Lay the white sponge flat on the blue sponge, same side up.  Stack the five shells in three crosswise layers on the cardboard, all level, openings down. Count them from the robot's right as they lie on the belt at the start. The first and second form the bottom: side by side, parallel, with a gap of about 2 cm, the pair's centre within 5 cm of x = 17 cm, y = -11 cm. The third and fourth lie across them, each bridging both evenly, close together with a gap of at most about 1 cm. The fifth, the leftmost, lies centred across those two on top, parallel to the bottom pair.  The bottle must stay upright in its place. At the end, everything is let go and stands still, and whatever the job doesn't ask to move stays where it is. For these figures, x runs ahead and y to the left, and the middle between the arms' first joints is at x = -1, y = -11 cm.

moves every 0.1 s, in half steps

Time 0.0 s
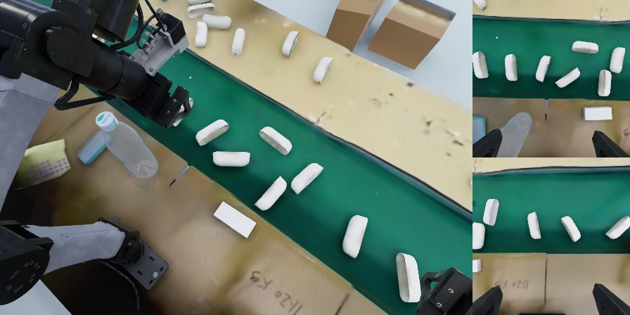C565 R574599243528588538579501439092 L467598326530588536579498439092

L506510495501510504476
L513522488503520508476
L528556467502542516487
L543580448504564522500
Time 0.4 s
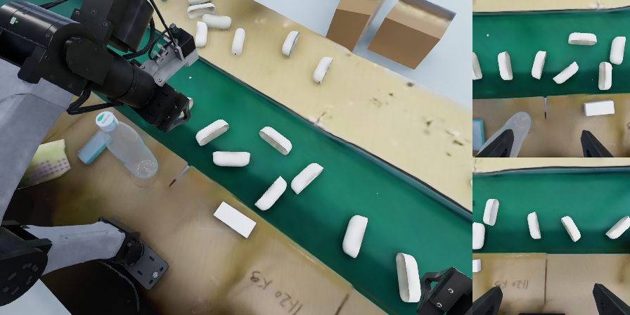C565 R574599243528588538579501439092 L470605323529591529572499430069

L556600428506584528500
L563610420508596531500
L567620417508602531500
L569624418508604531500
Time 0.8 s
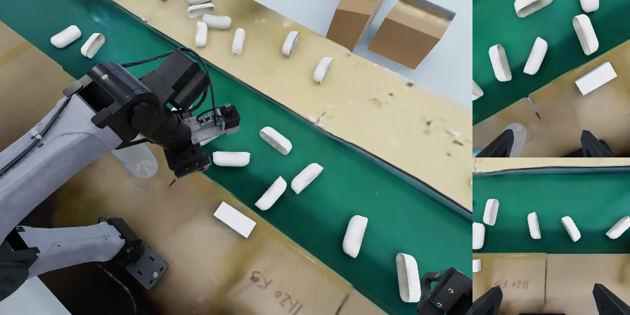C565 R574599243528588538579501439092 L479622310525596514536504407069

L568626421508604531500
L571632424507604532500
L568634427505600534500
L562632429502596533500
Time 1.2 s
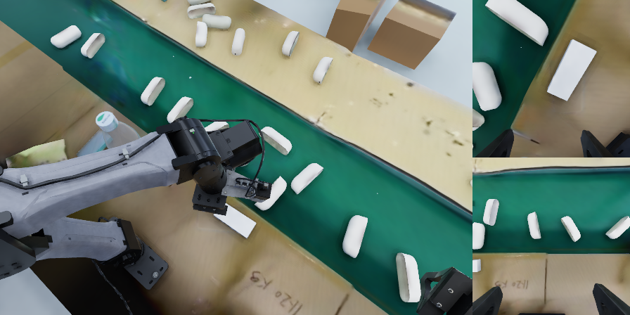C565 R574599243528588538579501439092 L491646293509600501475503403069

L547604442502578526500
L534580455502560519500
L513546478502538513500
L502524489502522509500
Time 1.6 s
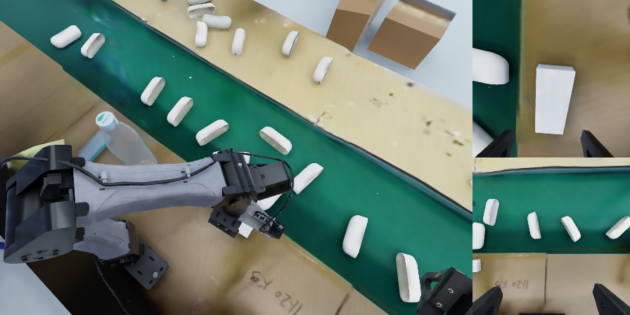C565 R574599243528588538579501439092 L498658286502600499449500414069

L490512497503512508500
L488508497500508507500
L485508496500506507500
L484508495499506508500
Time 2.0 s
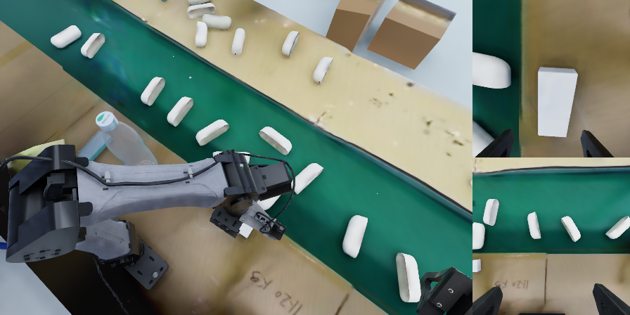C565 R574599243528588538579501439092 L499659286502600500446501416069

L484508495500506510500
L484506495500504510500
L484506495499502508500
L485504496500502507500
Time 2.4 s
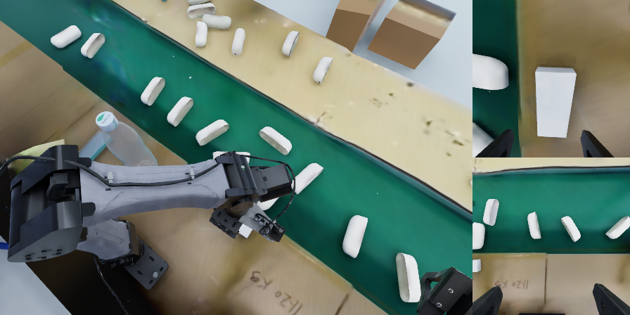C565 R574599243528588538579501439092 L499659286501600500445501417069

L486502498
L490500497
L493500498
hold
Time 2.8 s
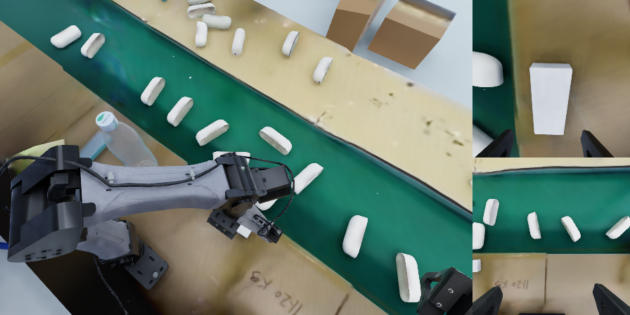C565 R574599243528588538579501439092 L497660286499600500444500417069

hold
hold
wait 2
L507510500500498497500
L513520500
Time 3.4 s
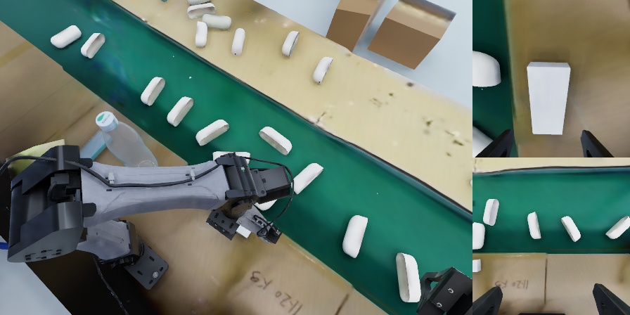C565 R574599243528588538579501439092 L496660286497600500444499417069

L514546502
L520568503501500494500
L517566502502498493500
L520550503501498492500
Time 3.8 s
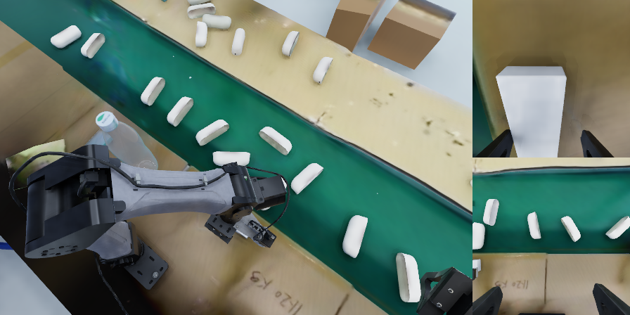C565 R574599243528588538579501439092 L493670284493600499443495418069

L528524507503498488500
L529510508503498488500
L525504506503498490500
L519502506501498492500
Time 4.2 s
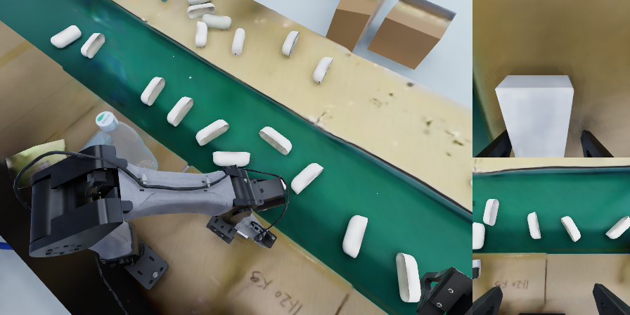C565 R574599243528588538579501439092 L495671285495600499443497418069

L518502504502498493500
L518502504502498493500
L515502504501498494461
L510502503502498496461
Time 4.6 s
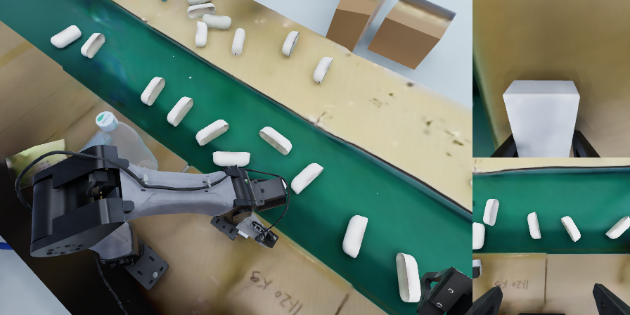C565 R574599243528588538579501439092 L496672285497600500443498418043

L507500502500498497480
L504498502500498497495
L501498502500498500495
L500498500500498500495
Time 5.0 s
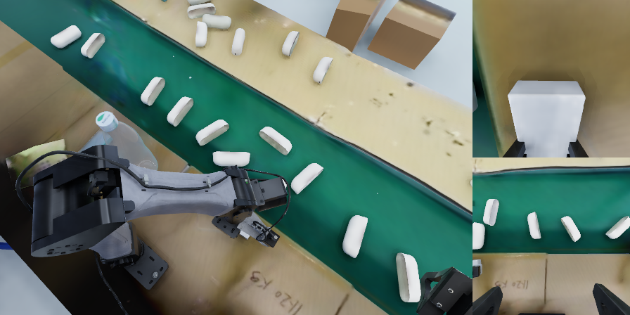C565 R574599243528588538579501439092 L497672285498600500443499418035

L500500500500498500505
hold
L494488499500500503490
L490476497498500504490
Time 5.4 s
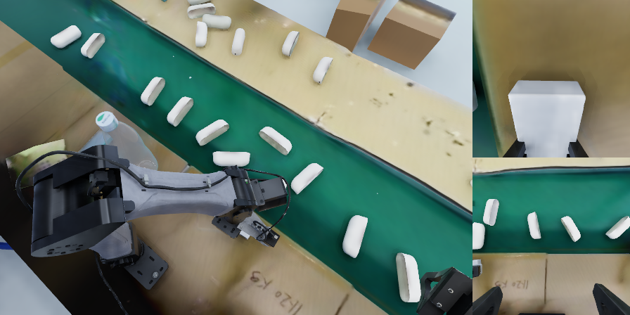C565 R574599243528588538579501439092 L497672285498600500444499417035

L490448497
L493420498
L504410512500498497490
L508412524501496494490
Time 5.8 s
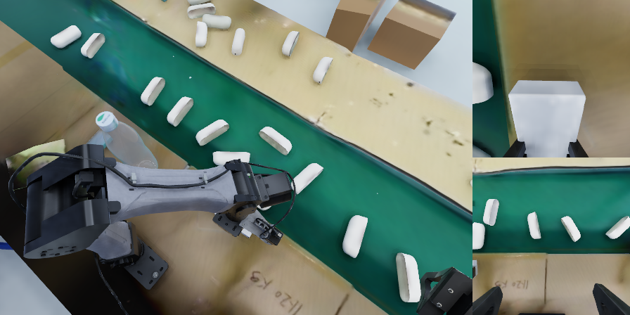C565 R574599243528588538579501439092 L498664286498600500444499417035

L501436562500484500490
L496456598500474503490
L478468644498462504490
L462480669496458505490
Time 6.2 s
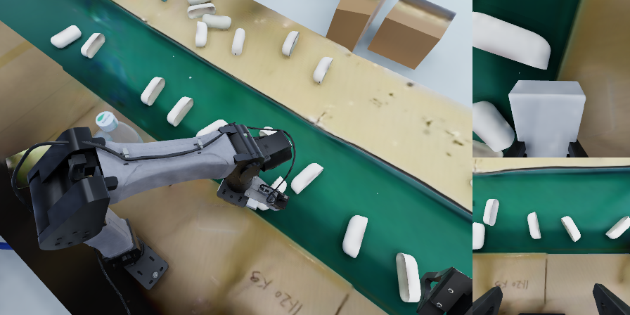C565 R574599243528588538579501439092 L499658304500600501461501408035

L429484671496454505490
L408480664495454504490
L383478643495456504490
L367478633495456504490
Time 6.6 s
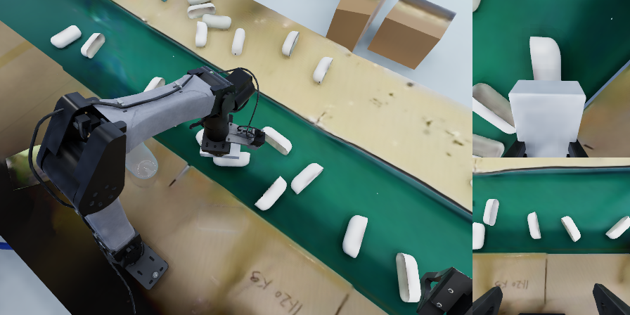C565 R574599243528588538579501439092 L484656333500600501493501400035

R504512509497500500468 L347480610494456502490
R508524517497500500468 L335482594494456502490
R513562538491498504482 L328484577494456502490
R516592558485496506500 L324486569494456502490
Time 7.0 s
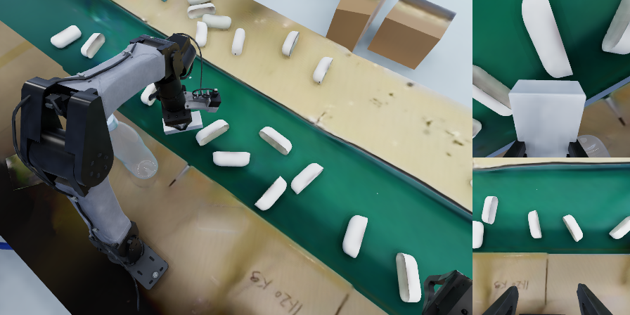C565 R574604246525590536580501440060 L456654350499600501525501403035

R519628578478492511500 L322490563494456499490
R522646589476492511500 L320494560494454499490
R524654592476492511500 L315498537494454499490
R524654595474492509500 L312502513496454498490
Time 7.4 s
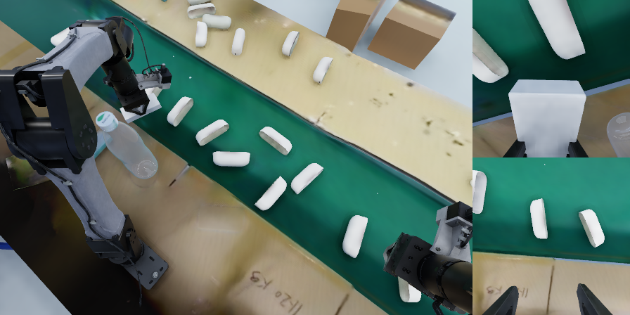C565 R574628259512597522584502446060 L425655361499600501554502416035

R523654593474492509500 L319504466496454498490
R520656590473492510500 L325504434497454500490
R516648581473492510500 L359506396496456498490
R515632576476492508500 L389506373499458498490
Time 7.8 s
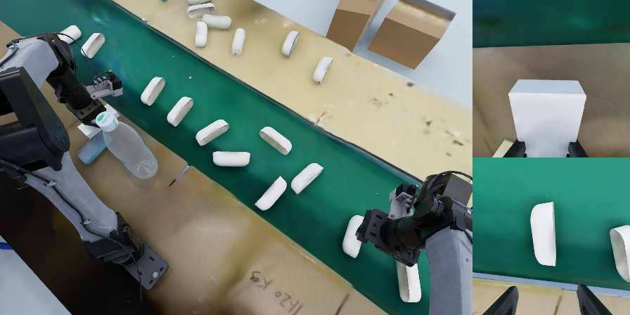C565 R575656271501600505587501451060 L397659348501600495577496436035

R518588567485494504500 L434488389506470501490
R515558554491496502500 L460472420511480504490
R512524529 L481472464512492506490
R507508512 L493480490510500503490
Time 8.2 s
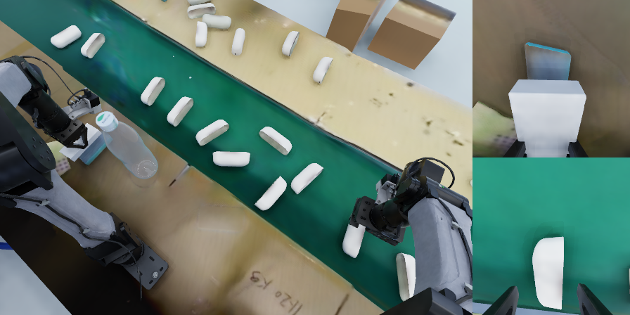C565 R577666279500600502589501454060 L390658335501600496585497447035

L496486501507502502490
L497486500506504501490
L500486500506504501490
L499486498506504501490
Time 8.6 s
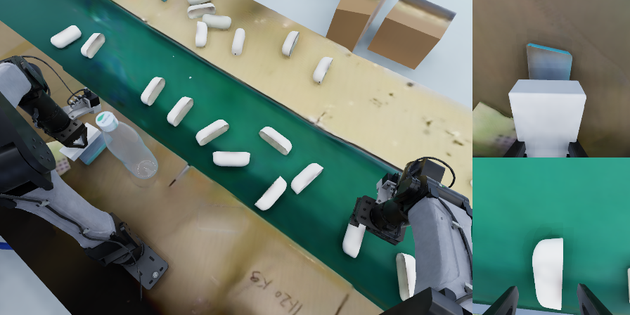C565 R578666280500600502589501454060 L390658335501600497585497447035

L500486500506504501490
R495504496494500502500 L500488500
R494504492494500502500 L500492500
R494502492
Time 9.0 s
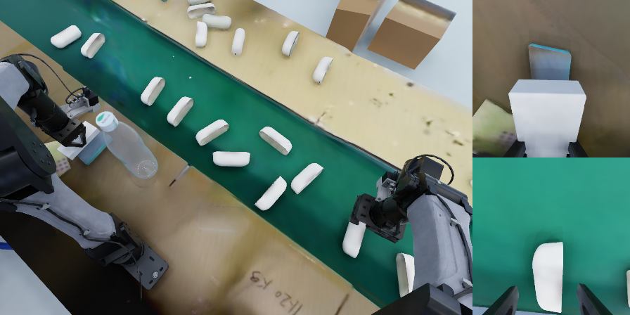C565 R578666280501600502589500454060 L390656335500600499584500445035

R494500492
R495500494
R498500497
hold
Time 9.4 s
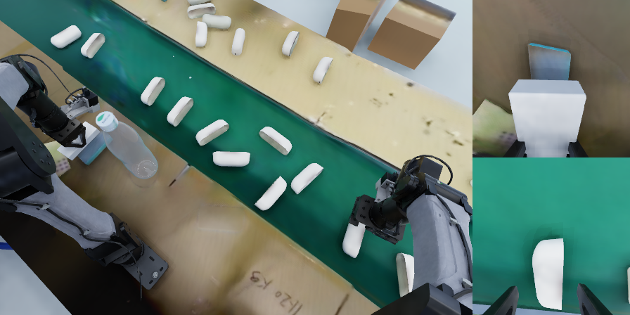C565 R578666279500600500589500453060 L390657335500600499584499445035

hold
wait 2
R504510505 L501506504498498501490
R504520509503500498500 L502512509
R504546509 L506526518498496504490
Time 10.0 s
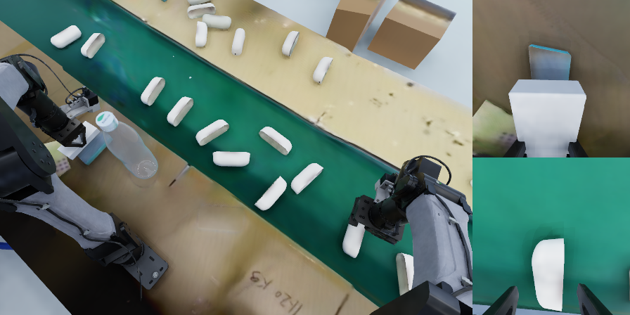C565 R578667279500600500589500453060 L390657335500600500584500445035

R506566511 L509542526498496504490
R502572503502500499500 L511556522495496504506
R499566498 L512566519491498502500
R501540502 L507560510491498502500
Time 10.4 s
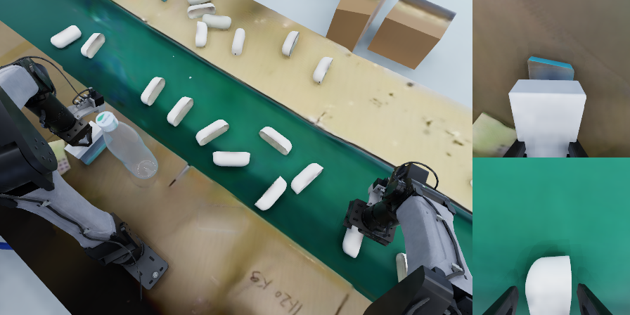C565 R577676279499600498589500453060 L392662338500600500584500446035

R504522505 L502550503491496502500
R505514506 L501534502492496503500
R502512503 L501526502492498503500
R501512502 L502524499491498502500
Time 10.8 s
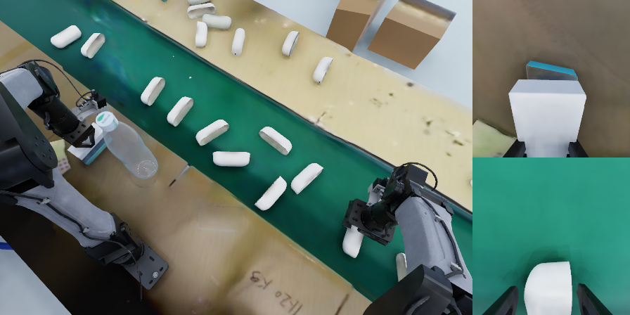C565 R578676280500600500589500453060 L392664338499600501584501446035

R500512500 L503524498491498502500
R500510500500500500465 L503524498491498502500
R500508500500498500465 L503524498491498502500
R501504502500500500481 L502522496491498502500
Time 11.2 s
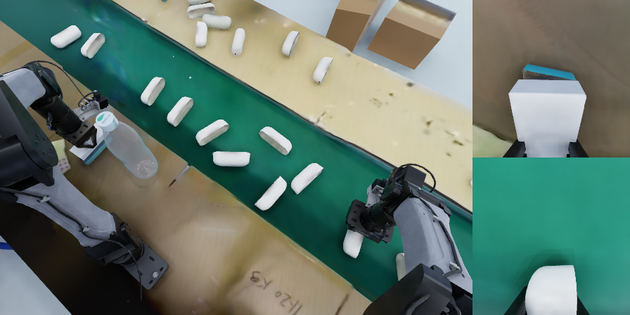C565 R578677280500600500589500453032 L392666338500600499584499446035

R501504502500500500493 L499514496494498502500
R500504500500500500493 L496504498
R500504500500500500493
L498498501500500500527
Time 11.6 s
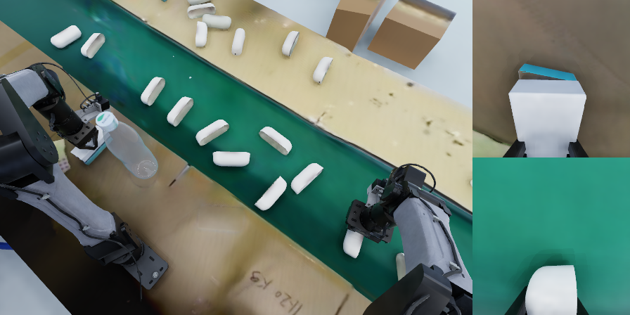C565 R578677280500600500589500453032 L392667338499600497585499447040

R499504498 L500498500500500500527
R496492495498500501468 L500498500500502500517
R496482491497500502490
R494452492 L502488496499502498500
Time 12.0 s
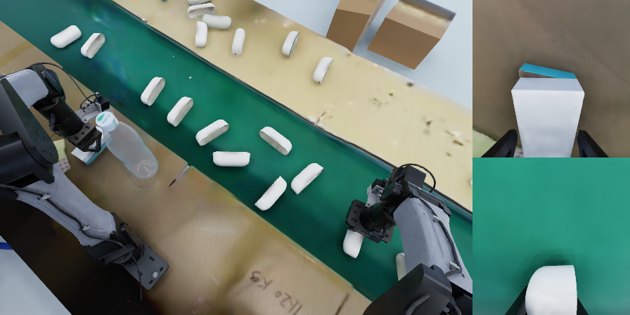C565 R578677280500600500589500453031 L392667338499600497585499447062

R496424495 L504478495498500497500
R485406504503500508490 L504452495
R475394516512502513490 L504426495
R436392531527508532490 L506418511
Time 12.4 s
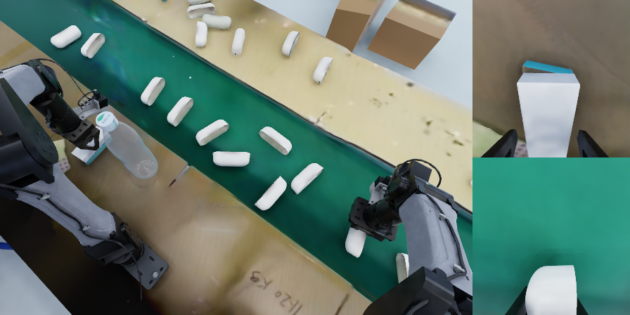C565 R577672280497600499588502453031 L392663338500600496585498447062

R397388543538512551490 L510422520502500496500
R356376561553516570490 L533440550500496490500
R330368570563518583490 L555460576497494482500
R311368572567520592490 L605482596496494475500
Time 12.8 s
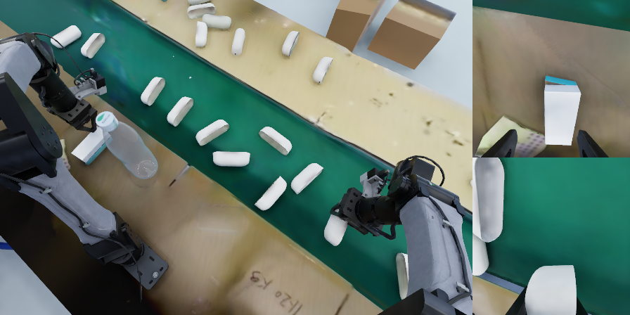C565 R558662287469593519579536451031 L394655350500600499585499447062

R312366579571520597490 L649496598496492468500
R333372578567518590490 L688492561496492465500
R354374572565516579490 L705482533498490464500
R394390555553512560490 L706474481497488462500
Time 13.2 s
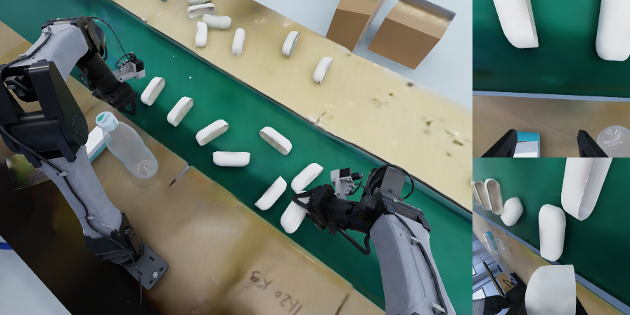C565 R533654293440569541552572455031 L422656362512599497583489445062

R427402540542506543490 L702468446497486462500
R464410535535502526490 L698454427498484464500
R482420526528500517490 L696432441508484464500
R488428517524498512490 L699424455512484463500
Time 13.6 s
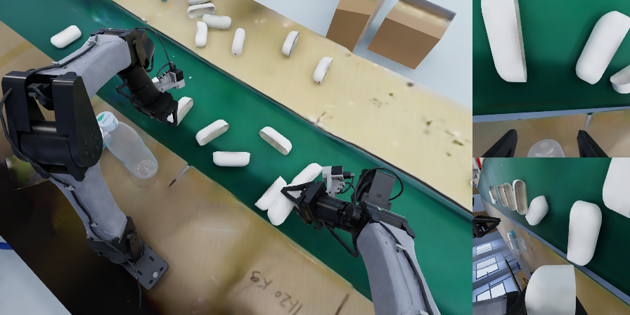C565 R528651297435558549542581459031 L453654350524597492581476447062

R488434511522498509490 L702430456510484463500
R489436508520496507490 L698436444506484461500
R488438507519496506490 L692438433506484461500
R489444506518496504490 L678434411504482459500
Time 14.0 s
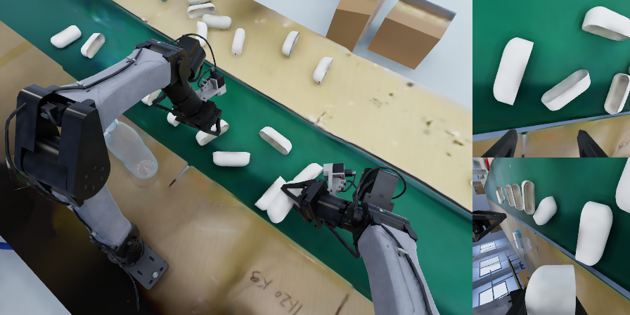C565 R527646297434554551540584463031 L484649338534594493578467447062

R494460505514498505490 L670428400504482459500
R495482504507498502490 L653424380505484456500
L640424370505484456500
L611426354503486458500
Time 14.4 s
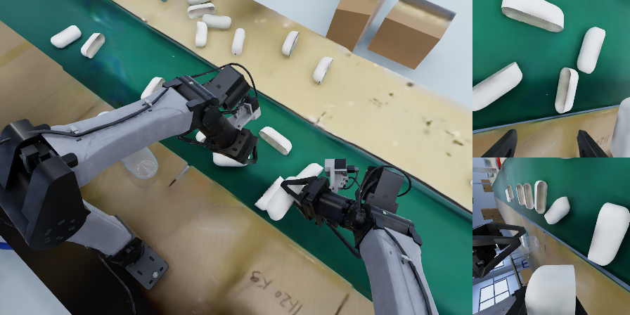C565 R526642298432551553539586468031 L506644314546589494574458448062

R501504502 L590424350502486459500
R501504502 L557430372502486463500
R501504502 L535436396505488466500
R501504502 L521448444505488474500
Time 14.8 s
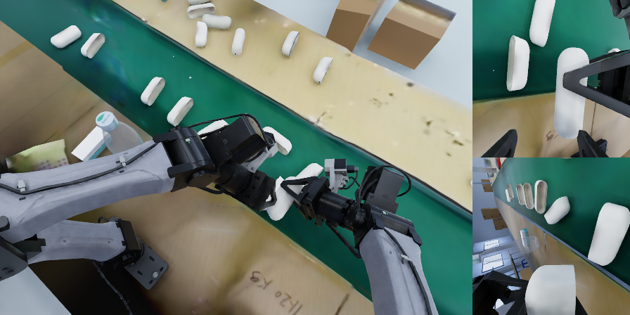C565 R526642298432551553539586468031 L513638289556583492569449449062

R503504500 L516458478506490478500
R503504500 L517466502507490482500
R503504500 L514470509506494485500
R503504500 L513470508506496485500
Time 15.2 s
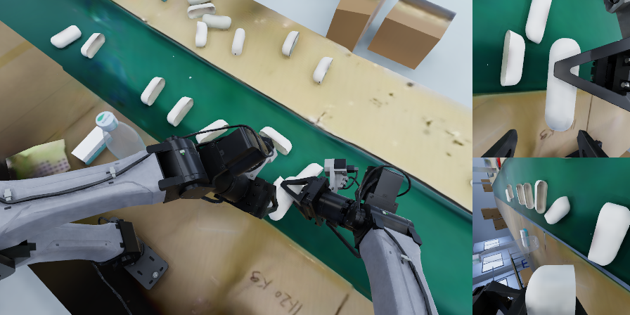C565 R526642298432551553539586468031 L513637287557582494570448451062

R503504500 L513468508508498484500
R503504500 L513468508508498484500
R503504500 L513468508508500484500
R503504500 L512472506506500485500
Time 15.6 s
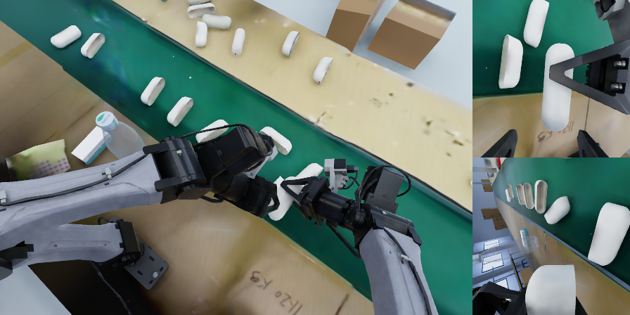C565 R526642298432551553539586468030 L514635287560580496568446451062

R503504500 L508480504504500489500
R503504500 L505492504
hold
hold
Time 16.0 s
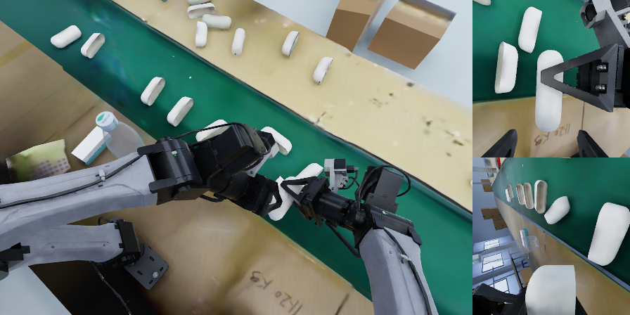C565 R526642298432551553539586468030 L515633288563577497566444450062

hold
hold
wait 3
L510504500496502495500
L523508500494504489500
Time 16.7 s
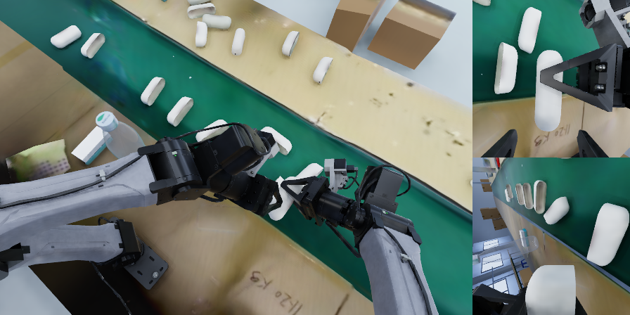C565 R526642298432551553540586467030 L516633288564577497566444450062

L537528502492504489500
L548548501490504490500
L546552498489504496500
L538542494490504497500
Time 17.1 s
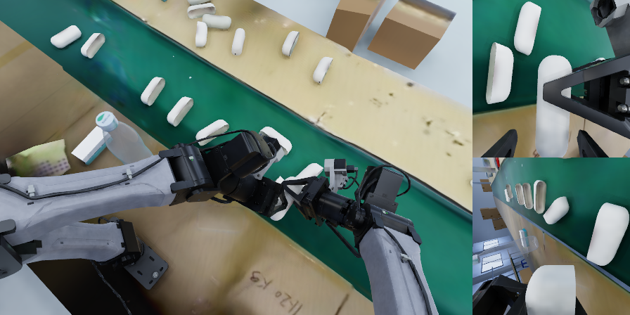C565 R526642298432551553540586467030 L520640289565576495565442451062

L528516494494504495500
L519502496496504495500
L512502493495504496500
L508506491494504499500
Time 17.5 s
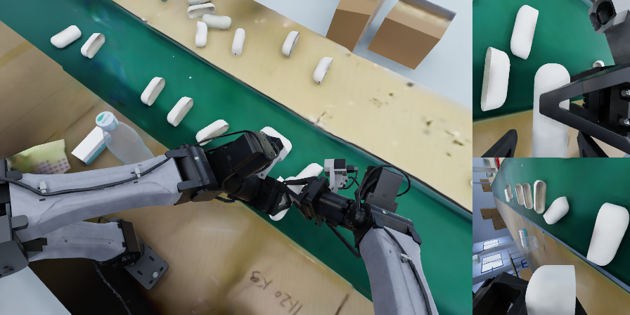C565 R526642298432551553540586467030 L522641289566575495564440451062

L507508490494504499500
L507508490496504501500
L506508491496504501463
L502506493496504501463
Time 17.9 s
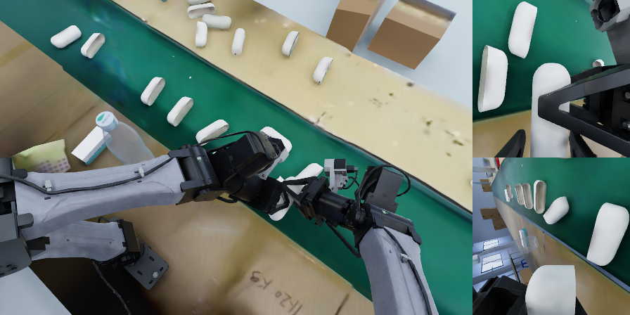C565 R526642298432551553540586467030 L523642289566574493563439452039

L501500494497502500480
L499500496500502500494
L500500497500502500494
L500500497500502500494
L500500497500502500504
hold
R500498500501500502533 L500500497500502500490
R500498500501500502533
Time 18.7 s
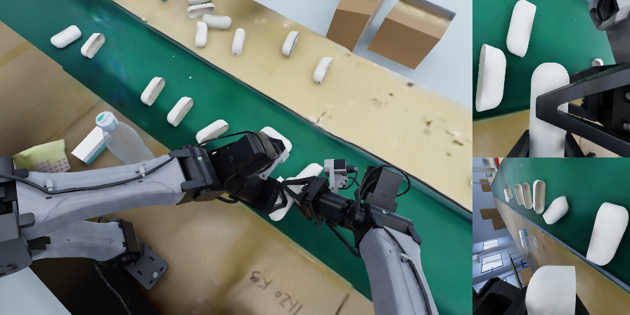C565 R526642298432552553540586467047 L523642288566574492563439452031

R506492491500498503528
R508490481
R528474464 L498498504
R547462450 L499500506
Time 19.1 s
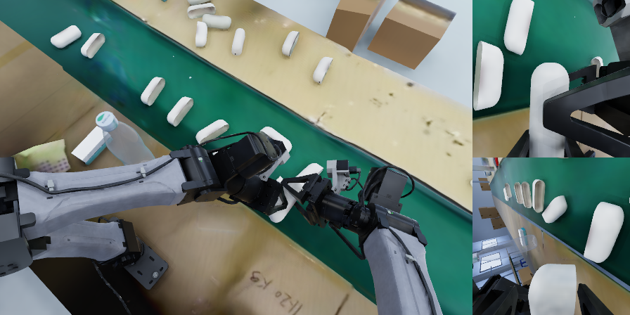C565 R529641296433552552540585467061 L523642288566574491562438452031

R558458457498502497500 L491502502505496506490
R553464468495504494500 L483504498508494511490
R540498493482508476500 L464506472519490526490
R540534513470514460500 L445504454530484537490
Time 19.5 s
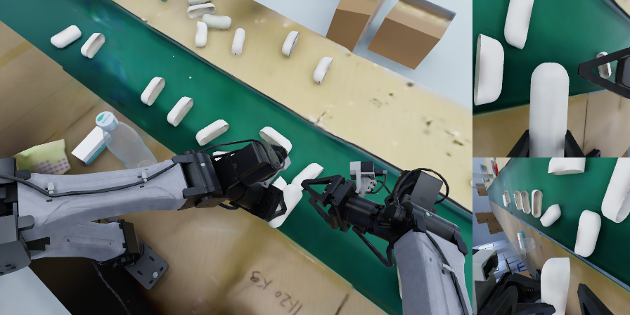C565 R538637295438557554545582464061 L522644283561579493565444448031

R547570540454522439500 L430518420540482547490
R552596556443528428500 L421532409551478552490
R558610567434534419500 L424562419555478554490
R570612563432538413500 L430582437557478552490
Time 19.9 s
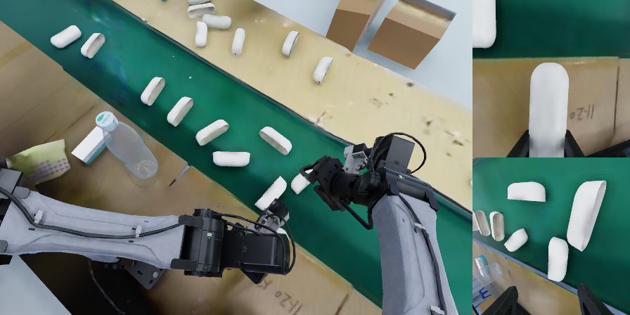C565 R543649307466584542564553445061 L513652260540591506571473435031

R573604558435540414500 L448580477551476544490
R572596549439538416500 L460560497542478533490
R561576534451532432500 L480518517531480514490
R550558520462526446500 L492494526522482503490
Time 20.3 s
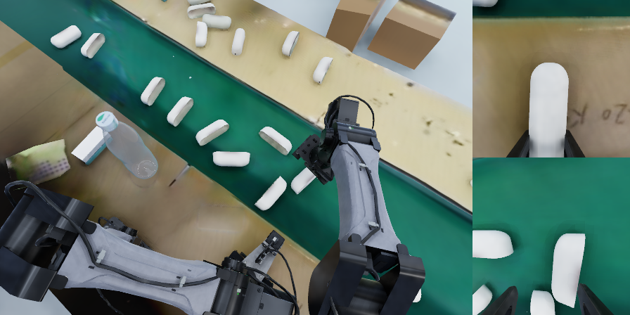C565 R548663321501597523569516430061 L507664254524595521576496435031

R541532492472520463500 L494484529517486500490
R533514478481516474500 L495484526516488501490
R526506471485512484500 L494484525514490502490
R520504477489510488500 L494484525514490502490
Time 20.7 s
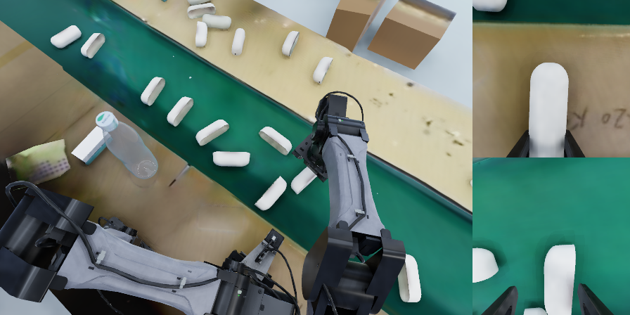C565 R551666322511598517567505426061 L508663254524594523577496437031

R516504481492508489500 L491488522512492503490
R515504484493508490500 L490496517511494504490
R512506486494506492500 L491498512507498502490
R506506488495504496500 L496500505
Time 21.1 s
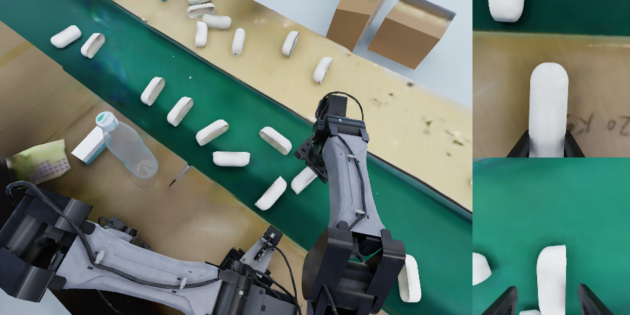C565 R553665320515598514565501424061 L507662257522593529580500439031

R504506492
R501506494
R499506496
R499506498
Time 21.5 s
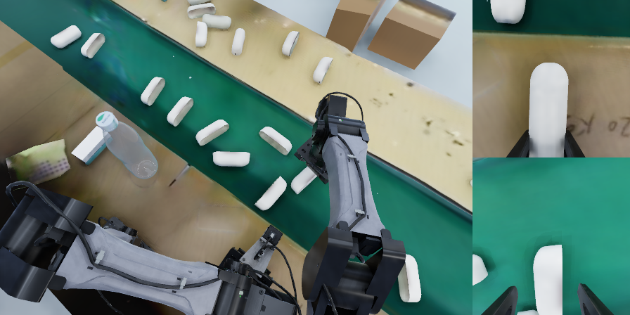C565 R554666320516598513564500423061 L507662257522593530580500439031

R499506498
R499504498
R499504498
R499506498
R499504498
R499504498
R499504498
R497504500
R497502500
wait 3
R500494493505484504500 L503506498
R500486487509470506500 L506508498496500498490
R504458452518438514500 L506518498
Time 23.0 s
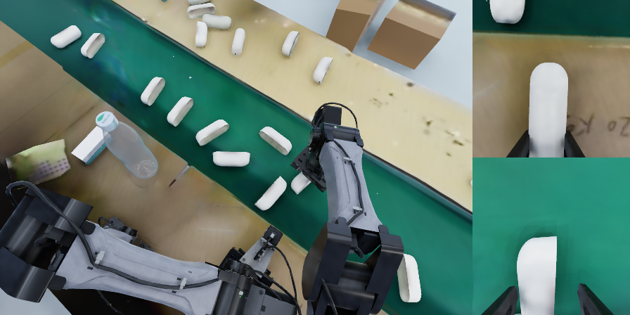C565 R551673313511599506571496429061 L507662257523593529579500439031

R517404440537416520500 L504530499496498498490
R534356412552396526500 L501538502497498500505
R541340399560382530500 L498544501
R537356392561376532500 L498536501
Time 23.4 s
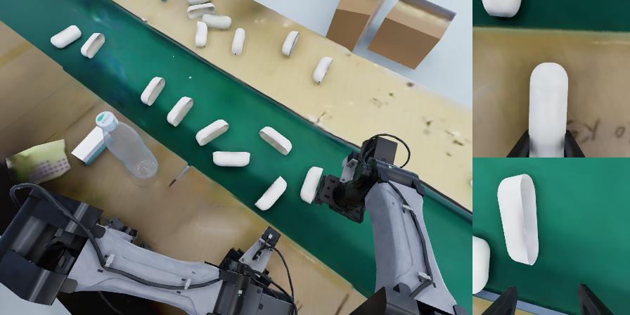C565 R558660292490598518592516464061 L507666257523593529579500439031

R524378382554372532500 L500528503
R509406396543390528500 L503516500
R495420411537408522500 L503512500
R486428451531436514500 L500510500
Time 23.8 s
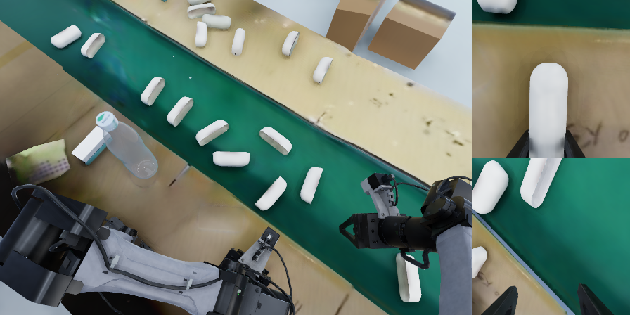C565 R565651274467592522594532510061 L507668257524593529579498439031

R487432482528458507500 L498510501
R487440502524476502500 L497510502
R490448507521486502500 L497510502
R494452509518492501500 L497506500498500504526
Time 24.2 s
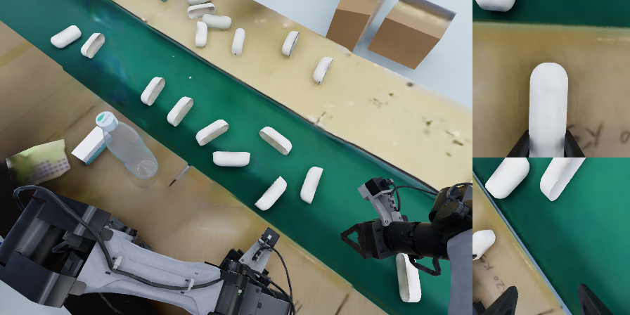C565 R563649272462590522591533524061 L507668257524593529579498439035

R497454510516496501500 L497504500498500504526
R499454508516498501500 L493494500499500506516
R500454510516498501500 L491480504502500506500
R499460508514500499500 L491452504
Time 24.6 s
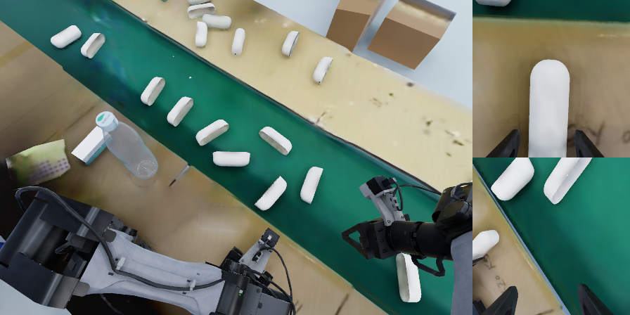C565 R563647273461589524591533526061 L506669257522594528579500439056

R499468506512500499500 L494426505
R497480502507500500500 L513414508500504497500
R498494501 L526414515498506491500
L543442548499512496500
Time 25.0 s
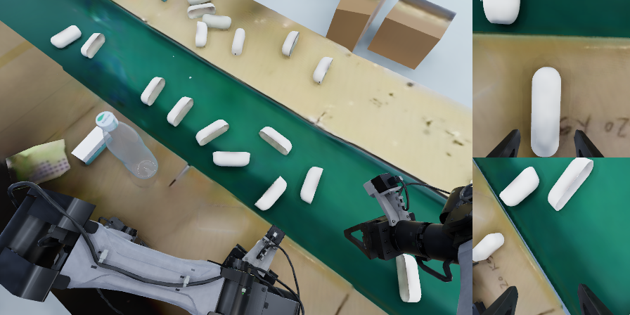C565 R563643273461588528591531527061 L509661258523593528579499438056

R503504500 L556468575500518497500
R503506500 L577486609502522499500
R503504500 L599498625502526499500
R501504502 L618504634502528496500
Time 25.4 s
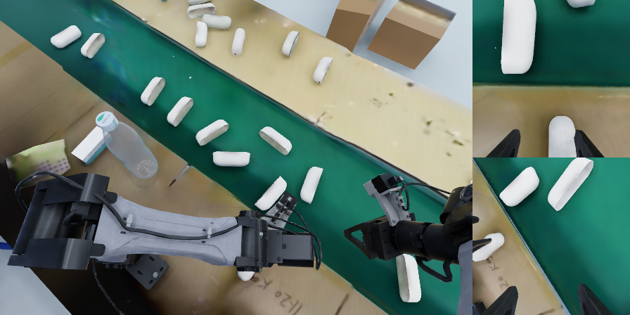C565 R563643273461588528591531527061 L517662277519594527577502437056

R501504502 L627500635502532493500
R501504502 L628498634501532492500
R501504502 L628496634501532492500
R501504502 L612496616503528490500
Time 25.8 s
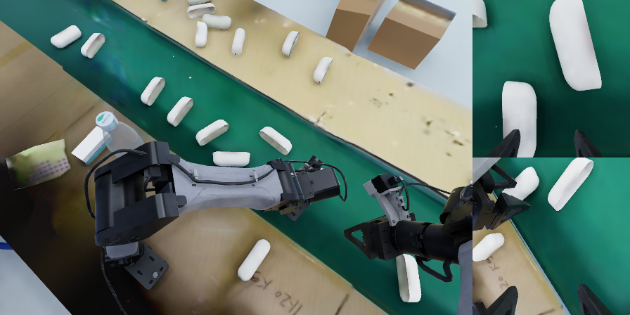C565 R563643273461588528591531527061 L531666298520595525573502432056

R501504502 L595494599503524490500
R501504502 L566488561502518493500
R501504502 L551484534502514493500
R501504502 L531482514501510494500
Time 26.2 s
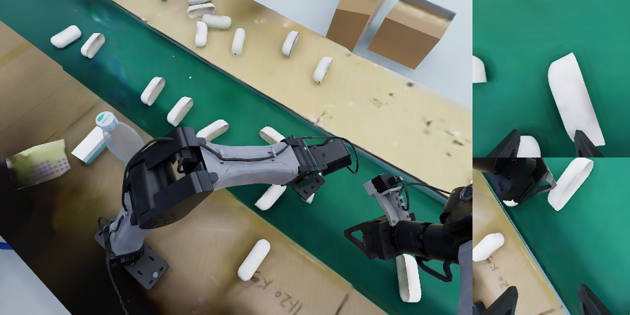C565 R563643273461588528591531527061 L542667311524594524568501426056

R503504500 L519484506499508496500
R501504502 L514486505500506497500
R501504502 L514486505
R500504500 L512486506
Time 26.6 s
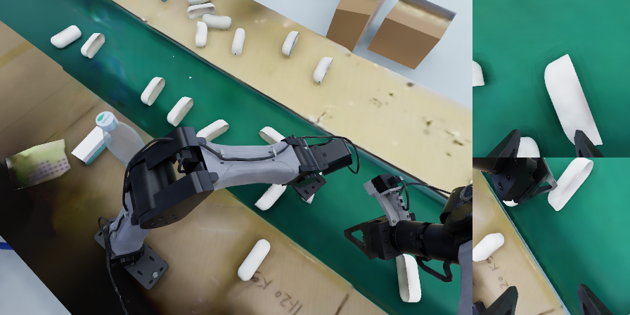C565 R563643273461588528591531527061 L543667311525594523566501425056

R500504500 L512486506
R500504500 L511490504
R502504499 L505494504
R500504500
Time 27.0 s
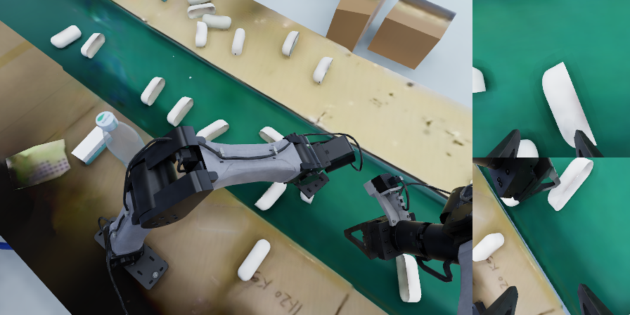C565 R563643273461588528591531527061 L545665312527593523565500424056

hold
hold
hold
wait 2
R512502489499498498500 L500500497500482500505
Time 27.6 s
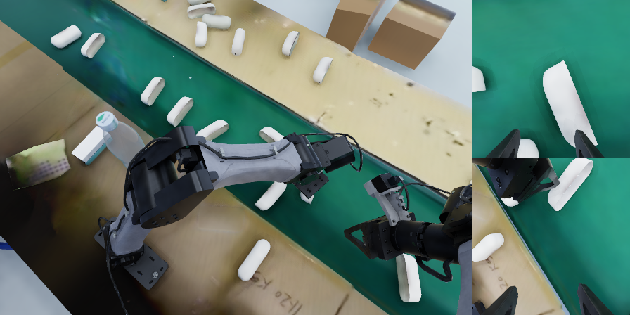C565 R563643273461588528591531527061 L544665312526594523565501424056

R520502477497496500500 L501500494500466500505
R546502461 L510498483500442500500
R565498446499498498500 L515498474502424503500
R551494452 L522496466504434502500
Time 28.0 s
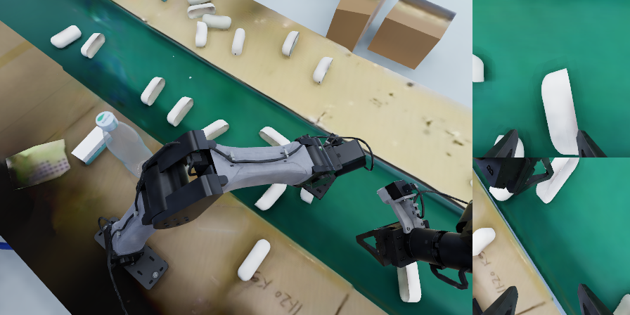C565 R571644270463588530592530525062 L549665310522594527581498441060

R527492462498496501500 L517498470504448502500
R502492479497492502500 L495500486505464504500
R494494485497494502500 L486500501506474505500
R490494490497494502500 L484500505506482505500
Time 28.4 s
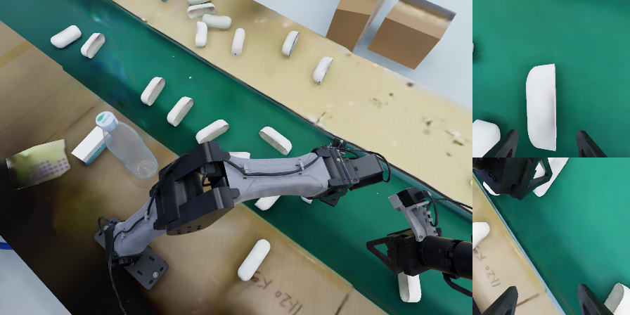C565 R574644267463588530592530525062 L551664306518594529588498453060

R490494490497494502500 L488500507508488504500
R490494490497494502500 L490500507508490504500
R492494489497494502500 L489502506508492504500
R493494490497496502500 L491502504505494504500
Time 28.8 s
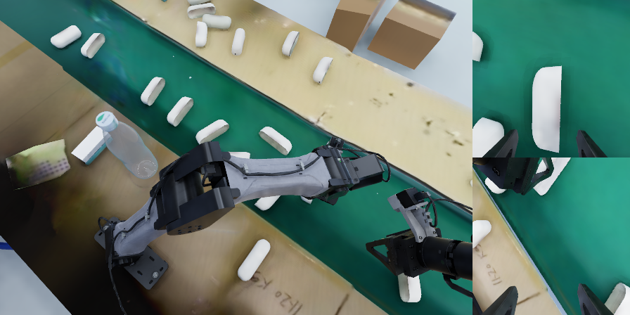C565 R574644267462588529592530527062 L550664307516594532590499457060

R494494492 L494502502
R496496495
hold
L499502496
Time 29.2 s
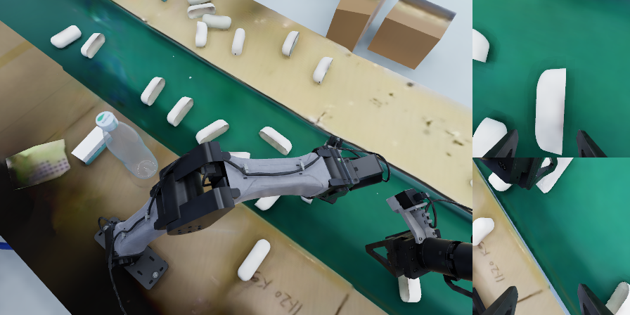C565 R573643266461588527591532527062 L550664308515593533591500458060

L501502494
L501502494
hold
hold
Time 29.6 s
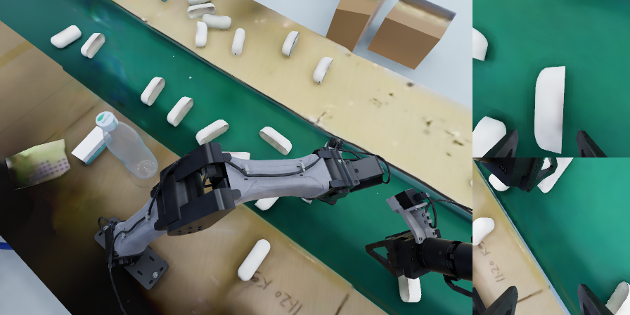C565 R573643266461588527591532527062 L550665307514593533591501458060

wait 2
L504510499500502497500
L506520498
L505546496
L502572493
L501574494
L502560496500502497500
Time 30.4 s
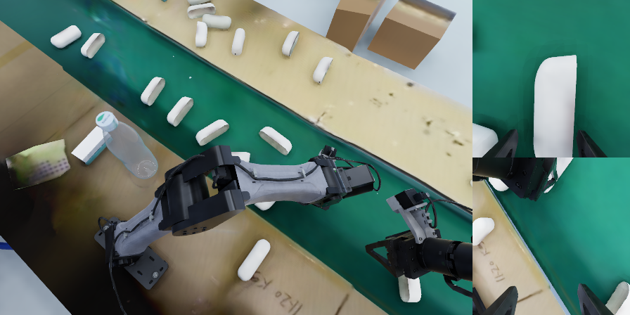C565 R573643266461588527591532527062 L548674306511594532590504457060

L508530501501500494500
L514508502501500492500
L514502502501500492500
L508504501501500494500
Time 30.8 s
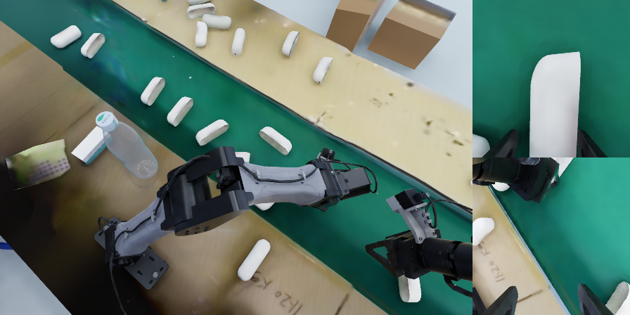C565 R573643266461588527591532527062 L548676306512594532590503457060

L508504501
L506504501
L504504499500500497465
L502504499500500497465
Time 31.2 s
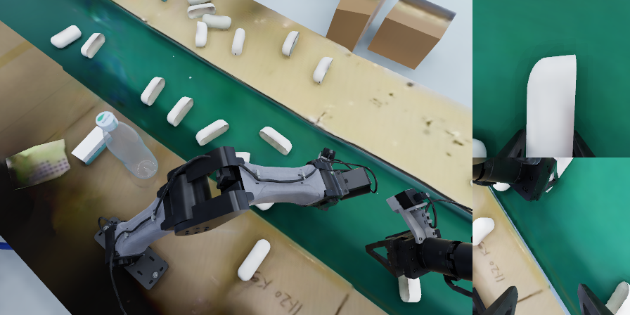C565 R573643266461588527591532527062 L549676306514594533590502457045

L500502500499500498481
L502502499499500498494
L502502499499500498494
L502502499499500498495
L502502499499500498505
hold
L496492498498500501490
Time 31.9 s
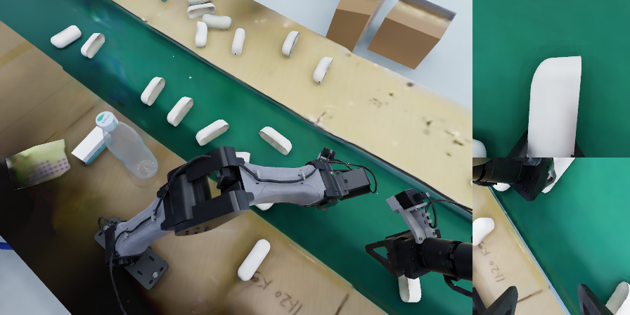C565 R573643266461588527591532527062 L549676306514593533590502457031

L493482498
L493452498
L493424498
L504404502508508497490
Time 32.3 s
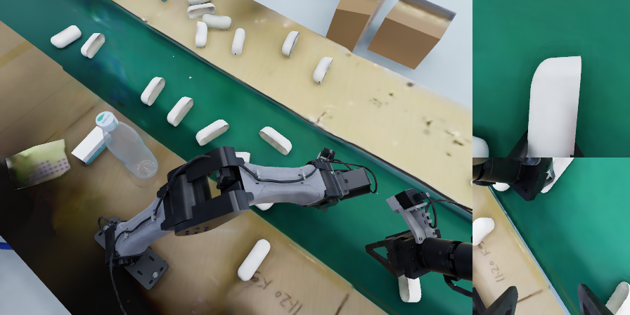C565 R573643266461588527591532527062 L548676306512594533590503457030

L515386506516516491490
L516382508535540486490
L512380509555562484490
L496386501574584485490
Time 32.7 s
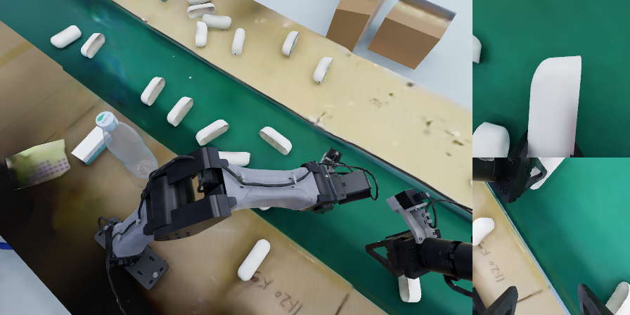C565 R573643266461588527591532527062 L546668305520589541581509442030

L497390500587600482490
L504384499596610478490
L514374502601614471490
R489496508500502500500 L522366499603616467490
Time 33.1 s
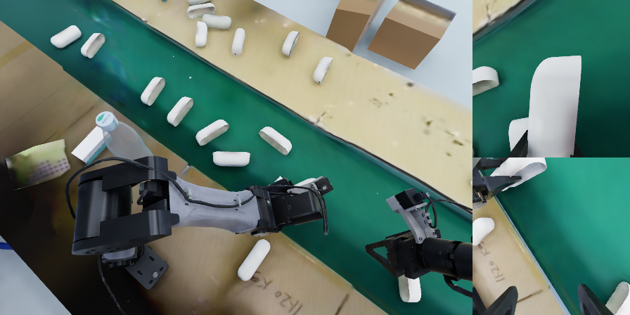C565 R573643266461588527591532527062 L536666302542575551546531417030

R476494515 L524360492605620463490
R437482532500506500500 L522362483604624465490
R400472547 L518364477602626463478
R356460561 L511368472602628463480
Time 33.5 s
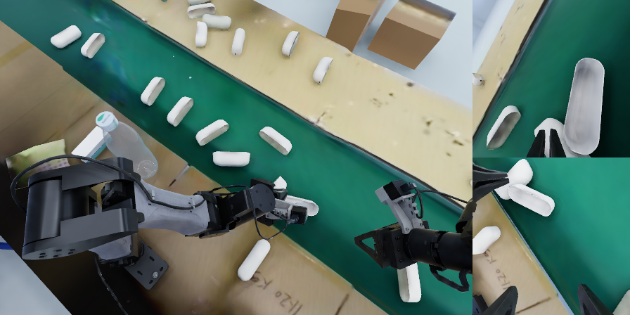C565 R564640271463589527592530526062 L530660301576552540494566425003

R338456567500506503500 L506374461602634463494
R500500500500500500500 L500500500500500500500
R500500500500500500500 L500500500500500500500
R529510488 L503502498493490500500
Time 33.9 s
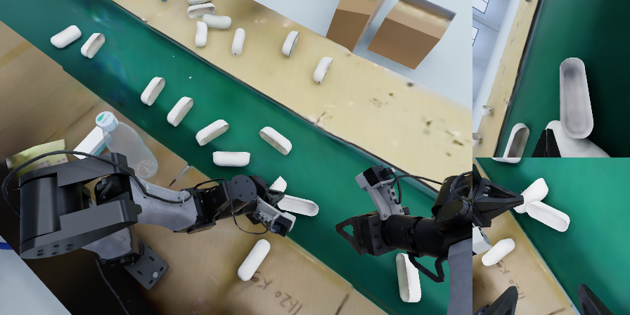C565 R557636275465589530593528525062 L528660299583548528479574436000

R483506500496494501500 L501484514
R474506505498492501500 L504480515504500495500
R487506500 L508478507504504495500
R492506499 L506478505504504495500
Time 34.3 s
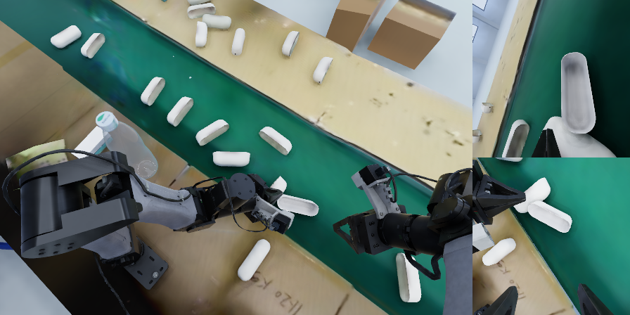C565 R556636275464589529592528528062 L527660301582549529479574436000

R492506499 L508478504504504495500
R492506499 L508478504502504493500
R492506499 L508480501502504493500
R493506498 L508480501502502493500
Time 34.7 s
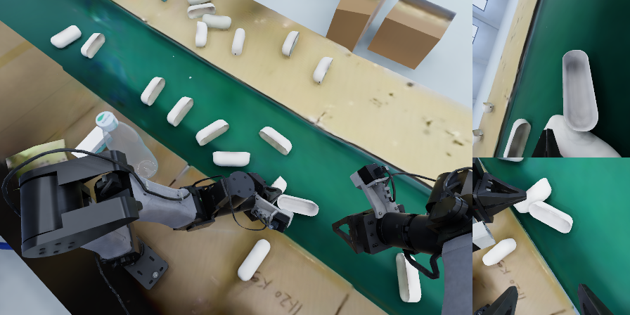C565 R555636276464589528592528528062 L527660302582548530479574436000

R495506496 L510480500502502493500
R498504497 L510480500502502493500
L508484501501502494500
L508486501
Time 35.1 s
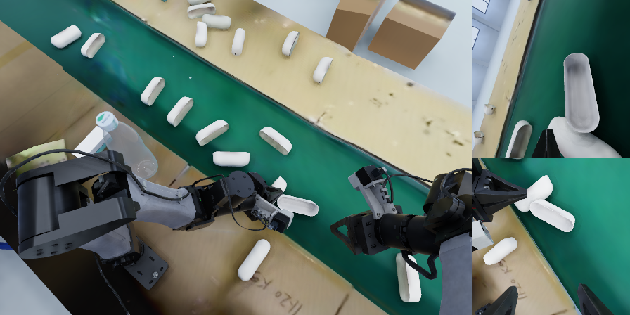C565 R554637275463589527591529528062 L527659301583547529479575437000

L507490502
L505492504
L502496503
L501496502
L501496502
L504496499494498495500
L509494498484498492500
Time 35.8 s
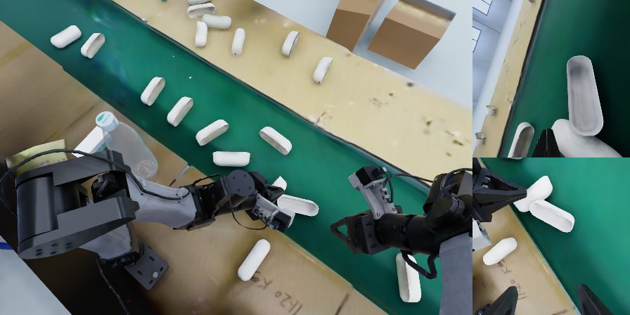C565 R554637275464589527592529528062 L528658301584546528480575437000

L516488501466496485540
R501498502 L522484503450492477540
R501504512511488494488 L529482506435490474540
R502512519520478487488 L532484506426490471521
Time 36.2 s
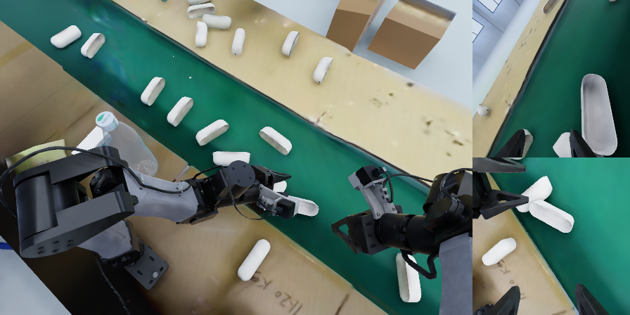C565 R555637275464589528592528528057 L531653303588541524490566425046

R494532535538454474493 L534492505418492471514
R489544548555434464500 L532500503415494474500
R480560560572412453500 L527504500412496476500
R478566571585400446500 L526500501413498478500
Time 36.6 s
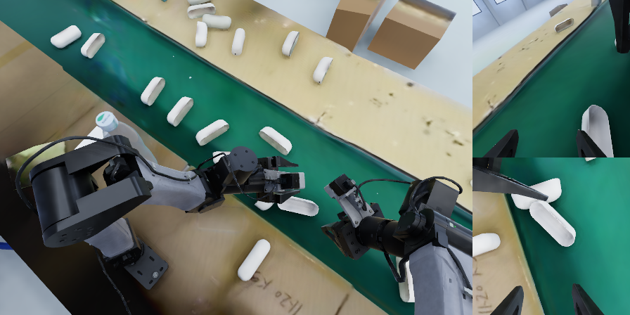C565 R550648278467588535580506559050 L537649306593533514503532405060

R475568574589396445500 L522498503413500481500
R475564579589396445500 L521498504413502481500
R481548572578412454500 L518500504412504483500
R484538562567426462500 L516502505412506486500
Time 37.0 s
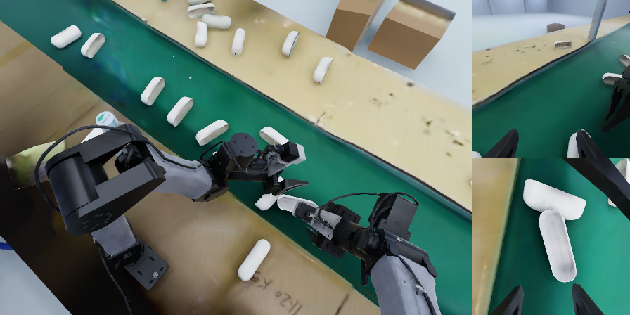C565 R545660283466581548543468584050 L540645309597524504506494400060

R490526547546450478500 L514504505413508488500
R493524530529468488500 L511504504413508491500
R493516520516480495500 L505508504414510495500
R494512515510488500500 L501510504416514498500
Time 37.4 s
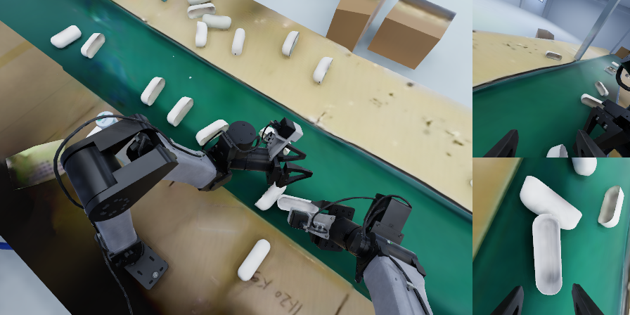C565 R545662287466577554527452584050 L542642312599516494502457410060

R493512510505490504500 L499510508417514500500
R492514506502492506500 L497512510417516503500
R492516506502494506500 L495516506416518505500
R494512505501496504500 L492518506418518507500
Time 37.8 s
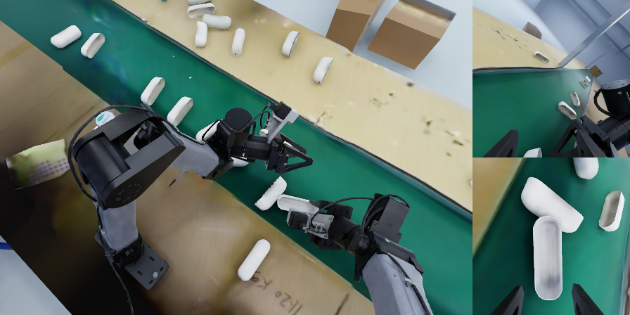C565 R545663288464576554525452584050 L542638315598509484495428430060

R498504504 L489524506418520511500
L485528506420520513500
L483528508420522517500
L479530508423522521500
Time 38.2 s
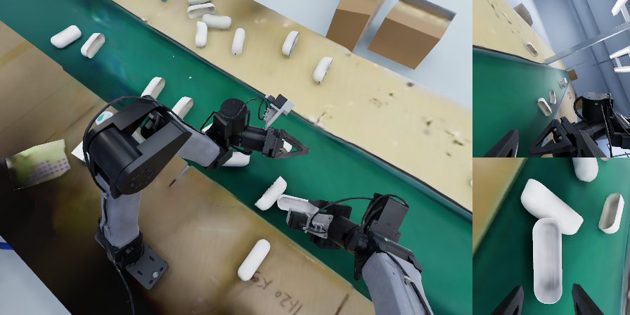C565 R544663288462575555524451584050 L539637319596504474493409459060

L479528508426522521500
L477530510428522521500
L480536507436520521500
L484538505444516519500
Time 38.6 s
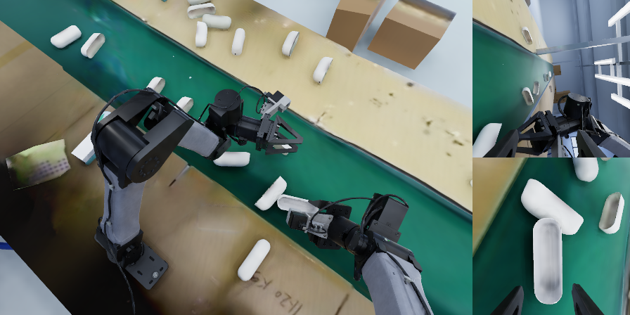C565 R544663288462575555524451584050 L536636322594500465495401486060

L490538500459512516500
L496536498470508513500
L499536498478504511500
L500536500483502510500
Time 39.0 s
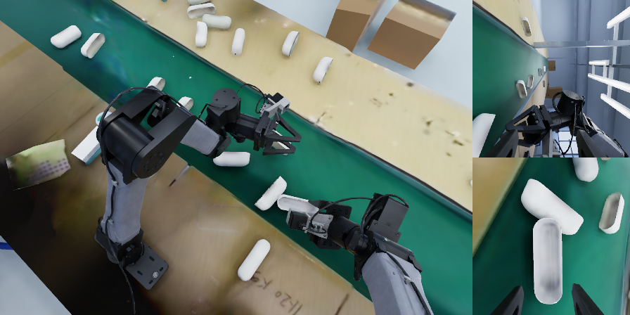C565 R544663288462575555524451584050 L535636322592499461497400495060

L500538500484500509500
L501538502486498508500
L501540502487498510500
L501536502489498508500
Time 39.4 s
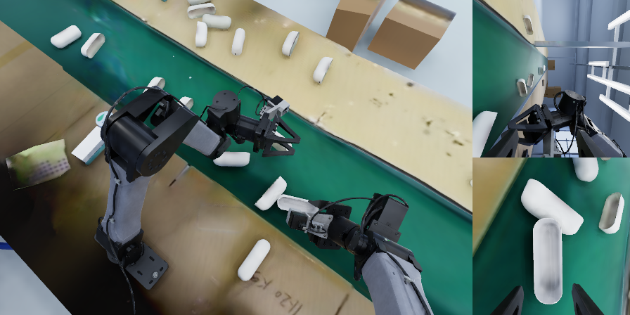C565 R544663288462575555524451584050 L535638321592499461498400499060

L500522500492498506500
L500514500494498505500
L500510500
L500510500
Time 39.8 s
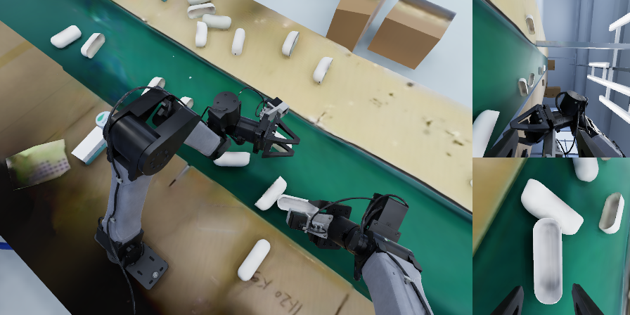C565 R544663288462575555524451584050 L535640321592499461499400500060

L500510500
L500508500
L500506500
hold
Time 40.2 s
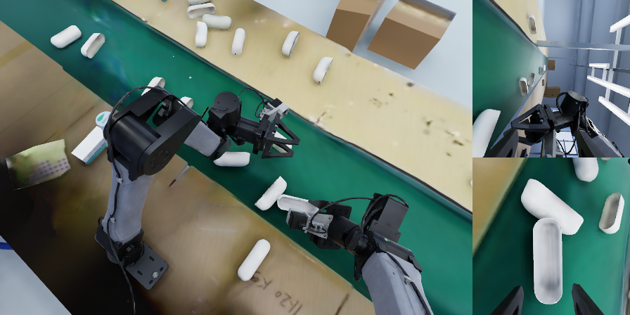C565 R544663288462575555524451584050 L535640321592500461501400501060

hold
hold
hold
hold
hold
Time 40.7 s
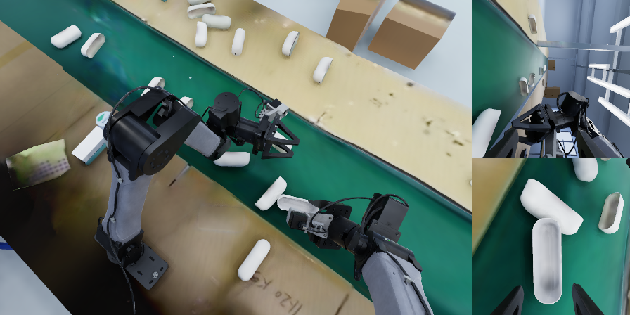C565 R544663288462575555524451584050 L535641321592500461501400502060

hold
R500502500497502500500
R501502502496502498500
R502506506496502495500
R501510512496502495500
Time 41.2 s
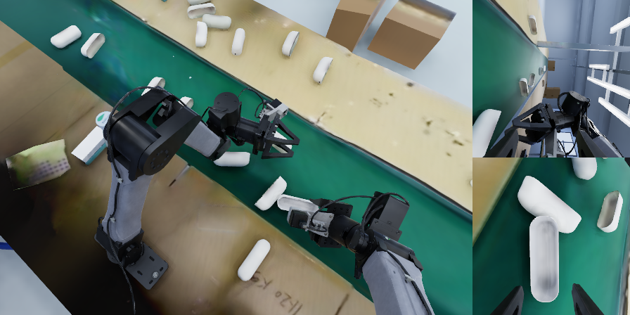C565 R545663289464576555524451584050 L535641322592500461501400502060

R499526518
R499538526500504497500
R500546530502504499500
R502548533
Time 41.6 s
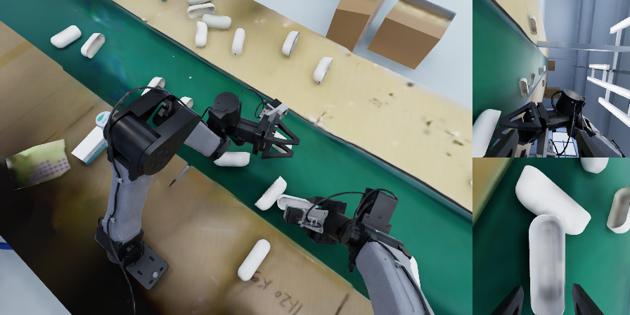C565 R544670291464577552524453585050 L535641322592500461501400502060

R502538526502502499500
R503526520
R503508518
R505498516505502496500
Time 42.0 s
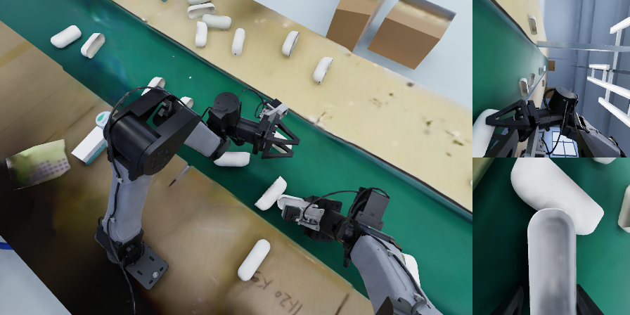C565 R544674293463577552524454586050 L535641322592500461501400502060

R502496513
R500498510
R500500507
R500500507
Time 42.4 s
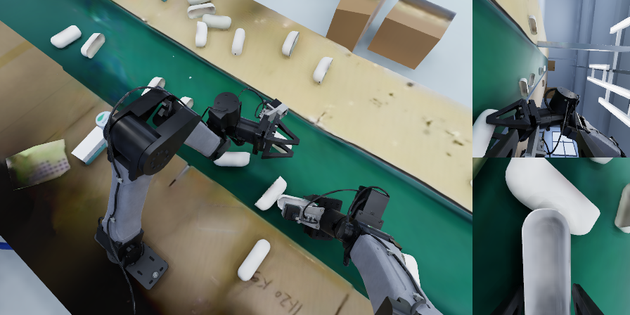C565 R544674294464577553524453585050 L535641322592500461501400502060

R501500504502500499475
R500500503502500499475
R500502500500500500486
R500502500500500500492
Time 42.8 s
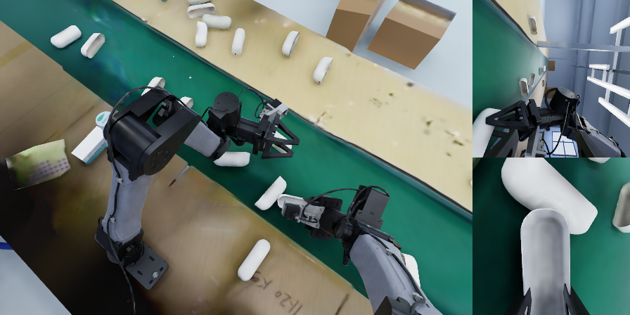C565 R545674295465577553524453585033 L535641322592500461501400502060

R499502498500500500492
R499502498500500500492
hold
hold
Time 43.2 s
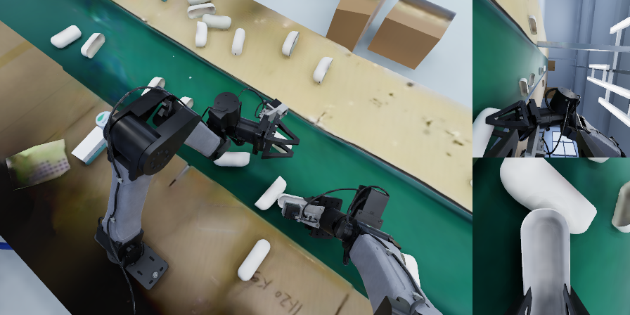C565 R545674295465577554524452584033 L535641322592500461501400502060

R495492494497500502467
R494484489
R496454491
R497424492
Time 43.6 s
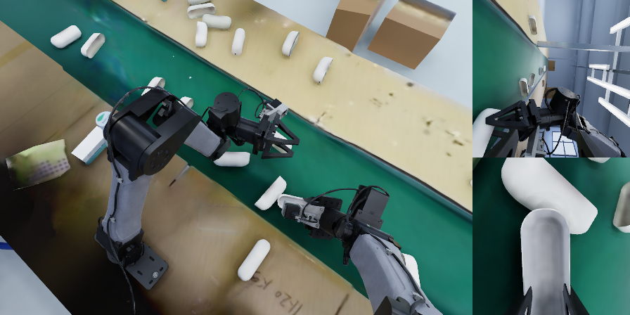C565 R544673294465577552524453585033 L535641322592500461501400502060

R498406501500506507490
R501398512506510511490
R502418519504524529490
R501438522500536547490
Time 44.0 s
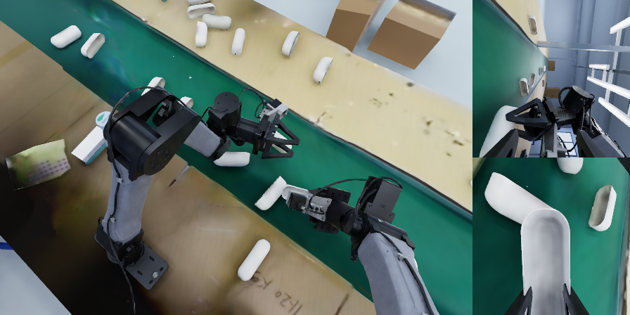C565 R545664297465576556529452583033 L535641322592500461501400502060

R504446532499550566490
R512444543501560577490
R522444549503562583490
R522448549502562589490
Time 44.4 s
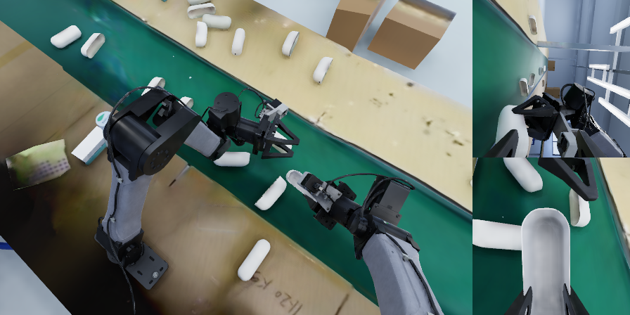C565 R546659302459564565567473569033 L535641322592500461501400502060

R518450541500554593490
R515450534498548594490
R512452523495542596490
R512456516493538598490
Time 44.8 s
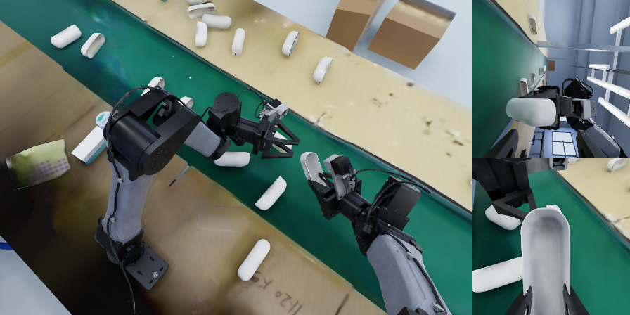C565 R548653308454547575587508548033 L535641322592500461501400502060

R512456509491530597490
R510458503488524597490
R510454497485518594490
R507454490484512592490
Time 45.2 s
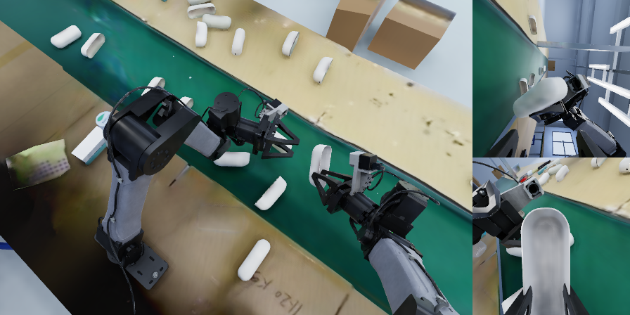C565 R549650310449533579582546534033 L535641322592500461501400502060

R505456484481506592490 L499502498
R506460478479502588490 L499504498
R503466470475498586490 L499504498
R501468464471494584490
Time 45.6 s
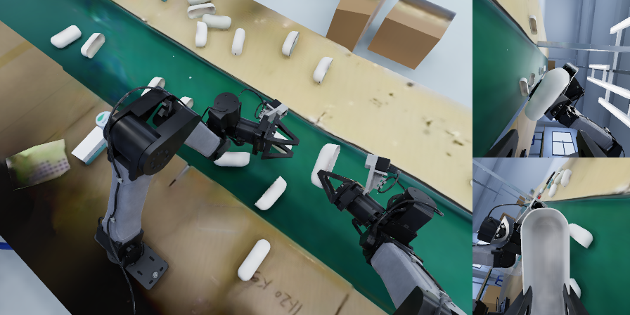C565 R550645308441517579551584520033 L535641321592500461501400502060

R500468460469488578490
R500468457466486575490
R494468469472486566490
R485472484474488559490
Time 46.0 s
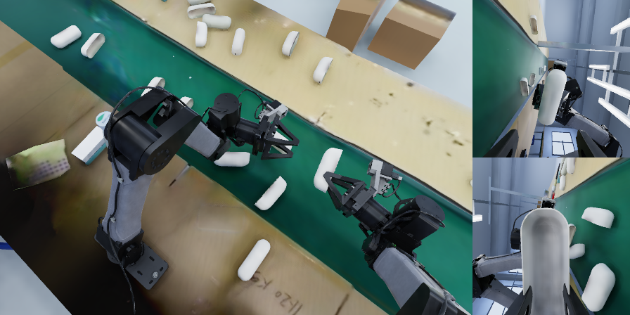C565 R550641305434507575516599505033 L535641321592500461501400503060

R460486510481490544490
R438490531487492530490
R437486532495492514490
R452486529501496504490
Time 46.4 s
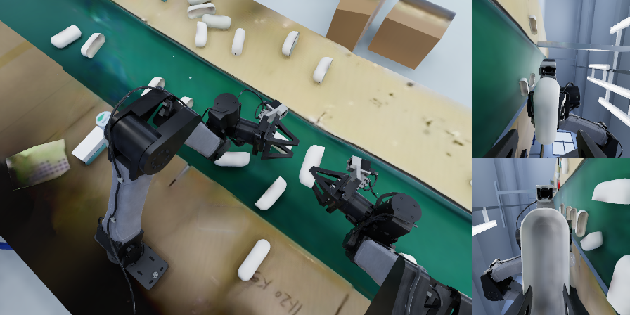C565 R540641308427502569499600496033 L535641321592500461501400502060

R488488517
R510490513506508498490
R514492509506508498490
R516492508506508495490
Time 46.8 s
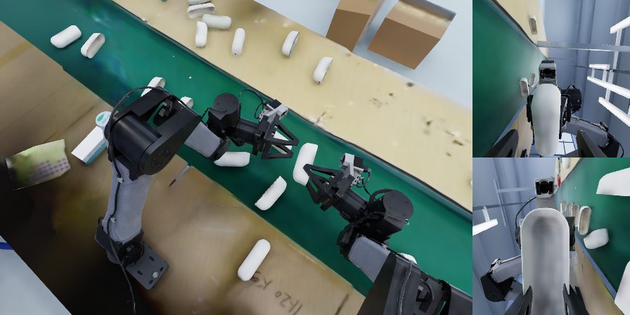C565 R538641309427501568497600495033 L535641321592500461501400502060

R515492506506508495490
R515490506508508494490
R512490506508506494490
R511492504506504495490
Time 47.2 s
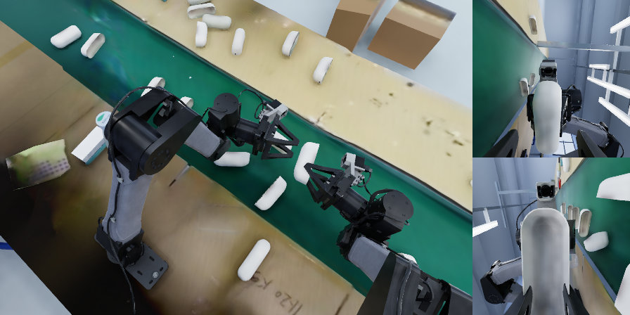C565 R539640310428501570498600496033 L535641321592500461501400502060

R508494501505502496490
R507494502
R506494501
R504496502
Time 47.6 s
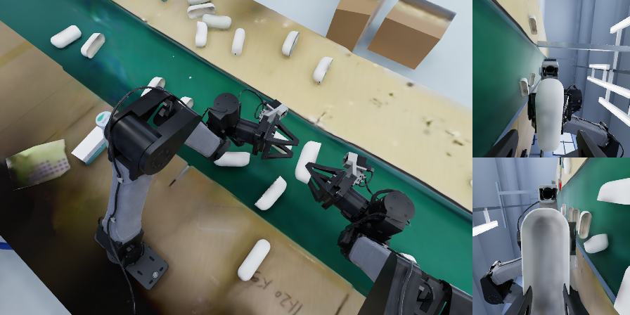C565 R540640310429501570499600497033 L535641321592500461501400502060

hold
hold
hold
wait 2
L509498498500502497500
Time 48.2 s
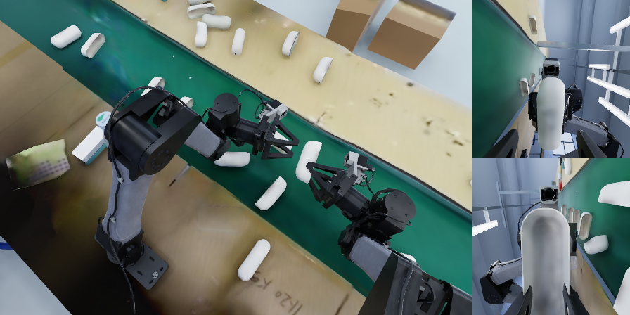C565 R540640310429501570499600498033 L535641321592500461501400502060

L519494496499502496500
L540494490
L560488487498502494500
L564480485501504492500
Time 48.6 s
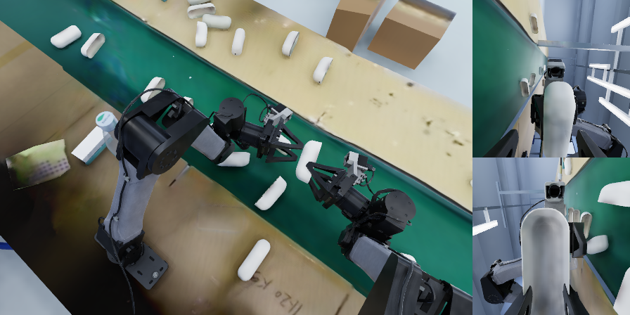C565 R540640310429501570499600498033 L539643319592499460500400502060

L553478488501502494500
L529480498
L518480507
L514480509
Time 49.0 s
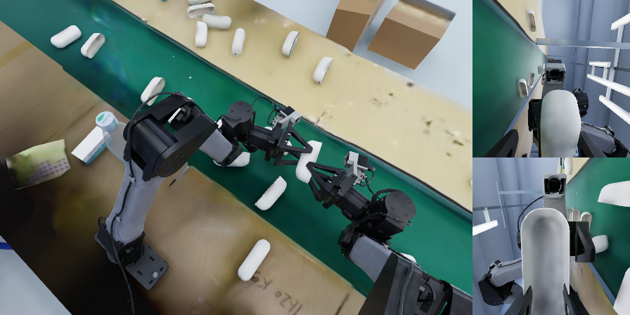C565 R540640310429501570499600498033 L543643317591498459499400502060

L513480508
L512480506
L512480506
L511484504499500498465
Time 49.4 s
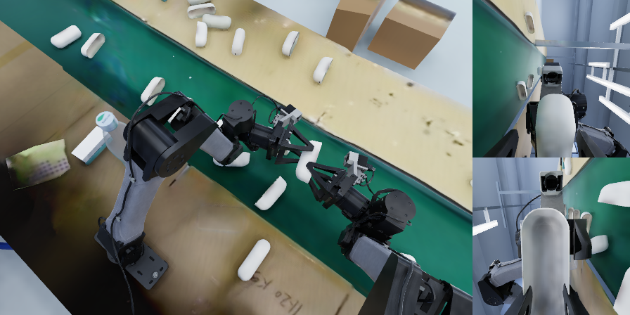C565 R540640310429501570499600498033 L544642318591498460498400501052

L507488502499500498465
L503494500497500500481
L500500497497500502494
L499500498497500502494
L499500498497500502494
L499500498498500501504
hold
R498498497500500500530 L499500498498500501490
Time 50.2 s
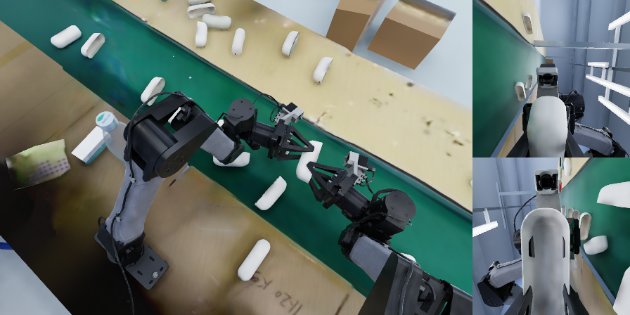C565 R540640310429501571499600497034 L545641319591497460497400501031

R498498497500500500530
R505498486500498500526
R512500479
R530504460 L497496500
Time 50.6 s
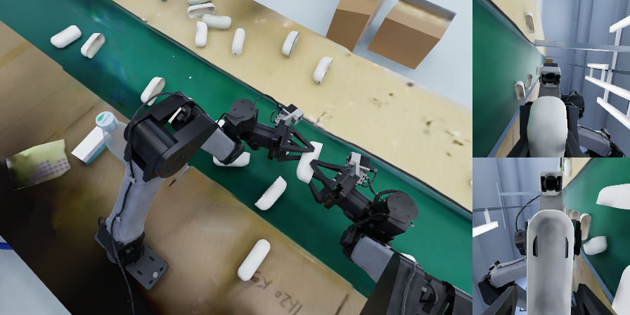C565 R542640310430501571499600498061 L545642318591498460499400504031

R542508443 L497496500
R532522429486496495500 L490512490507502510490
R514532425476496491500 L481528482510502523490
R497518432463496470500 L451530452521506544490
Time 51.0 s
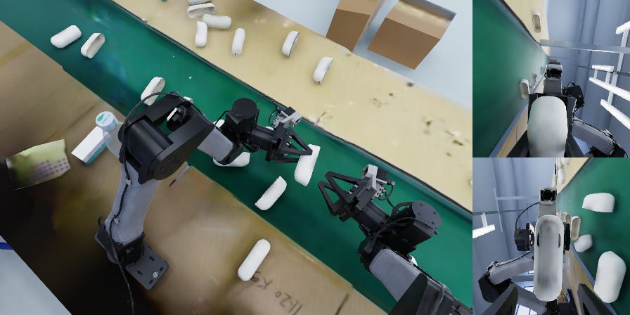C565 R550642303432506573503600495061 L543644317591505460507400503031

R496510435454496449500 L429524428531510562490
R505510426438500427500 L407518407545514576490
R513508410423504405500 L390530390553516593490
R510504390410504387500 L369550376557518610490
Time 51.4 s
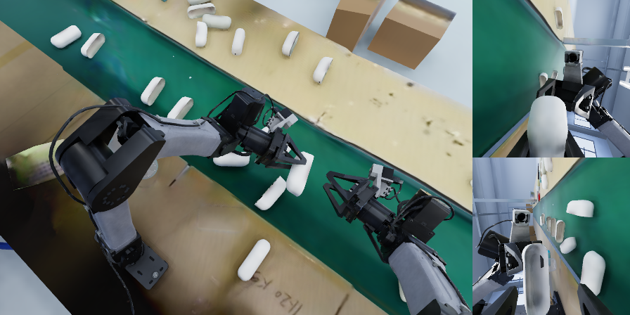C565 R553643303439526575521596484061 L537642309587532463529405487031

R508504371399502376500 L355550367564520622490
R504508359392500373500 L342548363571524627490
R501516354390500380500 L334552369569524628490
R498526364397502397500 L337566387564520625490
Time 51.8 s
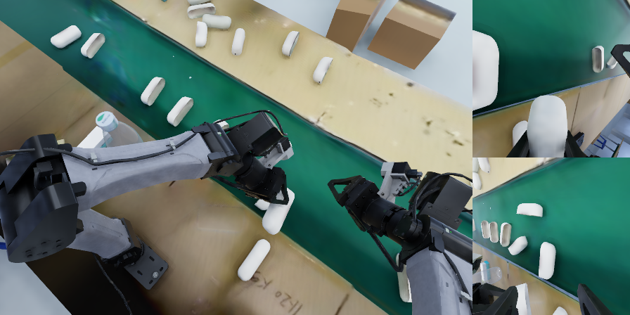C565 R555639293475578558567557453061 L522646287555579473566439456031

R509536376406510408500 L349578416558510617490
R515532396422510426500 L376576441550506600490
R515510416440510437500 L402558456543502580490
R516492441463510458500 L436540481532498556490
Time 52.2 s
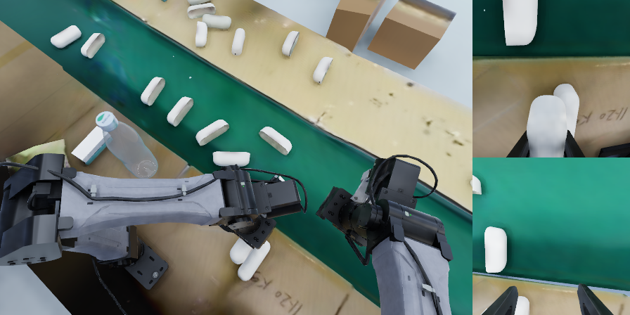C565 R554645283506596529580512442061 L507656273513599492577485438031

R512488453475508474500 L456526495522496539490
R507486462484508485500 L472510506512492523490
R502484469488506491500 L483504508506492515490
R496484475491504494500 L488502504502494513490
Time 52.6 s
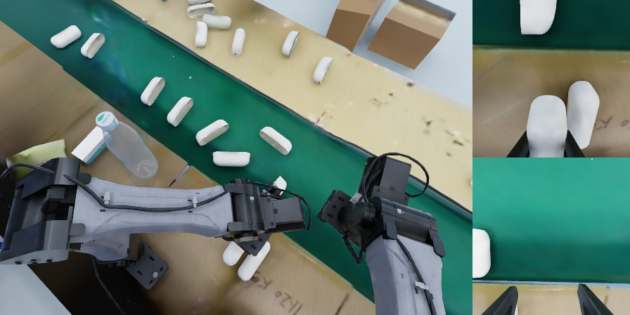C565 R557645281514596523580503439061 L503658273505600499579496439031

R493484478492504496500 L488502501501496512490
R492484479493504498500 L490502500500498513490
R492486479494504499500 L490502500498498511490
R495490484 L490502500500498510490
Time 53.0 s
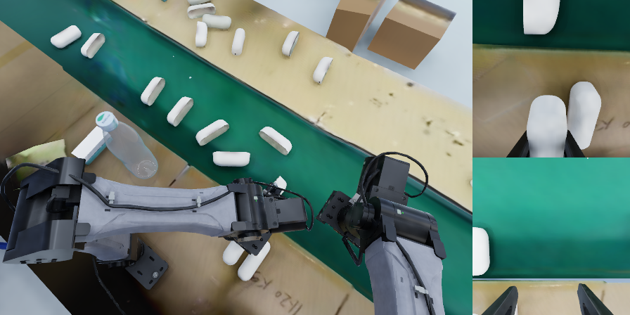C565 R556644279516596522579501438061 L503658273502600500579498439031

R497496490 L490502500500498507490
R499502496 L493502500
R499504498
hold
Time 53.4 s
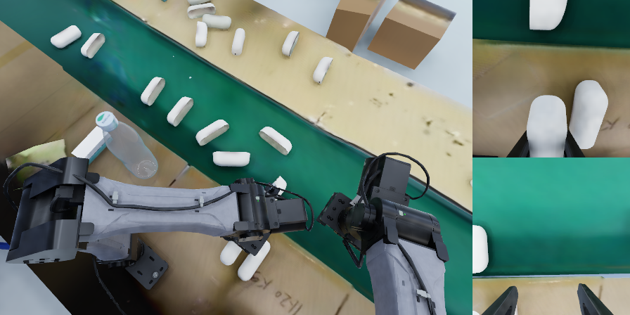C565 R556643278516597520578500438061 L502658273499600500580500440031

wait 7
R499504498
R499504498
R499504498
R499504498
R499504498
R499504498
R499504498
R499504498 L504506499500500497490
R499504498 L506510498
R499504498 L508528497501502494490
L505544496501502494490
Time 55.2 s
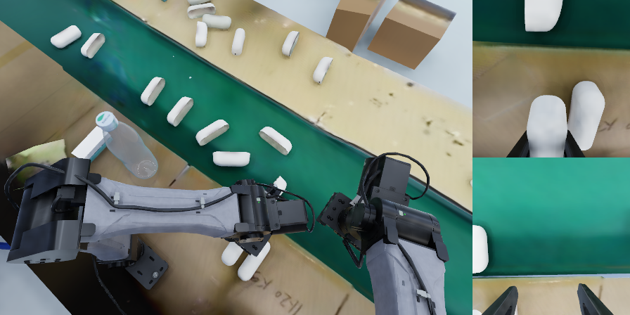C565 R556643278516597520578500438061 L503659273501600500579499439031

R499504498 L499558498500502497505
R499504498 L494566499
L496554501500500500500
R499504498 L496540501
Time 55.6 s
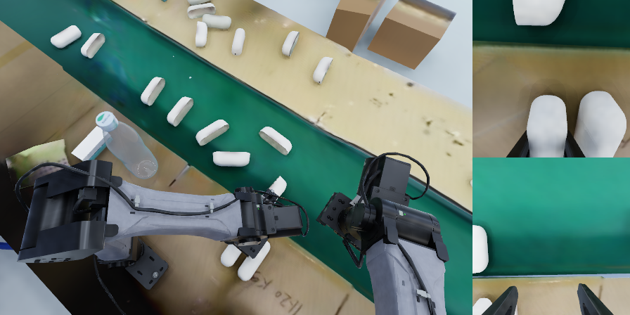C565 R556643278516597520578500438061 L502667272500600500579500439031

R499504498 L497524500
L497516500
L494514499
L492512499
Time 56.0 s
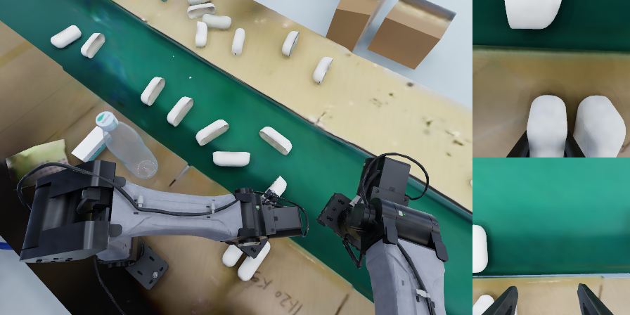C565 R556643278516597520578500438061 L503668272501600500579499439031

L490514500
L490512500
L492510499501500502519
L497504500501500502519
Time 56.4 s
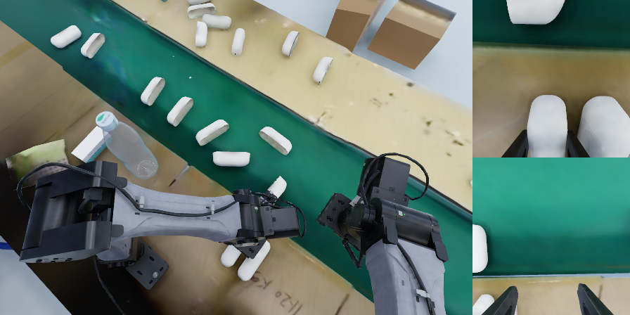C565 R556643278516597520578500438061 L502669272501600500579500439043

L494492499500500503513
L490480500499500506500
L490454500
L490428500
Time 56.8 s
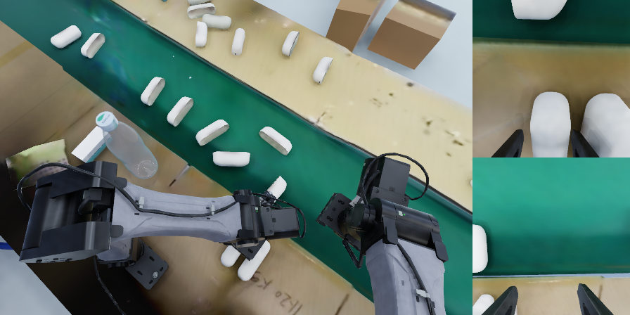C565 R556643278516597520578500438061 L501668272498600500579502439049

L507420510500502500512
L519424518501504494512
L533452548499508496507
L545476576499512498500
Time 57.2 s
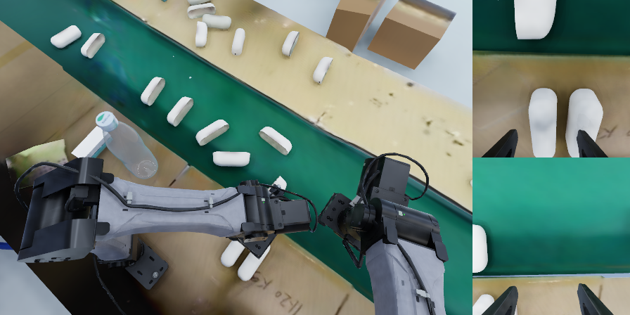C565 R556643278516597520578500438061 L506660275502600501579499438061

L567502612500512503500
L579522628498514507500
L582524626496516505500
L579518621497516502500
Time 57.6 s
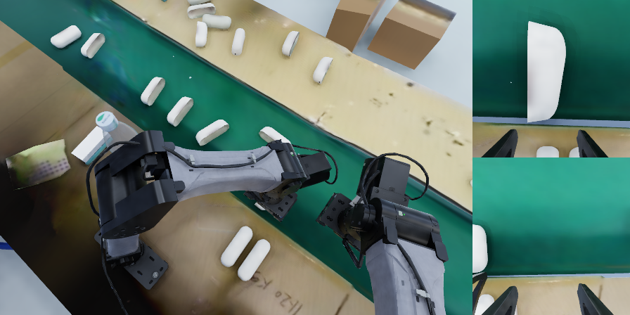C565 R556643278516597520578500438061 L520665296500600500578500438061

L557506590497516502500
L540502563497514502500
L512496529496512505500
L498494511496508505500
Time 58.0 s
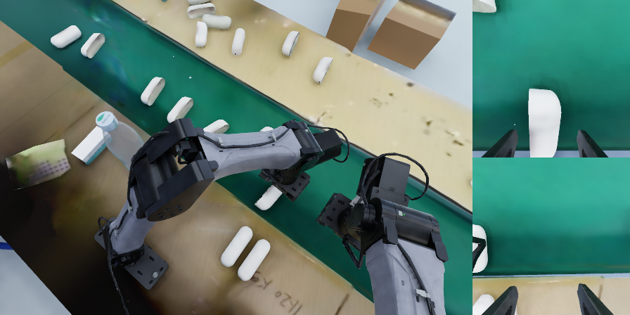C565 R556643278516597520578500438061 L528667306501600501576500435061

L491492504496506505500
L492492503495504504500
L494492505
L495492506
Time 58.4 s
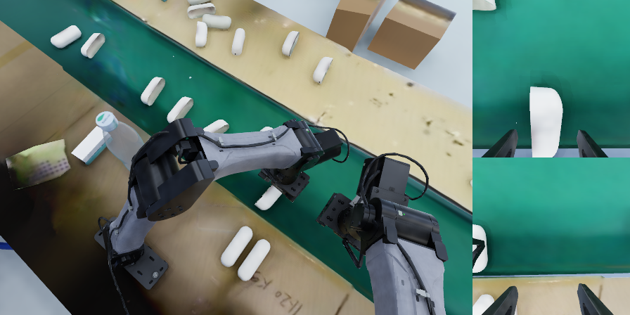C565 R556643278516597520578500438061 L527667306500600500575500434061

L496492505
L496496501
L498500497
L499502496
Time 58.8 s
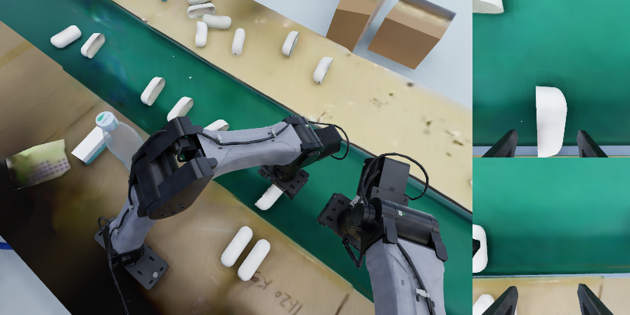C565 R556643278516597520578500438061 L527666307499600500574501433061

L502502496
L503500498
hold
hold
hold
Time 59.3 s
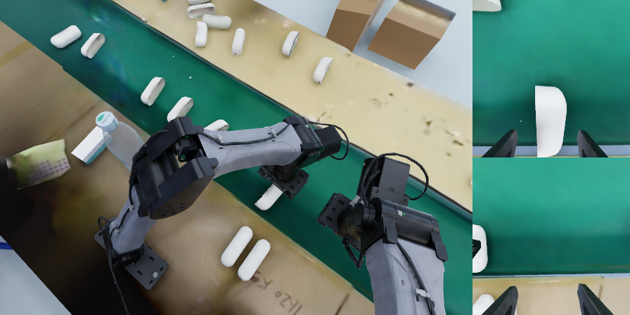C565 R556643278516597520578500438061 L527666307499600499574500433061

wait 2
L506510501503500498500
L510520503
L510544503
L508566501
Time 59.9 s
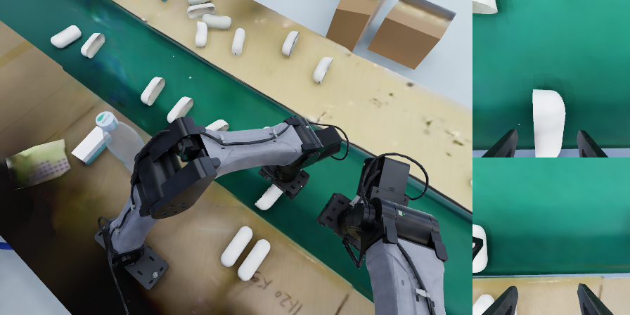C565 R556643278516597520578500438061 L527668307500600499574500433061

L503570498
L496562495500500500500
L500538497
L504520499
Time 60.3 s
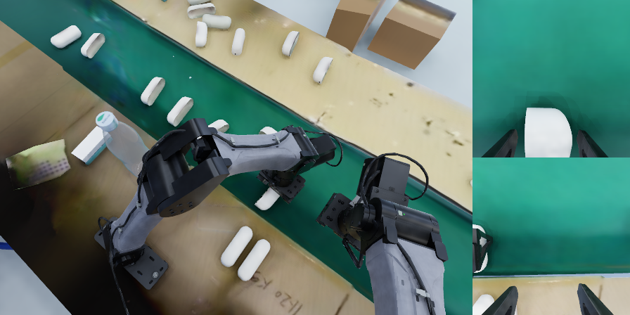C565 R556643278516597520578500438061 L527675307498600499574500433061

L504514499
L500512497
L498512497
L498512497
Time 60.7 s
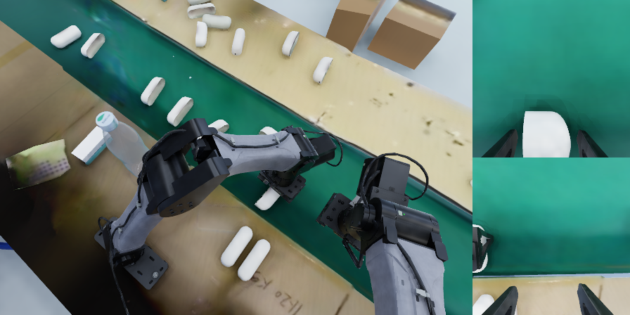C565 R556643278516597520578500438061 L527676307499600499574500433061

L498510497500498500464
L502506499502498499464
L502502499502500499480
L500502500502498499493
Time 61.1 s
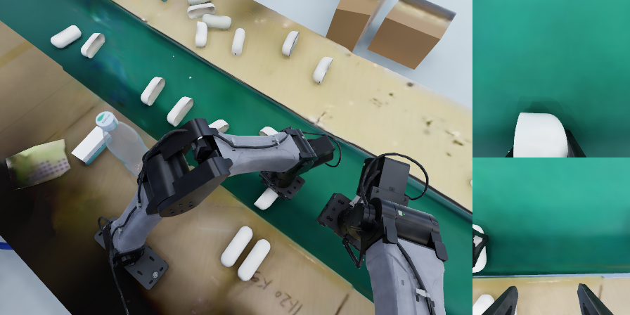C565 R556643278516597520578500438061 L527677307500600499574500433032

L498502501500498500493
L497502500500498500494
L497502500501500502504
hold
L492490499500500503490
L488480497499498506490
R488498504504494509500 L490450497
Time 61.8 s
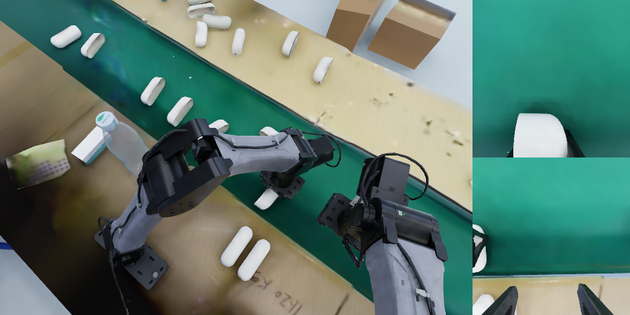C565 R556643278516597520578500438061 L527677307500600499574499433031

R476496508509488518500 L490422497
R455488514522476539500 L502404496498494494490
R438478517534468555500 L519390498497488480490
R428464517546464571500 L528382487488472457490
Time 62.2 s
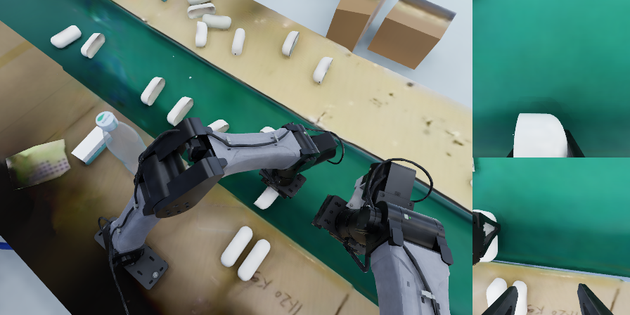C565 R549645278495597525582518446061 L527671306501600497576498435031

R420446523557460580500 L533378478478458437490
R414434529565456584500 L527372470467442417490
R413428531568456584500 L530368470459430403490
R420436527562460576500 L536372471462432403490
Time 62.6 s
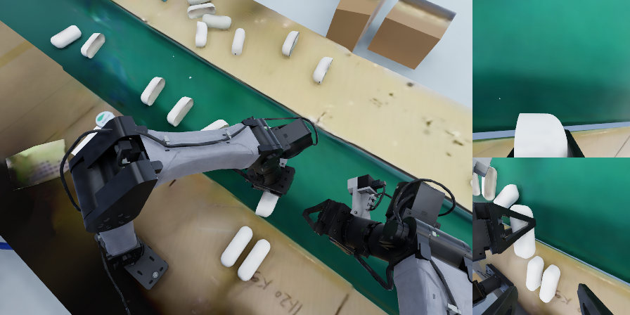C565 R539640280454579542574560468061 L523659299532594488586466463030

R431450522552466569500 L544374475466438405490
R451466514536476551500 L545392484477456422490
R467472510526486535500 L540412490484470439490
R480472503520492523500 L540426503493482458490
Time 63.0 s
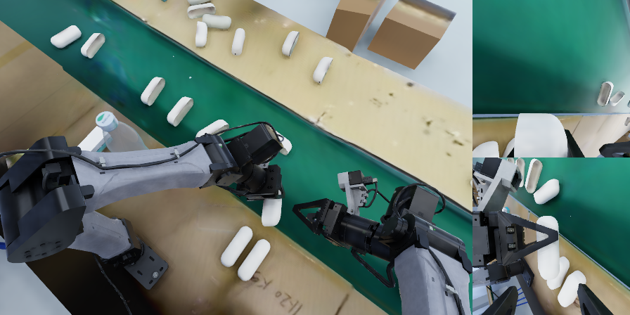C565 R533638282434560546562578487061 L524652295559580488579439489030

R487474500512496516500 L535436506499492468490
R494480499510498513500 L532440509501496474490
R496484498506500511500 L525444506503500478490
R496484498504500512500 L521448504504502479490
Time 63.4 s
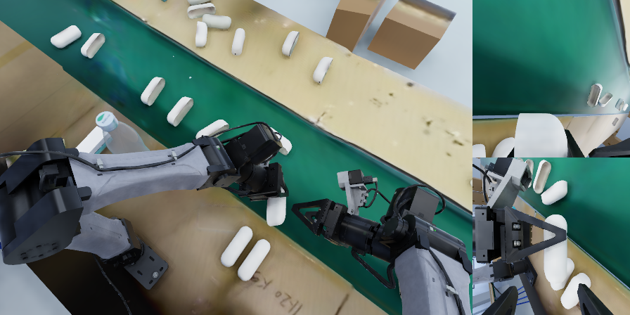C565 R532636283432556547560580491061 L526650295564576489576436493030

R496488498502500509500 L519450506506502481490
R496492498500500507500 L516456505505502484490
R498494501 L512470506504500489490
L506484505
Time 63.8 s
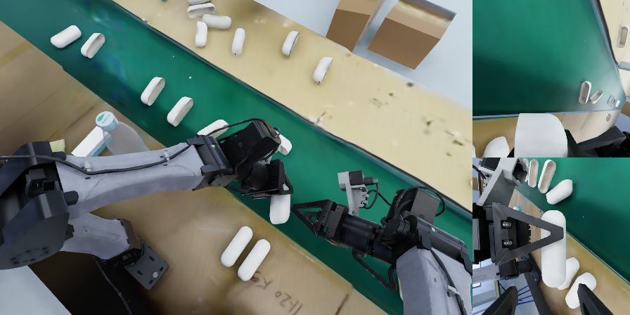C565 R531635282430553547556582491061 L528645295569572490572431492030

L505492504
L502494503
L502494503
L502494503
L502494503
L504494502
L503494500
L503496500
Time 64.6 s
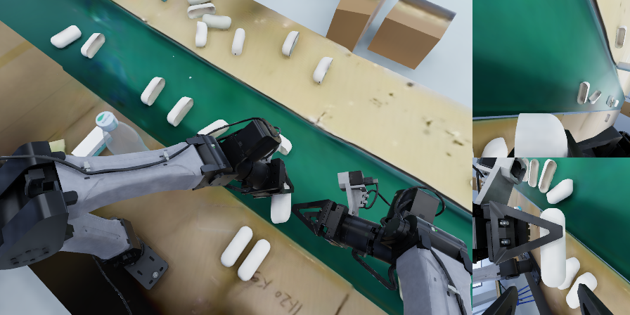C565 R531635282430553547556582491061 L528644296569571490571430492030

hold
hold
hold
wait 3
R498510507501502494500
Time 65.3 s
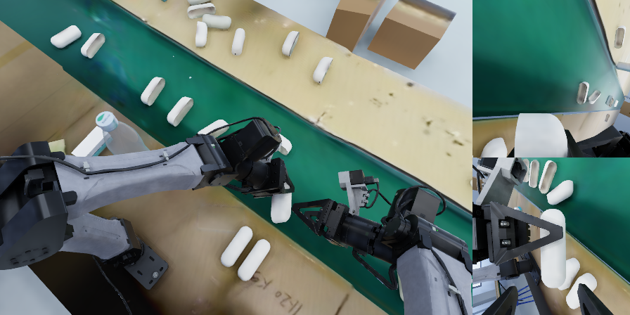C565 R531635282430553548556582491061 L528644296569571490571430492030

R492520513501502492500
R472536523502502489500
R452552529502500489500
R444550522498498491500
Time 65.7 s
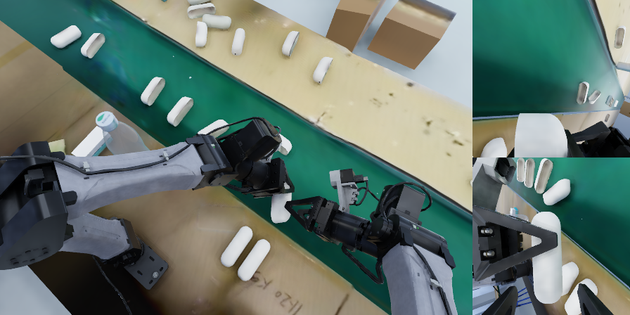C565 R527640285430555546557581489061 L528644296569571490571430492030

R457534520501498492500
R482516516506502491500
R492510509507502492500
R494508502505502494500
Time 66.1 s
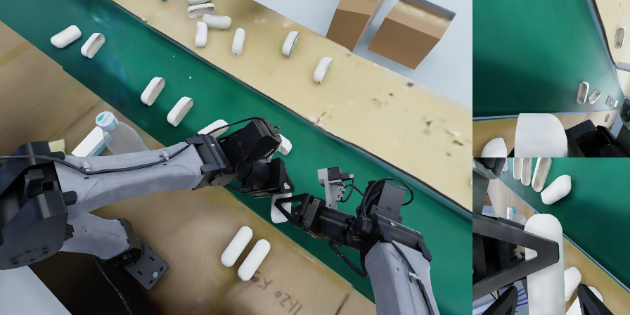C565 R524642287431556546558581489061 L528644296569571490571430492030

R493506500504500495500
R492504499504498495500
R492504499502498493500
R493502498504498495464
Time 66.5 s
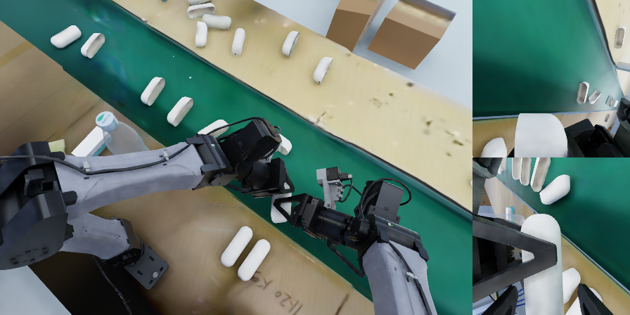C565 R524643287431556546558580489053 L528644296569571490571430492030

R496500498504500495464
R500496500505500496480
R504500499502500496493
R503500500502500496493
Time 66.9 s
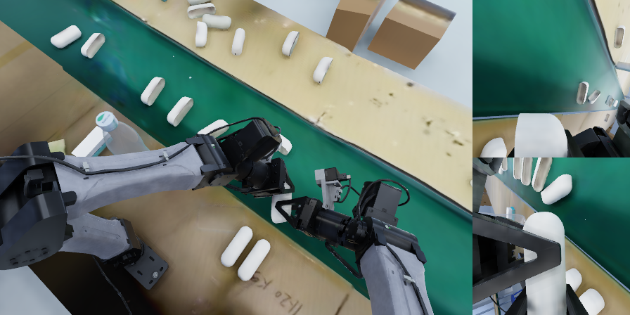C565 R523643287431556547558581490032 L528644296570571490571430492030

R503500500502500496493
hold
hold
R502502499500498497468 L497502500498500501533
L497502500498502501533
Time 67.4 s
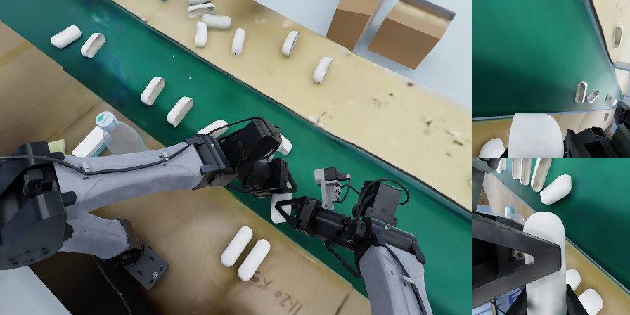C565 R523643287432557546560579490032 L529643295571570490569428491050

L486498498498502504523
R503496500 L467504500497500510500
R502494499 L448482501497502510500
R500494500 L436456501499504506500
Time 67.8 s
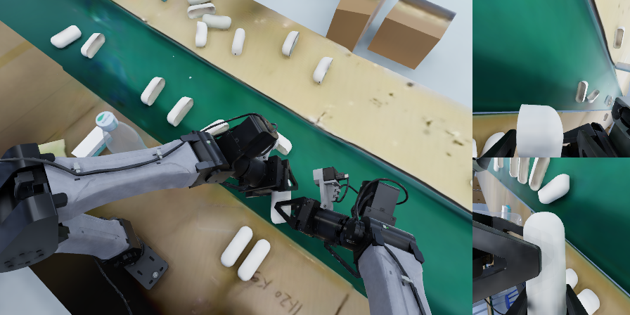C565 R523644287433558546562578491032 L525641296569572490571430493062

R497496492500496500490 L438452511501498504500
R493498488502490496490 L451456514499496506500
R485498474509470476490 L472500539493480518500
R479500458514454459490 L487538562487466530500
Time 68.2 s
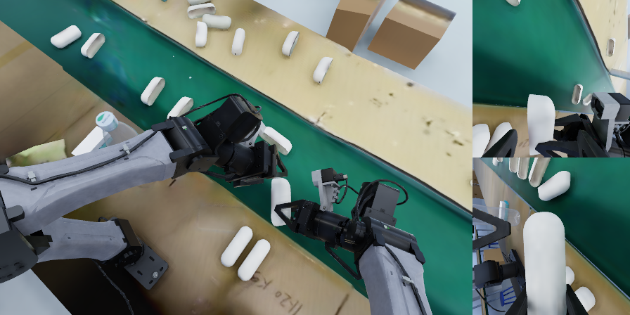C565 R523645285434561544566575497032 L520633302569572496572431497062

R471502444525432436490 L499578601479444546500
R463504438533414420490 L502610629473426558500
R461514434535404411490 L498624644470416567500
R467528432536402405490 L492624646470410570500
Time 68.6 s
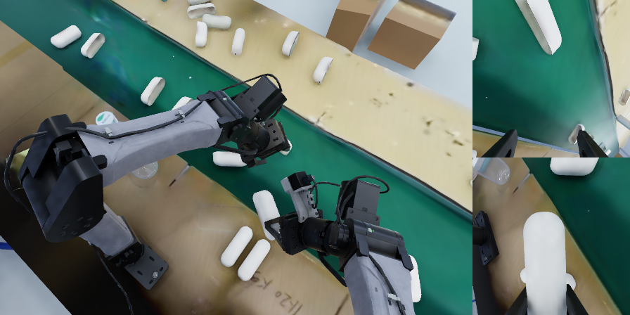C565 R517645277444577532582543538032 L525646322549587507582451530062

R471542432530410410490 L490616640473412568500
R476556431523418418490 L483614630473414568500
R487548450516440438490 L477600600476430558500
R496538468511458454490 L472588573479444548500
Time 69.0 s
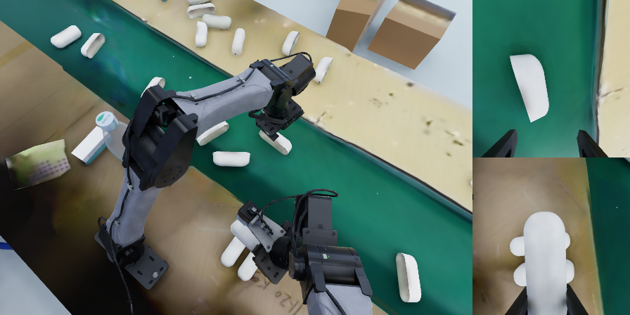C565 R510651265463590523568510573032 L532658347526596514572471563062

R506522491508478471490 L460568530482464539500
R507514502507488482490 L458552504484478529500
R505510504504494489490 L456544485486488525500
R502508503504496492490 L462542483488492521500
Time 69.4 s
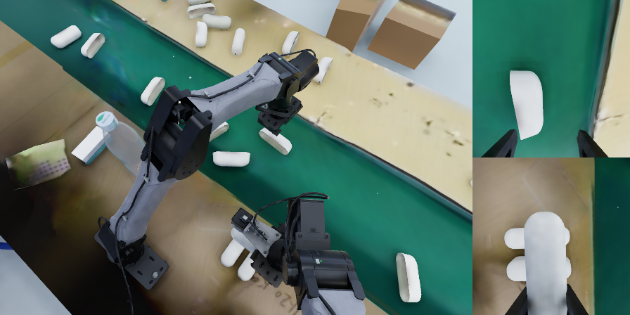C565 R511652265468592523563503578032 L531660351518598513567478571062

R501508502502498493490 L468540487489494518500
R500506500 L472540489490496517500
R498504501 L472540489490496517500
L476536491491498514500
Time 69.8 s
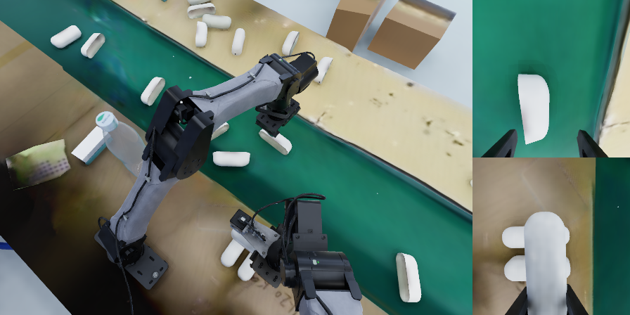C565 R511653265470593523562501578032 L529663350513598511567483572062

L482526493493498510500
L490512497496500505500
hold
L501496502
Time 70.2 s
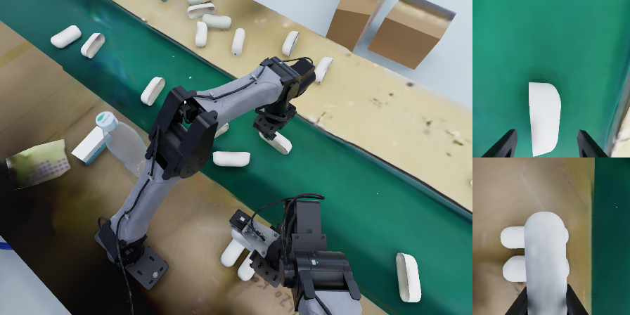C565 R511653265471593523562500578032 L527665349509599509567487573062

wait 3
R500504500 L504506505
R500508503500504500490 L504516509502500496500
R498520504 L503540510
R499530506503502500490 L500564510
R501540504502502499504 L497570502500500500500
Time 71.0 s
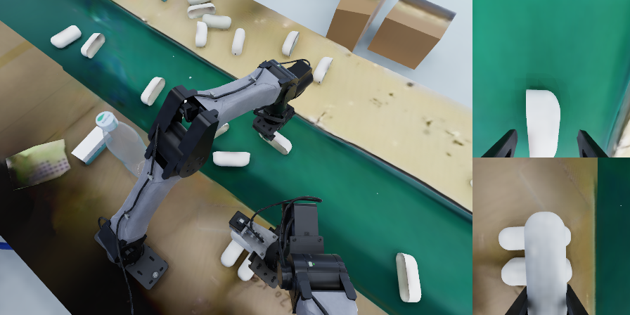C565 R511656264471593524563500578032 L527669350509599509566487574062

R501544504 L498564501
R502536506 L504542502
R502530506497502500500 L504528502
R502520506 L504520502
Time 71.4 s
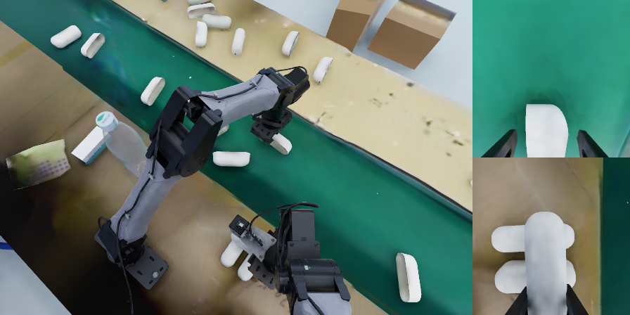C565 R511660264471592525563499578032 L526674350510599509566487574062

R501516504 L503518500
R501514502 L502518499
R501514502 L500516497
R501514502 L502510499500502500463
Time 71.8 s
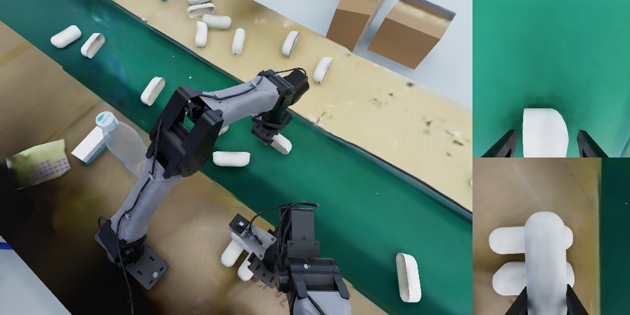C565 R511660265471592525563498577032 L527675350510599510566486574062

R502514499 L502506499498502501463
R502510499 L502504499498502501480
R501504502 L500504497498502501495
L500502497498502501495
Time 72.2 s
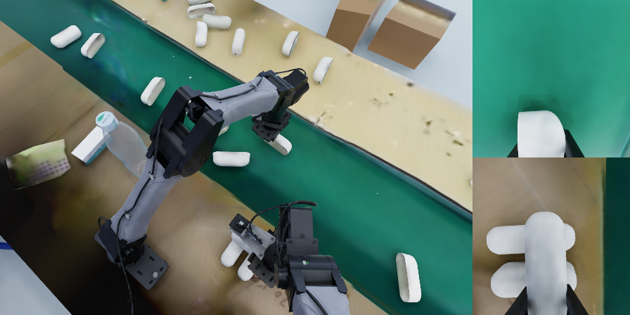C565 R511662264471593523564500577032 L527675350510599510566486574030

L500502497498502501495
R501498502500500500525 L500502497498502501505
R501498502500500500525
R500490497498500501516 L495492494497500502490
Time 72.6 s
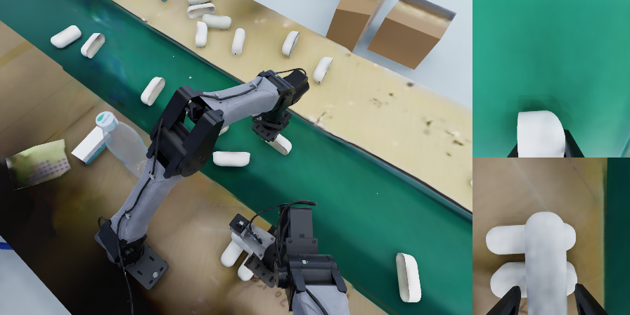C565 R511662264471593523564500577055 L527675350510599510567486573030

R500480493497500500500 L493482490495500504490
R500454493 L493452490
R500426497 L491424492
R502412503498506507500 L508408494506504491490
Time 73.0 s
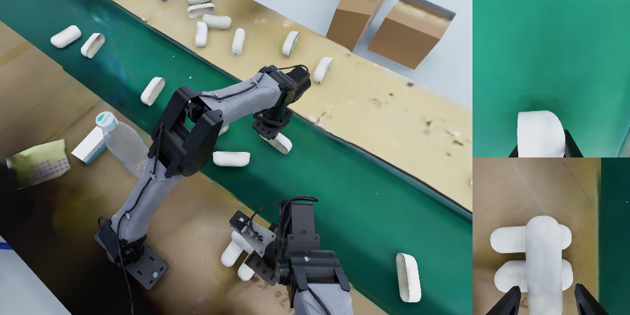C565 R511657266472593523564500577056 L527672350509599509567488573029

R506412501495512514500 L522404493513508480490
R522422506483534530500 L525402456523522460490
R538428514470554547500 L533382428533534440490
R562422539461578564500 L542358383543550418490
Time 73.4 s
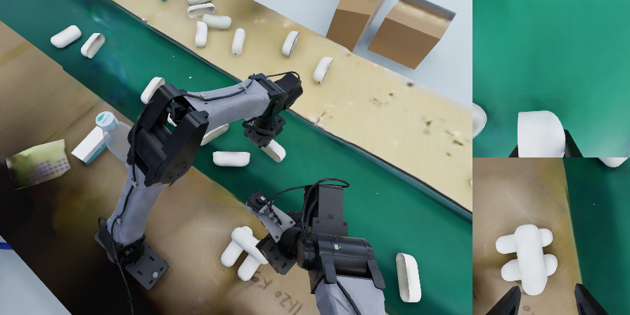C565 R518645272466591526576511564056 L521669340515598509572483567028

R571422552455590576500 L567340367554560399490
R564422549458586574500 L572342353559566388490
R551426542464576569500 L573344350559568386490
R523442520474552555500 L566356365552564393490
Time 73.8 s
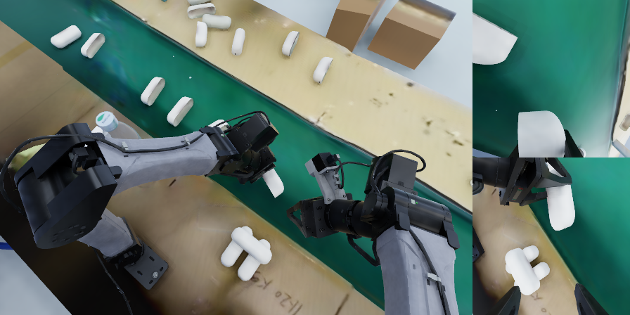C565 R532636284453583531588541523056 L520658312554583516575444537028

R506456508481534542500 L560362377545558401490
R494470495487518530500 L554378412535544421490
R488478491491510522500 L543394438526532435490
R490482490495506516500 L539404468520520450490
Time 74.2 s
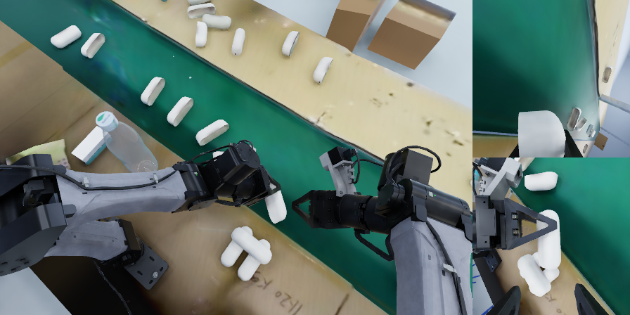C565 R533634285448580532585551512056 L523653299575565512563424516028

R491484492495504514500 L530416483514514459490
R492484493497502512500 L526422488512510466490
R494484492497502512500 L523426488512510469490
R495486494497502510500 L519430488510508470490
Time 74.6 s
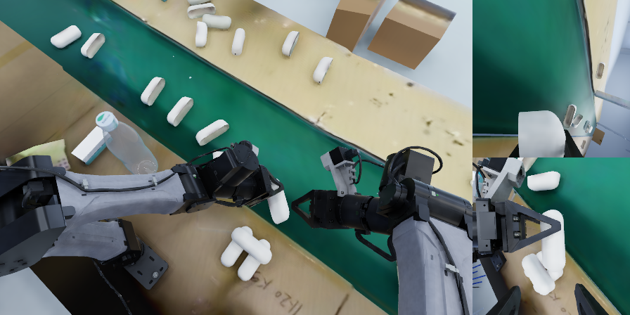C565 R533633284446578531584554510056 L525651298578561512560421513028

R496490495498500507500 L519432488508508471490
R496496498 L517438490508508474490
L516452495506506481490
L510472497504504489490
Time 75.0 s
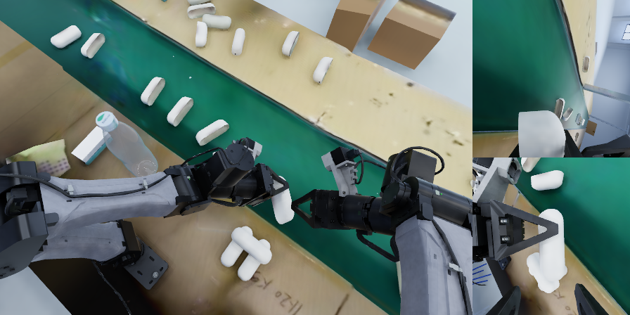C565 R532632284444577531582556509056 L526644297584553511552415509028

L504490499
hold
hold
hold
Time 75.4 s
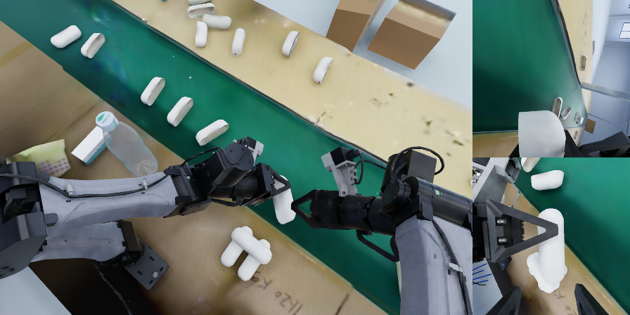C565 R532632284444577530582556509056 L527643297585551511550414507028

hold
R500500500501498502500
R500500500502498506500
R503504498504498515500
R505506496502498523500
R501518502502498526500
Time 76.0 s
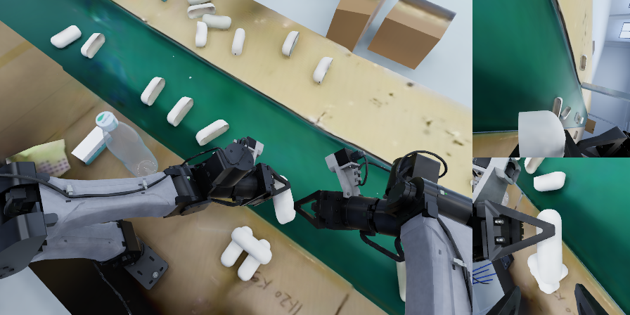C565 R534633284439573531578561509056 L527643297585551511550414507028

R493528508502498526500
R469540516501498522500
R453550518502500516500
R448550514500500510500
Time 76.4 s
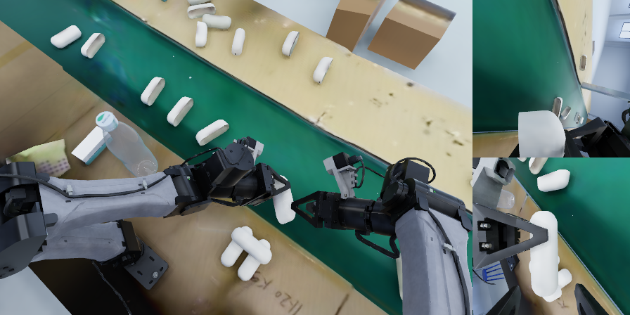C565 R531639285432567530572569509056 L527643297585551511550414507028

R451542512499498508500
R467522512
R482514509
R487514502
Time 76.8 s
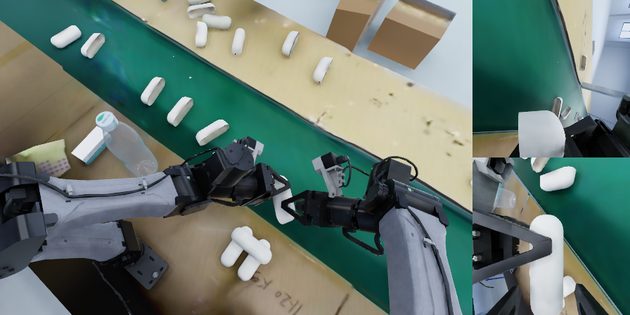C565 R528641287431566531571570510056 L527643297585551511550414507028

R487514500
R486514498
R489512498
R493506500500500500469
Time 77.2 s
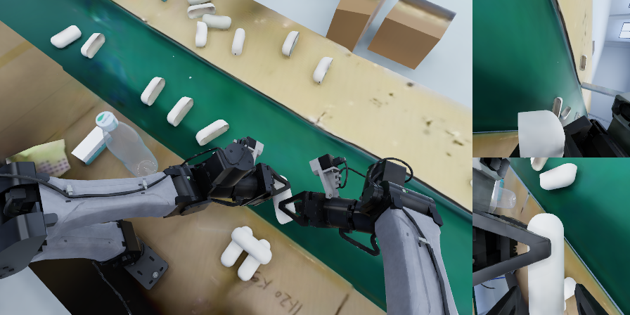C565 R526642287430565530570571509049 L527643297585551511550414507027

R497502500500500500469
R500500500500500500483
R500498500502500499494 L500500500500500500494
R500500500502500499494 L500500500499500498494
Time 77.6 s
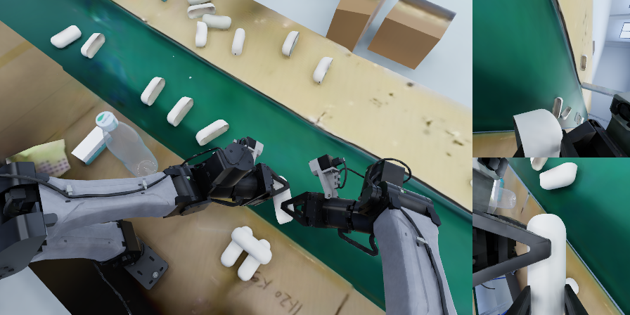C565 R526643287430565530570571509032 L527643297585551511551414507023

R500500500502500499494 L500500500499500498495
R500498500502500499504 L500498500499498498505
hold
R501498502500500497490 L500498500499498498540
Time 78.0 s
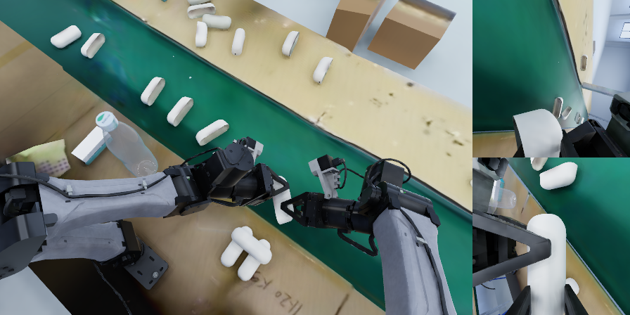C565 R526643287430565530570571509032 L527643297585551511551414507031

L500498500499500498540
L488498497498500501523
R500496500 L475504494495500506500
R502496499 L450492490496500508500
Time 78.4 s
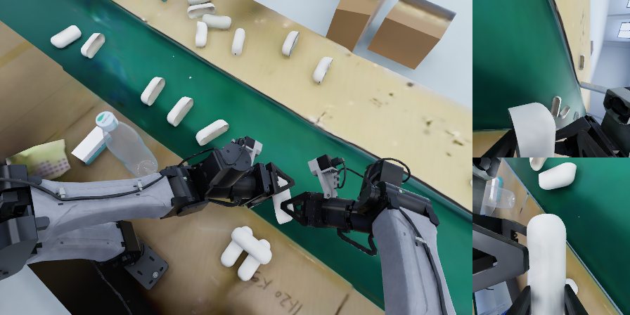C565 R526643287431565530570571509032 L526641296586550511549413507062

R502496499 L429480488496500508500
R498496494504496495490 L425482486500510510500
R495498486506490491490 L432494489505518514500
R480496463516472471490 L443534498516542528500
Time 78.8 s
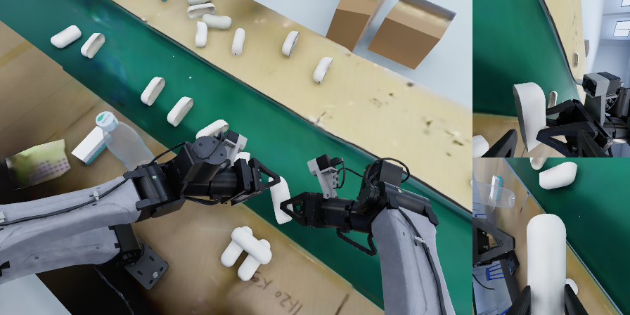C565 R525644286431566529571570511031 L516634296587549511549413502062

R467496440524456452490 L452564506524562542500
R445494411537436430490 L456574528538586554500
R439496398547422417490 L461572542547604560500
R437512392549418413490 L458572551551618562500
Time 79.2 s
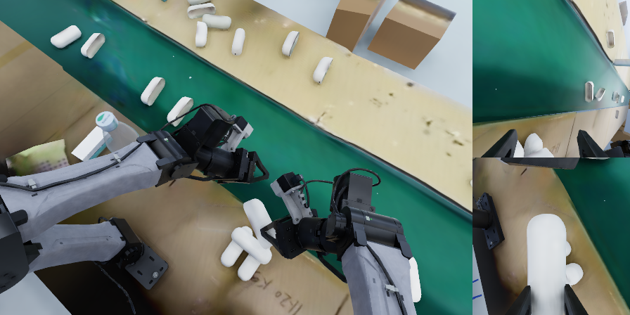C565 R513642271444580521578544544031 L511643305572569496565431469062

R443524400549420413490 L450578550552624566500
R464532425542436429490 L442584553551630572500
R480530450534452442490 L434588559552630576500
R502520486524474462490 L428588564553626578500
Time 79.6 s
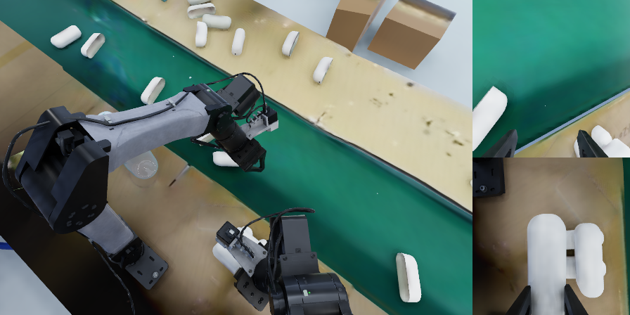C565 R502646254462591518564511576031 L510653319543590488549466420062

R514512505518488474490 L422586563552620579500
R519504516512496483490 L428574551541602572500
R516502515510498487490 L438564541532586563500
R514500512510498490490 L453546520516560548500
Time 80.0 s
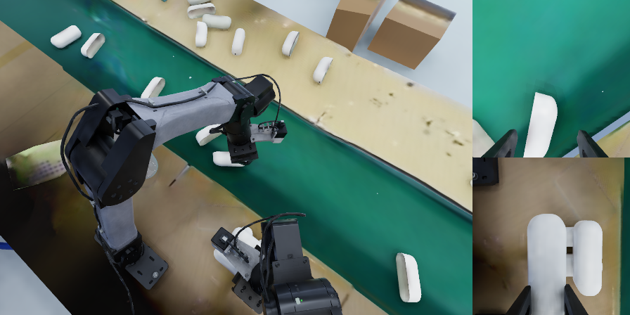C565 R502648254467592520563506578031 L504662329513599499512498401062

R511500512508498491490 L462532509508540537500
R511500512510498493490 L468522501499522526500
R509498508508498494490 L472516493496514521500
R506498505505500496490 L477516490493508518500
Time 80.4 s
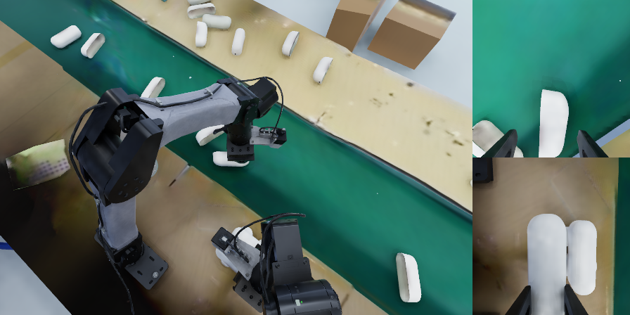C565 R503648255470593522562501579031 L502663331507600503500503400062

R504498505 L479516488490506517500
L478516487490504517500
L480516487491502514500
L482510486493502510500
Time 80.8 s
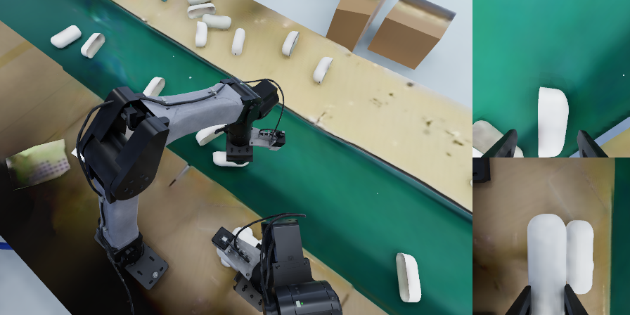C565 R504647256470593523562500578031 L501665331502600501499501400062

L489504488495500506500
L494500495
hold
hold
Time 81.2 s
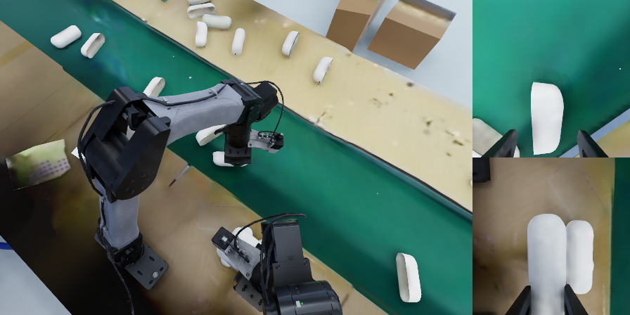C565 R504647256470593523562500578031 L499665329499600499498499400062

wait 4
R500508503503500500490 L506512505502500499500
R499516506504498502490 L510522507503500498500
R501540504 L510546507
R502560499 L512566506
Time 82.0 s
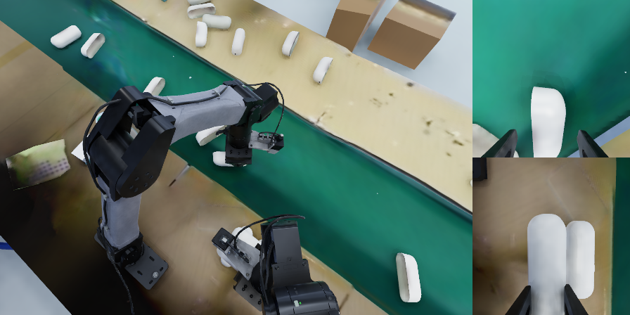C565 R504649256470592524562499579031 L500667330499600499498499400062

R502562499 L506568501
R501552502 L499562496500500500500
R503534510502498503504 L502536499
R502522513 L504520502
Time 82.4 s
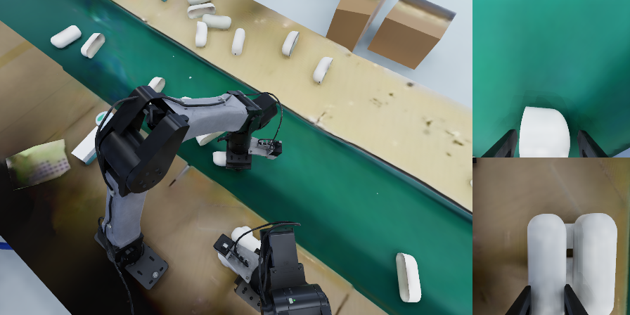C565 R504658255470593523561500579031 L500676330499600498498498400062

R503516510 L503512500
R502518506 L500512497
R502516506 L499512496
R502518506 L498512497
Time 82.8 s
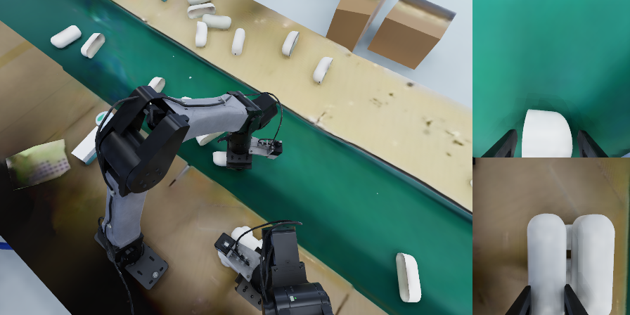C565 R504658255470592523561500579031 L500676330499600499498499400062

R502518506 L498508497502500499463
R504516505 L500504497502500499463
R504516505 L502500499502500499480
R504516505 L503500500502500499492
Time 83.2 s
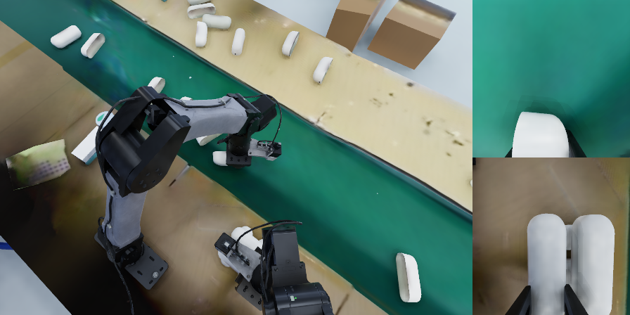C565 R504658255469592523561500579031 L500677329499600499497499400033

R504518505 L501500502502500499493
R504518505 L501500502500500500493
R504516505 L500498500
R504518505
R504516505499500498514 L498488497498500501468
R502516503499500498508 L494478495
R504514502 L495448494
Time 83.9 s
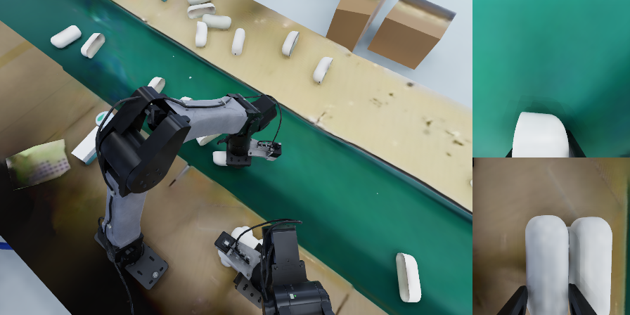C565 R504659256469592524561500579041 L500677329499600499497499400032

R504508495 L496420495
R504496495 L504402485490494497490
R504486495 L516392478484488492490
R504474492496500498500 L536396448462474486490
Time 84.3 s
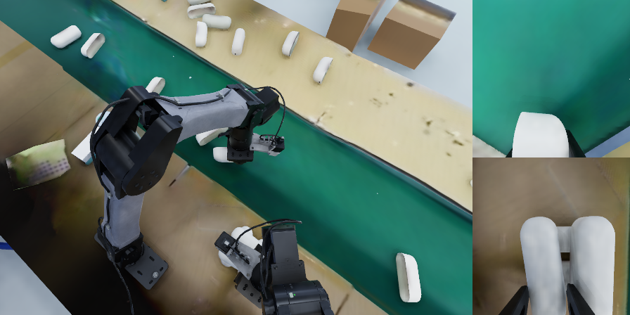C565 R504659256469592524561500579039 L501670329499600498499498400032

R504462489 L551406414440462480490
R505440496497502500500 L575406386417450473490
R503422500500504500500 L593408367399442469490
R507424510500522507500 L604410359386438468490
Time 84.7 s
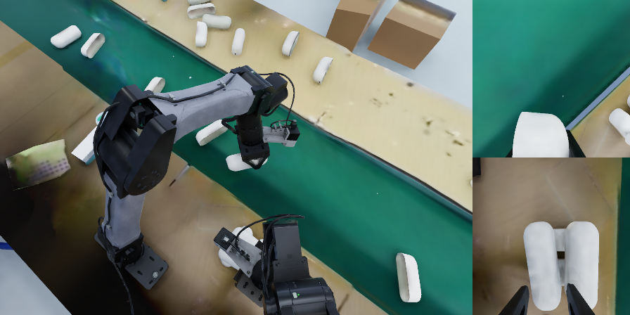C565 R504652258469592525561499579039 L513657318519593469517466408032

R511436514498540514500 L610410357379436466490
R522450523495572526521 L601412369387442470490
R529452536495598536521 L592414383397448473490
R534448549496618545511 L565430411420460477490
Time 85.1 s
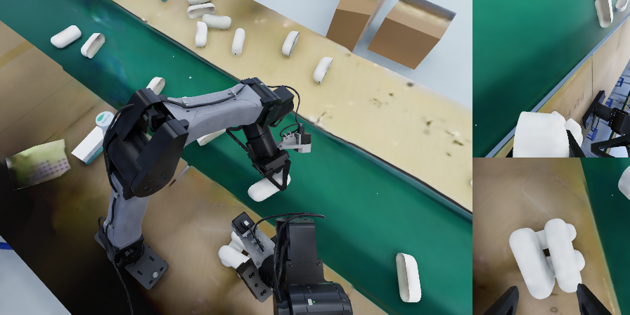C565 R508647261471590532583507555060 L526652299540567438533426441032

R535442564500630550500 L549436438443472480490
R540442570502638553500 L534432469466482481490
R542442573505642554500 L527430490482488479490
R551440574507646550500 L519436496488494481490
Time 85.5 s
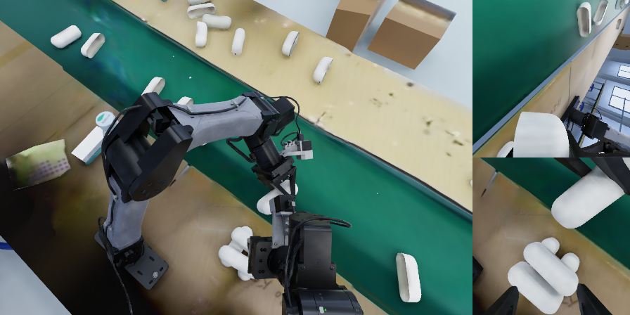C565 R513643269477585546596529495060 L530650294548556433536417457032

R555438576509648548500 L511444494491496484490
R552436573510634543500 L508450494492498486490
R548436574512622536500 L508450494493498488490
R533448560510590527500 L506456495493498488490
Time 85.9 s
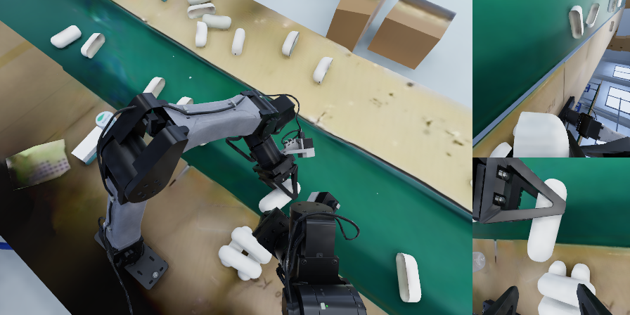C565 R519637278493583556568545442060 L531646293551553432534415459032

R524460545509564518500 L505468496496500491490
R517468530510540510500 L503484500
R512470523509524506500 L501496502
R507474520508514501500
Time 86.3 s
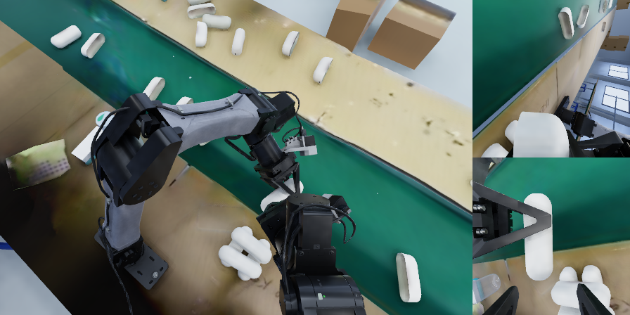C565 R521636280498583556553549430060 L531643292553550431531413461032

R504474519509510498500
R504474519509508498500
R504474519510506497500
R505476516508504497500 L498504501
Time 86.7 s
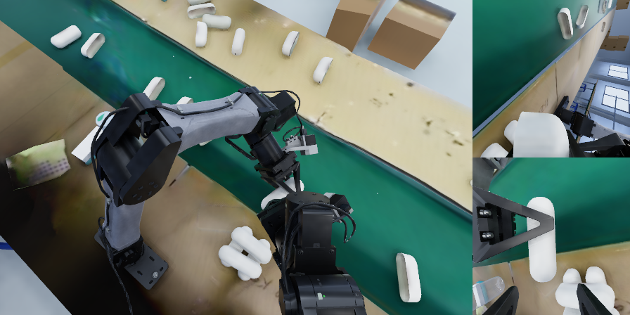C565 R521634282500581558551550430060 L532643292553550431531413461032

R504486512506504498500 L498506501
R502492506 L498506501
L500506500
L500506500
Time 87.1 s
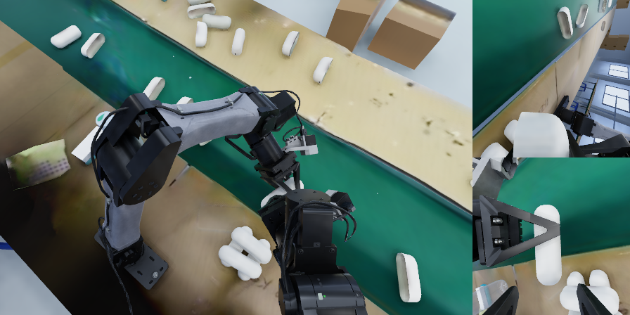C565 R522632283501580560550551430060 L531642292552550431530413461032

L500506500
L500506503
L501506502
L500506500
L500506500
L500506503
L500506503
L500506500
L500506500
L500506500
L500506500
L500504500
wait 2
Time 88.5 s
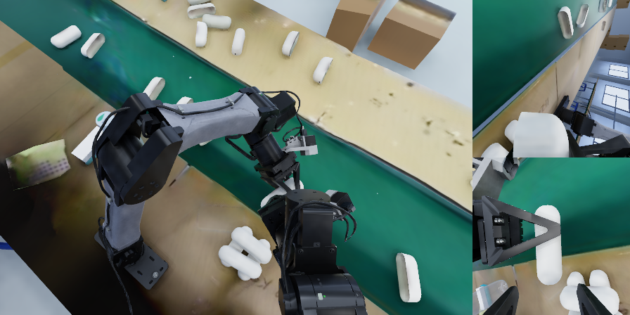C565 R522632283502580560550551430060 L531643292552550431531413461031

R492504496499484496532
R487506492500470490532
R474516482502438479518
R466526471500412470500
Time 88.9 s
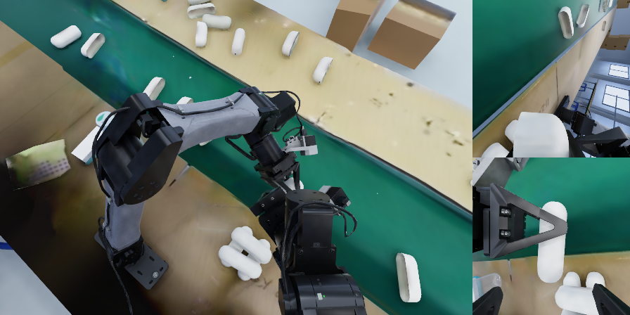C565 R520634282497580560563548439091 L531643292552550431531413460031

R456538455500388463500
R453538448500372457500
R454542442501364454500
R454544435500360453500
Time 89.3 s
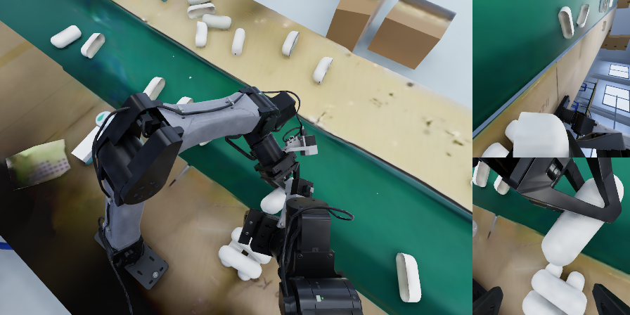C565 R514638278482582555594530486091 L531643292552550431531414460031

R454552429497358452500
R454560425492358453500
R452562426489364456500
R452556429487372460500
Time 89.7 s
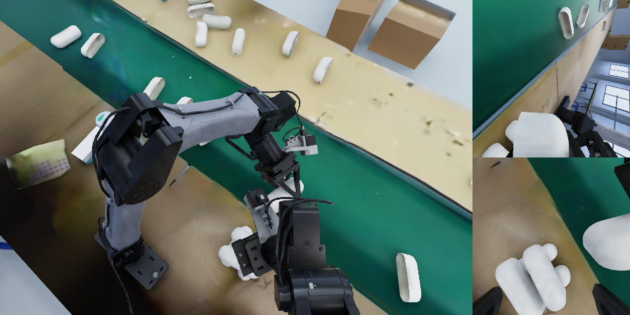C565 R508645271473588539588506547091 L531643293552550431531414460031

R458538441490398470500
R468522454493422480500
R483508468494452489500
R494504475494472495500
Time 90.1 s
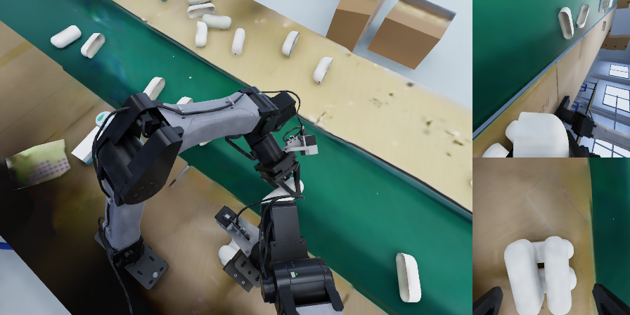C565 R504649266471592528566497575091 L531643293552550431531414460031

R496502478492484499500
R497502480490490500500
R497502480488494501500
R497502480488494501500
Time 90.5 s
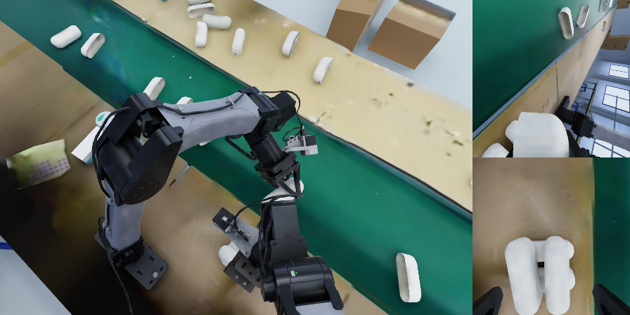C565 R504649266472592527563496578091 L531643293552550431531414460031

R498502481490496503500
R498502484492498503500
R497502490495500504500
R496500495
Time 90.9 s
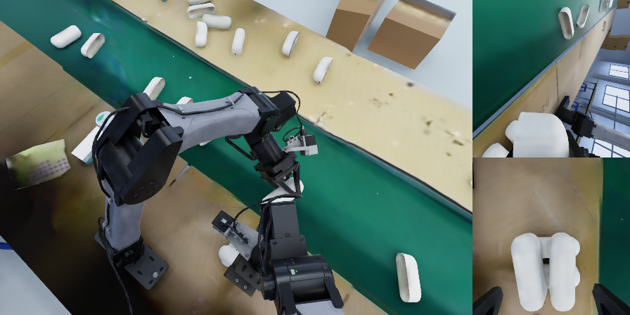C565 R504649264471593524561499579091 L531643293552550431531414460031

hold
hold
hold
hold
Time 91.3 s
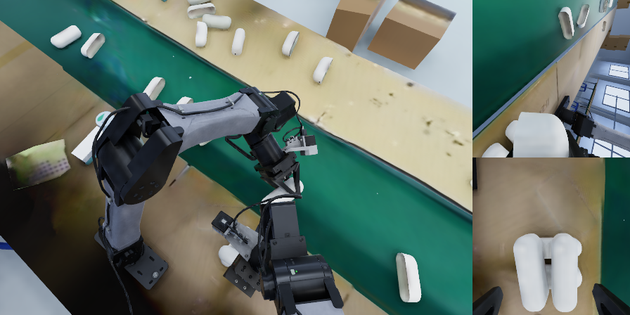C565 R503649264470593523561500579091 L531643293552550431531414460031

hold
R500504503
R498506504
R498518504503500500500
R500530503
R500546503
R499558498
R499558498
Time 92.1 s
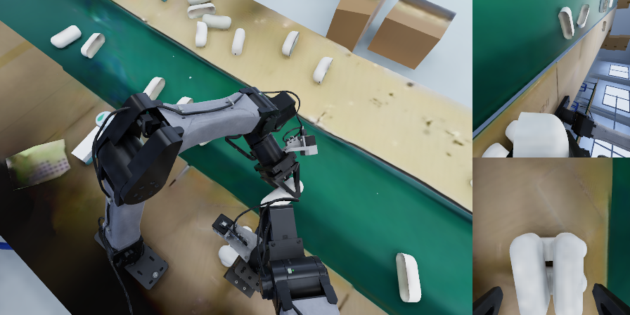C565 R503655263470593522561501579091 L531643293552550431531414460031

R498552501
R500538503503502500500
R500530503
R500520503
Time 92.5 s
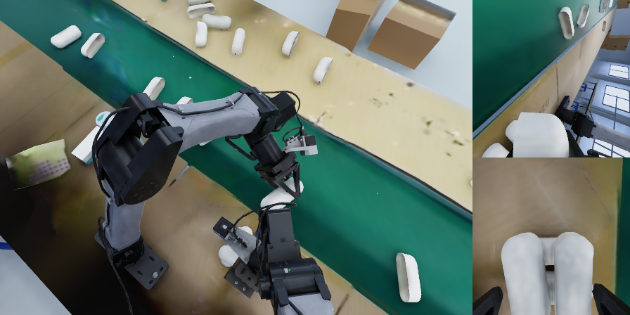C565 R503659263470593522561501579091 L531643293552550431531414460031

R500518500
R500516500
R500516497
R500516497
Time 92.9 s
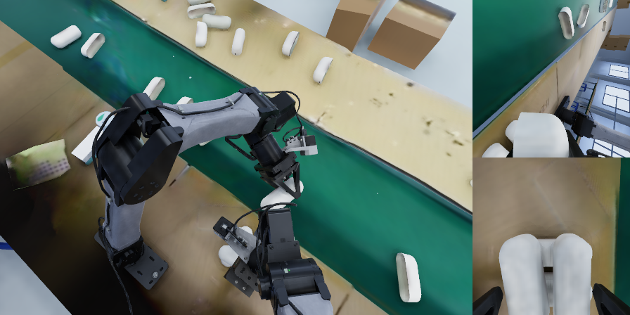C565 R503659263470592523561500579091 L531643293552550431531414460031

R500516497
R502514499499500498483
R502508503500500500483
R505502506500500500491
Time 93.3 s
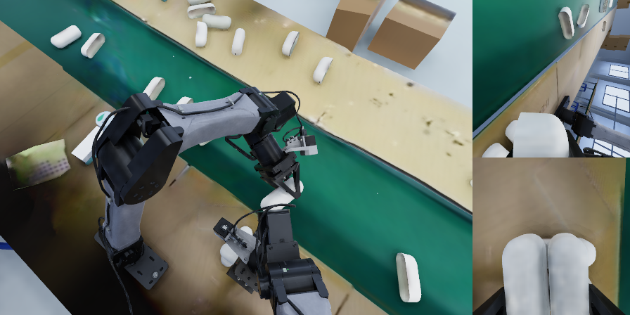C565 R503661263470593523561501579075 L531643293552550431531414460031

R505500506
R504500505
R504498505
R504496505
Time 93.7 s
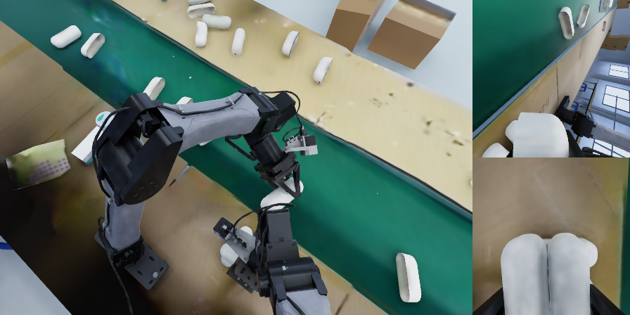C565 R503662263470593522561501579075 L531643293552550431531414460031

R504494505
R504494505
R504494505
R504494505502500499517
R502496506502500499517
R501496504502500499509
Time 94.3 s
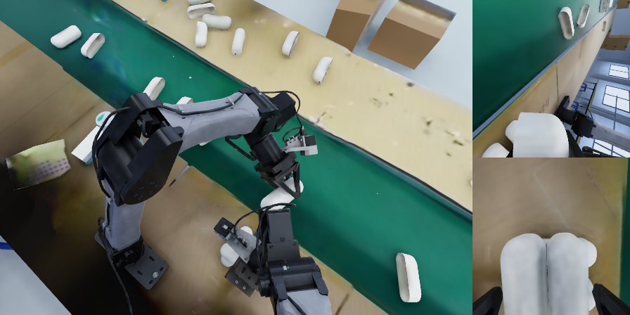C565 R503662263470593522561501579091 L531643293552550431531414460031

R501496504
R501496504
R501496504
R502488499499500498500
R502480493
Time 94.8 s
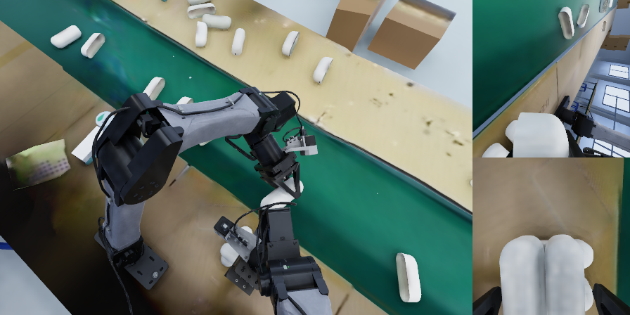C565 R503660264470592523561500579091 L531643293552550431531414460031

R503458490
R503440488
R505432496498514504500
R507436500499528508500
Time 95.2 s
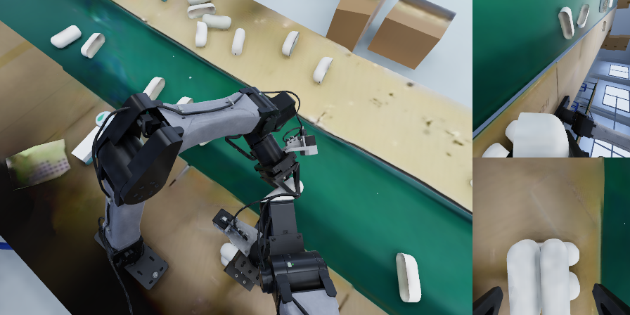C565 R503652267470592526562499578091 L531643293552550431531414460031

R516452505496558521468
R526460511493584530468
R534458522493610540483
R537456530495626546500
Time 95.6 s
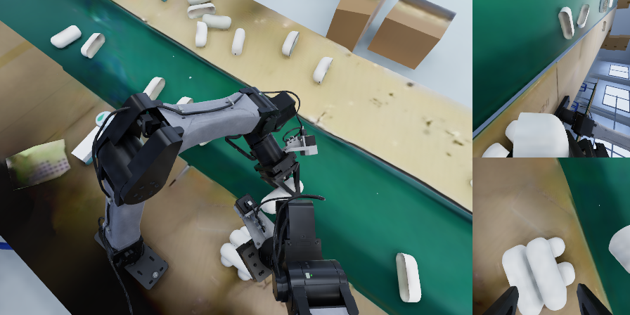C565 R508646269471589535587510548060 L531643293552550431531414460031

R539456538498636551500
R543458540500640553500
R547464540501644552500
R556466541500648550500
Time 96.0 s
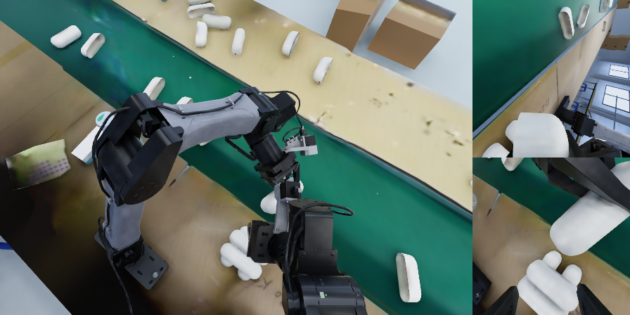C565 R513639275478583550594532488060 L531643293552550431531414460031

R554466539502640546500
R552466539504632542500
R540462537508606531500
R532458539511582522500
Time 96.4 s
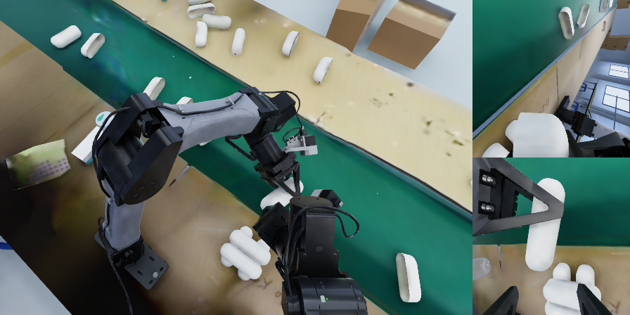C565 R519636280493583556564546439060 L531643293552550431531414460031

R521470532510552513500
R516482521506532505500
R510490513506520501500
R507490510506514498500
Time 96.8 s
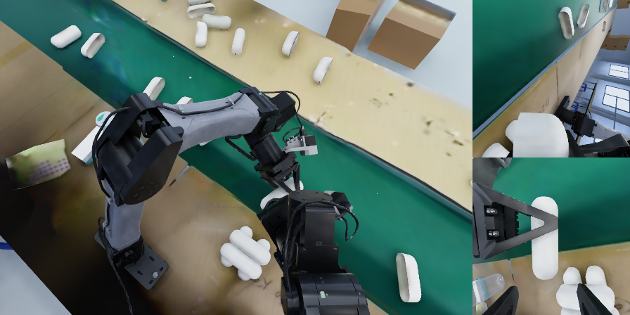C565 R521634282498582557552550431060 L531643293552550431531414460031

R506490511508510497500
R506490511506508495500
R504490509506506495500
R504492509506504498500
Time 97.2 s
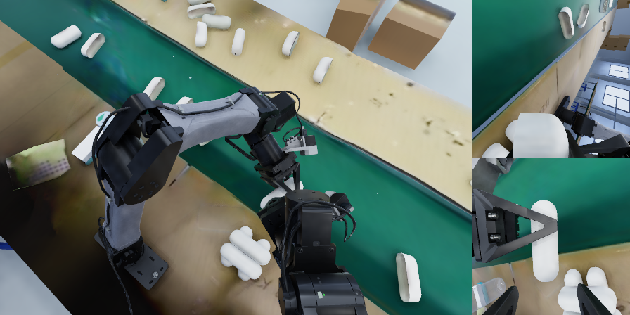C565 R521633282501581558551550430060 L531643293552550431531414460031

R502492506
R501494504
hold
hold
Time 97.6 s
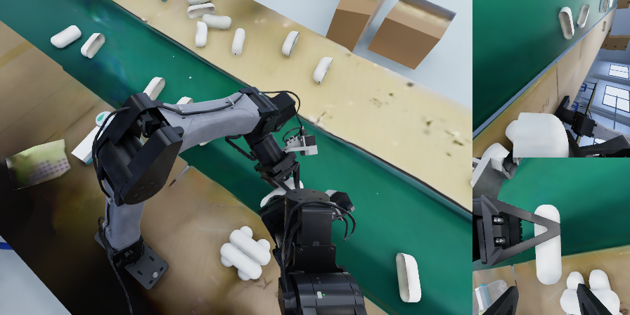C565 R522633283501580560550551430060 L531643293552550431531414460031

hold
hold
R498502511508496504500
R498506527516496505500
R498534537516496508500
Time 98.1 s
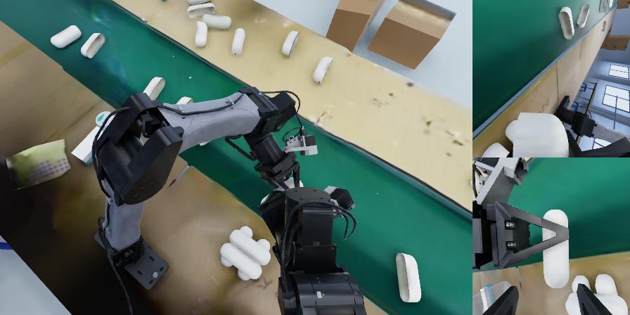C565 R522632286501577564550555433060 L531643293552550431531414460031

R500568537509494508500
R500576530500496507500
R501570524496496505500
R495542514498494504500
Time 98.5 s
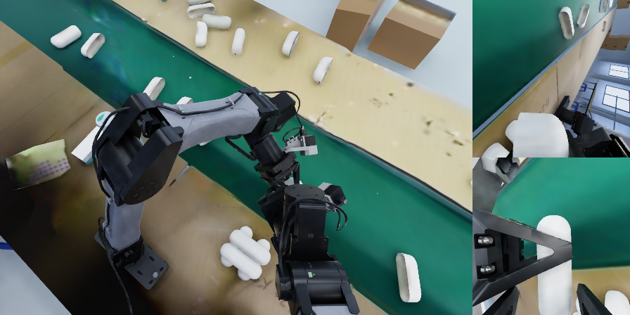C565 R522639290500576565549557434060 L531643293552550431531414460031

R496528505500494503500
R498526497497494502500
R499526496496496501500
R500526493496496501500
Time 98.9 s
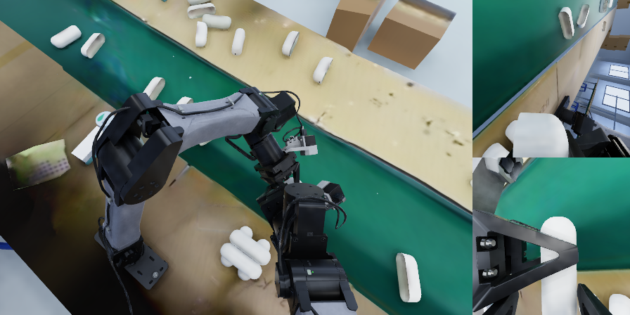C565 R522639292499575566549558435060 L531643293552550431531414460031

R501526494496496501500
R500524493494496502465
R500520493494496502465
R496510495497498502481
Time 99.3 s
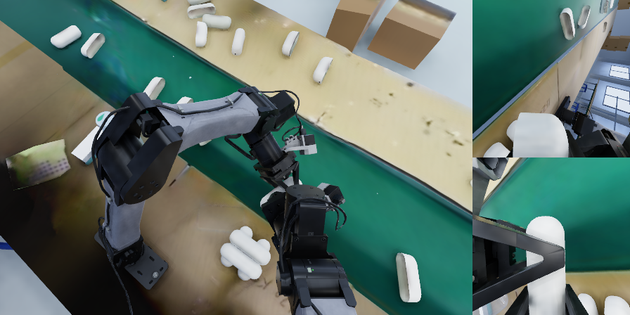C565 R522643291499576565549557434032 L531643293552551432531414460031

R494500499498496501493
R494500499498496501494
R494502499498498501494
R494502499498498501504
R494500499
R494500499500498500490 L500498500500500500532
R494500499 L500498500500500500532
L491492504498502501528
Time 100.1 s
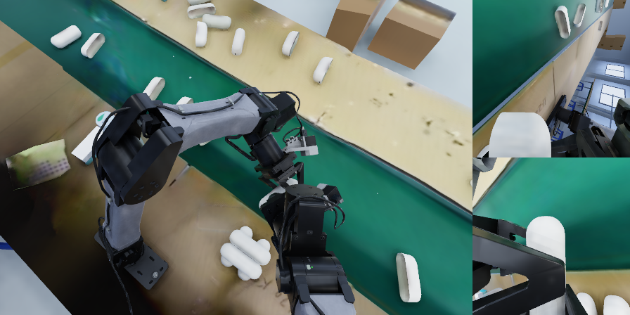C565 R522644291497577563549556434031 L532642292553548430530412463061

R503488500 L478496517504502505500
R503488500 L462480536504502505500
R506488501 L452464553
R506490488497502492490 L453464568508498504500
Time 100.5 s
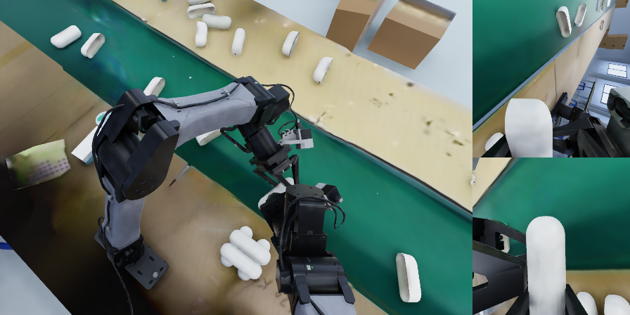C565 R521644291496577564550557435031 L528639297553549431530413461062

R505496474489502488490 L455474566512496509500
R490490440471494474490 L449500556527490522500
R478480411454488459490 L447516552540486533500
R453470388446480445490 L430522560559476546500
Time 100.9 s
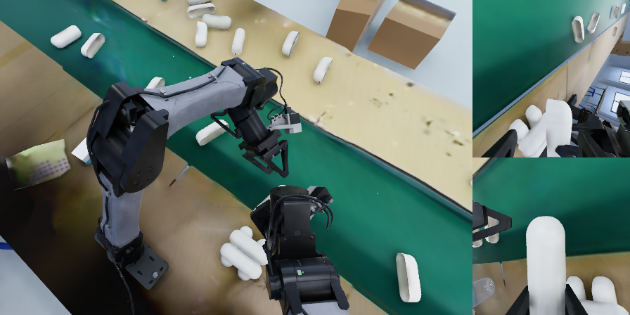C565 R516641285499583555560545433031 L521640305550562439540421453062

R443476370441474434490 L418512574577468549500
R454506372442476436490 L410504590591462551500
R475530386446484441490 L411506605600458553500
R508538421458498454490 L414514602597458552500
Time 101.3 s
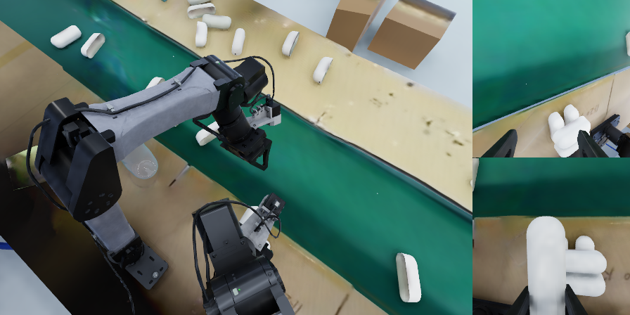C565 R501639271508591541579519442031 L510641312540587470560450437062

R524530449471506464490 L417516600591458551500
R531508472486510475490 L437508582576466541500
R527500482491510482490 L451498572564472529500
R523500488494508485490 L470488557548480517500
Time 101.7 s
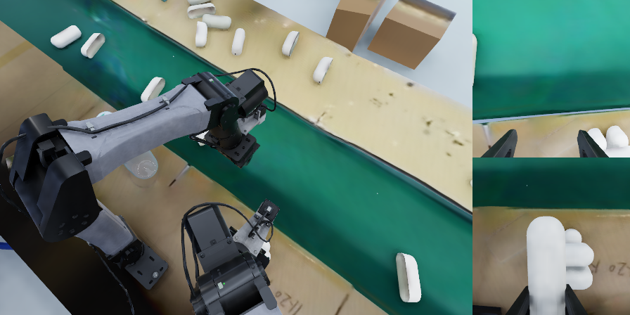C565 R502643266517593532581506441031 L498646320517598505576490436062

R520500490495508486490 L482482543535486506500
R520500490495508486490 L492476536526490501500
R520500490495508486490 L496476528520492497500
R517500492493506488490 L498476524518492497500
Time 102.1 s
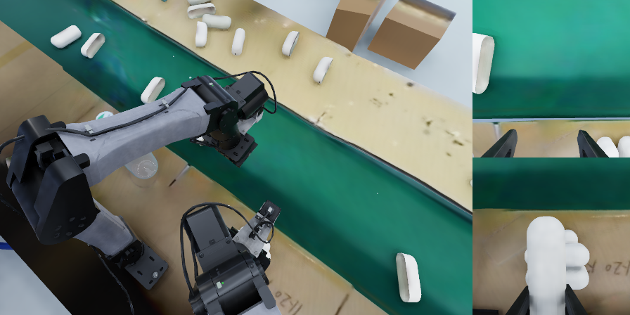C565 R503642266520593531580503440031 L497646322514598512578496437062

R512502493496504491490 L500476523518492497500
R508502494496502495490 L499480518513494498500
R504502495 L500488513509496498500
R502500496 L500496507
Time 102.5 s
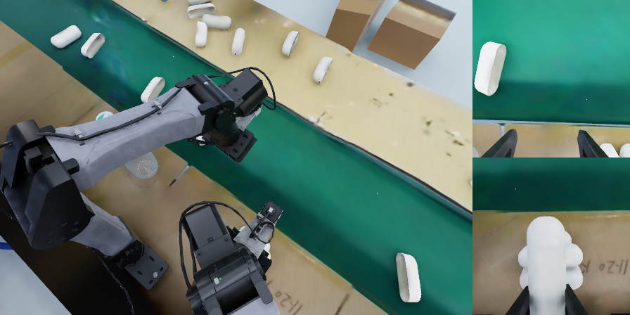C565 R504642265523593529579500438031 L497644324515597519580499440062

hold
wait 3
R498500497
R496500491
R488504481500502500490
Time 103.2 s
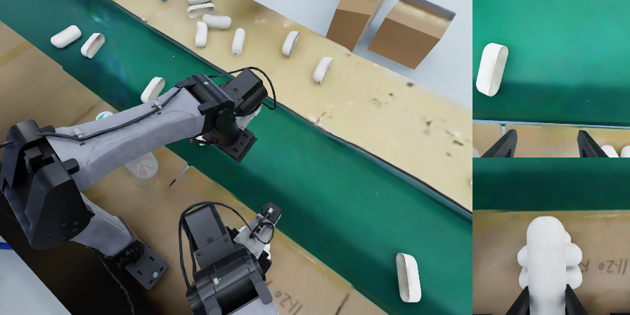C565 R504642265523593529579499439031 L497644325515597520580500440062

R481508472503502500490
R484522472
R491534474503502500490
R501542484503502500505
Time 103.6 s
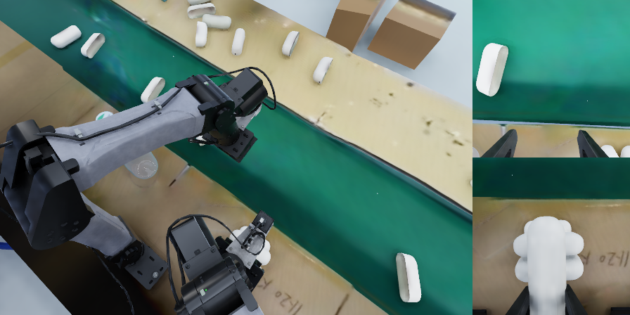C565 R501646260525593527579497439031 L497643325515597520580500440062

R501542494
R498530501507502502500
R498522504507502502500
R496512505507500502500
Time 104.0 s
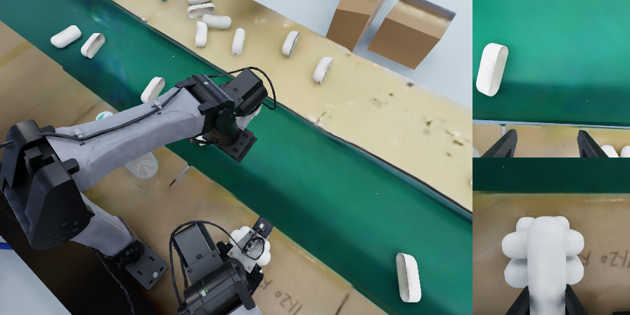C565 R502650259525593527579497439031 L497643325515597520580500440062

R498510504
R500508503
R498508501
R500508500
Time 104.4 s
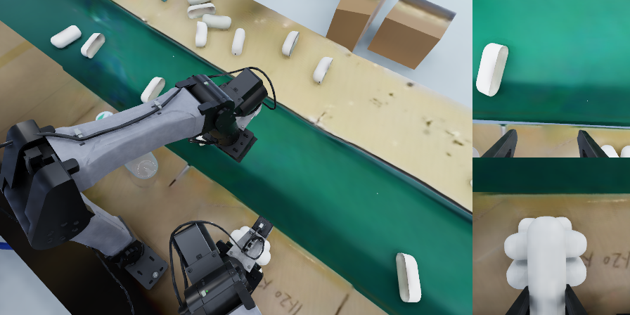C565 R501651260524593528579497439031 L497643325515597520580500440062

R500508500
R500504500503500500525
R498500501502500503525
R502490496500500500516
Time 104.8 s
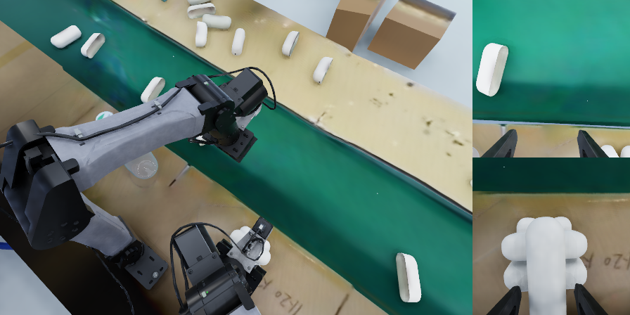C565 R502652259525593528579497439055 L497643325515597520580500440062

R504478495
R504452495
R502428496
R509420498497498500500
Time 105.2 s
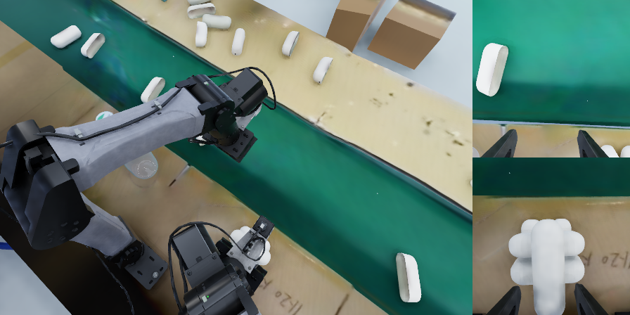C565 R501646260524592530579500439055 L497643325515597520580500440062

R519424496496496501500
R560446480488492501537
R593458470483490500537
R631458461479488506520
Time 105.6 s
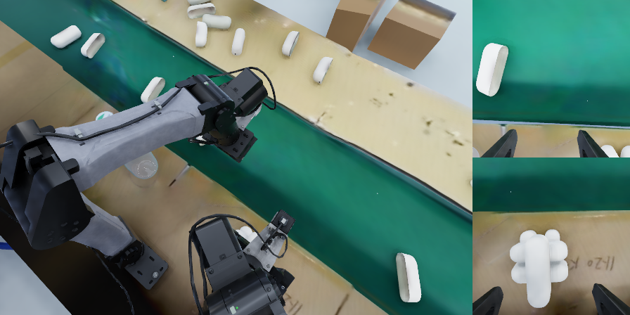C565 R508638261523592531579501438091 L497643325515597520580500440062

R648462454477484510500
R653468450476484511500
R644472452477482512500
R606476465482480513500
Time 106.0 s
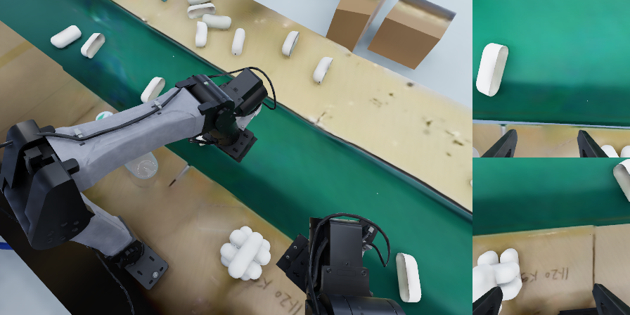C565 R540632254523595522573498432091 L497643325515597520580500440062

R580470483490480513500
R535478496494480512500
R510488503494482512500
R494494502497486512500
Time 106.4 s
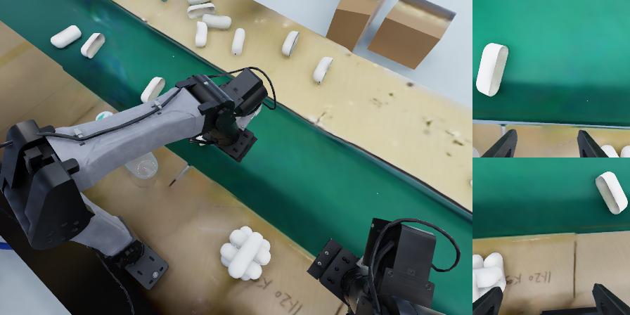C565 R549629251522596520576496435091 L497643325515597520580500440062

R491494504498490511500
R492492506500492510500
R492492506500494510500
R492492506500496510500
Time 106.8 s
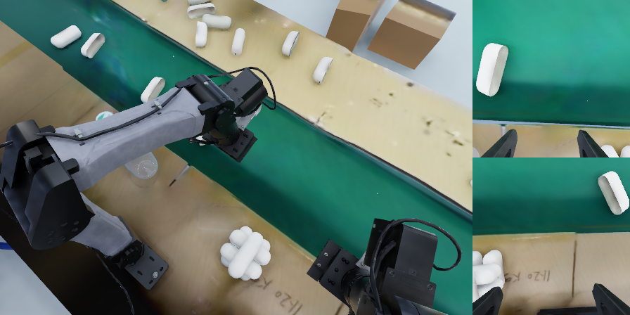C565 R549629251520596520578497437091 L497643325515597520580500440062

R494492505500496510500
R495492506500496507500
R495496504
R496500501
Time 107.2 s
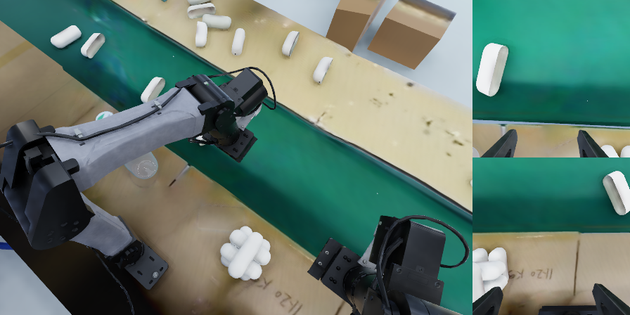C565 R548628252517596520579499439091 L497643325515597520580500440062

hold
hold
hold
hold
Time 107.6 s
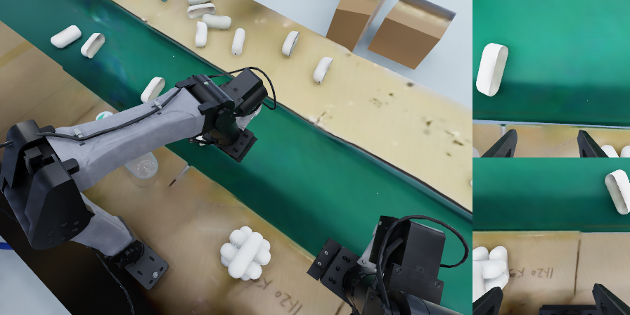C565 R548628252516597520579500439091 L497643325515597520580500440062

hold
hold
hold
hold
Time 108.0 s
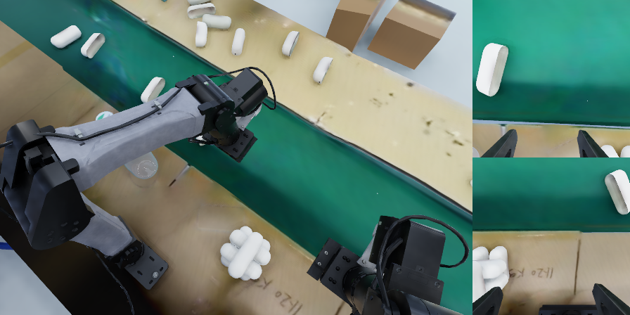C565 R548628252516597520579500439091 L497643325515597520580500440062

hold
hold
hold
hold
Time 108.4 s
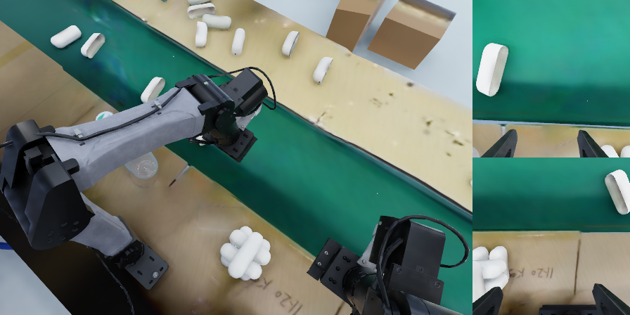C565 R548628252516597520579500439091 L497643325515597520580500440062

hold
hold
hold
hold
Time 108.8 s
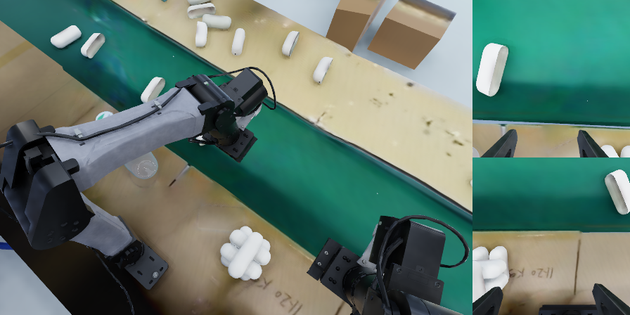C565 R548628252516597520579500439091 L497643325515597520580500440062

done
